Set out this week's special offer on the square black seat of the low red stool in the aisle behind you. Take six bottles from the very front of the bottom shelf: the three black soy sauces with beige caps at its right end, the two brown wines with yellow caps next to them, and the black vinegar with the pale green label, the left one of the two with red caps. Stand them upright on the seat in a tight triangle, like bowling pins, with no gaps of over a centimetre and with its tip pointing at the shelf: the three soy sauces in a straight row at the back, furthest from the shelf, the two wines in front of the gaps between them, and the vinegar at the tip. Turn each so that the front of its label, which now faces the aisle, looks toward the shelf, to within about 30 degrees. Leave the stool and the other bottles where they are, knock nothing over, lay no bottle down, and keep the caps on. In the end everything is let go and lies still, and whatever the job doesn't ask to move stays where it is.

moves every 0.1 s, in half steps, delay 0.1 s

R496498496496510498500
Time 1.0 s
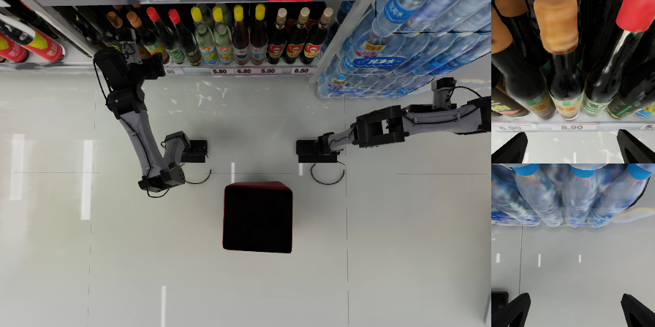C587 R651689306507589545600493499092 L411668351498556583600502501092

R492494494494518496500
R471482489492536494500
R451462486492548490500
R423446488493564484492
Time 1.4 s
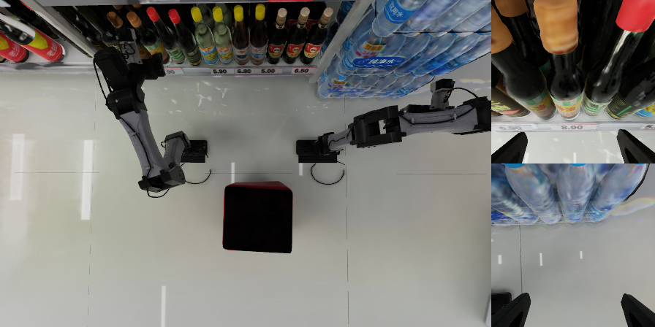C587 R649690304510591541599493491092 L411668351498556583600502501092

R405442489497578482492
R394456493503584484491
R394466495509586486495
R406480501517580489493
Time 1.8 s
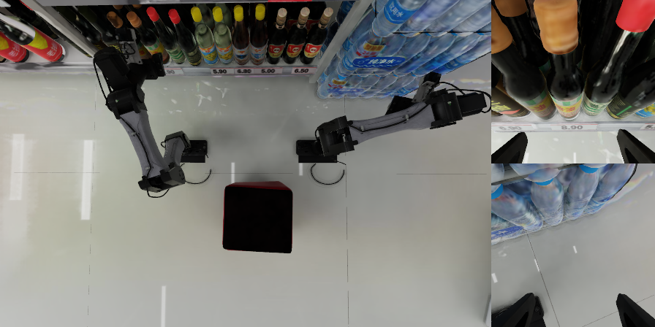C587 R630681304529590533591484463081 L411668351498556583600502501092

R418488502524576491495
R434492505528566493493
R442490507532560492500
R454484510538550490494
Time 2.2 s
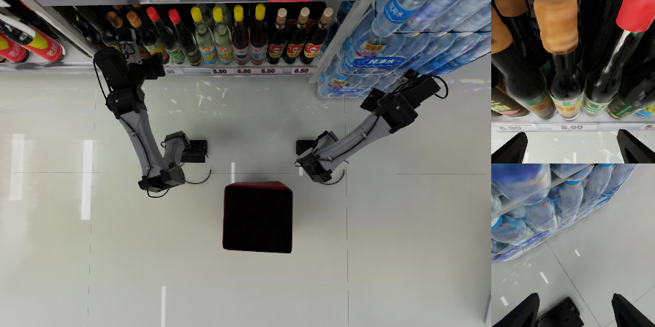C587 R613681307538587532582485444074 L411668351498556583600502501092

R459478514542542490500
R467472524550532489494
R470464534556524491500
R466456540564514493494
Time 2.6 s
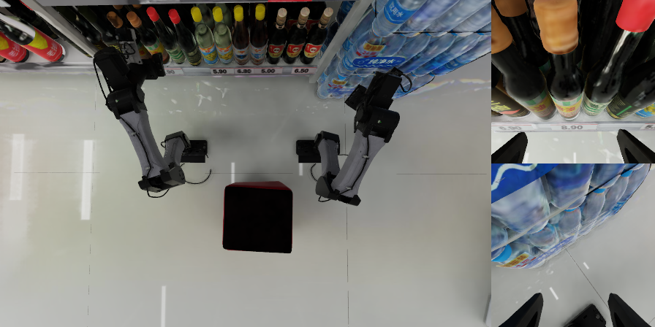C587 R599679313541579546580493440066 L411668351498556583600502501092

R461446550570504496500
R447438557576494500500
R435432561578486506500
R419428560579478508500
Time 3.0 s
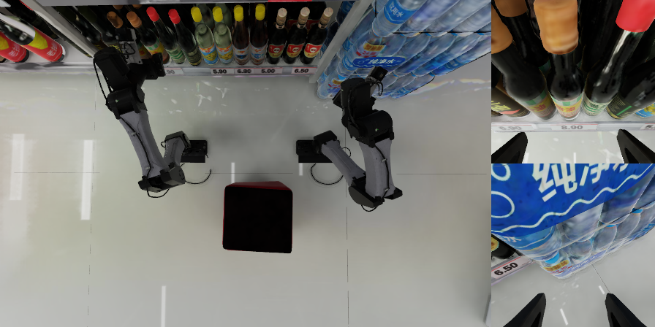C587 R588677319535567566587504450061 L411668351498556583600502501092

R409424557577476512500
R395422555572474504500
R383420554568474501500
R388420552562482495500
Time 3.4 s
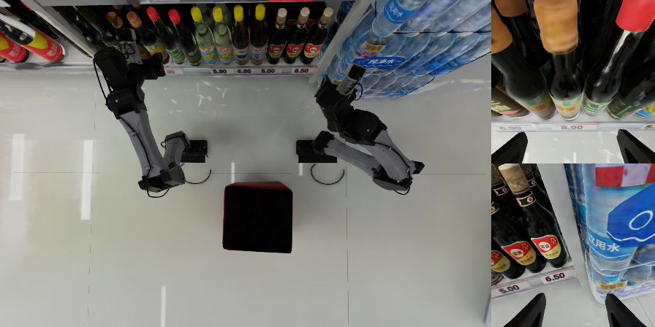C587 R570673328513545588596516478061 L411668351498556583600502501092

R396420551556488491500
R409418553552498491500
R417418552548502492500
R427414552546506496500
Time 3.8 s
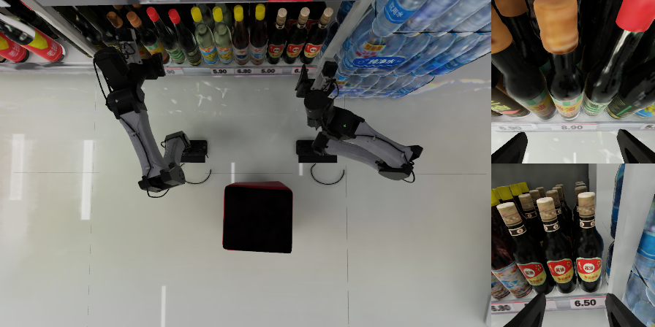C587 R549667337502521598599509496061 L411668351498556583600502501092

R436414549544510500500
R444418547542512502500
R450424547540514504500
R454428542538514506500
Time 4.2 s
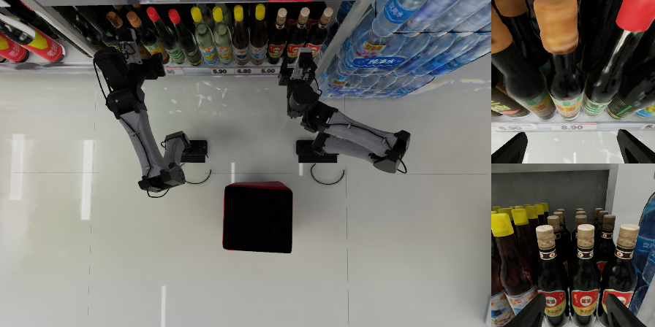C587 R536662345503506600600502497061 L411668351498556583600502501092

R462428538539514510500
R473438529535512512500
R479446525529512513500
R493454516523510513500
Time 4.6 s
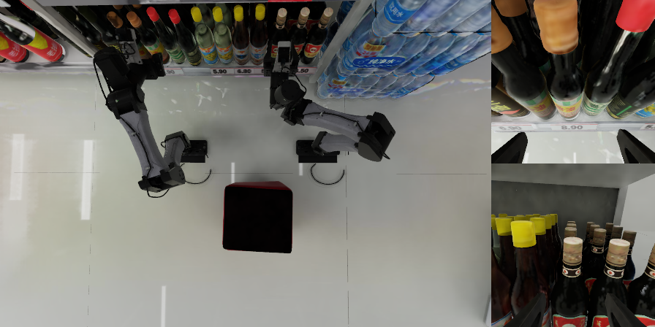C587 R524661353506494600600495494061 L411668351498556583600502501092

R497462512517506511500
R506466506511506511500
R508466504508504510500
R508468502508504510500
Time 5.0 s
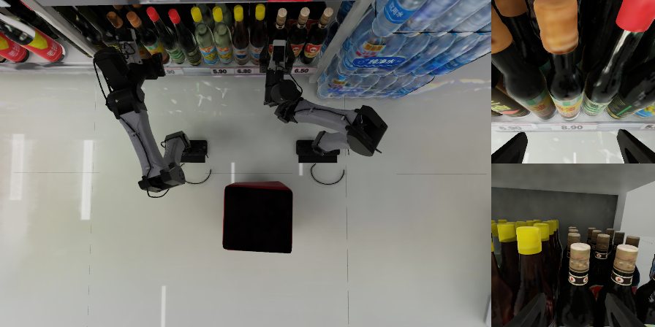C587 R522660355508488599600496491061 L411668351498556583600502501092

R508470502507504510500
R508474502506504508500
R508474502506502508500
R508474502506502508500
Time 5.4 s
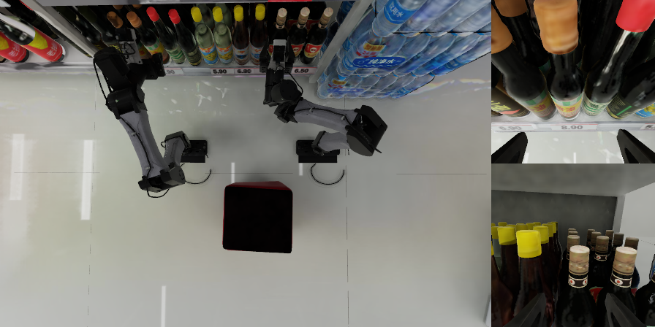C587 R522659355508487599600496491061 L411668351498556583600502501092

R508474502504502508500
R508476502504502508500
R506476502504502508500
R506476502504502508500
R506476502504502508500
R506476502504502508500
R506476502504502508500
R506478502504502508500
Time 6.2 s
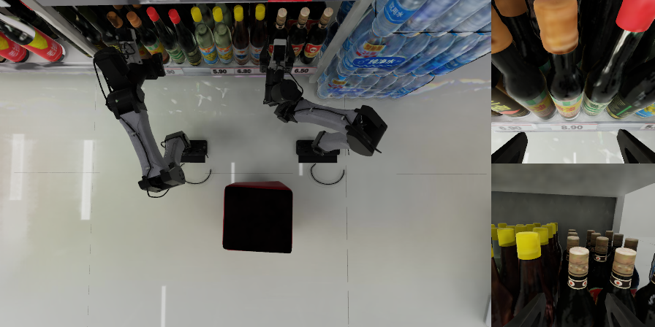C587 R522659355508487599600497491061 L411668351498556583600502501092

R506486502504502506500
R506492500
R504494500
R502496500
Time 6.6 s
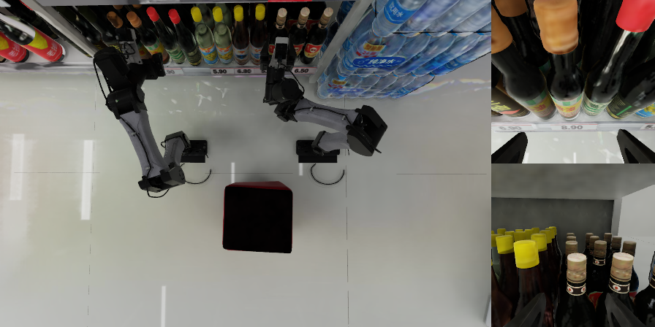C587 R522657355509485598600500490061 L411668351498556583600502501092

hold
hold
R495506512498498498500
R487516523496492494500
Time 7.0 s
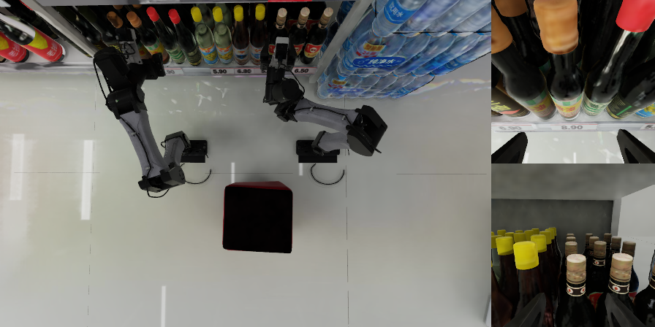C587 R522656355510485598600500490061 L411668351498556583600502501092

R486522547496492494500
R483530567494488494500
R484528579494490496500
R486524579494490496500
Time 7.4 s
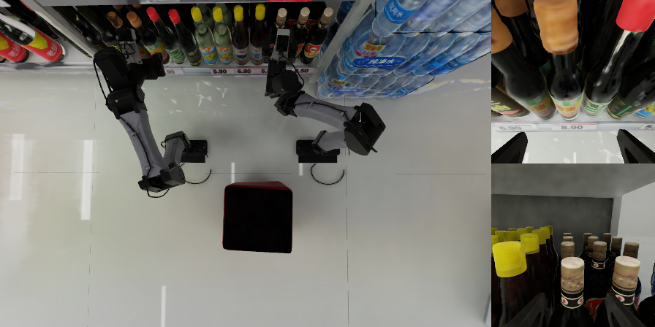C587 R524658363511486598599498488061 L411668351498556583600502501092

R487516561496490498500
R488512545498492500500
R487510523498492500460
R487506511498494500460
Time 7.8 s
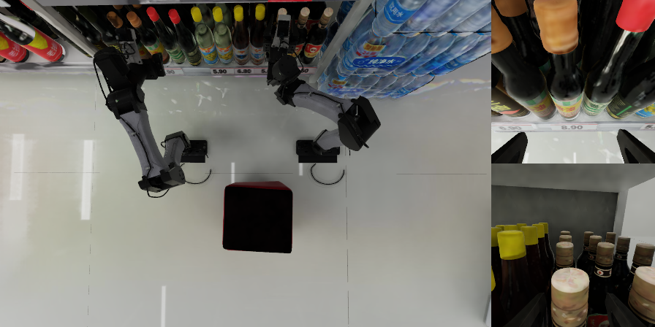C587 R525659373512487598599497488052 L411668351498556583600502501092

R488506503498494500460
R492504502498496500473
R492504502498496500473
R492506502496496498474
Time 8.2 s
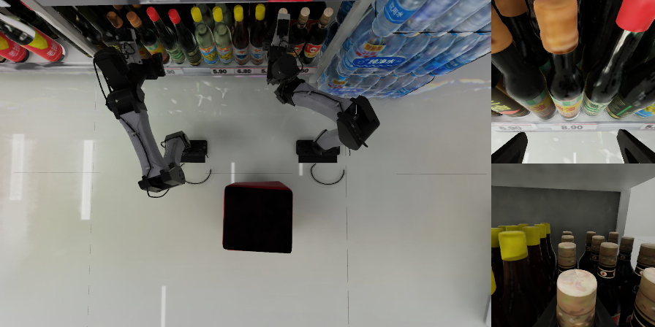C587 R525660373510487599599498489027 L411668351498556583600502501092

R499450490510494509490
R509396478525492523490
R516356463536492530490
R525316449546492538490
R529308442548492540490
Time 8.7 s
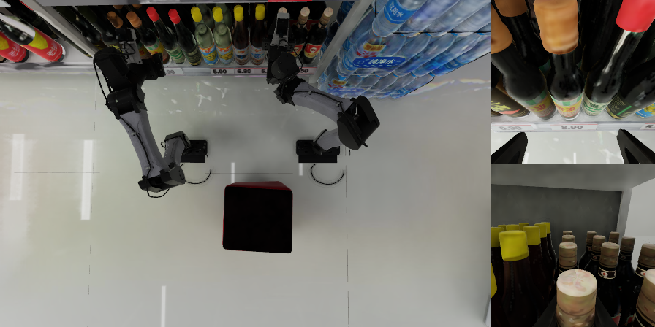C587 R524659374510487599599497489027 L411668351498556583600502501092

R537302438550494541490
R541312434548494542490
R545322432546496542490
R538352420538494538490
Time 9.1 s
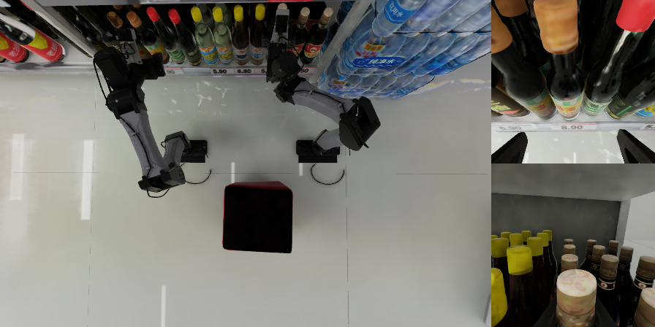C587 R523654373510485598599496489027 L411668351498556583600502501092

R529376410532490534490
R514386383526468533490
R499400364522446531490
R498402346520428533490
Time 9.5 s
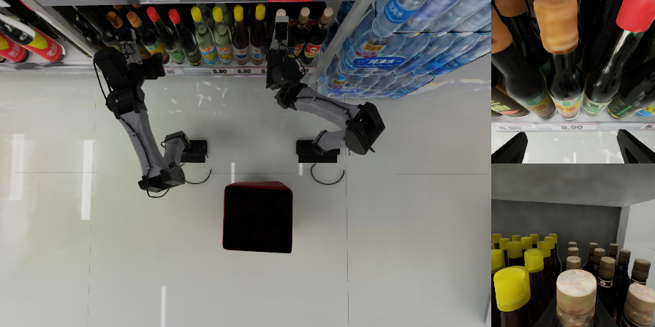C587 R522651364505485599600495495027 L411668351498556583600502501092

R496398340522416537490
R498394340524412539490
R498396342524410541490
R498400344524412541490
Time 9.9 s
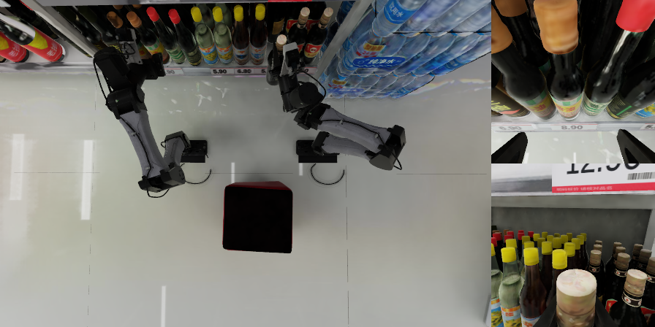C587 R520648344472486595596497528027 L411668351498556583600502501092

R500402344522412539490
R506402341520412541490
R514396341520412543490
R526376340521414549490
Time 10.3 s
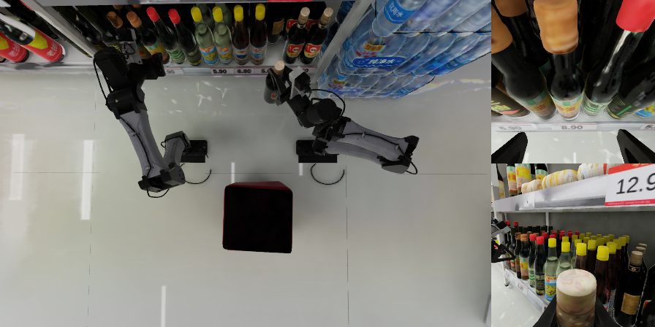C587 R517648324437486577578497563027 L411668351498556583600502501092

R536358340521414553490
R544338340521414557490
R552318339519414559490
R548298339517416559490
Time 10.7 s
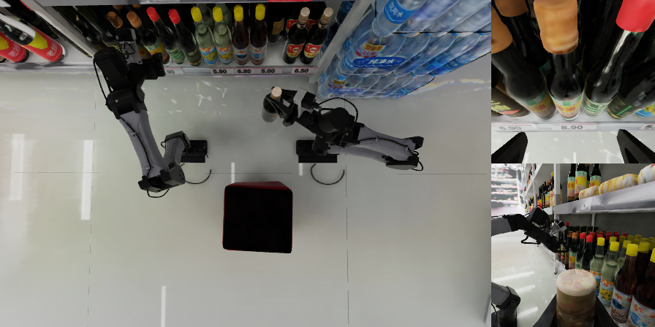C587 R513648305413487547548497588027 L411668351498556583600502501092

R544280342513416563490
R546266345511416568490
R549266353507418568490
R553268355507420568490
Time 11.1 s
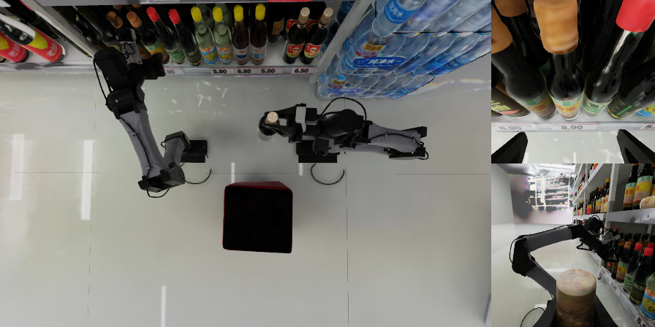C587 R509640287402487513514497599027 L411668351498556583600502501092

R557272355505420566490
R561274357504420570490
R569266360500420574490
R569276364498420574490
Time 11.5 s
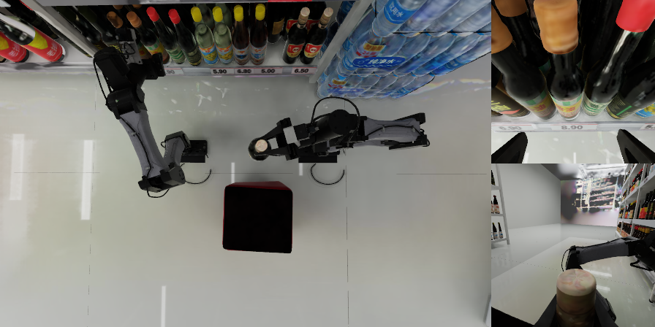C587 R500629263405488470470497595027 L411668351498556583600502501092

R569282368494420576490
R574296372492420575490
R576306374490422575490
R576318376488422571490
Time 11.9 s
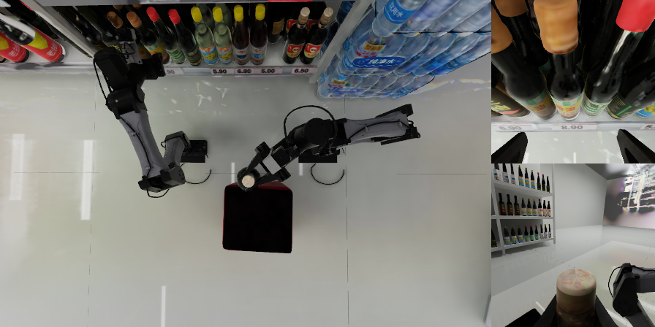C587 R493623240424488436436498576027 L411668351498556583600502501092

R572328380486422571490
R573342392483428567490
R571354404481436565490
R576366422479446561490
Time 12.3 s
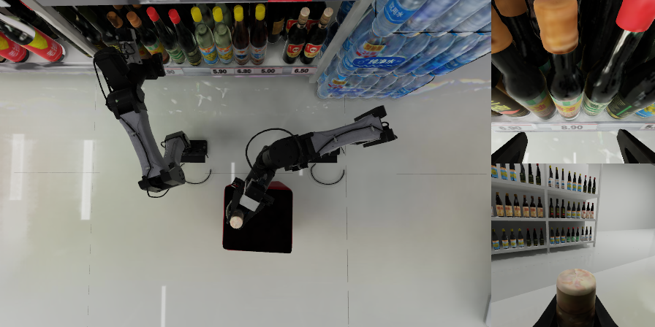C587 R487622217454487412411498547027 L411668351498556583600502501092

R577372434477450559490
R575376448475458555490
R570380454475464553490
R565378473475474551490
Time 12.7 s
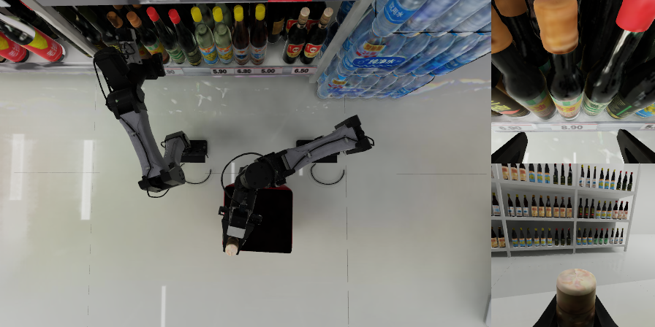C587 R486625201478487403403498522027 L411668351498556583600502501092

R559376487472484549490
R560370507472492547490
R561366519470498548490
R563364525470500548490
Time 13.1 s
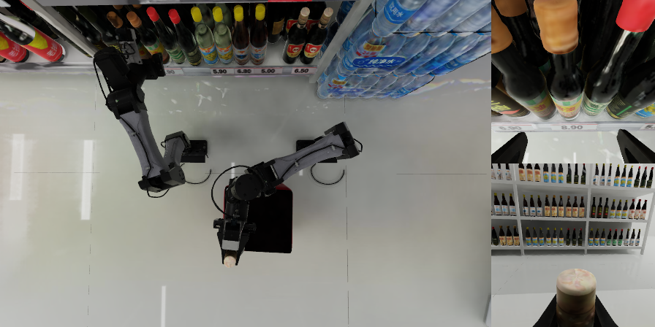C587 R485627194488487402401498512027 L411668351498556583600502501092

R561364525470502548490
R559368525472504545490
R559370525472504545490
R559370525472504545490
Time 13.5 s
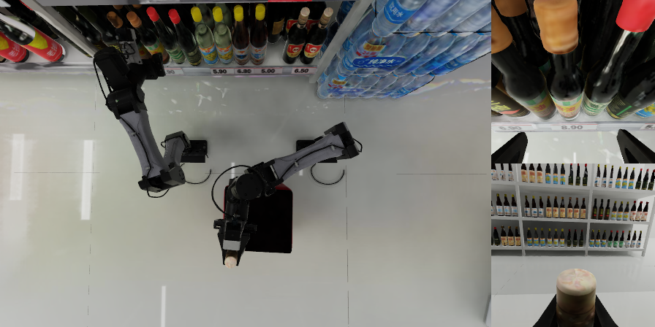C587 R486627194489486402401497511027 L411668351498556583600502501092

R559370525472504545490
R551390519474506541490
R543408514476506537490
R539418510476508537490
R534428506474510537490
R530440502476512535490
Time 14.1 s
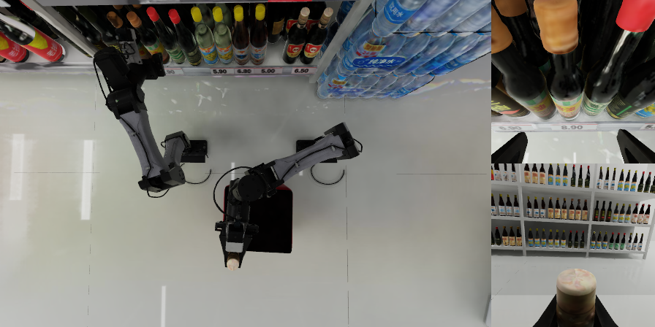C587 R487626193491484402401495510027 L411668351498556583600502501092

R528452501476510533490
R526454507478510533490
R527452513478510535490
R523448517478512535490
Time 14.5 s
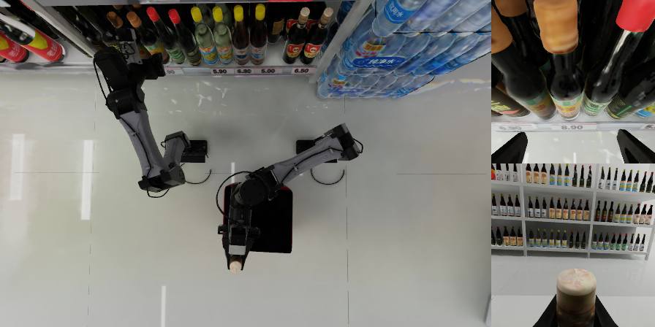C587 R488629191491484402401495509027 L411668351498556583600502501092

R523448519478512535490
R515468511483510523490
R506488504491508512490
R500504500496506506490
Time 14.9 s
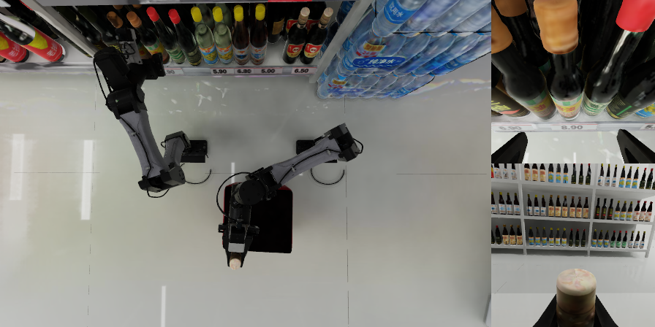C587 R488634190491485402401496510027 L411668351498556583600502501092

R494526494502504498490
R494534492504502494532
R492542490506502492532
R492540490505502490527
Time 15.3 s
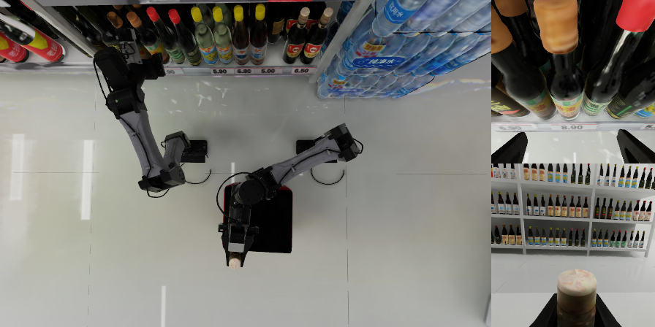C587 R487634190490484402401496510044 L411668351498556583600502501092

R492540490505502490500
R492534508503506490500
R493526522504512492500
R489532553505524488500
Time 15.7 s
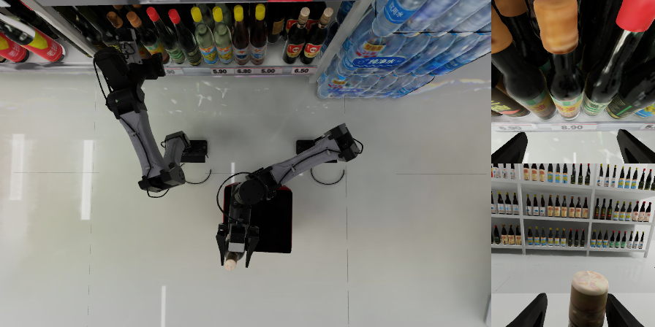C587 R487634190490484402401496511058 L411668351498556583600502501092

R488534579507534484500
R485536607507554482500
R484544617505568480500
R491564631507578480500
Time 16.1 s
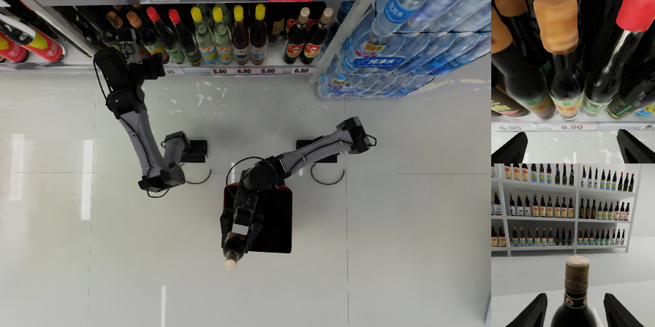C587 R488633203473484405404498528058 L411668351498556583600502501092

R493578645507582480500
R496592662507586480500
R501598670509588482500
R507602672509588480500
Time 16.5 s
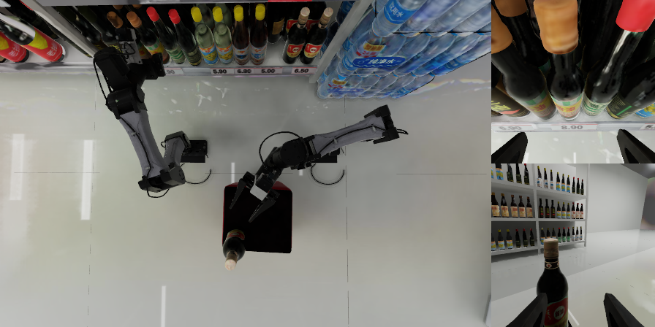C587 R491636223442484420419500558058 L411668351498556583600502501092

R513604672509586480500
R519606669507586480500
R521610669507586478500
R526606665505586478500
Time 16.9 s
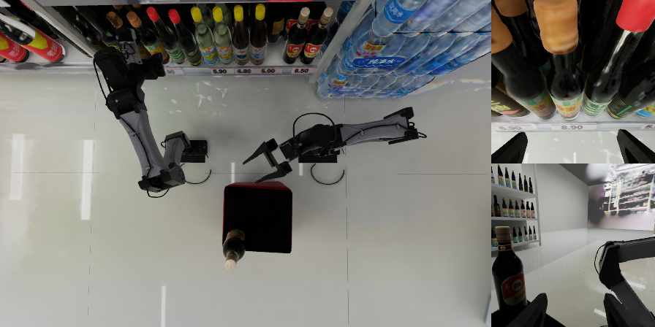C587 R499642253411483457456500590058 L411668351498556583600502501092

R530602665505586478500
R534598660503586478500
R536594658503586480500
R538588654501584480500
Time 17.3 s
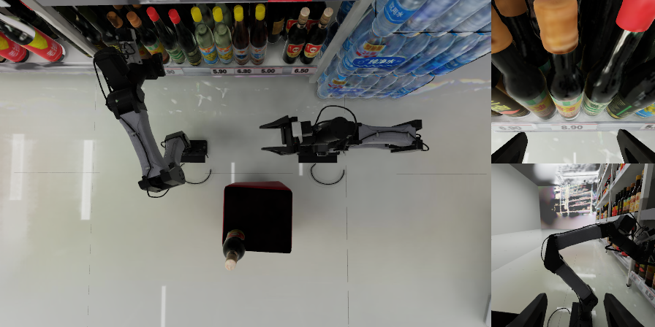C587 R508646278402481498498501600058 L411668351498556583600502501092

R538584652501584480500
R542570646499584486500
R547552640500584494500
R547552638498584492500
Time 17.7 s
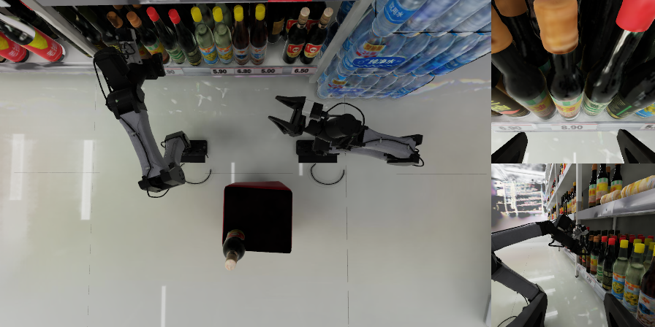C587 R517649300410482540540502591058 L411668351498556583600502501092

R547548638498586492500
R549546634498586492500
R547550628498586492500
R554540621498586494500
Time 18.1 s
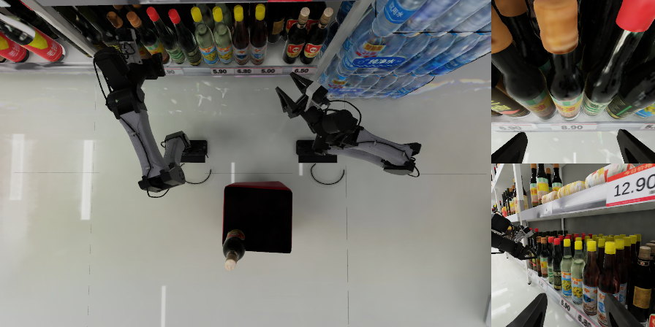C587 R525650320436481574575504566058 L411668351498556583600502501092

R564526615498586498500
R568514607498584502500
R569506601500584504500
R561506595500578504500
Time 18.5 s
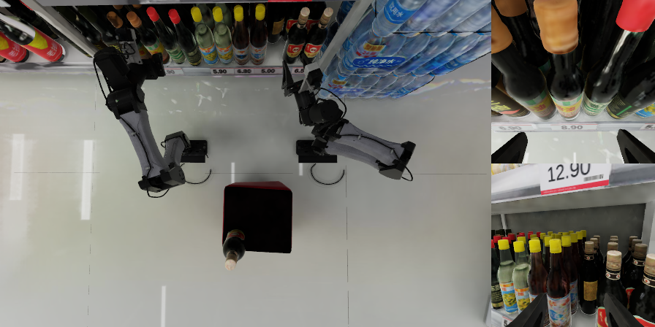C587 R533653337473484595596503528058 L411668351498556583600502501092

R557506591500574504500
R542516580500560500500
R528524571498550496500
R517524549498532494500
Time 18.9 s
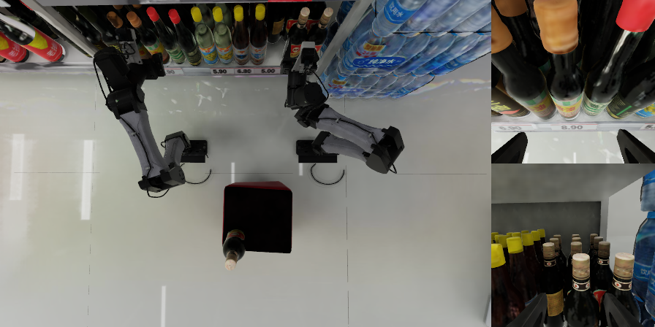C587 R538655351506485599600503495058 L411668351498556583600502501092

R506524536496520492500
R503522518496510492500
R499520510496504492500
R496522506496502492500
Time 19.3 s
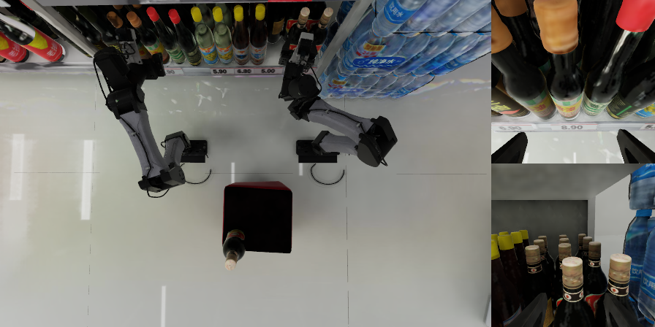C587 R540656358520485597598503481058 L411668351498556583600502501092

R494524508493502490500
R494526508493500490500
R492528508493500488500
R492528508493500488500
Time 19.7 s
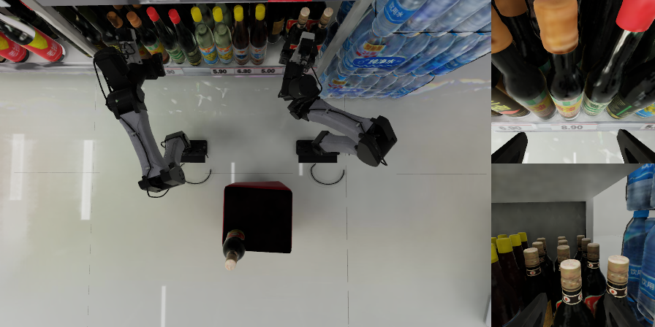C587 R540655358521484597598505480058 L411668351498556583600502501092

R492528508493500488500
R492530508491500488500
R492530508491500488500
R492530508491500488500
R492530508491500488500
R492530506491498486500
R492530508491498486500
R492530508491498486500
R492530508491498486500
R490530507491498486500
R490530507491498486500
R490530507491498488500
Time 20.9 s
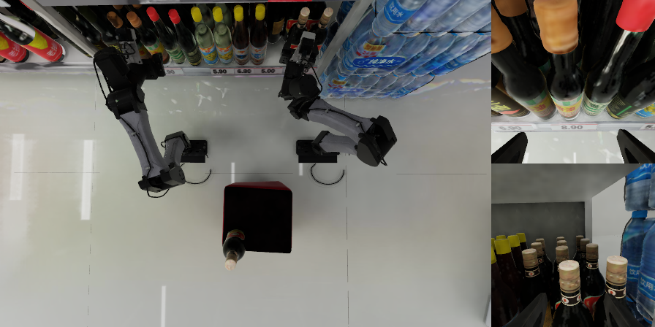C587 R541655358522484596598505479058 L411668351498556583600502501092

R490530507491498488500
R490530507491498488500
R490530507491498488500
R490530507491498488500
R490528507493498488500
R492524504495498490500
R494520502496498492500
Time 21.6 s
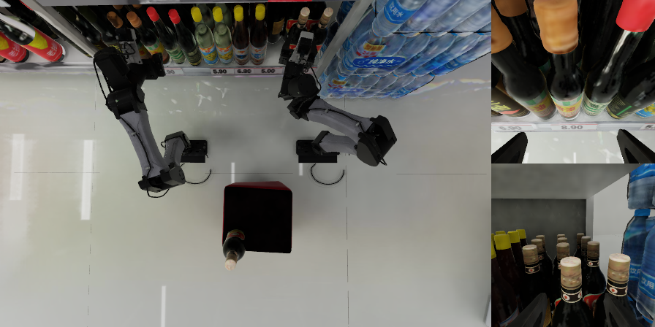C587 R540657358521486597598502479058 L411668351498556583600502501092

R496516500498498494500
R496516500498498494500
R496514500498498494500
R496514500498498494500
R487516511498492494500
R477516521498486494500
R478520541498482492500
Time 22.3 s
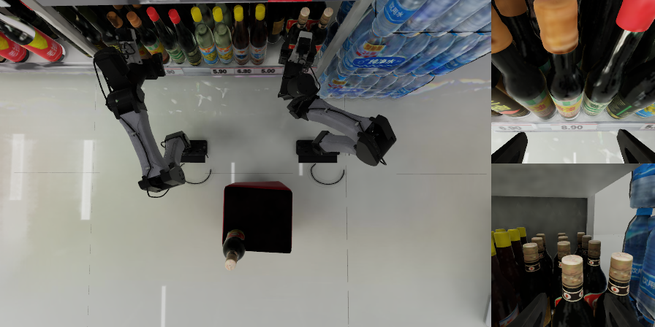C587 R540657358521486597598501479058 L411668351498556583600502501092

R481520557498482494500
R489514567498486498500
R491504567500488502500
R495494550502492506500
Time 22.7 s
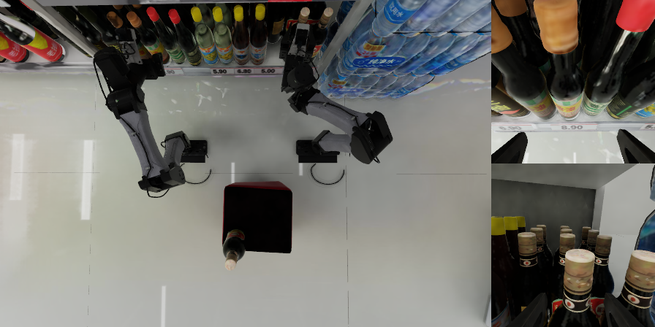C587 R540662368517489598598494482058 L411668351498556583600502501092

R496490536504494506500
R493488518504494506460
R494486508504496506460
R494484502504496508460
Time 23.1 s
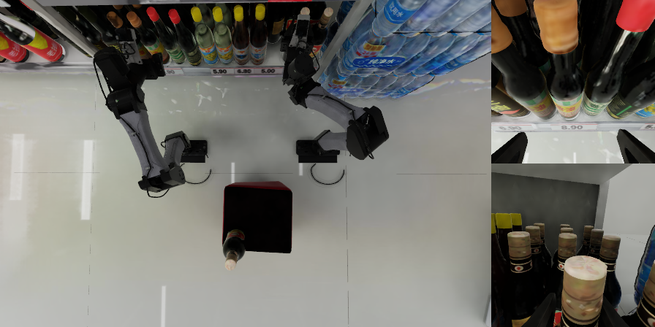C587 R541663374517489598598494483037 L411668351498556583600502501092

R492484502504496506467
R492484502504496506467
R492484500504496506467
R499428488521494517490
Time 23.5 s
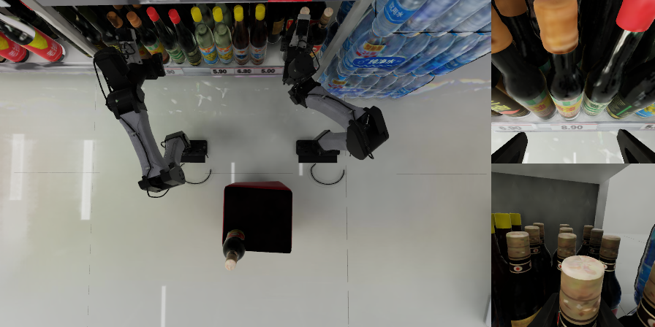C587 R541663374517490598598494483034 L411668351498556583600502501092

R507374474537492526490
R514334457548492534490
R521294443560492539490
R525286437562492541490
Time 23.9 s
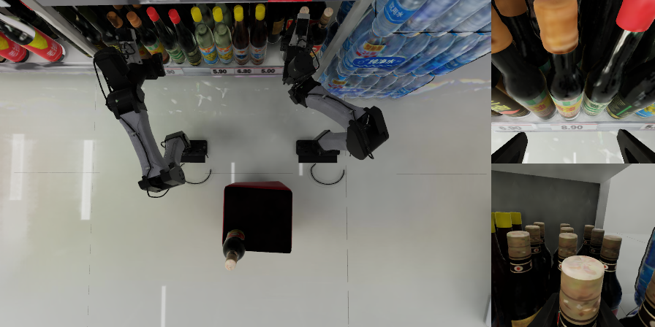C587 R541662374516491598598493483034 L411668351498556583600502501092

R531282432564494541490
R532292428560496541490
R534304428556498539490
R526340421546494534490
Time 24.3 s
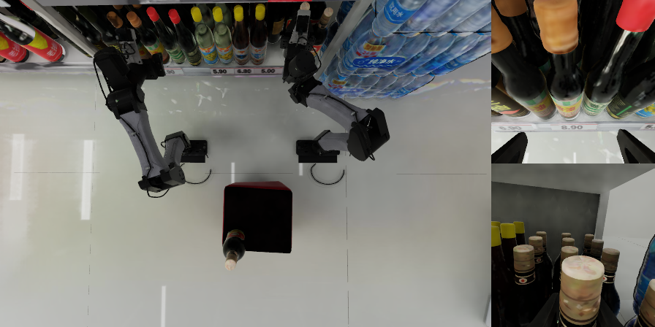C587 R540657373516488598598492483034 L411668351498556583600502501092

R518374413538492530490
R502380384534470532490
R491388362530450537490
R486384345530434539490
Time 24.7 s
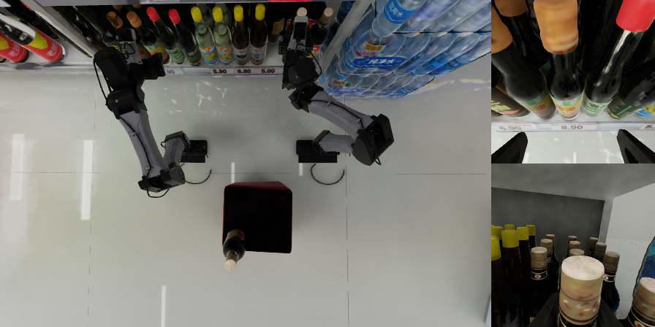C587 R537654367511487598599491487034 L411668351498556583600502501092

R482376339530424545490
R474372343533418548490
R470376347533416548490
R470384353528416547490
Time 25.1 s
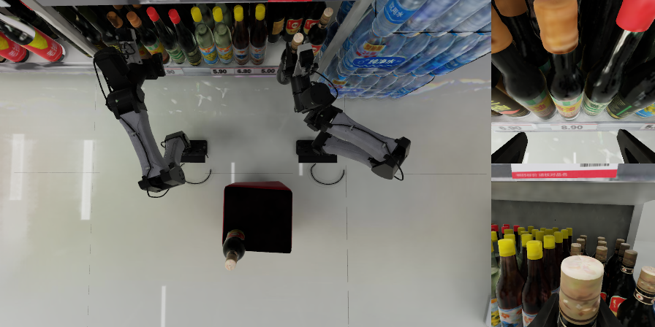C587 R531651344476488596597495523034 L411668351498556583600502501092

R474386353526416545490
R482382351526416547490
R492376348525418551490
R508352345525418559490
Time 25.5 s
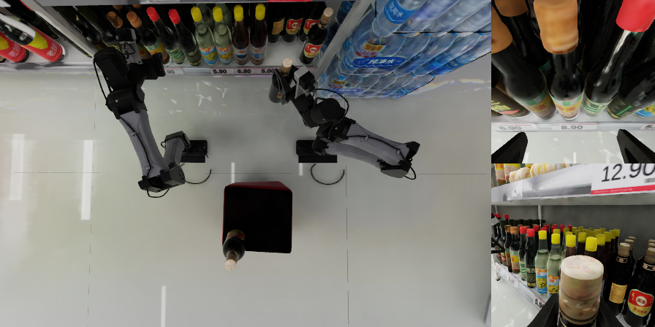C587 R523651329445489583583495555034 L411668351498556583600502501092

R524328343523420565490
R534310344521420567490
R544294344520420571490
R544276348516422571490
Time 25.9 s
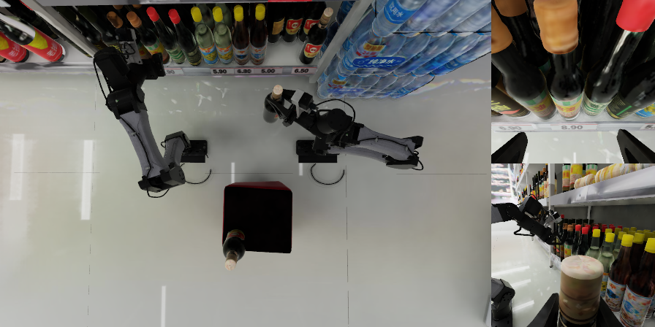C587 R514652307414492551551496586034 L411668351498556583600502501092

R544262350512422571490
R553250353508422574490
R557246359502424576490
R563250359500424574490
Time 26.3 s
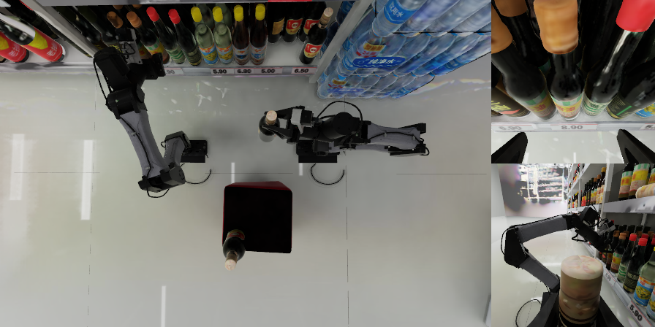C587 R508643285401492514514496599034 L411668351498556583600502501092

R569252358496422574490
R577252362492422575490
R583252370488424575490
R598252373484424579490
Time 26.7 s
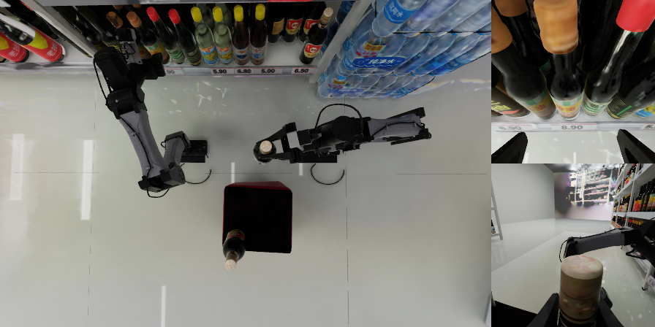C587 R504633262403492475475497597034 L411668351498556583600502501092

R608250378480422583490
R614264382476422581490
R618270386472422582490
R623278390468424582490
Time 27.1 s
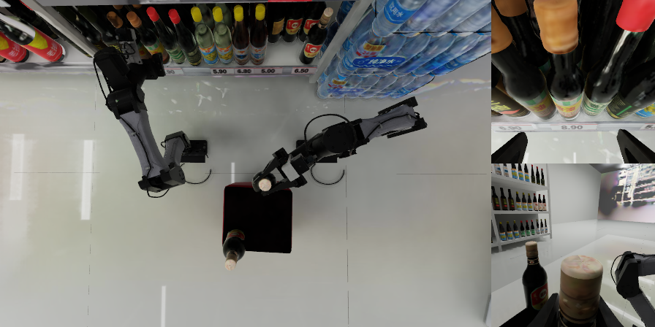C587 R504627237420493440440499580034 L411668351498556583600502501092

R627282393464424580490
R617294408462428578490
R608304422460434576490
R593316443458442574490
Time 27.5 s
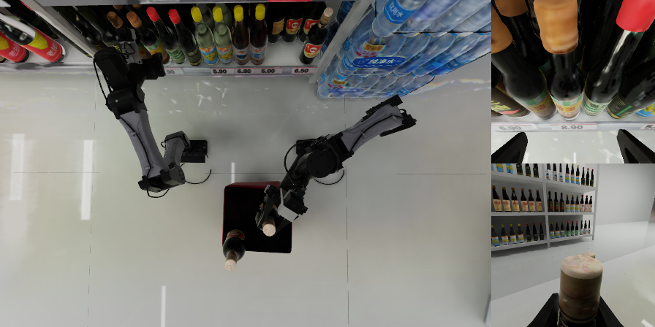C587 R507626215445493416416500555034 L411668351498556583600502501092

R584326456458450570490
R574332468457456568490
R569336474457462564490
R566332491455472562490
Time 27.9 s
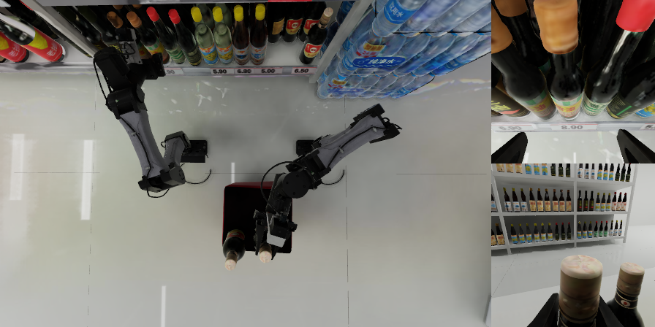C587 R505630197472492404404502528034 L411668351498556583600502501092

R562330505455482560490
R565324523455490560490
R568318535453494560490
R570316540453496560490
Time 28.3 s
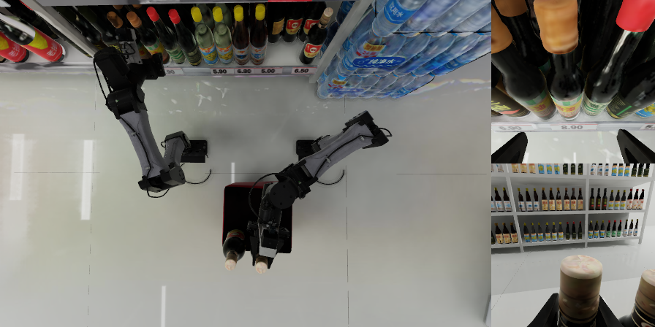C587 R504632191481492402402502519034 L411668351498556583600502501092

R568318541453498560490
R566322541455500558490
R564324541455500556490
R564326541457500556490
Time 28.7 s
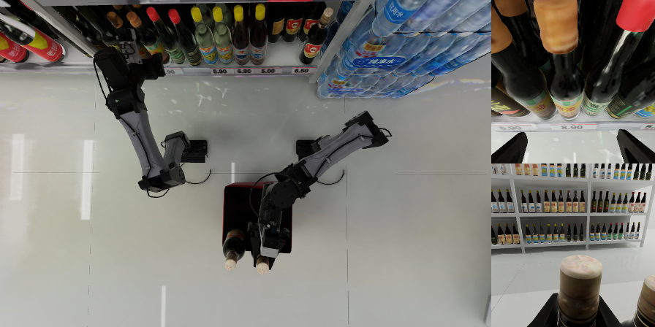C587 R505631191482491402402501518034 L411668351498556583600502501092

R564326541455500556490
R556342537457502556490
R548362534457504554490
R542368532455506556490
R534378532453508556490
R528390531455510552490
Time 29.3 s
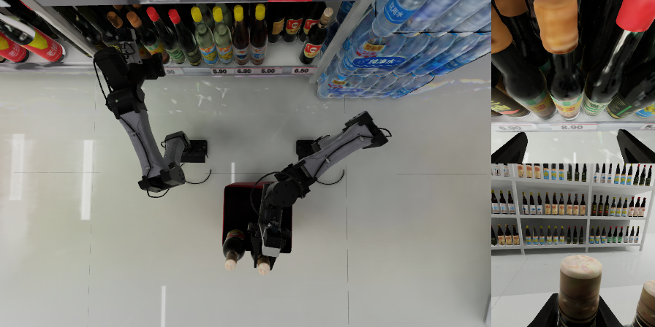C587 R505630191483488402402499518034 L411668351498556583600502501092

R522396529455512550490
R526394531456510548490
R530388535456510548490
R536380536457510550490
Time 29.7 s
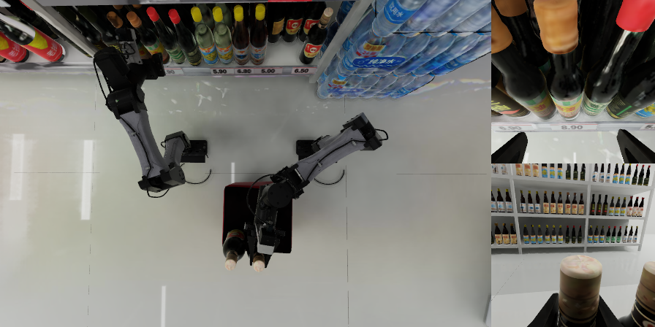C587 R502636190482487402402498518034 L411668351498556583600502501092

R538380538459510550490
R525414527470508536490
R513446515479508523490
R504472508487506513490
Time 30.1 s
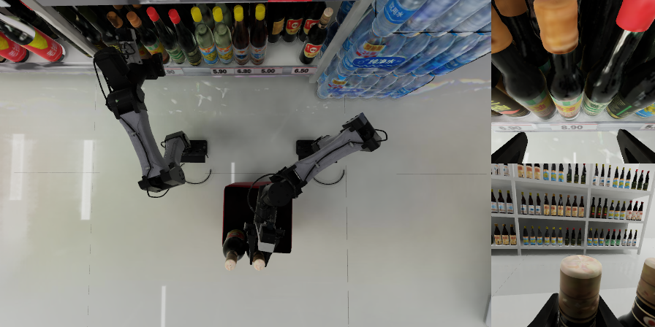C587 R502637190482484403402496518034 L411668351498556583600502501092

R498498502494506504490
R494506500496504500526
R494514498498504496526
R494514496498504496523
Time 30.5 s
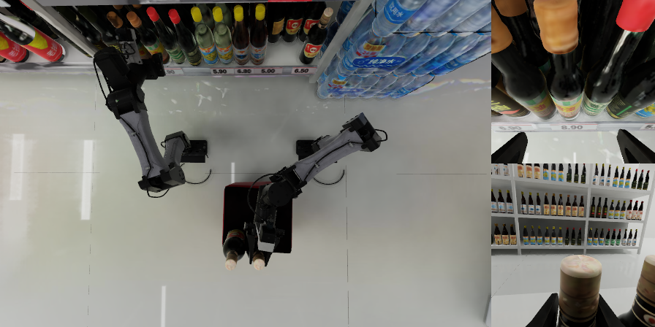C587 R502638190482484403402497518046 L411668351498556583600502501092

R494512496
R495506514500510496500
R495504528500514496500
R497506558502528496500
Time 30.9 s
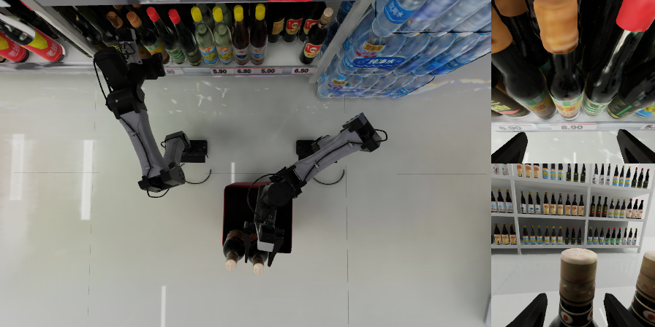C587 R502639190482486403402498519058 L411668351498556583600502501092

R498498588500540498500
R502490616498558500500
R503488628496572502500
R497506644498580502500
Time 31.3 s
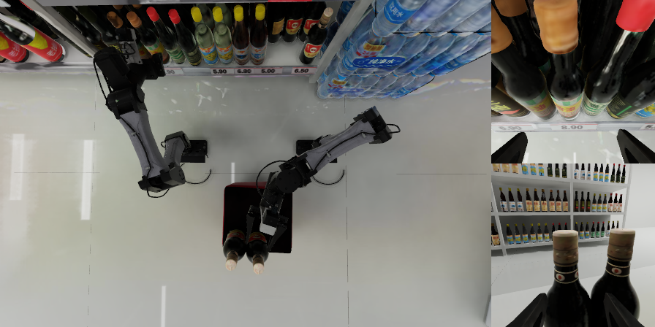C587 R503641202464488407407502536058 L411668351498556583600502501092

R486520659500586500500
R475534676500590500500
R473538682502590500500
R477542683502590500500
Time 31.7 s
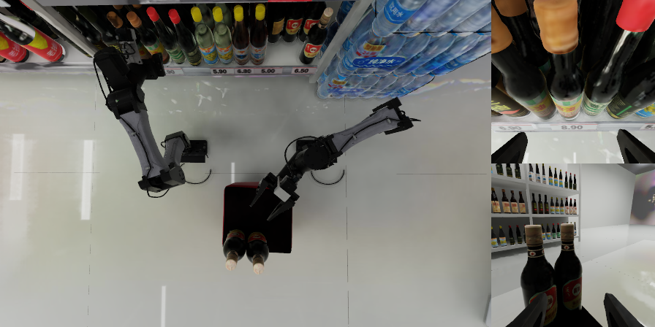C587 R504643226431487429428502569058 L411668351498556583600502501092

R485540685502588500500
R499540682502588502500
R509538682502588502500
R523532677502586502500
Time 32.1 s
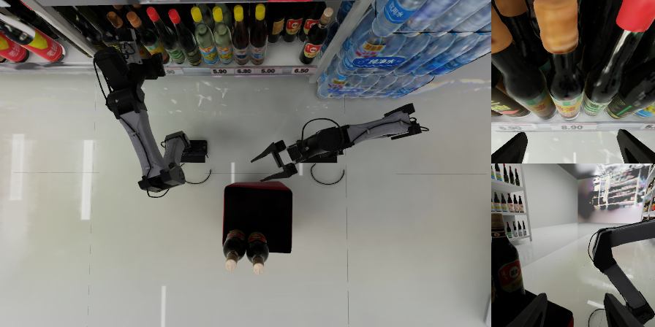C587 R503649255407488465465502594058 L411668351498556583600502501092

R531528675502586502500
R541526668502586502500
R546524662502586502500
R556520657502586504500
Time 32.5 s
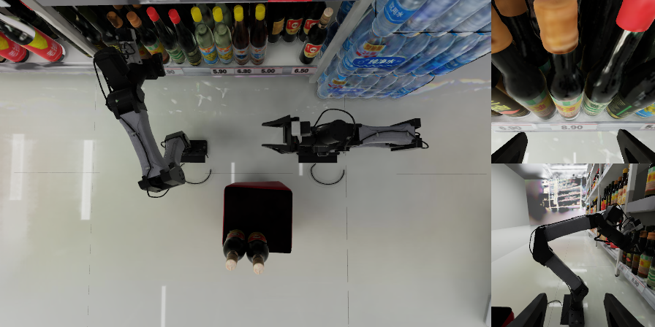C587 R508651278401486502502501600058 L411668351498556583600502501092

R560520655502588502500
R574506648502588508500
R581488640505588514500
R585490634505588514500
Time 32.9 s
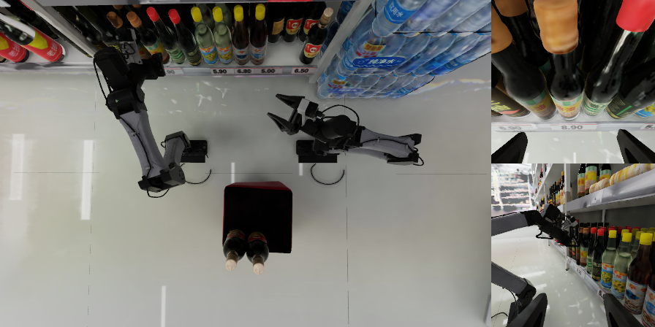C587 R517655304414487549549501587058 L411668351498556583600502501092

R585490630505588512500
R590490622505588512500
R594492615505588510500
R601490603505586512500
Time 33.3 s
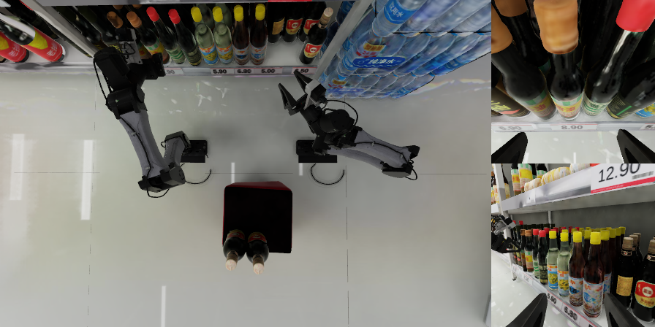C587 R528655321439485578578501562058 L411668351498556583600502501092

R607484593507586514500
R612470582509586518500
R614458576511586519500
R606464573511580519500
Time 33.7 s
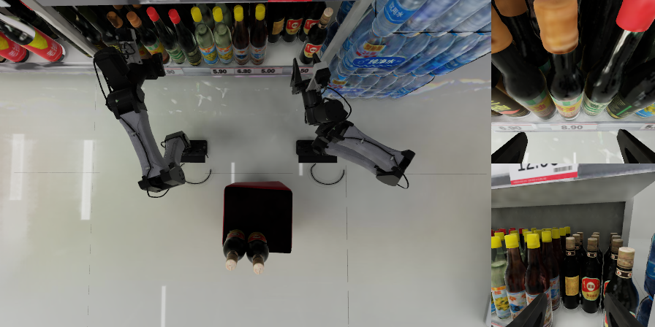C587 R543656339483485597598501517058 L411668351498556583600502501092

R598464567513576519500
R573468560513564517500
R555474553511552513500
R536478536511536511500
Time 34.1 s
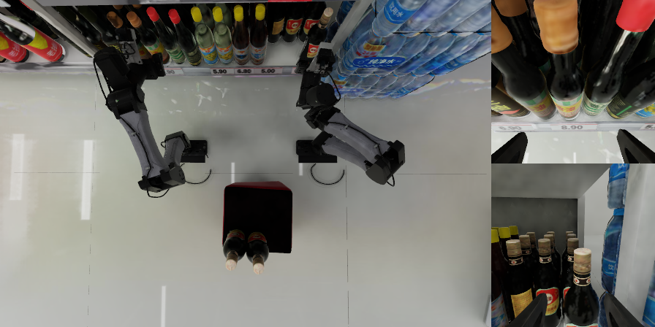C587 R553658353519486597598500480058 L411668351498556583600502501092

R525482523508524508500
R520472505510514509500
R514472499510508509500
R512472495510506509500
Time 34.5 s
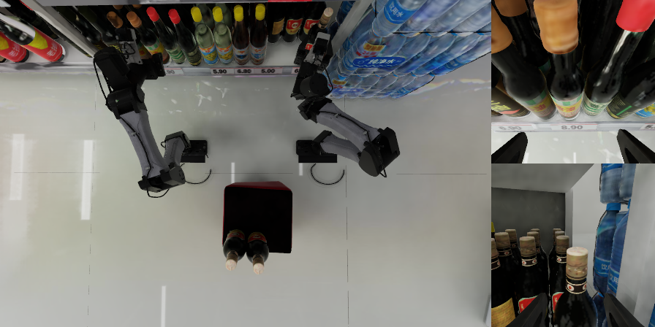C587 R555659358530487594595499470058 L411668351498556583600502501092

R510476493508504508500
R510478495508504508500
R510478495506504506500
R510478495506504506500
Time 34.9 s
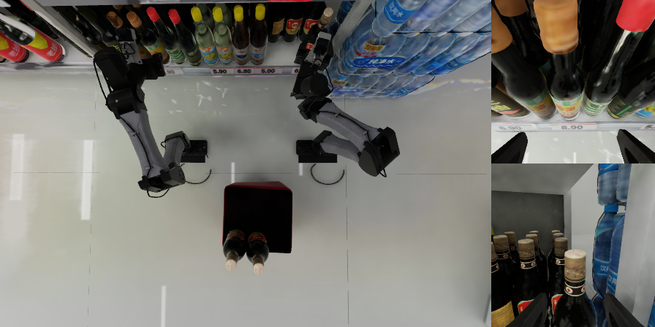C587 R555659358531486594595500469058 L411668351498556583600502501092

R510480495506504506500
R508480496506504506500
R508482496506504506500
R508482496506504506500
R508482496506502506500
R508482496506502506500
R508482496506502506500
R508482496506502506500
R508482496506502506500
R506482496506502506500
R506484496506502506500
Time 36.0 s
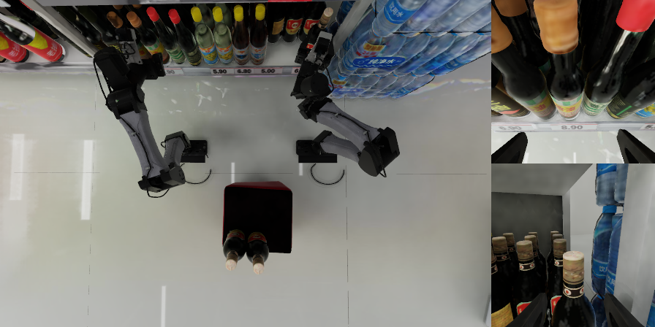C587 R555658358531486594595501468058 L411668351498556583600502501092

R504488496504502504500
R504492496
R502494496
R502494498
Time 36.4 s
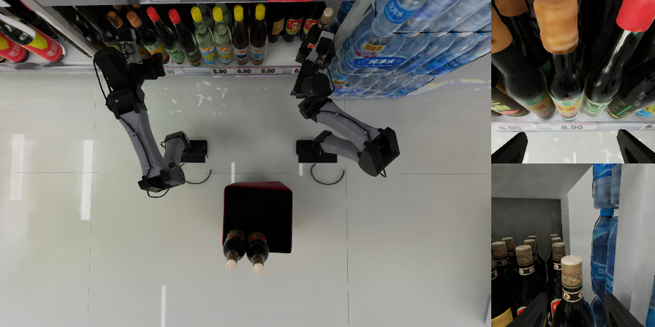C587 R556657358532485593595503468058 L411668351498556583600502501092

R502494498
R502494498
R502496498
R502496498
R491504510498494498500
R479512523496486494500
R480516545494484492500
R477524563492482490500
R486526573492484492500
R490524573494486494500
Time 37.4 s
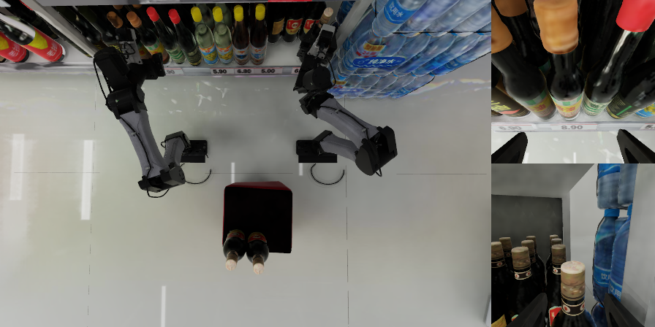C587 R557657364531485594595500469058 L411668351498556583600502501092

R493518556494490498500
R492512540496492500500
R489508523498492500460
R491508512498494500460
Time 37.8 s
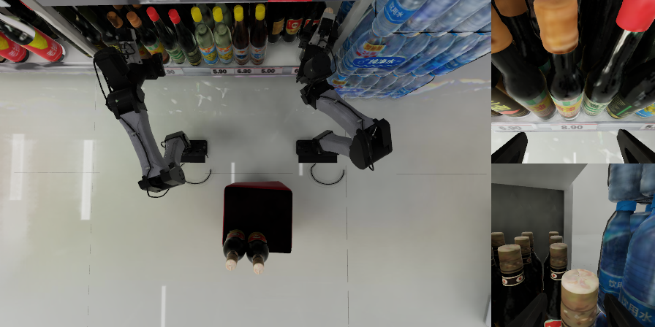C587 R558659372530487594595498469058 L411668351498556583600502501092

R488508509498494500461
R488508507498494500473
R488508507498494500473
R488508507496494500473
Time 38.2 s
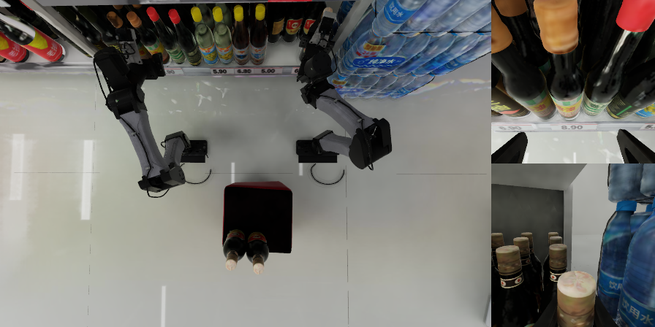C587 R559659372530486594595498470028 L411668351498556583600502501092

R494454492514492507490
R499398478533490516490
R504358460545490520490
R509318443557490525490
R511312437557492525490
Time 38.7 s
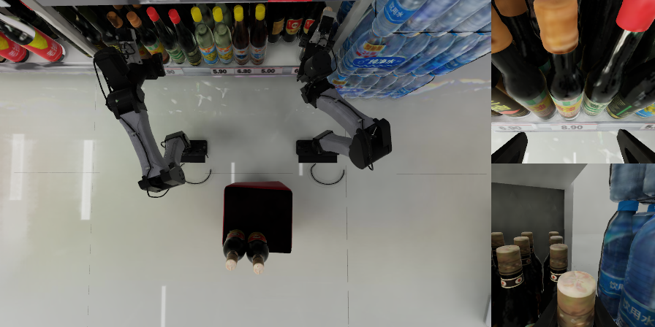C587 R558659373530487595595497470028 L411668351498556583600502501092

R517308433559494527490
R518318429557494527490
R518336429551496525490
R508378423539494520490
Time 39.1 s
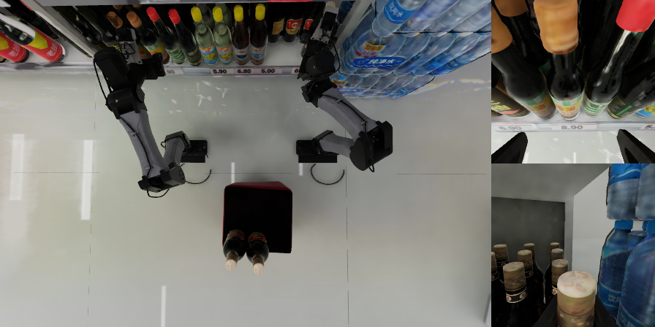C587 R558652371529483594595498470028 L411668351498556583600502501092

R496410420529490515490
R477414393527468519490
R466418374525448523490
R457414356527432527490
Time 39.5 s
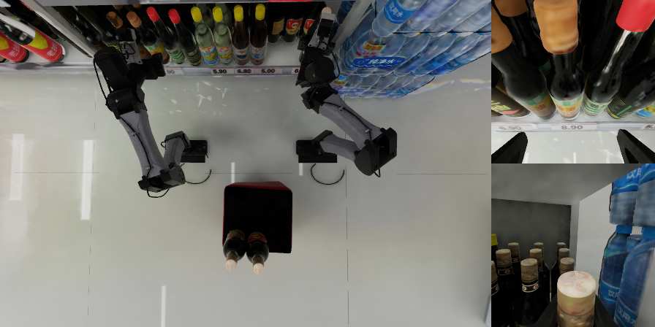C587 R554650364523485596597495476028 L411668351498556583600502501092

R448408350530422533490
R435408357532416534490
R425414366530414533490
R423420372526414533490
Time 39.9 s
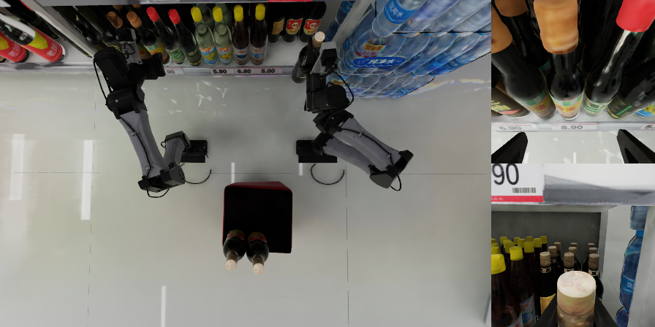C587 R545646344491483598600499509028 L411668351498556583600502501092

R427422370524414533490
R439418365522416537490
R453412360520416541490
R477384357521418549490
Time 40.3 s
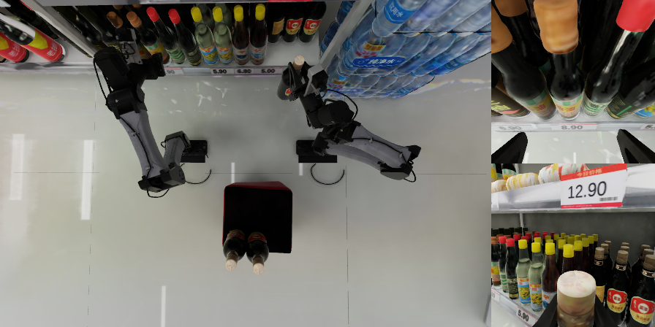C587 R530647328452485587588498548028 L411668351498556583600502501092

R497358354519420555490
R507348353515420557490
R515336355511420558490
R519320357505420558490
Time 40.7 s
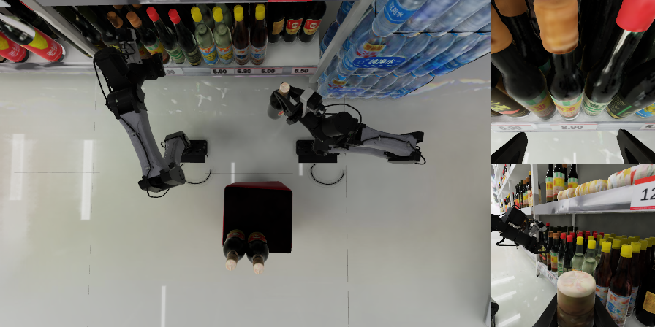C587 R520647311425485565566497575028 L411668351498556583600502501092

R521310359501422556490
R531300358495420558490
R539294362491422559490
R547298363487422557490
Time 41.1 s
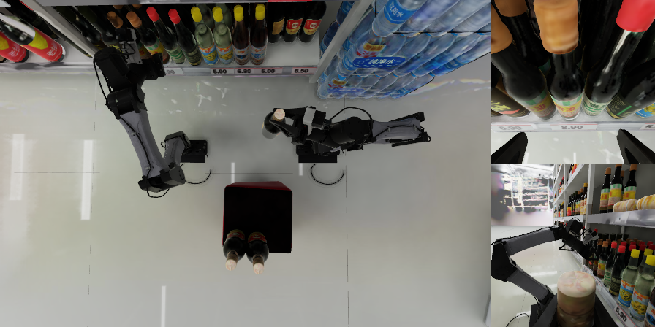C587 R513637286405484526527498596028 L411668351498556583600502501092

R555300365483422555490
R569300368479422555490
R578298374475422555490
R594302379469422556490
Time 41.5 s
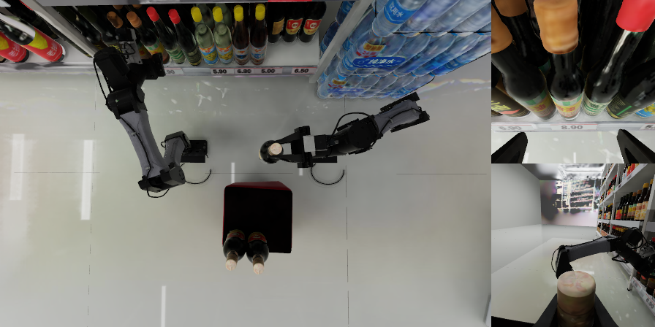C587 R510629264401486492492497600028 L411668351498556583600502501092

R604300387463424554490
R621300394457424556490
R627296403451424559490
R634302413447422557490
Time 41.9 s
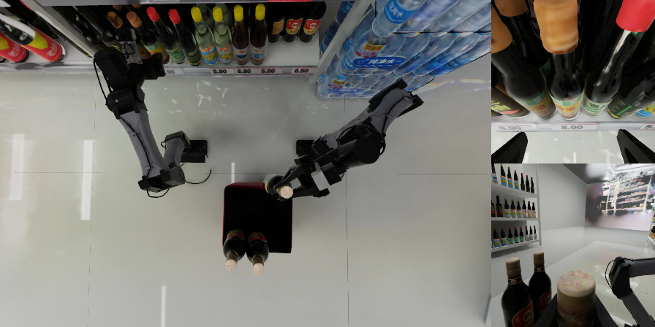C587 R516621235414486450450497586028 L411668351498556583600502501092

R638300421441422555490
R633302431439424555490
R625302442437424555490
R596310463439434555490
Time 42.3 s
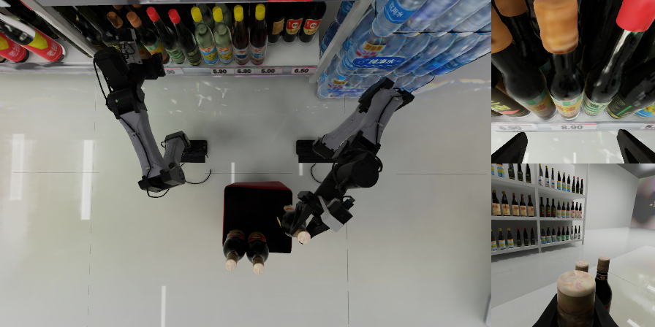C587 R525622210439488421421497561028 L411668351498556583600502501092

R575316478439444555490
R558322493441454555490
R546324500441460553490
R543320518441470551490
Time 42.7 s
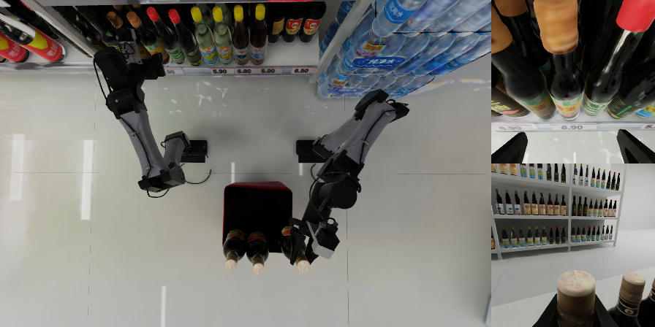C587 R526625195460489409409498541028 L411668351498556583600502501092

R544316530440480549490
R555306549438488549490
R563298559438492549490
R563294565436494549490
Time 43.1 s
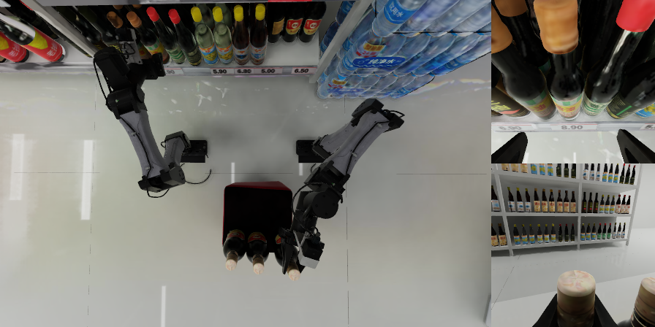C587 R522630187469491405405499531028 L411668351498556583600502501092

R561296565438496549490
R559302565438498547490
R557306565440498545490
R555308565440498545490
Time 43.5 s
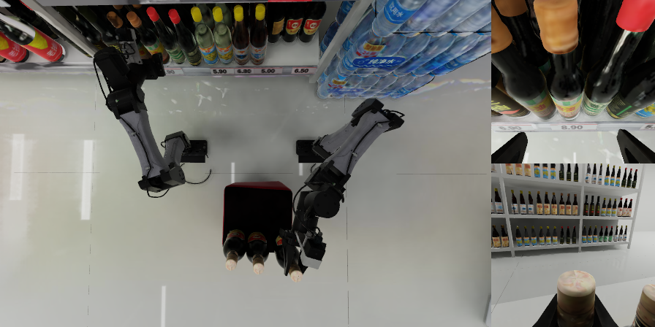C587 R523628187470489405405498530028 L411668351498556583600502501092

R555308565440498545490
R551324559442498543490
R545338554444498543490
R535350552444498543490
R527364549446498543490
R518378545448500541490
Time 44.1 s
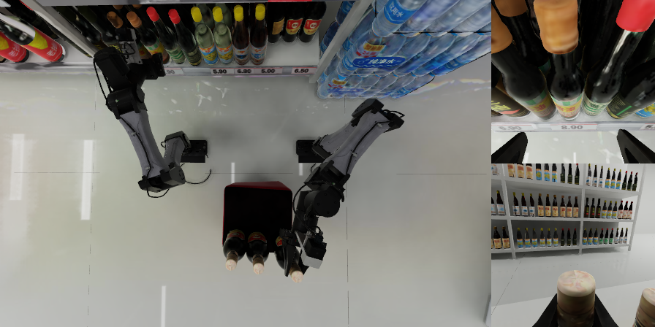C587 R522627188471486405404498529028 L411668351498556583600502501092

R516390541450500539490
R524390541452500539490
R532384544452500540490
R543372550450500543490 L498498500
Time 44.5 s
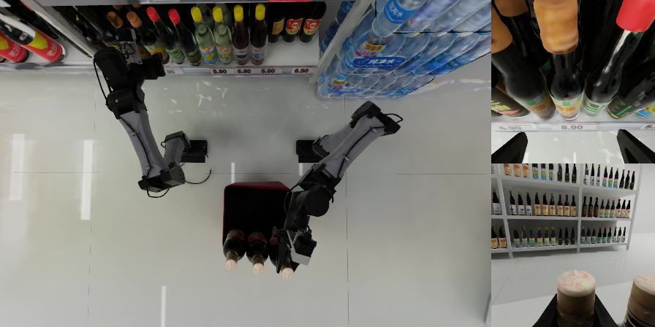C587 R518633187470487405405499530028 L411668351498556583600502501092

R545364554448500545490 L496498502502498500500
R534402538462500532490 L500490508508494502500
R521440523475500521490 L503482512514492503500
R513472513487500511490 L521470525524492505492
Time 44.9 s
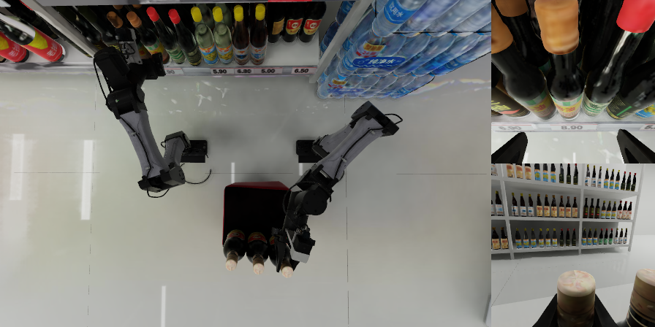C587 R518634187471485405404499529028 L411668351498556583600502501092

R504504506496498502490 L538458530534492504492
R502514502500498500531 L570440534548494504486
R500524500502498496531 L586426536558494499490
R500522500502500496527 L606426537560494497485
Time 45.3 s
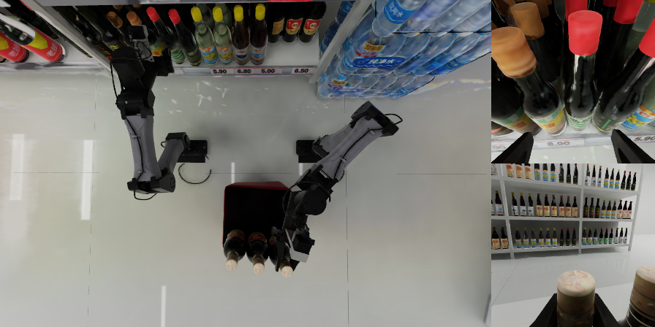C587 R518634187471485405404499529044 L423665355502545589600505495078

R504522498 L610428538560492493490
R508526508506498494500 L614430530560488491487
R515530519508498492500 L613430520560484491492
R518532547509504490500 L617438514553482487500
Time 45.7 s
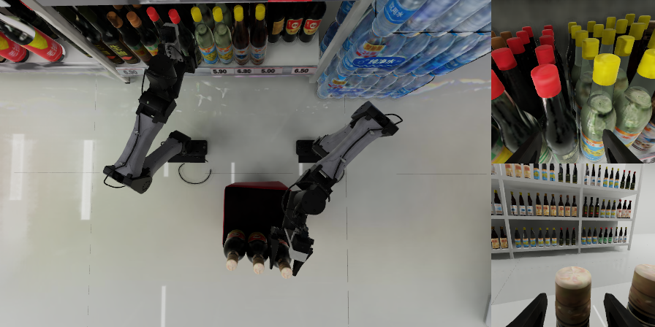C587 R518635187471486405404499530058 L449658358513521597599507485060

R522530571507508490500 L616440506549482483500
R544522580506518494500 L612428500547480480500
R566520575506524498500 L614420494545480476500
R592522539504520496500 L612424494541482474500
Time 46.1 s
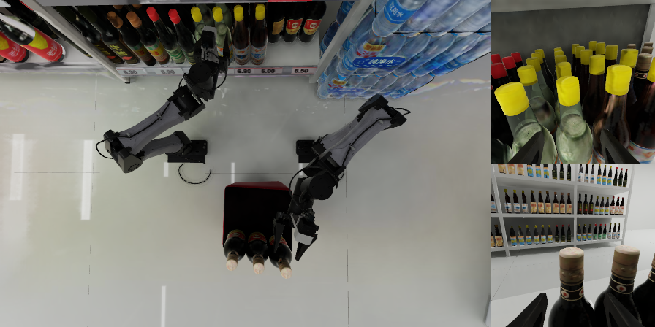C587 R522636198465487407406500535058 L476655359516503599598509484059

R608526504504516498500 L612426496539484474500
R597534481506510496500 L592438497531484476500
R579542476510508493500 L580456498525486481500
R547540484510508495500 L552470497515490487500
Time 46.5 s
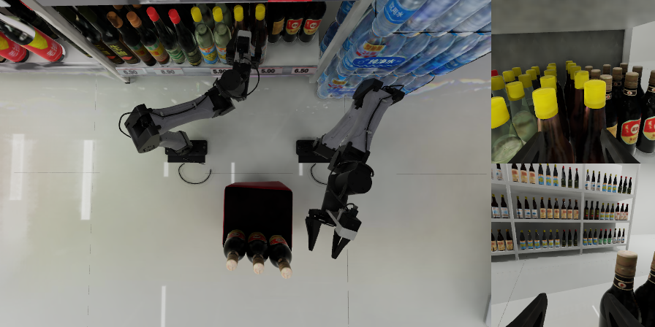C587 R545634198468484407405500532058 L498652359514487598599506487059

R536532492508504498500 L536482498510494492500
R516526499506504500500 L514484497506494494500
R506522504504504500500 L506484500504496496500
R500522504504504500500 L502488500
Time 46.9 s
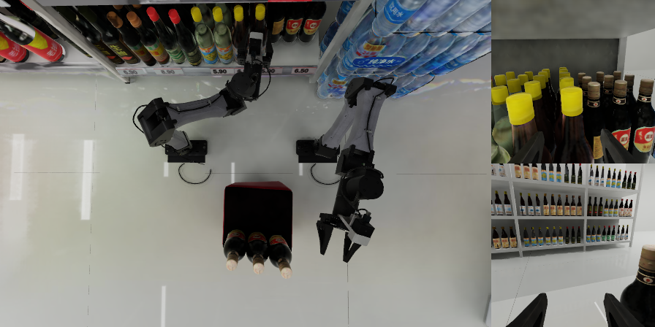C587 R551635196468486406405501532058 L505651358512483598599503489059

R500524502506504500500 L502490500
R502522502 L502492500
R502522502 L502492500
R504520502 L502492500
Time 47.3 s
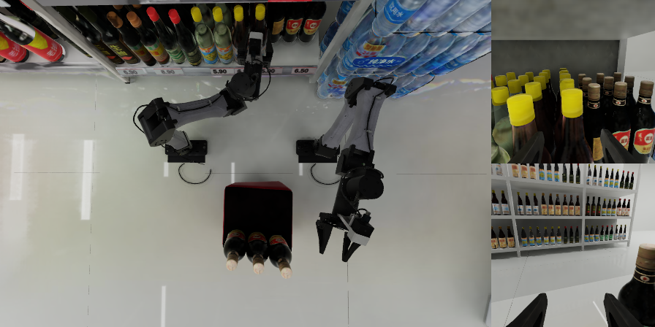C587 R550635196467486407406501534058 L505651358511482598599502489059

R504520502 L502492500
R504520502 L502492500
R504518502 L502494500
R504518502 L504498500
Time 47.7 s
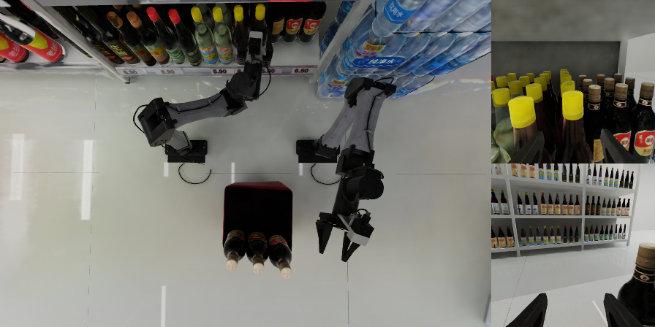C587 R550636196466487407406501534058 L504650358510481598599502490059

R504518502 L504502500
R504518502 L504502500
R504518502
R504518502
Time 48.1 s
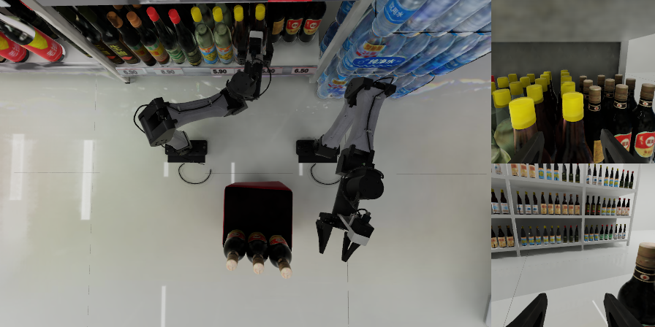C587 R550636196466487407406500534058 L504649358510481598600502490059

R502514500 L504502500
R500508500 L504502500
hold
hold
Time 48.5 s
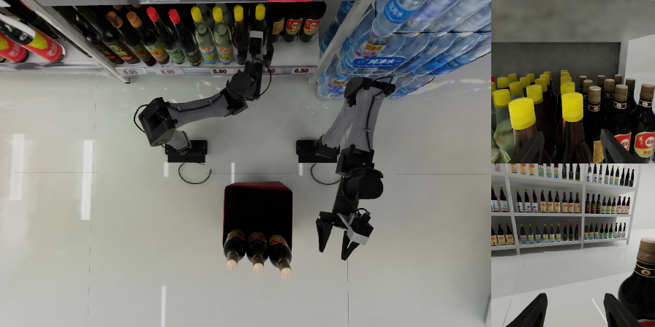C587 R551638196466488407406500534058 L505649358510481598600502490059

hold
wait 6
L509508512498504502500
L517514523498508506500
L516516545496508506500
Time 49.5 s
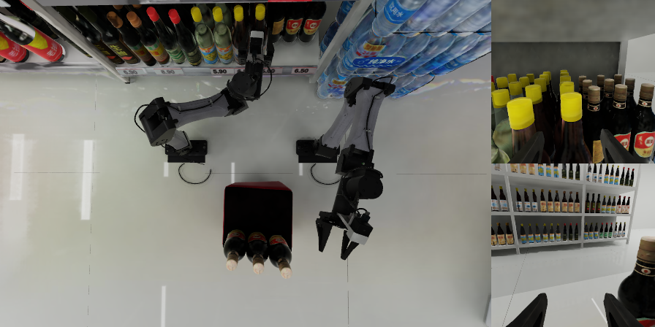C587 R551638196466488407406500534058 L505649358510481598599502490059

L519518561496510508500
L512516573496508506500
L512514575496508504500
L513512559496508504500
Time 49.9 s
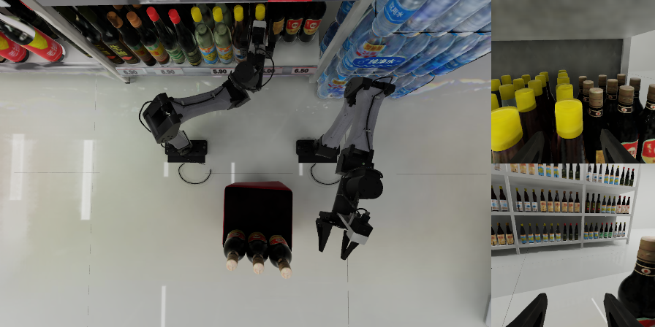C587 R551638196466488407406500534058 L506650367510482598599504490059

L510510544496506502500
L509510526496506502460
L507508516498506502460
L503510512498506502461
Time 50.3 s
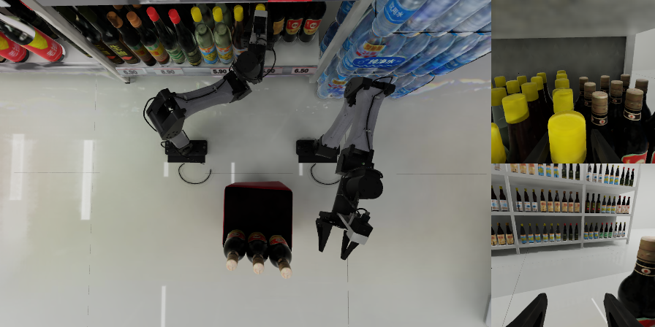C587 R551638196466488407406500534058 L507650373510482598599504490035

L503508510498506502469
L503510510498506502469
L503510510498506502469
L490452497509508488490
L479394485523510473490
L464348470532510464490
L452304454540510456490
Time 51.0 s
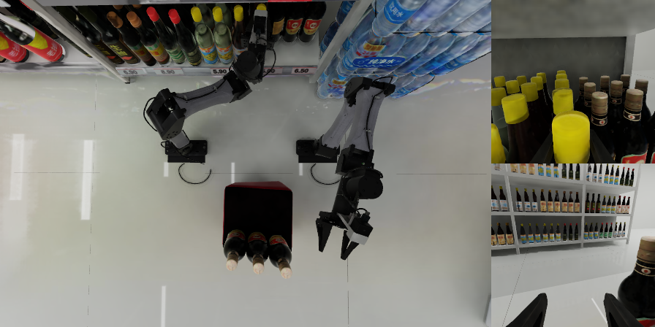C587 R551638196466488407406500534058 L507650373511483598599504490031

L449296449544510454490
L447290441544510452490
L441304441542508452490
L435312439540506452490
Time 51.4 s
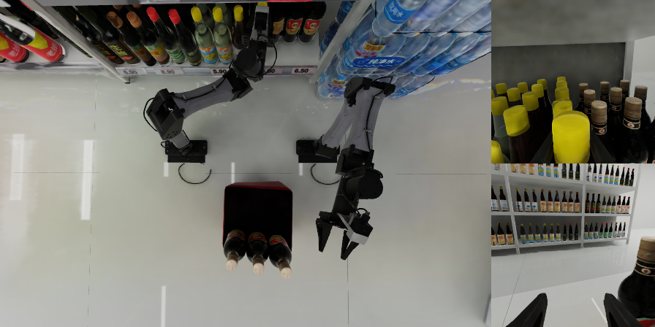C587 R551638196466488407406500534058 L508646373510481598599505491031

L440336423534510456490
L443356409528514459490
L447360373524538459490
L452370346520560459490
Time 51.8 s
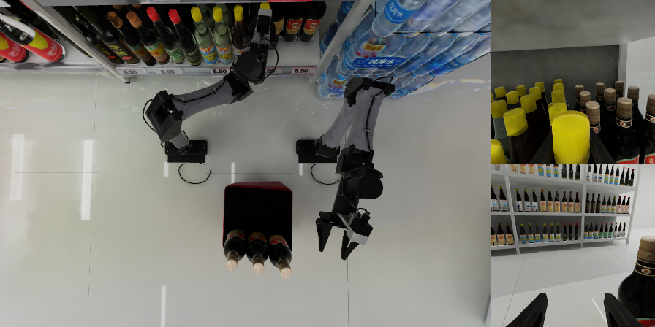C587 R551638196466488407406500534058 L509644368514480597599507487031

L441374325518576461490
L438372313518588459490
L432376307520592459490
L428384307518592459490
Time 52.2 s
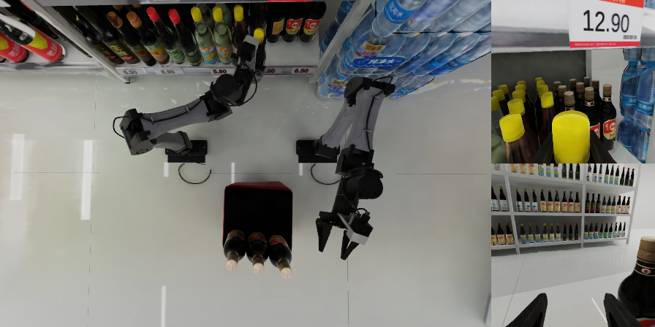C587 R551638196466488407406500534058 L505641345543482589590506458031

L428394311518590461490
L428400313516590463490
L427400320514590463490
L423398322512590461490
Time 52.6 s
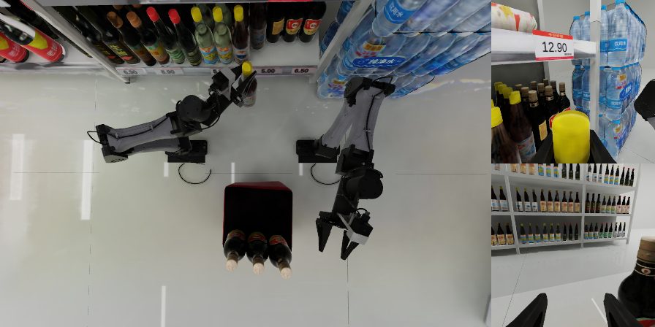C587 R551638196466488407406500534058 L499638319575482564566504425031

L409368324514588455490
L397340325513588449490
L405326333511588449490
L410308338509586447490
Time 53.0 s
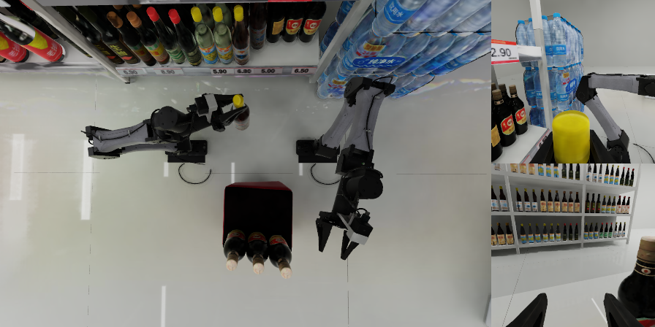C587 R551638196466488407406500534058 L495637298593483533534504406031

L412292344507586444490
L414290348505586444490
L421296356503586444490
L421306360503586444490
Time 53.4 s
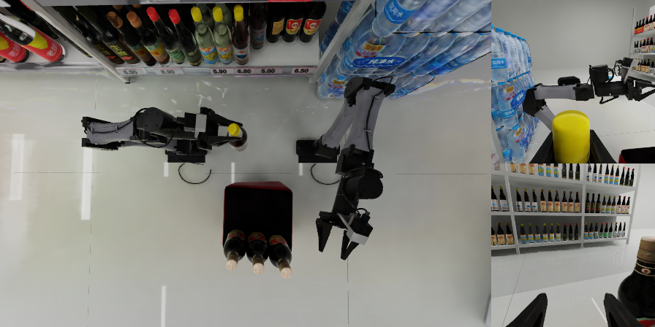C587 R551638196466488407406500534058 L494624272598483488488504401031

L419312364501586440490
L413308366501586436490
L411314370497584432490
L410316376494584430490
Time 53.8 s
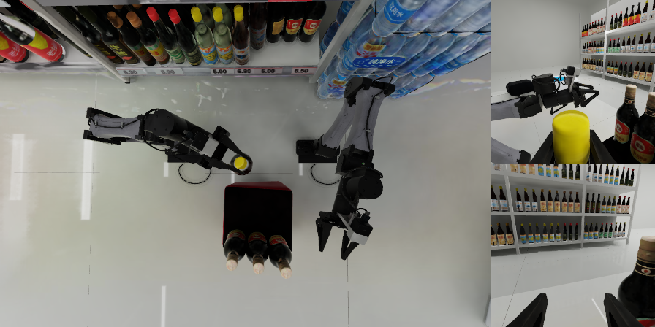C587 R551638196466488407406500534058 L498617249585486449448503414031

L410330384492582430490
L414342390491582434490
L423360402489578438490
L431374411489574442490
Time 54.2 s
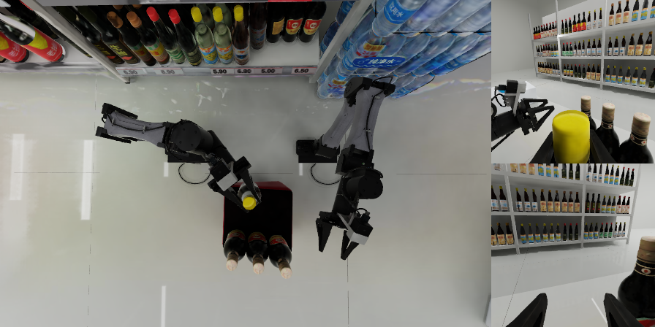C587 R551638196466488407406500534058 L502614227557484419418503442031

L441388437487564447490
L448396457487556449490
L453400474486548453490
L455400482484544455490
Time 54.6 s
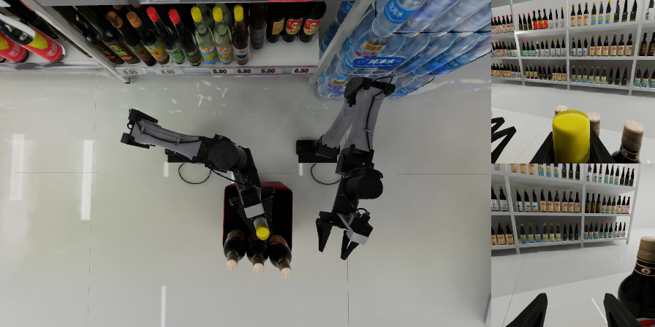C587 R551638196466488407406500534058 L507616213531485406405501469031

L461402486482538459490
L469408488482534463490
L472410495482522465490
L472412501482512467490
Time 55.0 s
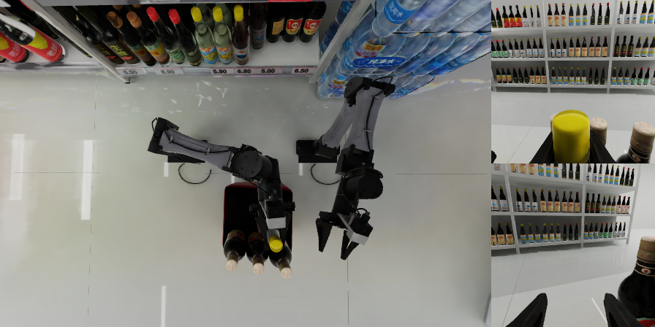C587 R551638196466488407406500534058 L514618205508483402400501492031

L459408512480504469490
L449402519480498469490
L447400523480496469490
L449400523480494469490
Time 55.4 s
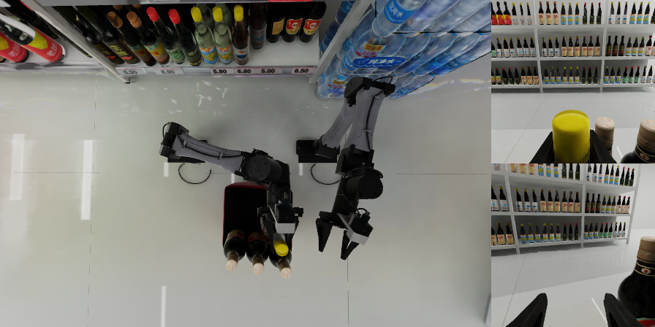C587 R551638196466489407406500534058 L516619203501484401400501498031

L451400525478492469490
L455402524478492471490
L457406522478492471490
L457406522481492473490
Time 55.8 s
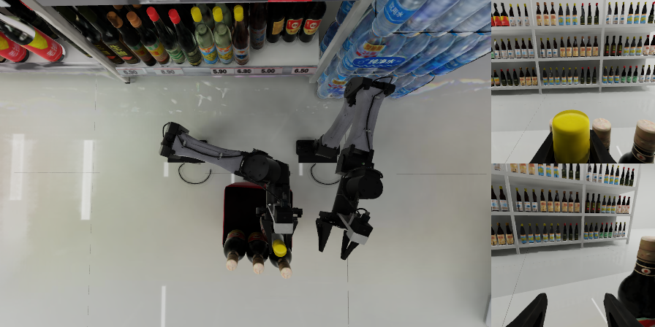C587 R551638196466489407406500534058 L515618203500483401400502500031

L459408522481490473490
L459408522481490473490
L461408522479490473490
L461410522479490473490
L463420522479488473490
L467432520479484473490
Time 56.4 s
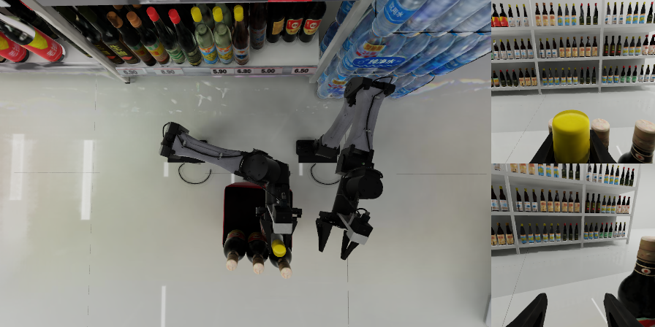C587 R551638196466489407406500534058 L515618203499483401400503500031

L461436516476484471490
L457440514475482471490
L453438512474482469490
L449428517472482467490
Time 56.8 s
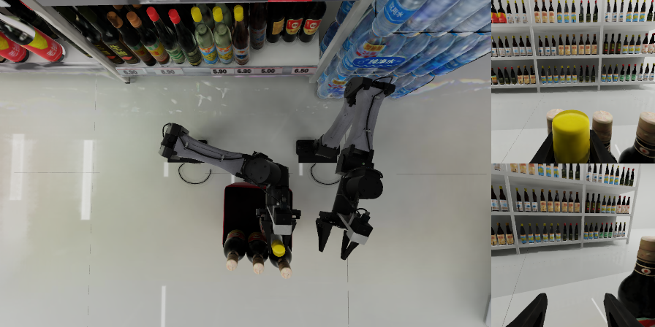C587 R551638196466489407406500534058 L515622201499484401400502501031

L445416523472482463490
L447420527474484467490
L453428526476484471490
L459436526479484473490
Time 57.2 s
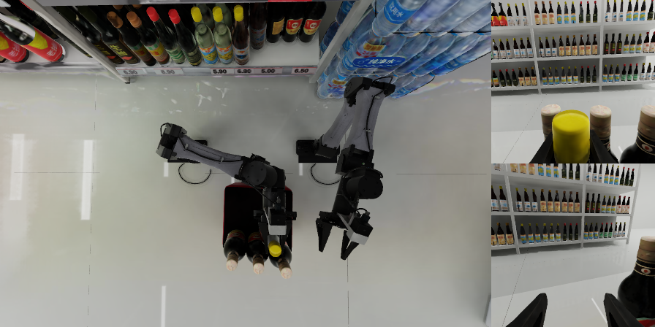C587 R551638196466489407406500534058 L513626200500482402400505500031

L471456520483488483490
L481474511490492491490
L486492507494494496490
L492508502498496502490
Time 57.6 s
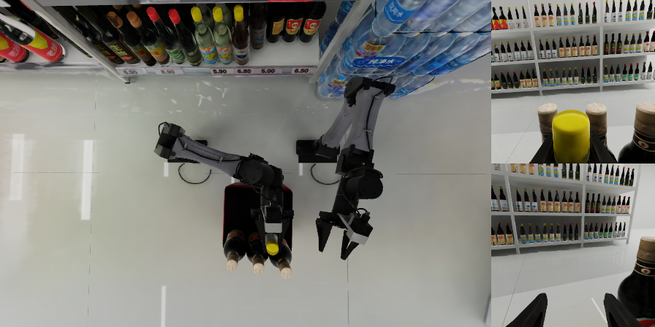C587 R551638196466489407406500534058 L512626200500481402400507499031

L494514500500498504527
L498520500502498508527
L498518500502498508524
L498514502502498508500
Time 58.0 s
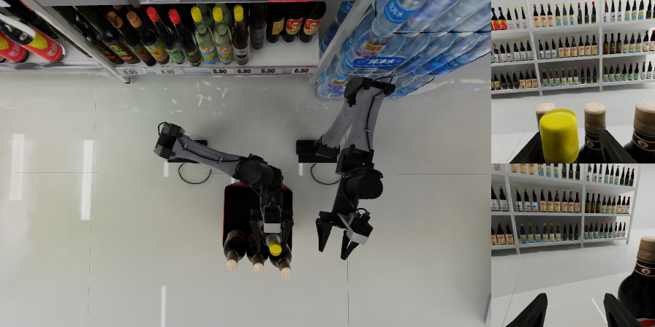C587 R551638196466489407406500534058 L512627200499481402400507499057

L503514516502494508500
L508514530501490510500
L517518559503476516500
L522516587503464518500
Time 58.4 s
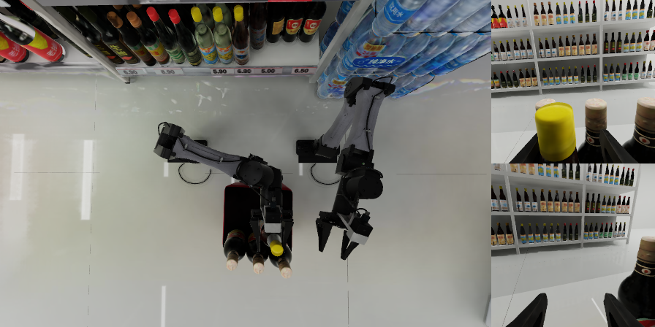C587 R551638196466489407406500534058 L512629200500482402400506499057

L522510617501442518500
L519510629501426516500
L501526634501416514500
L491542641501410514500
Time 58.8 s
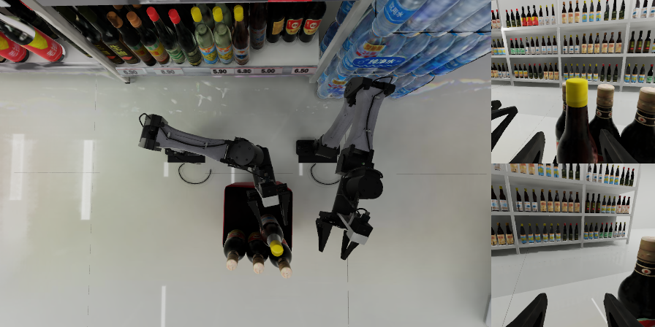C587 R551638196466489407406500534058 L514630217526483405404501474057

L479564647503406514500
L474574652503404514500
L468578654503404514500
L466578656503404514500
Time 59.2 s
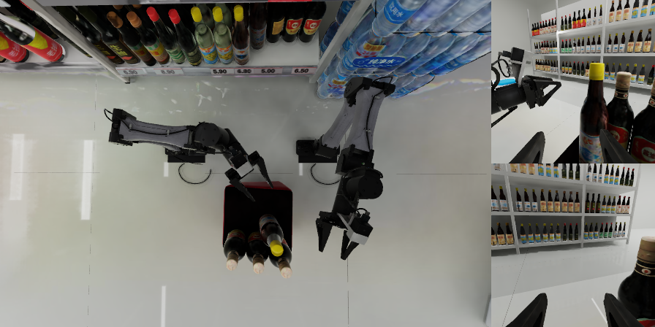C587 R551638196466489407406500534058 L507634237563483424423500436057

L464578658503404514500
L464580660503404514500
L464578662503404514500
L466574664501404512500
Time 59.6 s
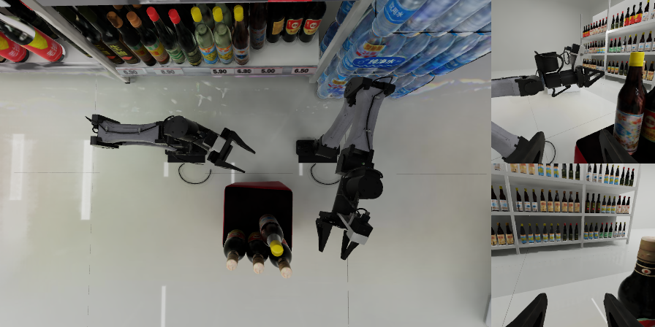C587 R551638196466489407406500534058 L499639256587483454453501412057

L468566664501406510500
L468560662500406508500
L468544662498408502500
L462526660498408494500
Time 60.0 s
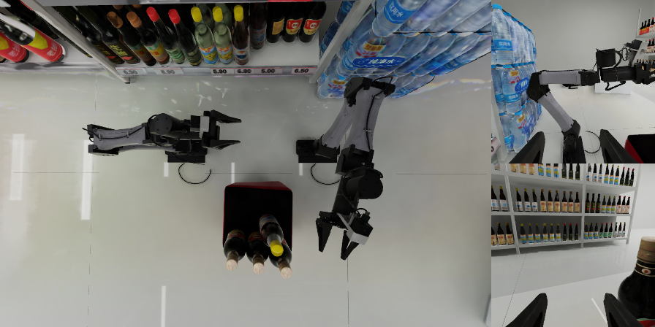C587 R551638196466489407406500534058 L491643281598481501502501400057

L468524662498408494500
L474522660500408494500
L476514657500408494500
L476512655500408494500
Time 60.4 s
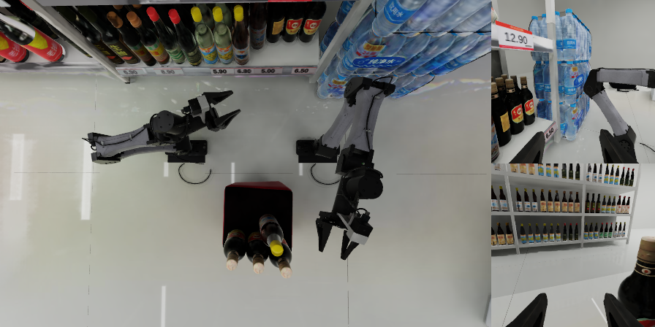C587 R551638196466489407406500534058 L489646304588481543544501410057

L468496652499408488500
L456476648503408482500
L453470643505408480500
L451462637505408480500
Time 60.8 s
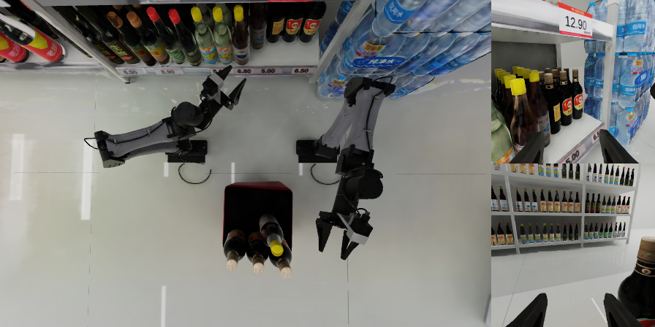C587 R551638196466489407406500534058 L490651327561484577579503438057

L452462627507414480500
L456472618505418484500
L457476598505432484500
L468484582505444488500
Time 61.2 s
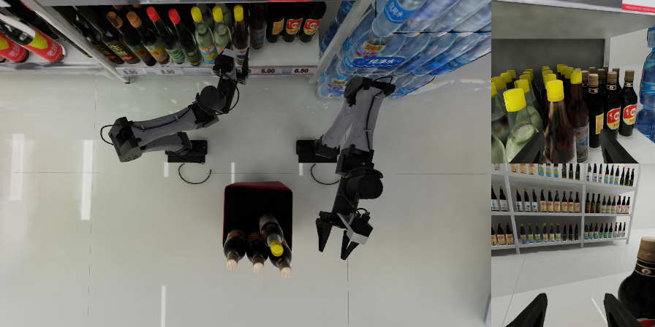C587 R551638196466489407406500534058 L490652349526484595597505475057

L473490555503462490500
L480492539504474494500
L481488521504486494500
L481486511504490494500
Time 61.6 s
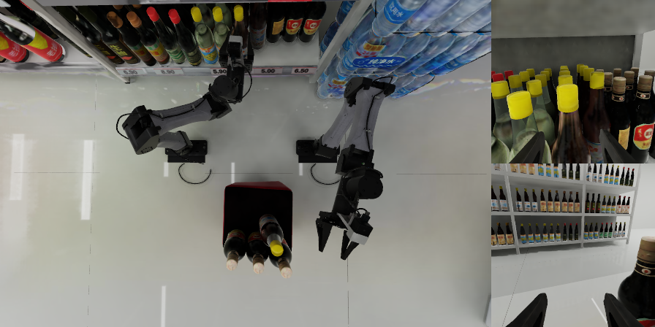C587 R551638196466489407406500534058 L490653358508483598600504493057

L480488507502494494500
L482490505502494496500
L484492507
L486492505
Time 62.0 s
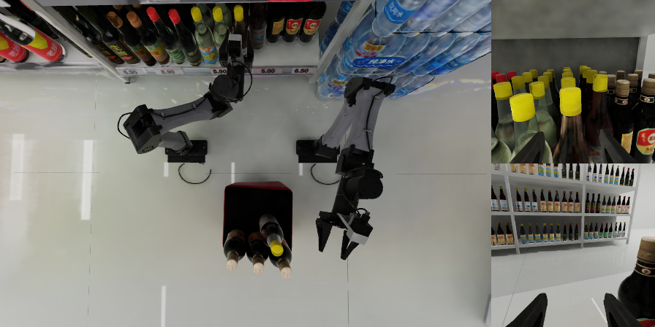C587 R551638196466489407406500534058 L489652358506482598600503495057

L486492505
L486494507
L486494507
L488494505
L488494507
L488494507
L488494505
L488494505
L488494505
L488494505
L488494505
L488494505
L490496505
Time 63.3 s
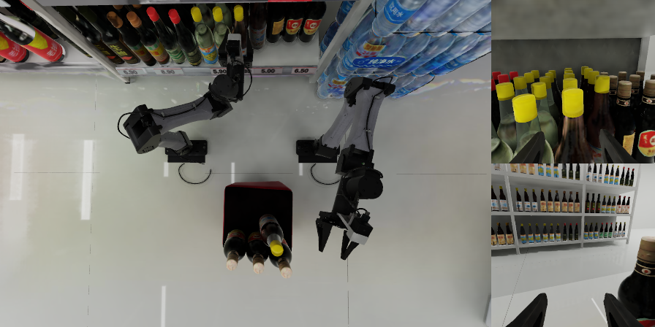C587 R551638196466489407406500534058 L489652358504482598600503496057

L494496502
L496496500
L496496500
L496496500
L496496500
L496496500
L510502509498506502500
L525508519496514504500
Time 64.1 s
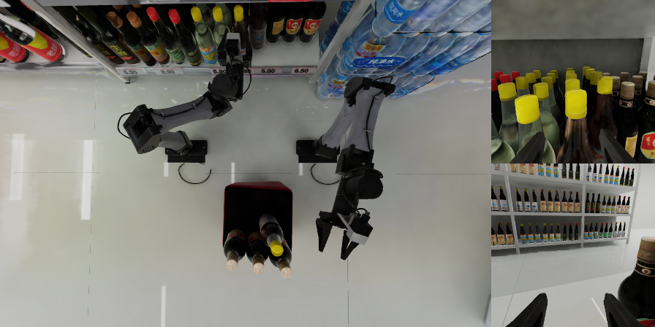C587 R551638196466489407406500534058 L488652359503482598600502497057

L530508537496516506500
L539516552494518508500
L537520564494516508500
L533522566494514506500
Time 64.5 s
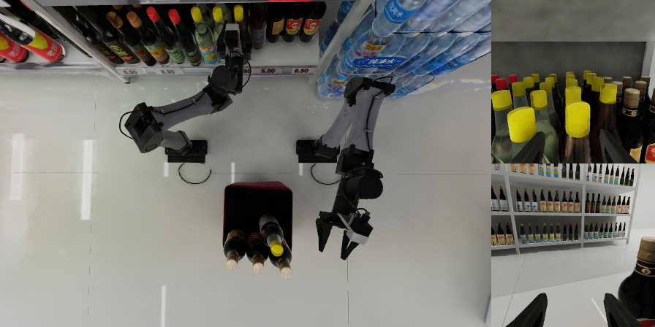C587 R551638196466489407406500534058 L488650365504481598600502496057

L527520551494512506500
L522518535494510504500
L521516517496510504460
L520514509496508504460
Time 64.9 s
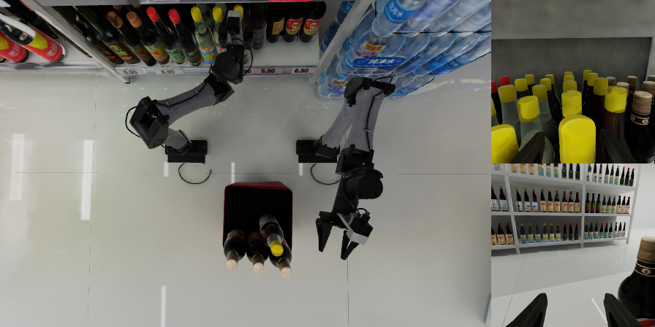C587 R551638196466489407406500534058 L489650373505482598600503495048

L518516505496508504462
L516516505494506502470
L514516505494506502470
L514518505494506504470
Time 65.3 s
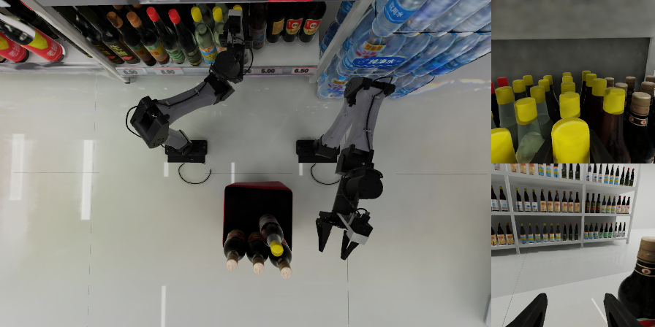C587 R551638196466489407406500534058 L489650373506482598600503494031

L503460490509508490490
L491404476523510475490
L480360461532510468490
L469318446542510460490
L467312440544510458490
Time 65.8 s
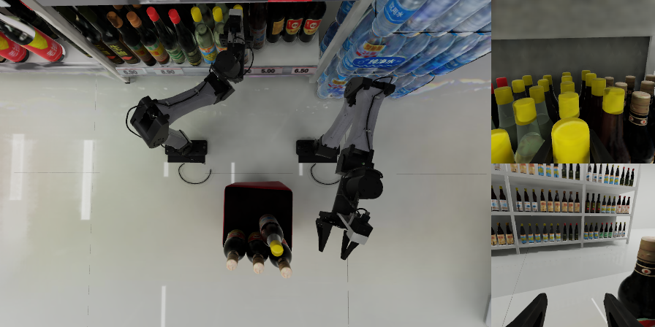C587 R551638196466489407406500534058 L490650374506482598600504494031

L465308436544510456490
L459322434540508458490
L454334432538506460490
L462362418530510466490
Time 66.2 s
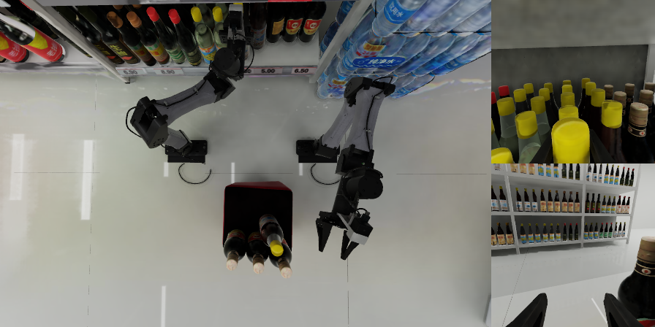C587 R551638196466489407406500534058 L490645373506479598600504495031

L469386407525514471490
L477392371520540469490
L484400345518562467490
L483404325518580469490
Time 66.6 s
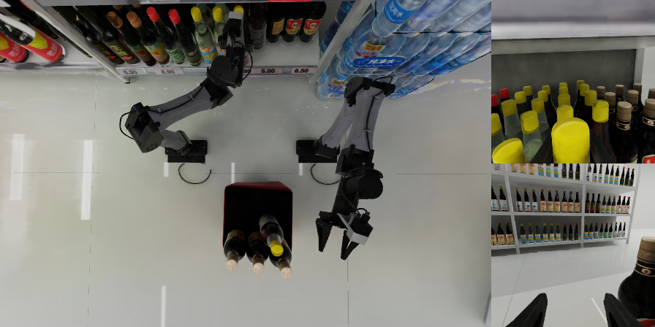C587 R551638196466489407406500534058 L491642364513480597599505488031

L485398317518590465490
L487400314520594465490
L489406316520596467490
L487412320520596469490
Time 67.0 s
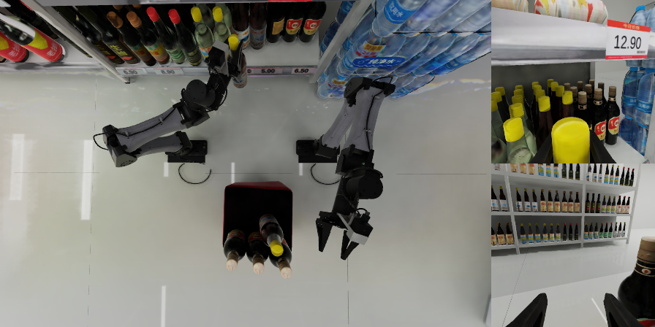C587 R551638196466489407406500534058 L490638340546480587589503454031

L485416321518594469490
L479414319518594469490
L471408315516594467490
L453378316518594461490
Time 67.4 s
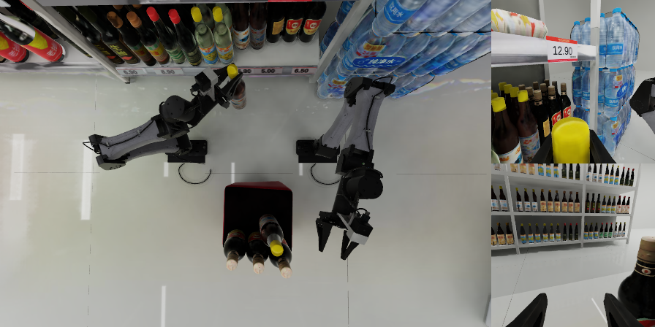C587 R551638196466489407406500534058 L491637318577480561562503422031

L434352315520592455490
L433338319518592453490
L429322321518592451490
L429308327515590449490
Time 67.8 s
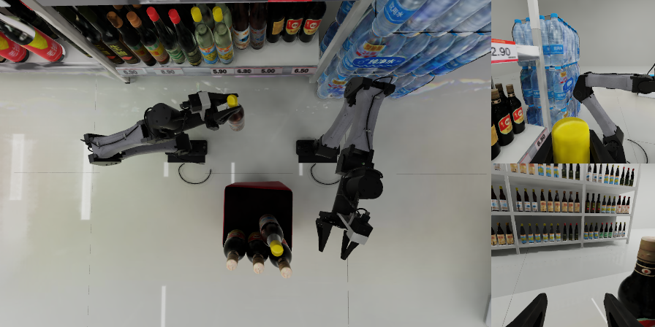C587 R551638196466489407406500534058 L492637298594484529530504405031

L432308335514590451490
L436314341512590451490
L434320347510588451490
L430330353512588451490
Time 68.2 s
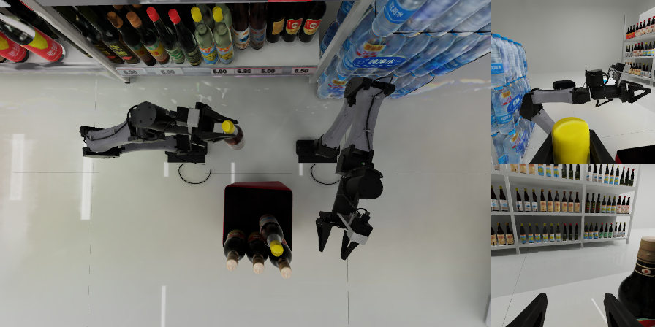C587 R551638196466489407406500534058 L491622273596480482483504402031

L421328358511588445490
L419338370509586445490
L413340372507586442490
L414352380505586444490
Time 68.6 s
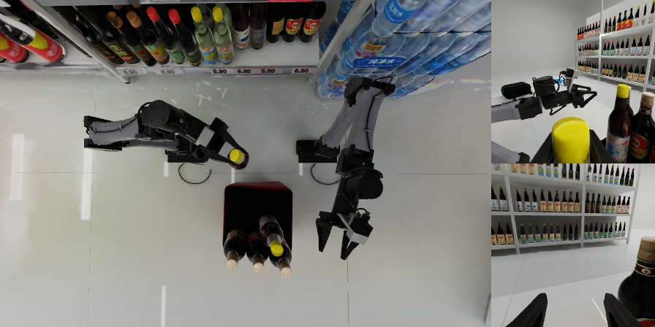C587 R551638196466489407406500534058 L495617256585484449449503414031

L418366386503584446490
L425386396501582450490
L431400403500580454490
L435412409498572456490
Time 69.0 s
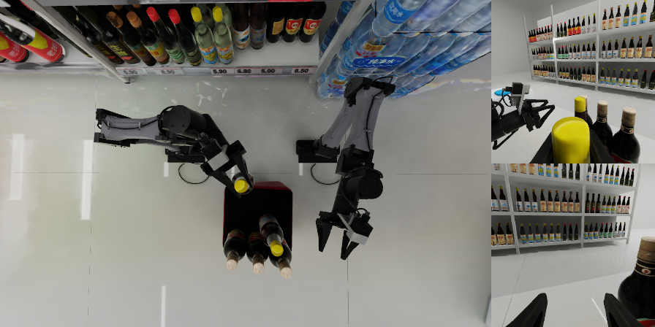C587 R551638196466489407406500534058 L497611238557482420419503442031

L437420413494566458490
L434428417490558460490
L434432423486550463490
L434436431484542465490
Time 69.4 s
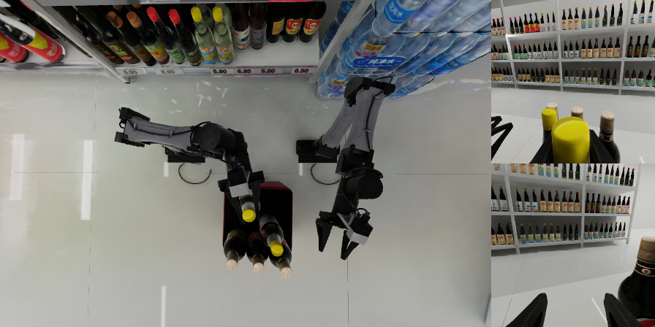C587 R551638196466489407406500534058 L499614220521483404402502478031

L441438437484536469490
L448436457482524471490
L459434472481514475490
L460426494481504475490
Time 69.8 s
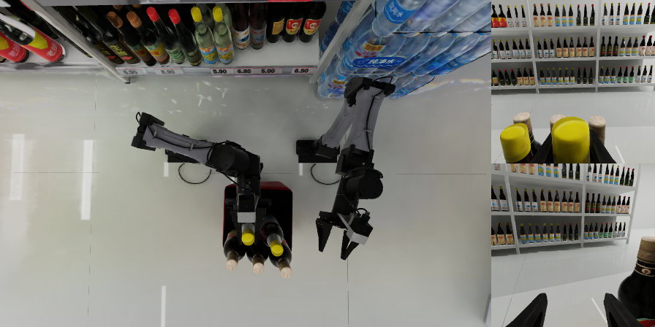C587 R551638196466489407406500534058 L498617207500483401400502499031

L460420504481500475490
L458418510481496473490
L460418510481496475490
L462422510481496477490
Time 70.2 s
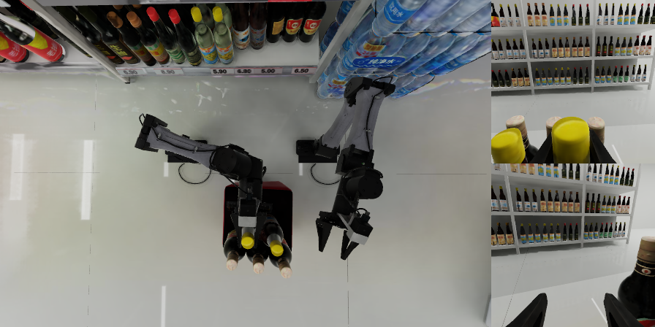C587 R551638196466489407406500534058 L497618206497483401400503503031

L464424510481494477490
L466424510481494477490
L466424510481494477490
L466424510481494477490
L476438505479492479490
L486454503479488481490
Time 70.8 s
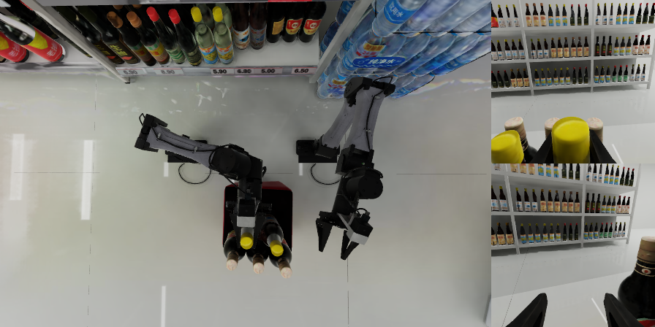C587 R551638196466489407406500534058 L497617206496483401400504503031

L490464495479488481490
L495474488479486483490
L499482486477486485490
L501482486477484485490
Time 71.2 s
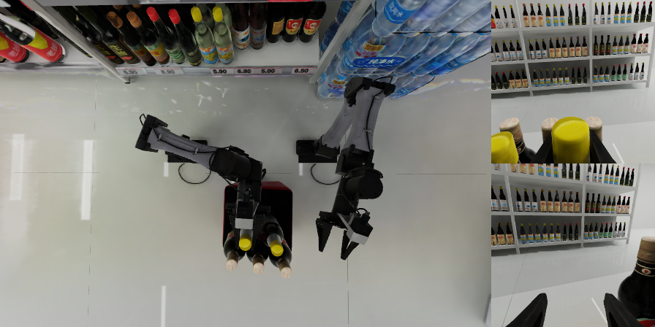C587 R551638196466489407406500534058 L496618205495483402400506504031

L500478494477484483490
L496472500477484481490
L492466506477486481490
L488464507477486481490
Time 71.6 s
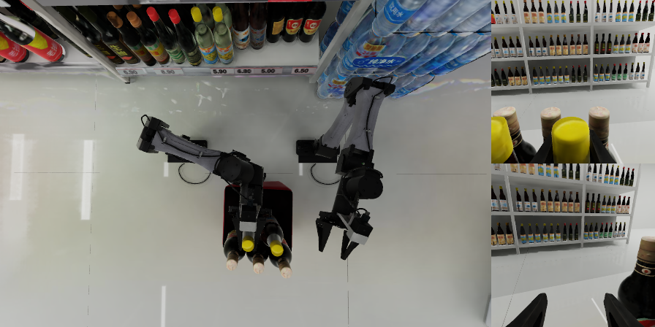C587 R551638196466489407406500534058 L497625202495483402400504504031

L492480502483490489490
L500498496490492497490
L502512492496496502490
L505526490500498508490
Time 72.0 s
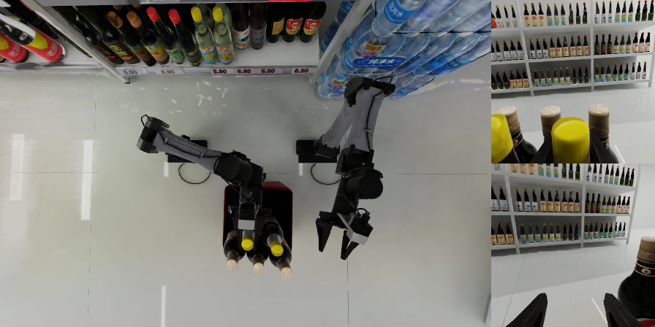C587 R551638196466489407406500534058 L497625202495482402400506504031

L505532488501498510528
L507536488503500510528
L507534488503500512524
L507528488503500512500
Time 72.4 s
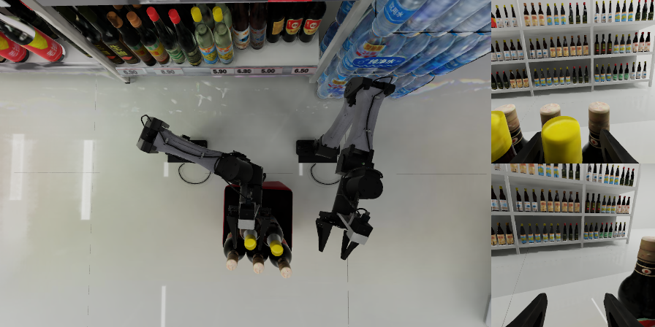C587 R551638196466489407406500534058 L497626202495482402400506504057

L504524504503496512500
L503516518503492510500
L514522547503480516500
L522520573503468520500
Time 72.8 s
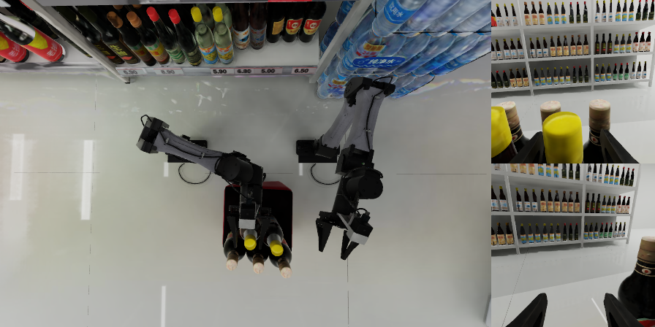C587 R551638196466489407406500534058 L498628203496482402400505503057

L525526599503448522500
L527530607503434524500
L520544623501424522500
L521554637501420520500
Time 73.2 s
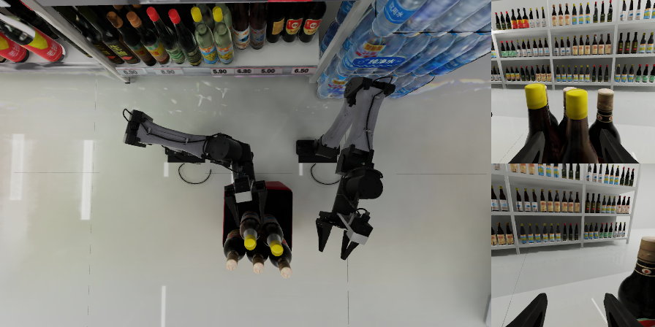C587 R551638196466489407406500534058 L499627219521482404402503478057

L520572649499416520500
L518578655499416520500
L512582656499416520500
L506582656497416518500
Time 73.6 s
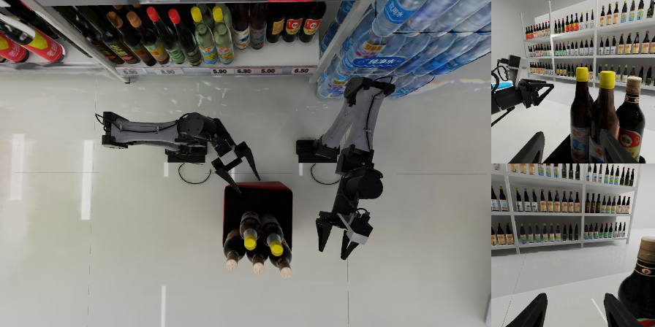C587 R551638196466489407406500534058 L499632243559482421420502440057

L496582652497416518500
L490584651495418518500
L480580649495418516500
L474578650495418516500
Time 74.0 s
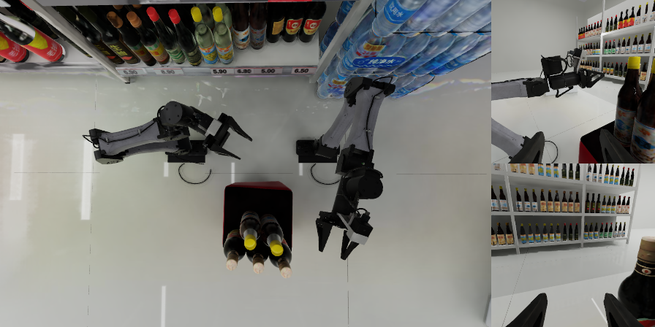C587 R551638196466489407406500534058 L496637264584481450449501414057

L465576648493418514500
L461570646493418512500
L455570646491418512500
L451568647491418512500
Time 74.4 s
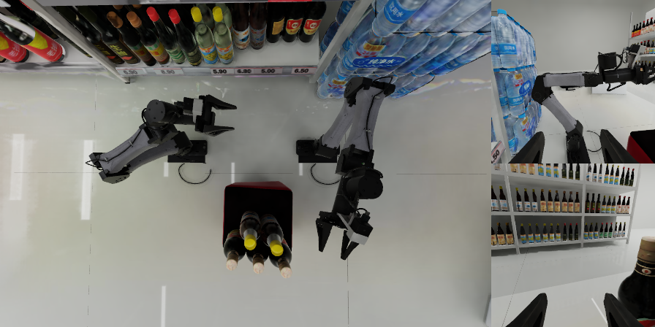C587 R551638196466489407406500534058 L487641290598480496496502400057

L439564645491418510500
L431562640490420508500
L417558634490420507500
L408554627490420507500
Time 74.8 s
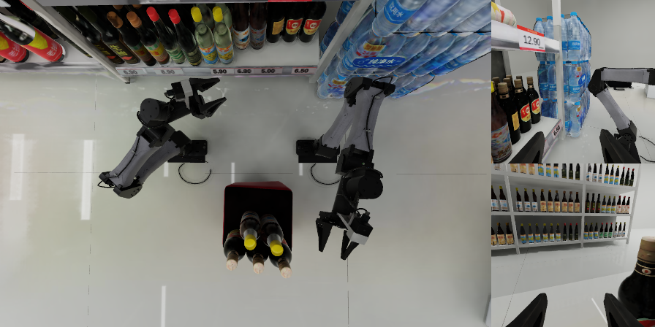C587 R551638196466489407406500534058 L477645312590481538539501408057

L394548618492420504500
L385544610492420504500
L373538603494420502500
L367530595498420500500
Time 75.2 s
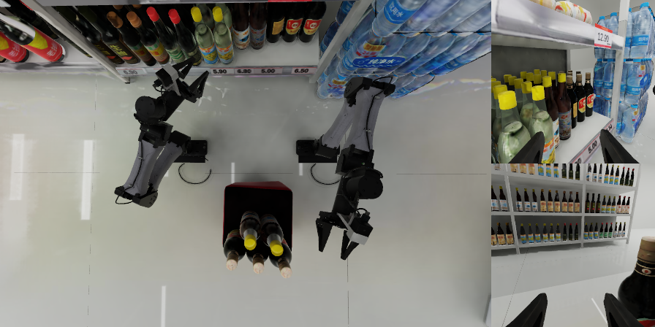C587 R551638196466489407406500534058 L459647331565481573575501434057

L352526588500416500500
L344522582500414500500
L356520579502414498500
L372518575504416498500
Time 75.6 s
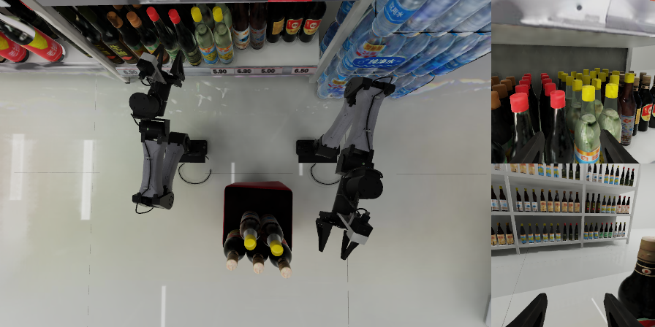C587 R551638196466489407406500534058 L436648344526480594596501473057

L419524570502432498500
L453528564502444498500
L486526547500466500500
L498524532498480500500
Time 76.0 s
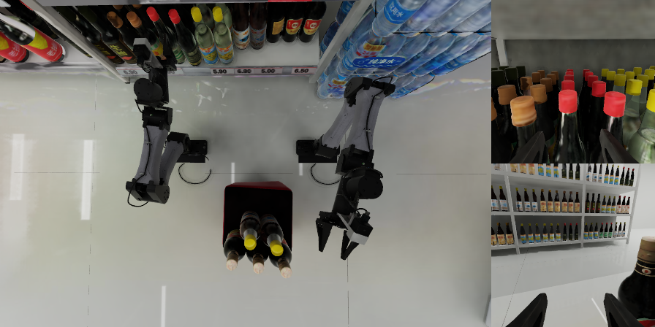C587 R551638196466489407406500534058 L426652357497483598600501503057

L497512512502488500500
L500506502502494500500
L500500494
L502502496
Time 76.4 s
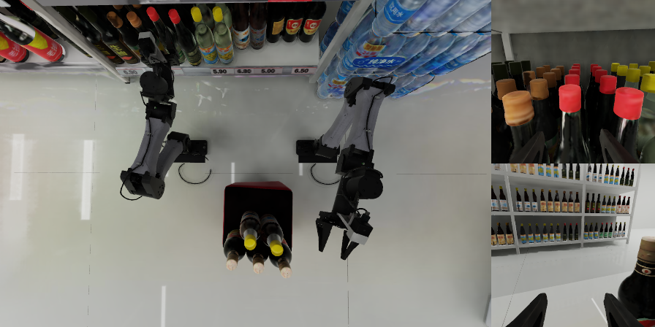C587 R551638196466489407406500534058 L425655361491485598599502510057

L504504496
L504504496
L504504496
L506504496
L506504496
L506504496
L506504496
L506504496
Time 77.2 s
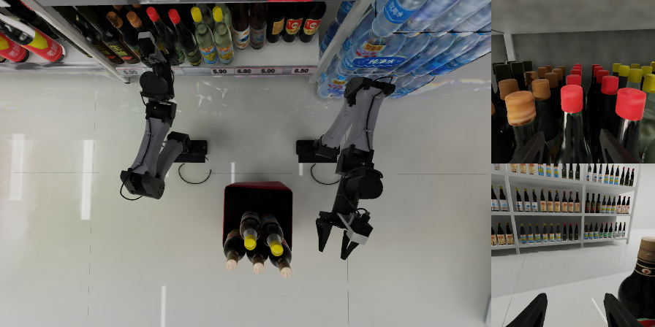C587 R551638196466489407406500534058 L425654361490485598599502511057

L504506496
L502508496
L500508498
L500506498
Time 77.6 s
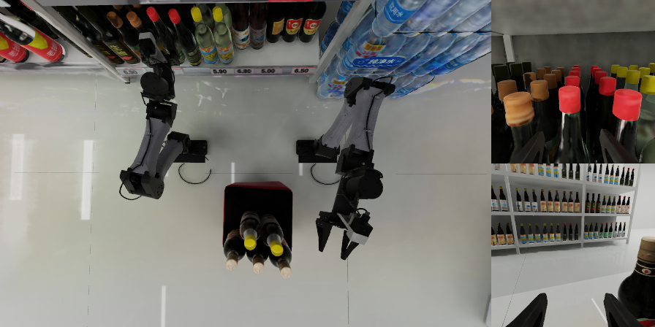C587 R551638196466489407406500534058 L425654361490484598599502510057

L500506498
L500508498
L500508498
L500506498
L500504498
L500504498
L500506498
L500506498
L500506500
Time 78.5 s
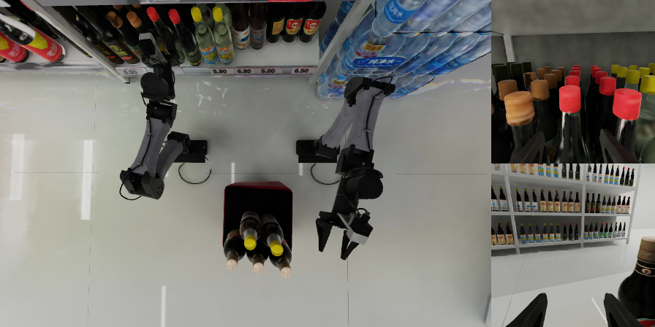C587 R551638196466489407406500534058 L425654360490484598599502510057

L500506500
L500504500
L502484506506504500500
L505464510512508497500
L502456530512508497500
L500452546512508497500
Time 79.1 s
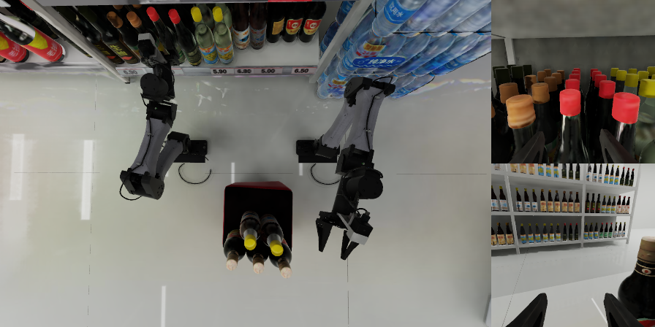C587 R551638196466489407406500534058 L425653361490481598599501510057

L499458562510506497500
L499464564508508498500
L498470548508506496500
L498466532508506496500
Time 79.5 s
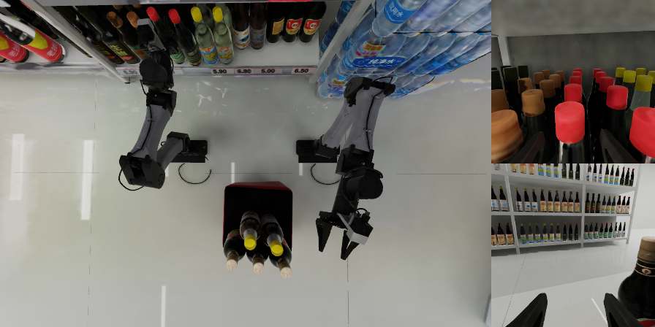C587 R551638196466489407406500534058 L424653370490483598599503511057

L503464516508506496460
L503470510508506496460
L502476506506506496461
L502476506506506496473
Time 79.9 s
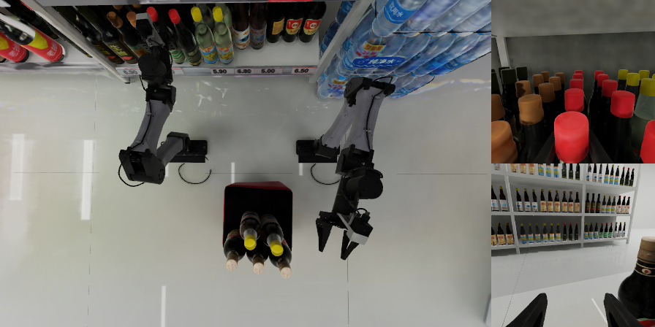C587 R551638196466489407406500534058 L424652373490483598599503511028

L502478506504506496473
L502480508504506496473
L501426488522506495490
L500372470538506494490
L499324446554506493490
L498278422570506492490
L498272416572506492490
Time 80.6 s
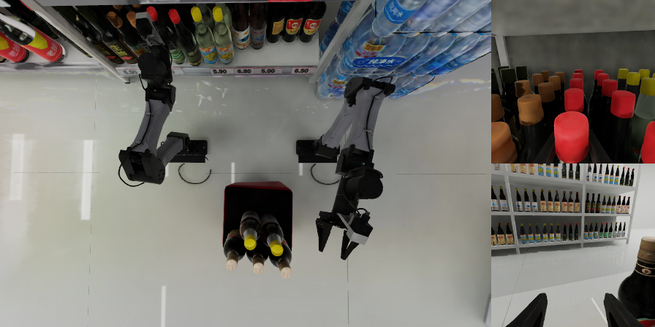C587 R551638196466489407406500534058 L424652374490484598599503511028

L497272410572504494490
L497290410566504495490
L498314416558502495490
L506360416544508496490
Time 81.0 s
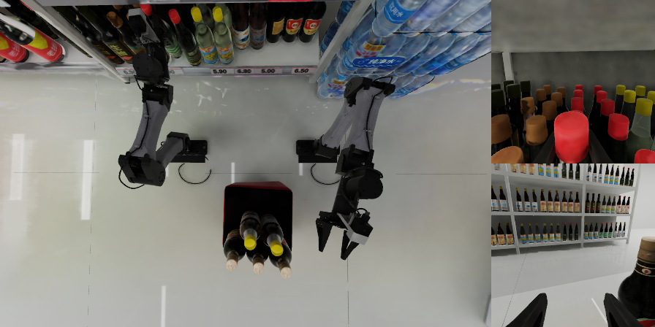C587 R551638196466489407406500534058 L423642371490476597599501511028

L518396413532514498490
L536400380530536498490
L549400353530558500490
L568400340532570500490
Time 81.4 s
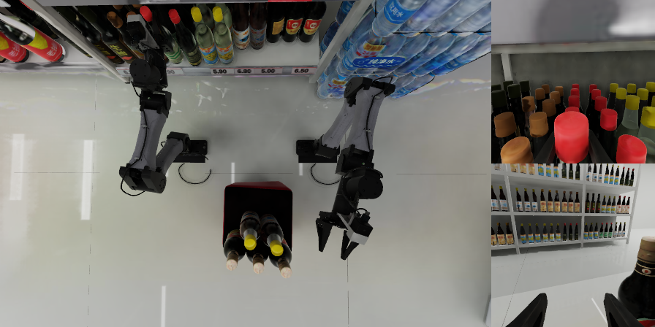C587 R551638196466489407406500534058 L426641363496478598600502504028

L584400342534574502490
L613408358534578500490
L630416371532580498490
L634420377532582496490
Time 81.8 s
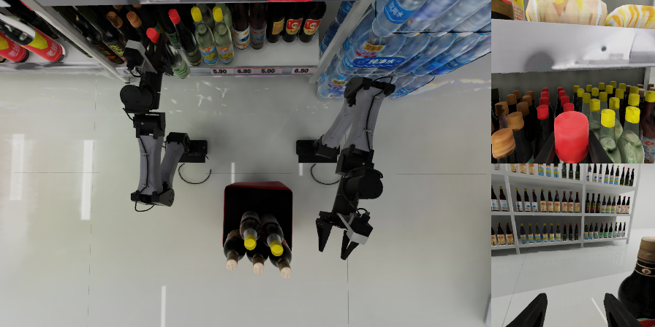C587 R551638196466489407406500534058 L433637346521475595598503479028

L628416373532582492490
L607408364533578488490
L593402357535574484490
L576390348537574480490
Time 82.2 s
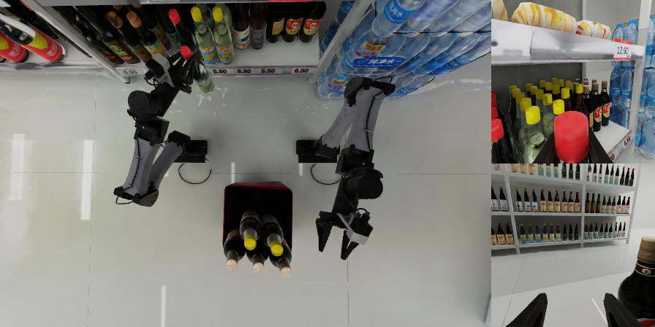C587 R551638196466489407406500534058 L457638334560478577580503439028

L560378343537574476490
L546372345535572474490
L540368346533574470490
L526356338532574466490
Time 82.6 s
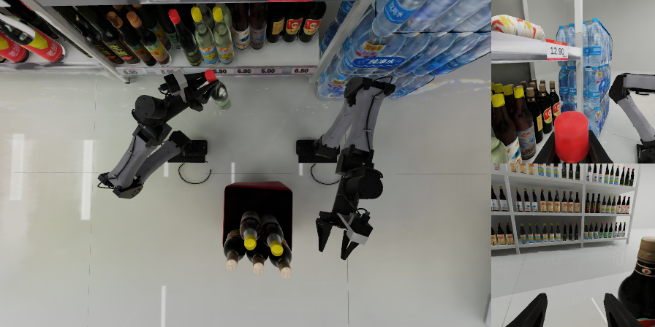C587 R551638196466489407406500534058 L476639314588479544545503411028

L514350337530574464490
L502342336526574461490
L492332336524574459490
L482324339520574459490
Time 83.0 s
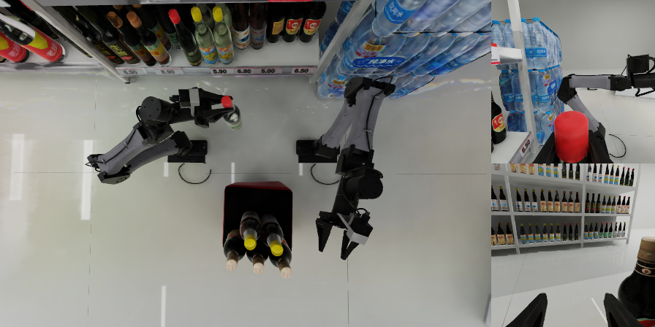C587 R551638196466489407406500534058 L488635293598481506506503400028

L476320343516574459490
L466318346512574459490
L456322348510574459490
L444328351508572456490
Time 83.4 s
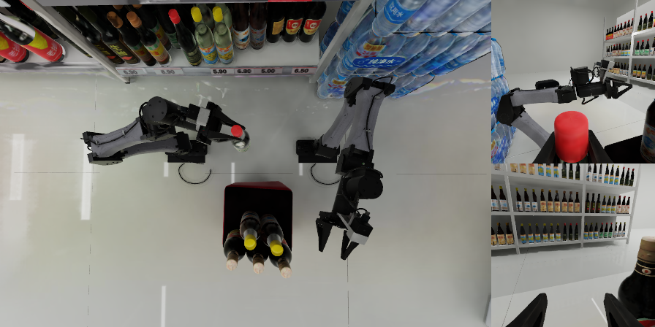C587 R551638196466489407406500534058 L495625270592481467467503406028

L428328351505572450490
L418338354501574450490
L415344360499576450490
L424360380498572452490
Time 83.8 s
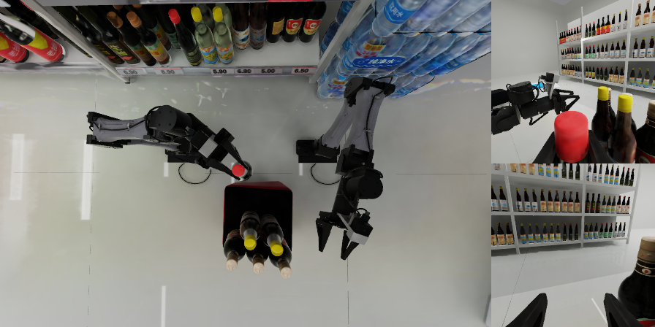C587 R551638196466489407406500534058 L495616245572481433432504426028

L433374399496568452490
L454394432496558454490
L470408453496552458490
L482416471494544460490
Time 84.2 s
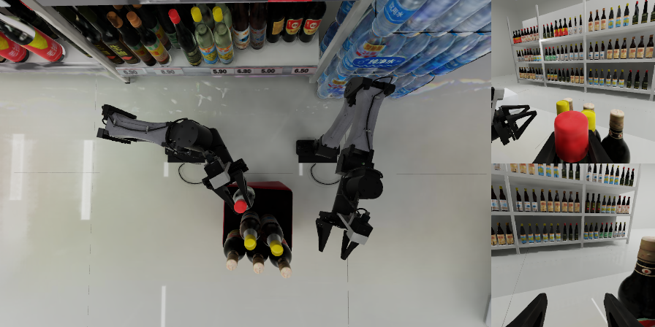C587 R551638196466489407406500534058 L497614226545481412411504454028

L485418479494540460490
L491420486492536462490
L497422490490532466490
L498422498490520468490
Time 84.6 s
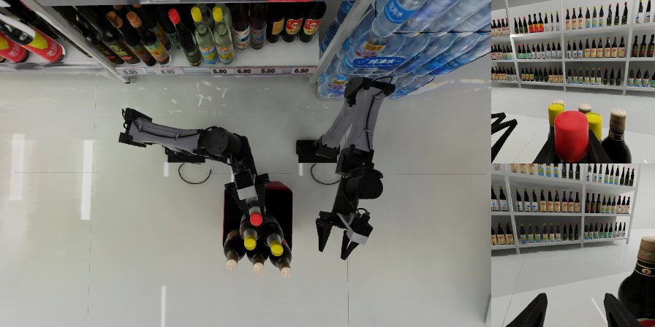C587 R551638196466489407406500534058 L504617219525482405403502475028

L496424502489510473490
L483420511489502473490
L473416515489498473490
L469414518489496473490
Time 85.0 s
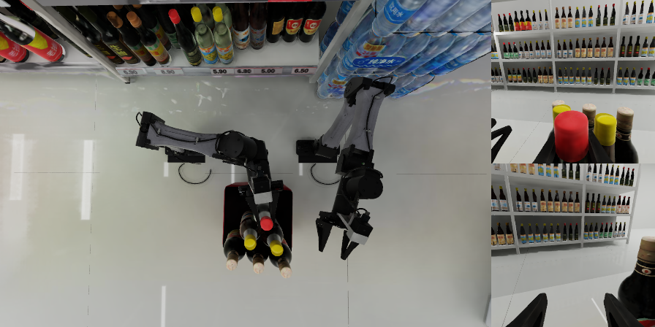C587 R551638196466489407406500534058 L509618217516482403401502484028

L473418519487494473490
L477420519487492475490
L479422519487492475490
L481424519487492477490
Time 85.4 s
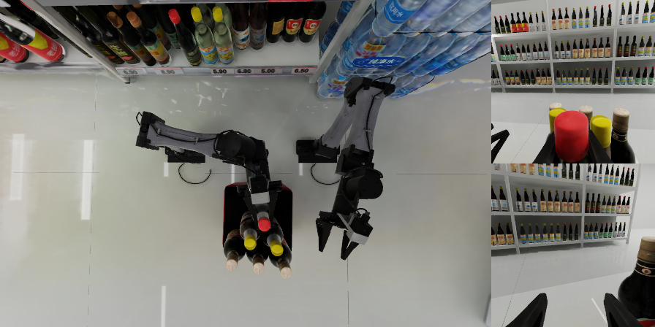C587 R551638196466489407406500534058 L507617217514482403401504485028

L481424519487492477490
L481426519487490477490
L483426519487490477490
L483426519487490479490
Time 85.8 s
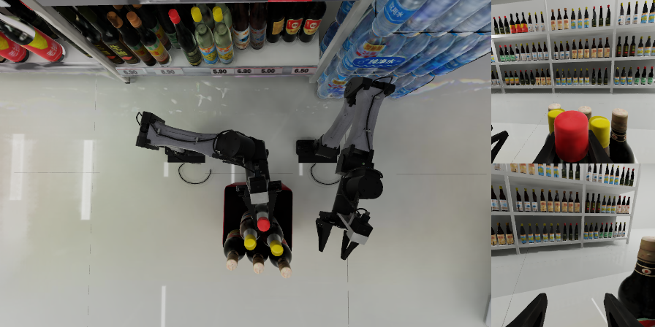C587 R551638196466489407406500534058 L507617217513482403401504486028

L493446516489488481490
L501464512489486483490
L504474508487486483490
L510486501487484485490
L510488499487484485490
L508484500485484483490
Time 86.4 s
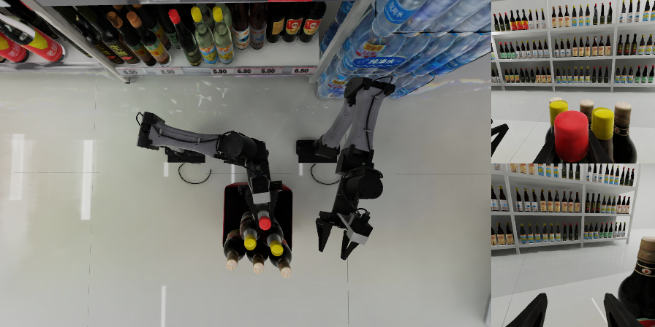C587 R551638196466489407406500534058 L508621217514483402401503485028

L504478502485486481490
L502476506485486479490
L503472510485486479490
L503470510485486479490
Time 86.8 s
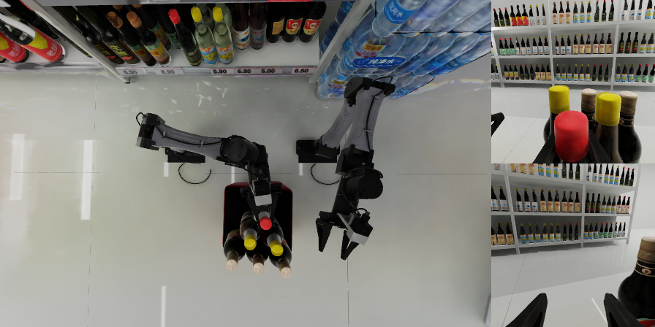C587 R551638196466489407406500534058 L509627215515483402401502485028

L506484508489488489490
L514502503494492498490
L518516499498494506490
L520528497501496512490
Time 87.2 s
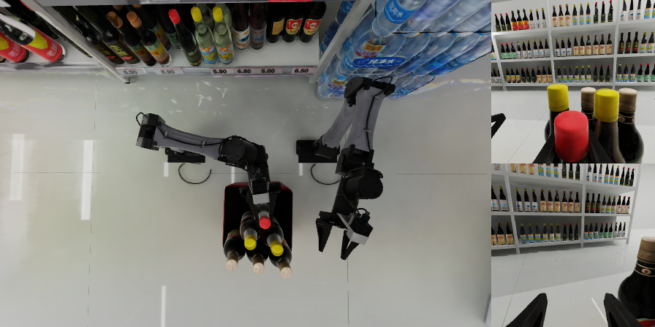C587 R551638196466489407406500534058 L509628215515482403401505484028

L522532497503498514531
L524536495503498516531
L524534495503498516526
L524532495503498516500
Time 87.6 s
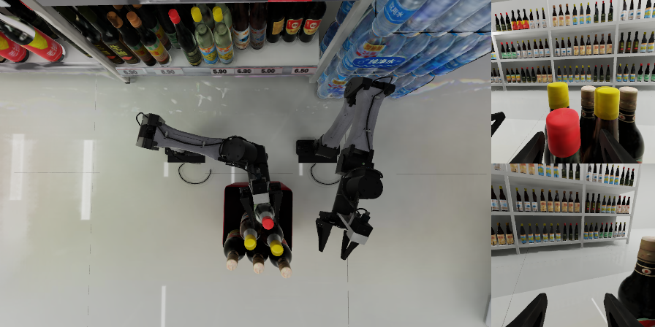C587 R551638196466489407406500534058 L509629215515482403401505484057

L518524509503494514500
L513518523503492514500
L510518548503484518500
L504512570503480518500
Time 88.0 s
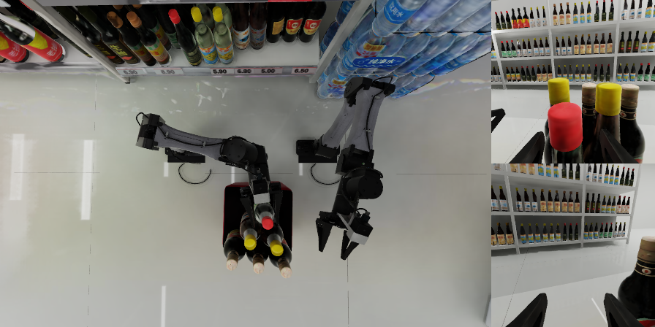C587 R551638196466489407406500534058 L509630215515482403401504484057

L496504584503476518500
L492504585503478518500
L495512562503486520500
L500520544503492520500
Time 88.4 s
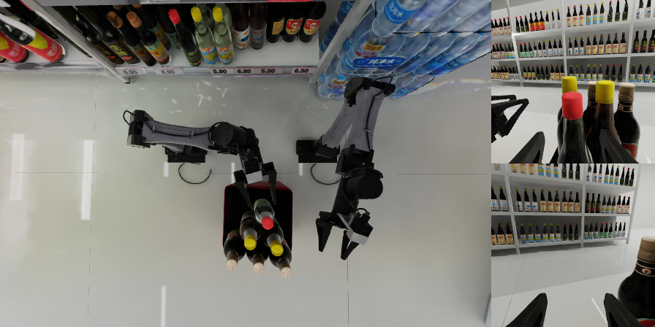C587 R551638196466489407406500534058 L507628227527482405404504472057

L505528522501498522500
L509528512501500524500
L506524508501502522500
L504518506501502518500
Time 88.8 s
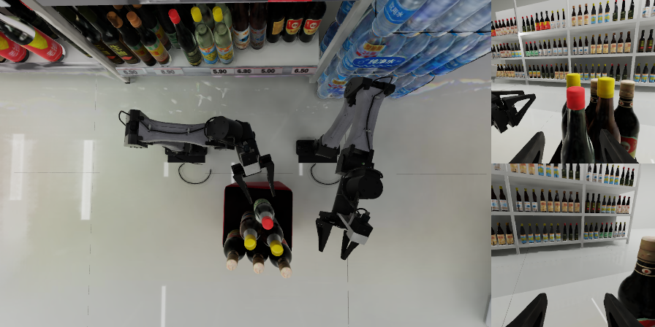C587 R551638196466489407406500534058 L507629232531483406405504468057

L504518508501500518500
L506516508501500518500
L506518508501500518500
L506518508501500518500
L506518508501500518500
L506518508501500518500
L506518508501500518500
L504516506501500518500
L502514502501502514500
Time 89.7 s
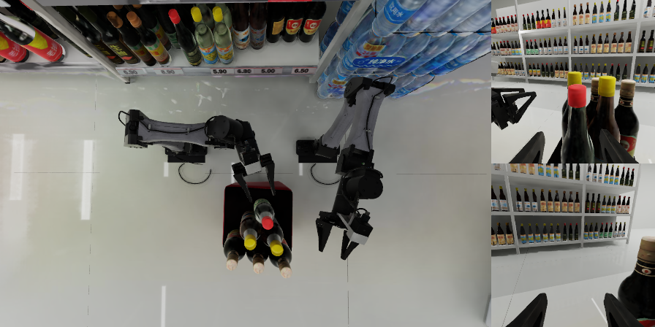C587 R551638196466489407406500534058 L507629232531484406405501468057

L502508500501502510500
L502506500500502506500
L502506500
L502504500
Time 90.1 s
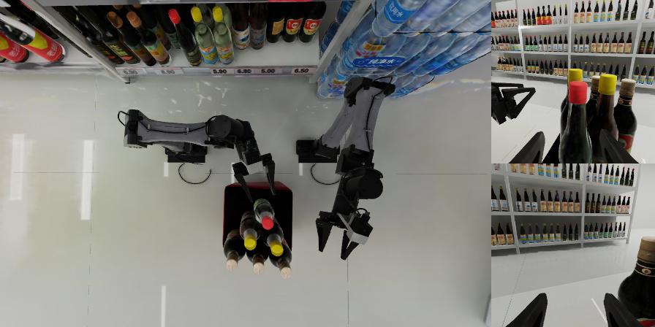C587 R551638196466489407406500534058 L507630232531485406405497469057

L502504500
L502504502
L502504502
L502504500
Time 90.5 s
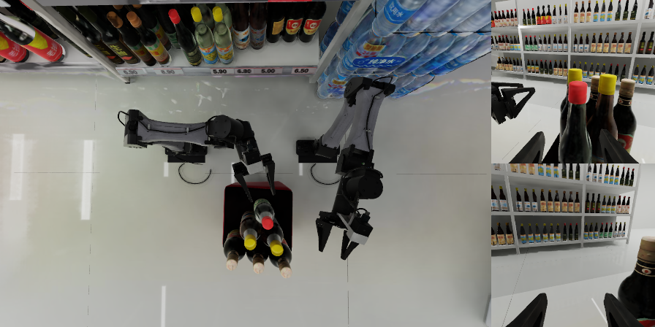C587 R551638196466489407406500534058 L507630232531485406405497469057

L502504500
L502504500
L502504500
L502504500
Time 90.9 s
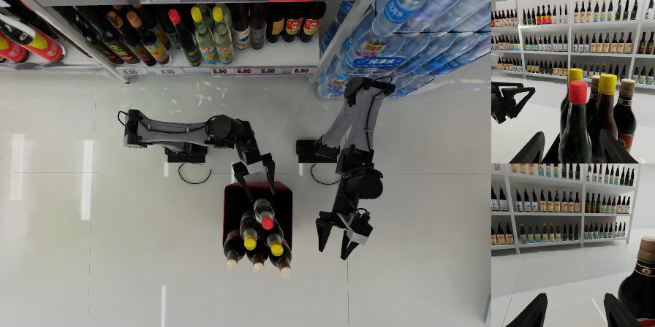C587 R551638196466489407406500534058 L507630233531485406405497469057

L502504500
L502504500
hold
L502504500
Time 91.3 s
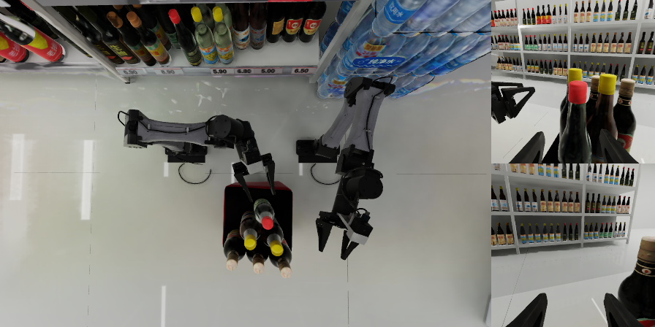C587 R551638196466489407406500534058 L507630232531485406405497469057

done
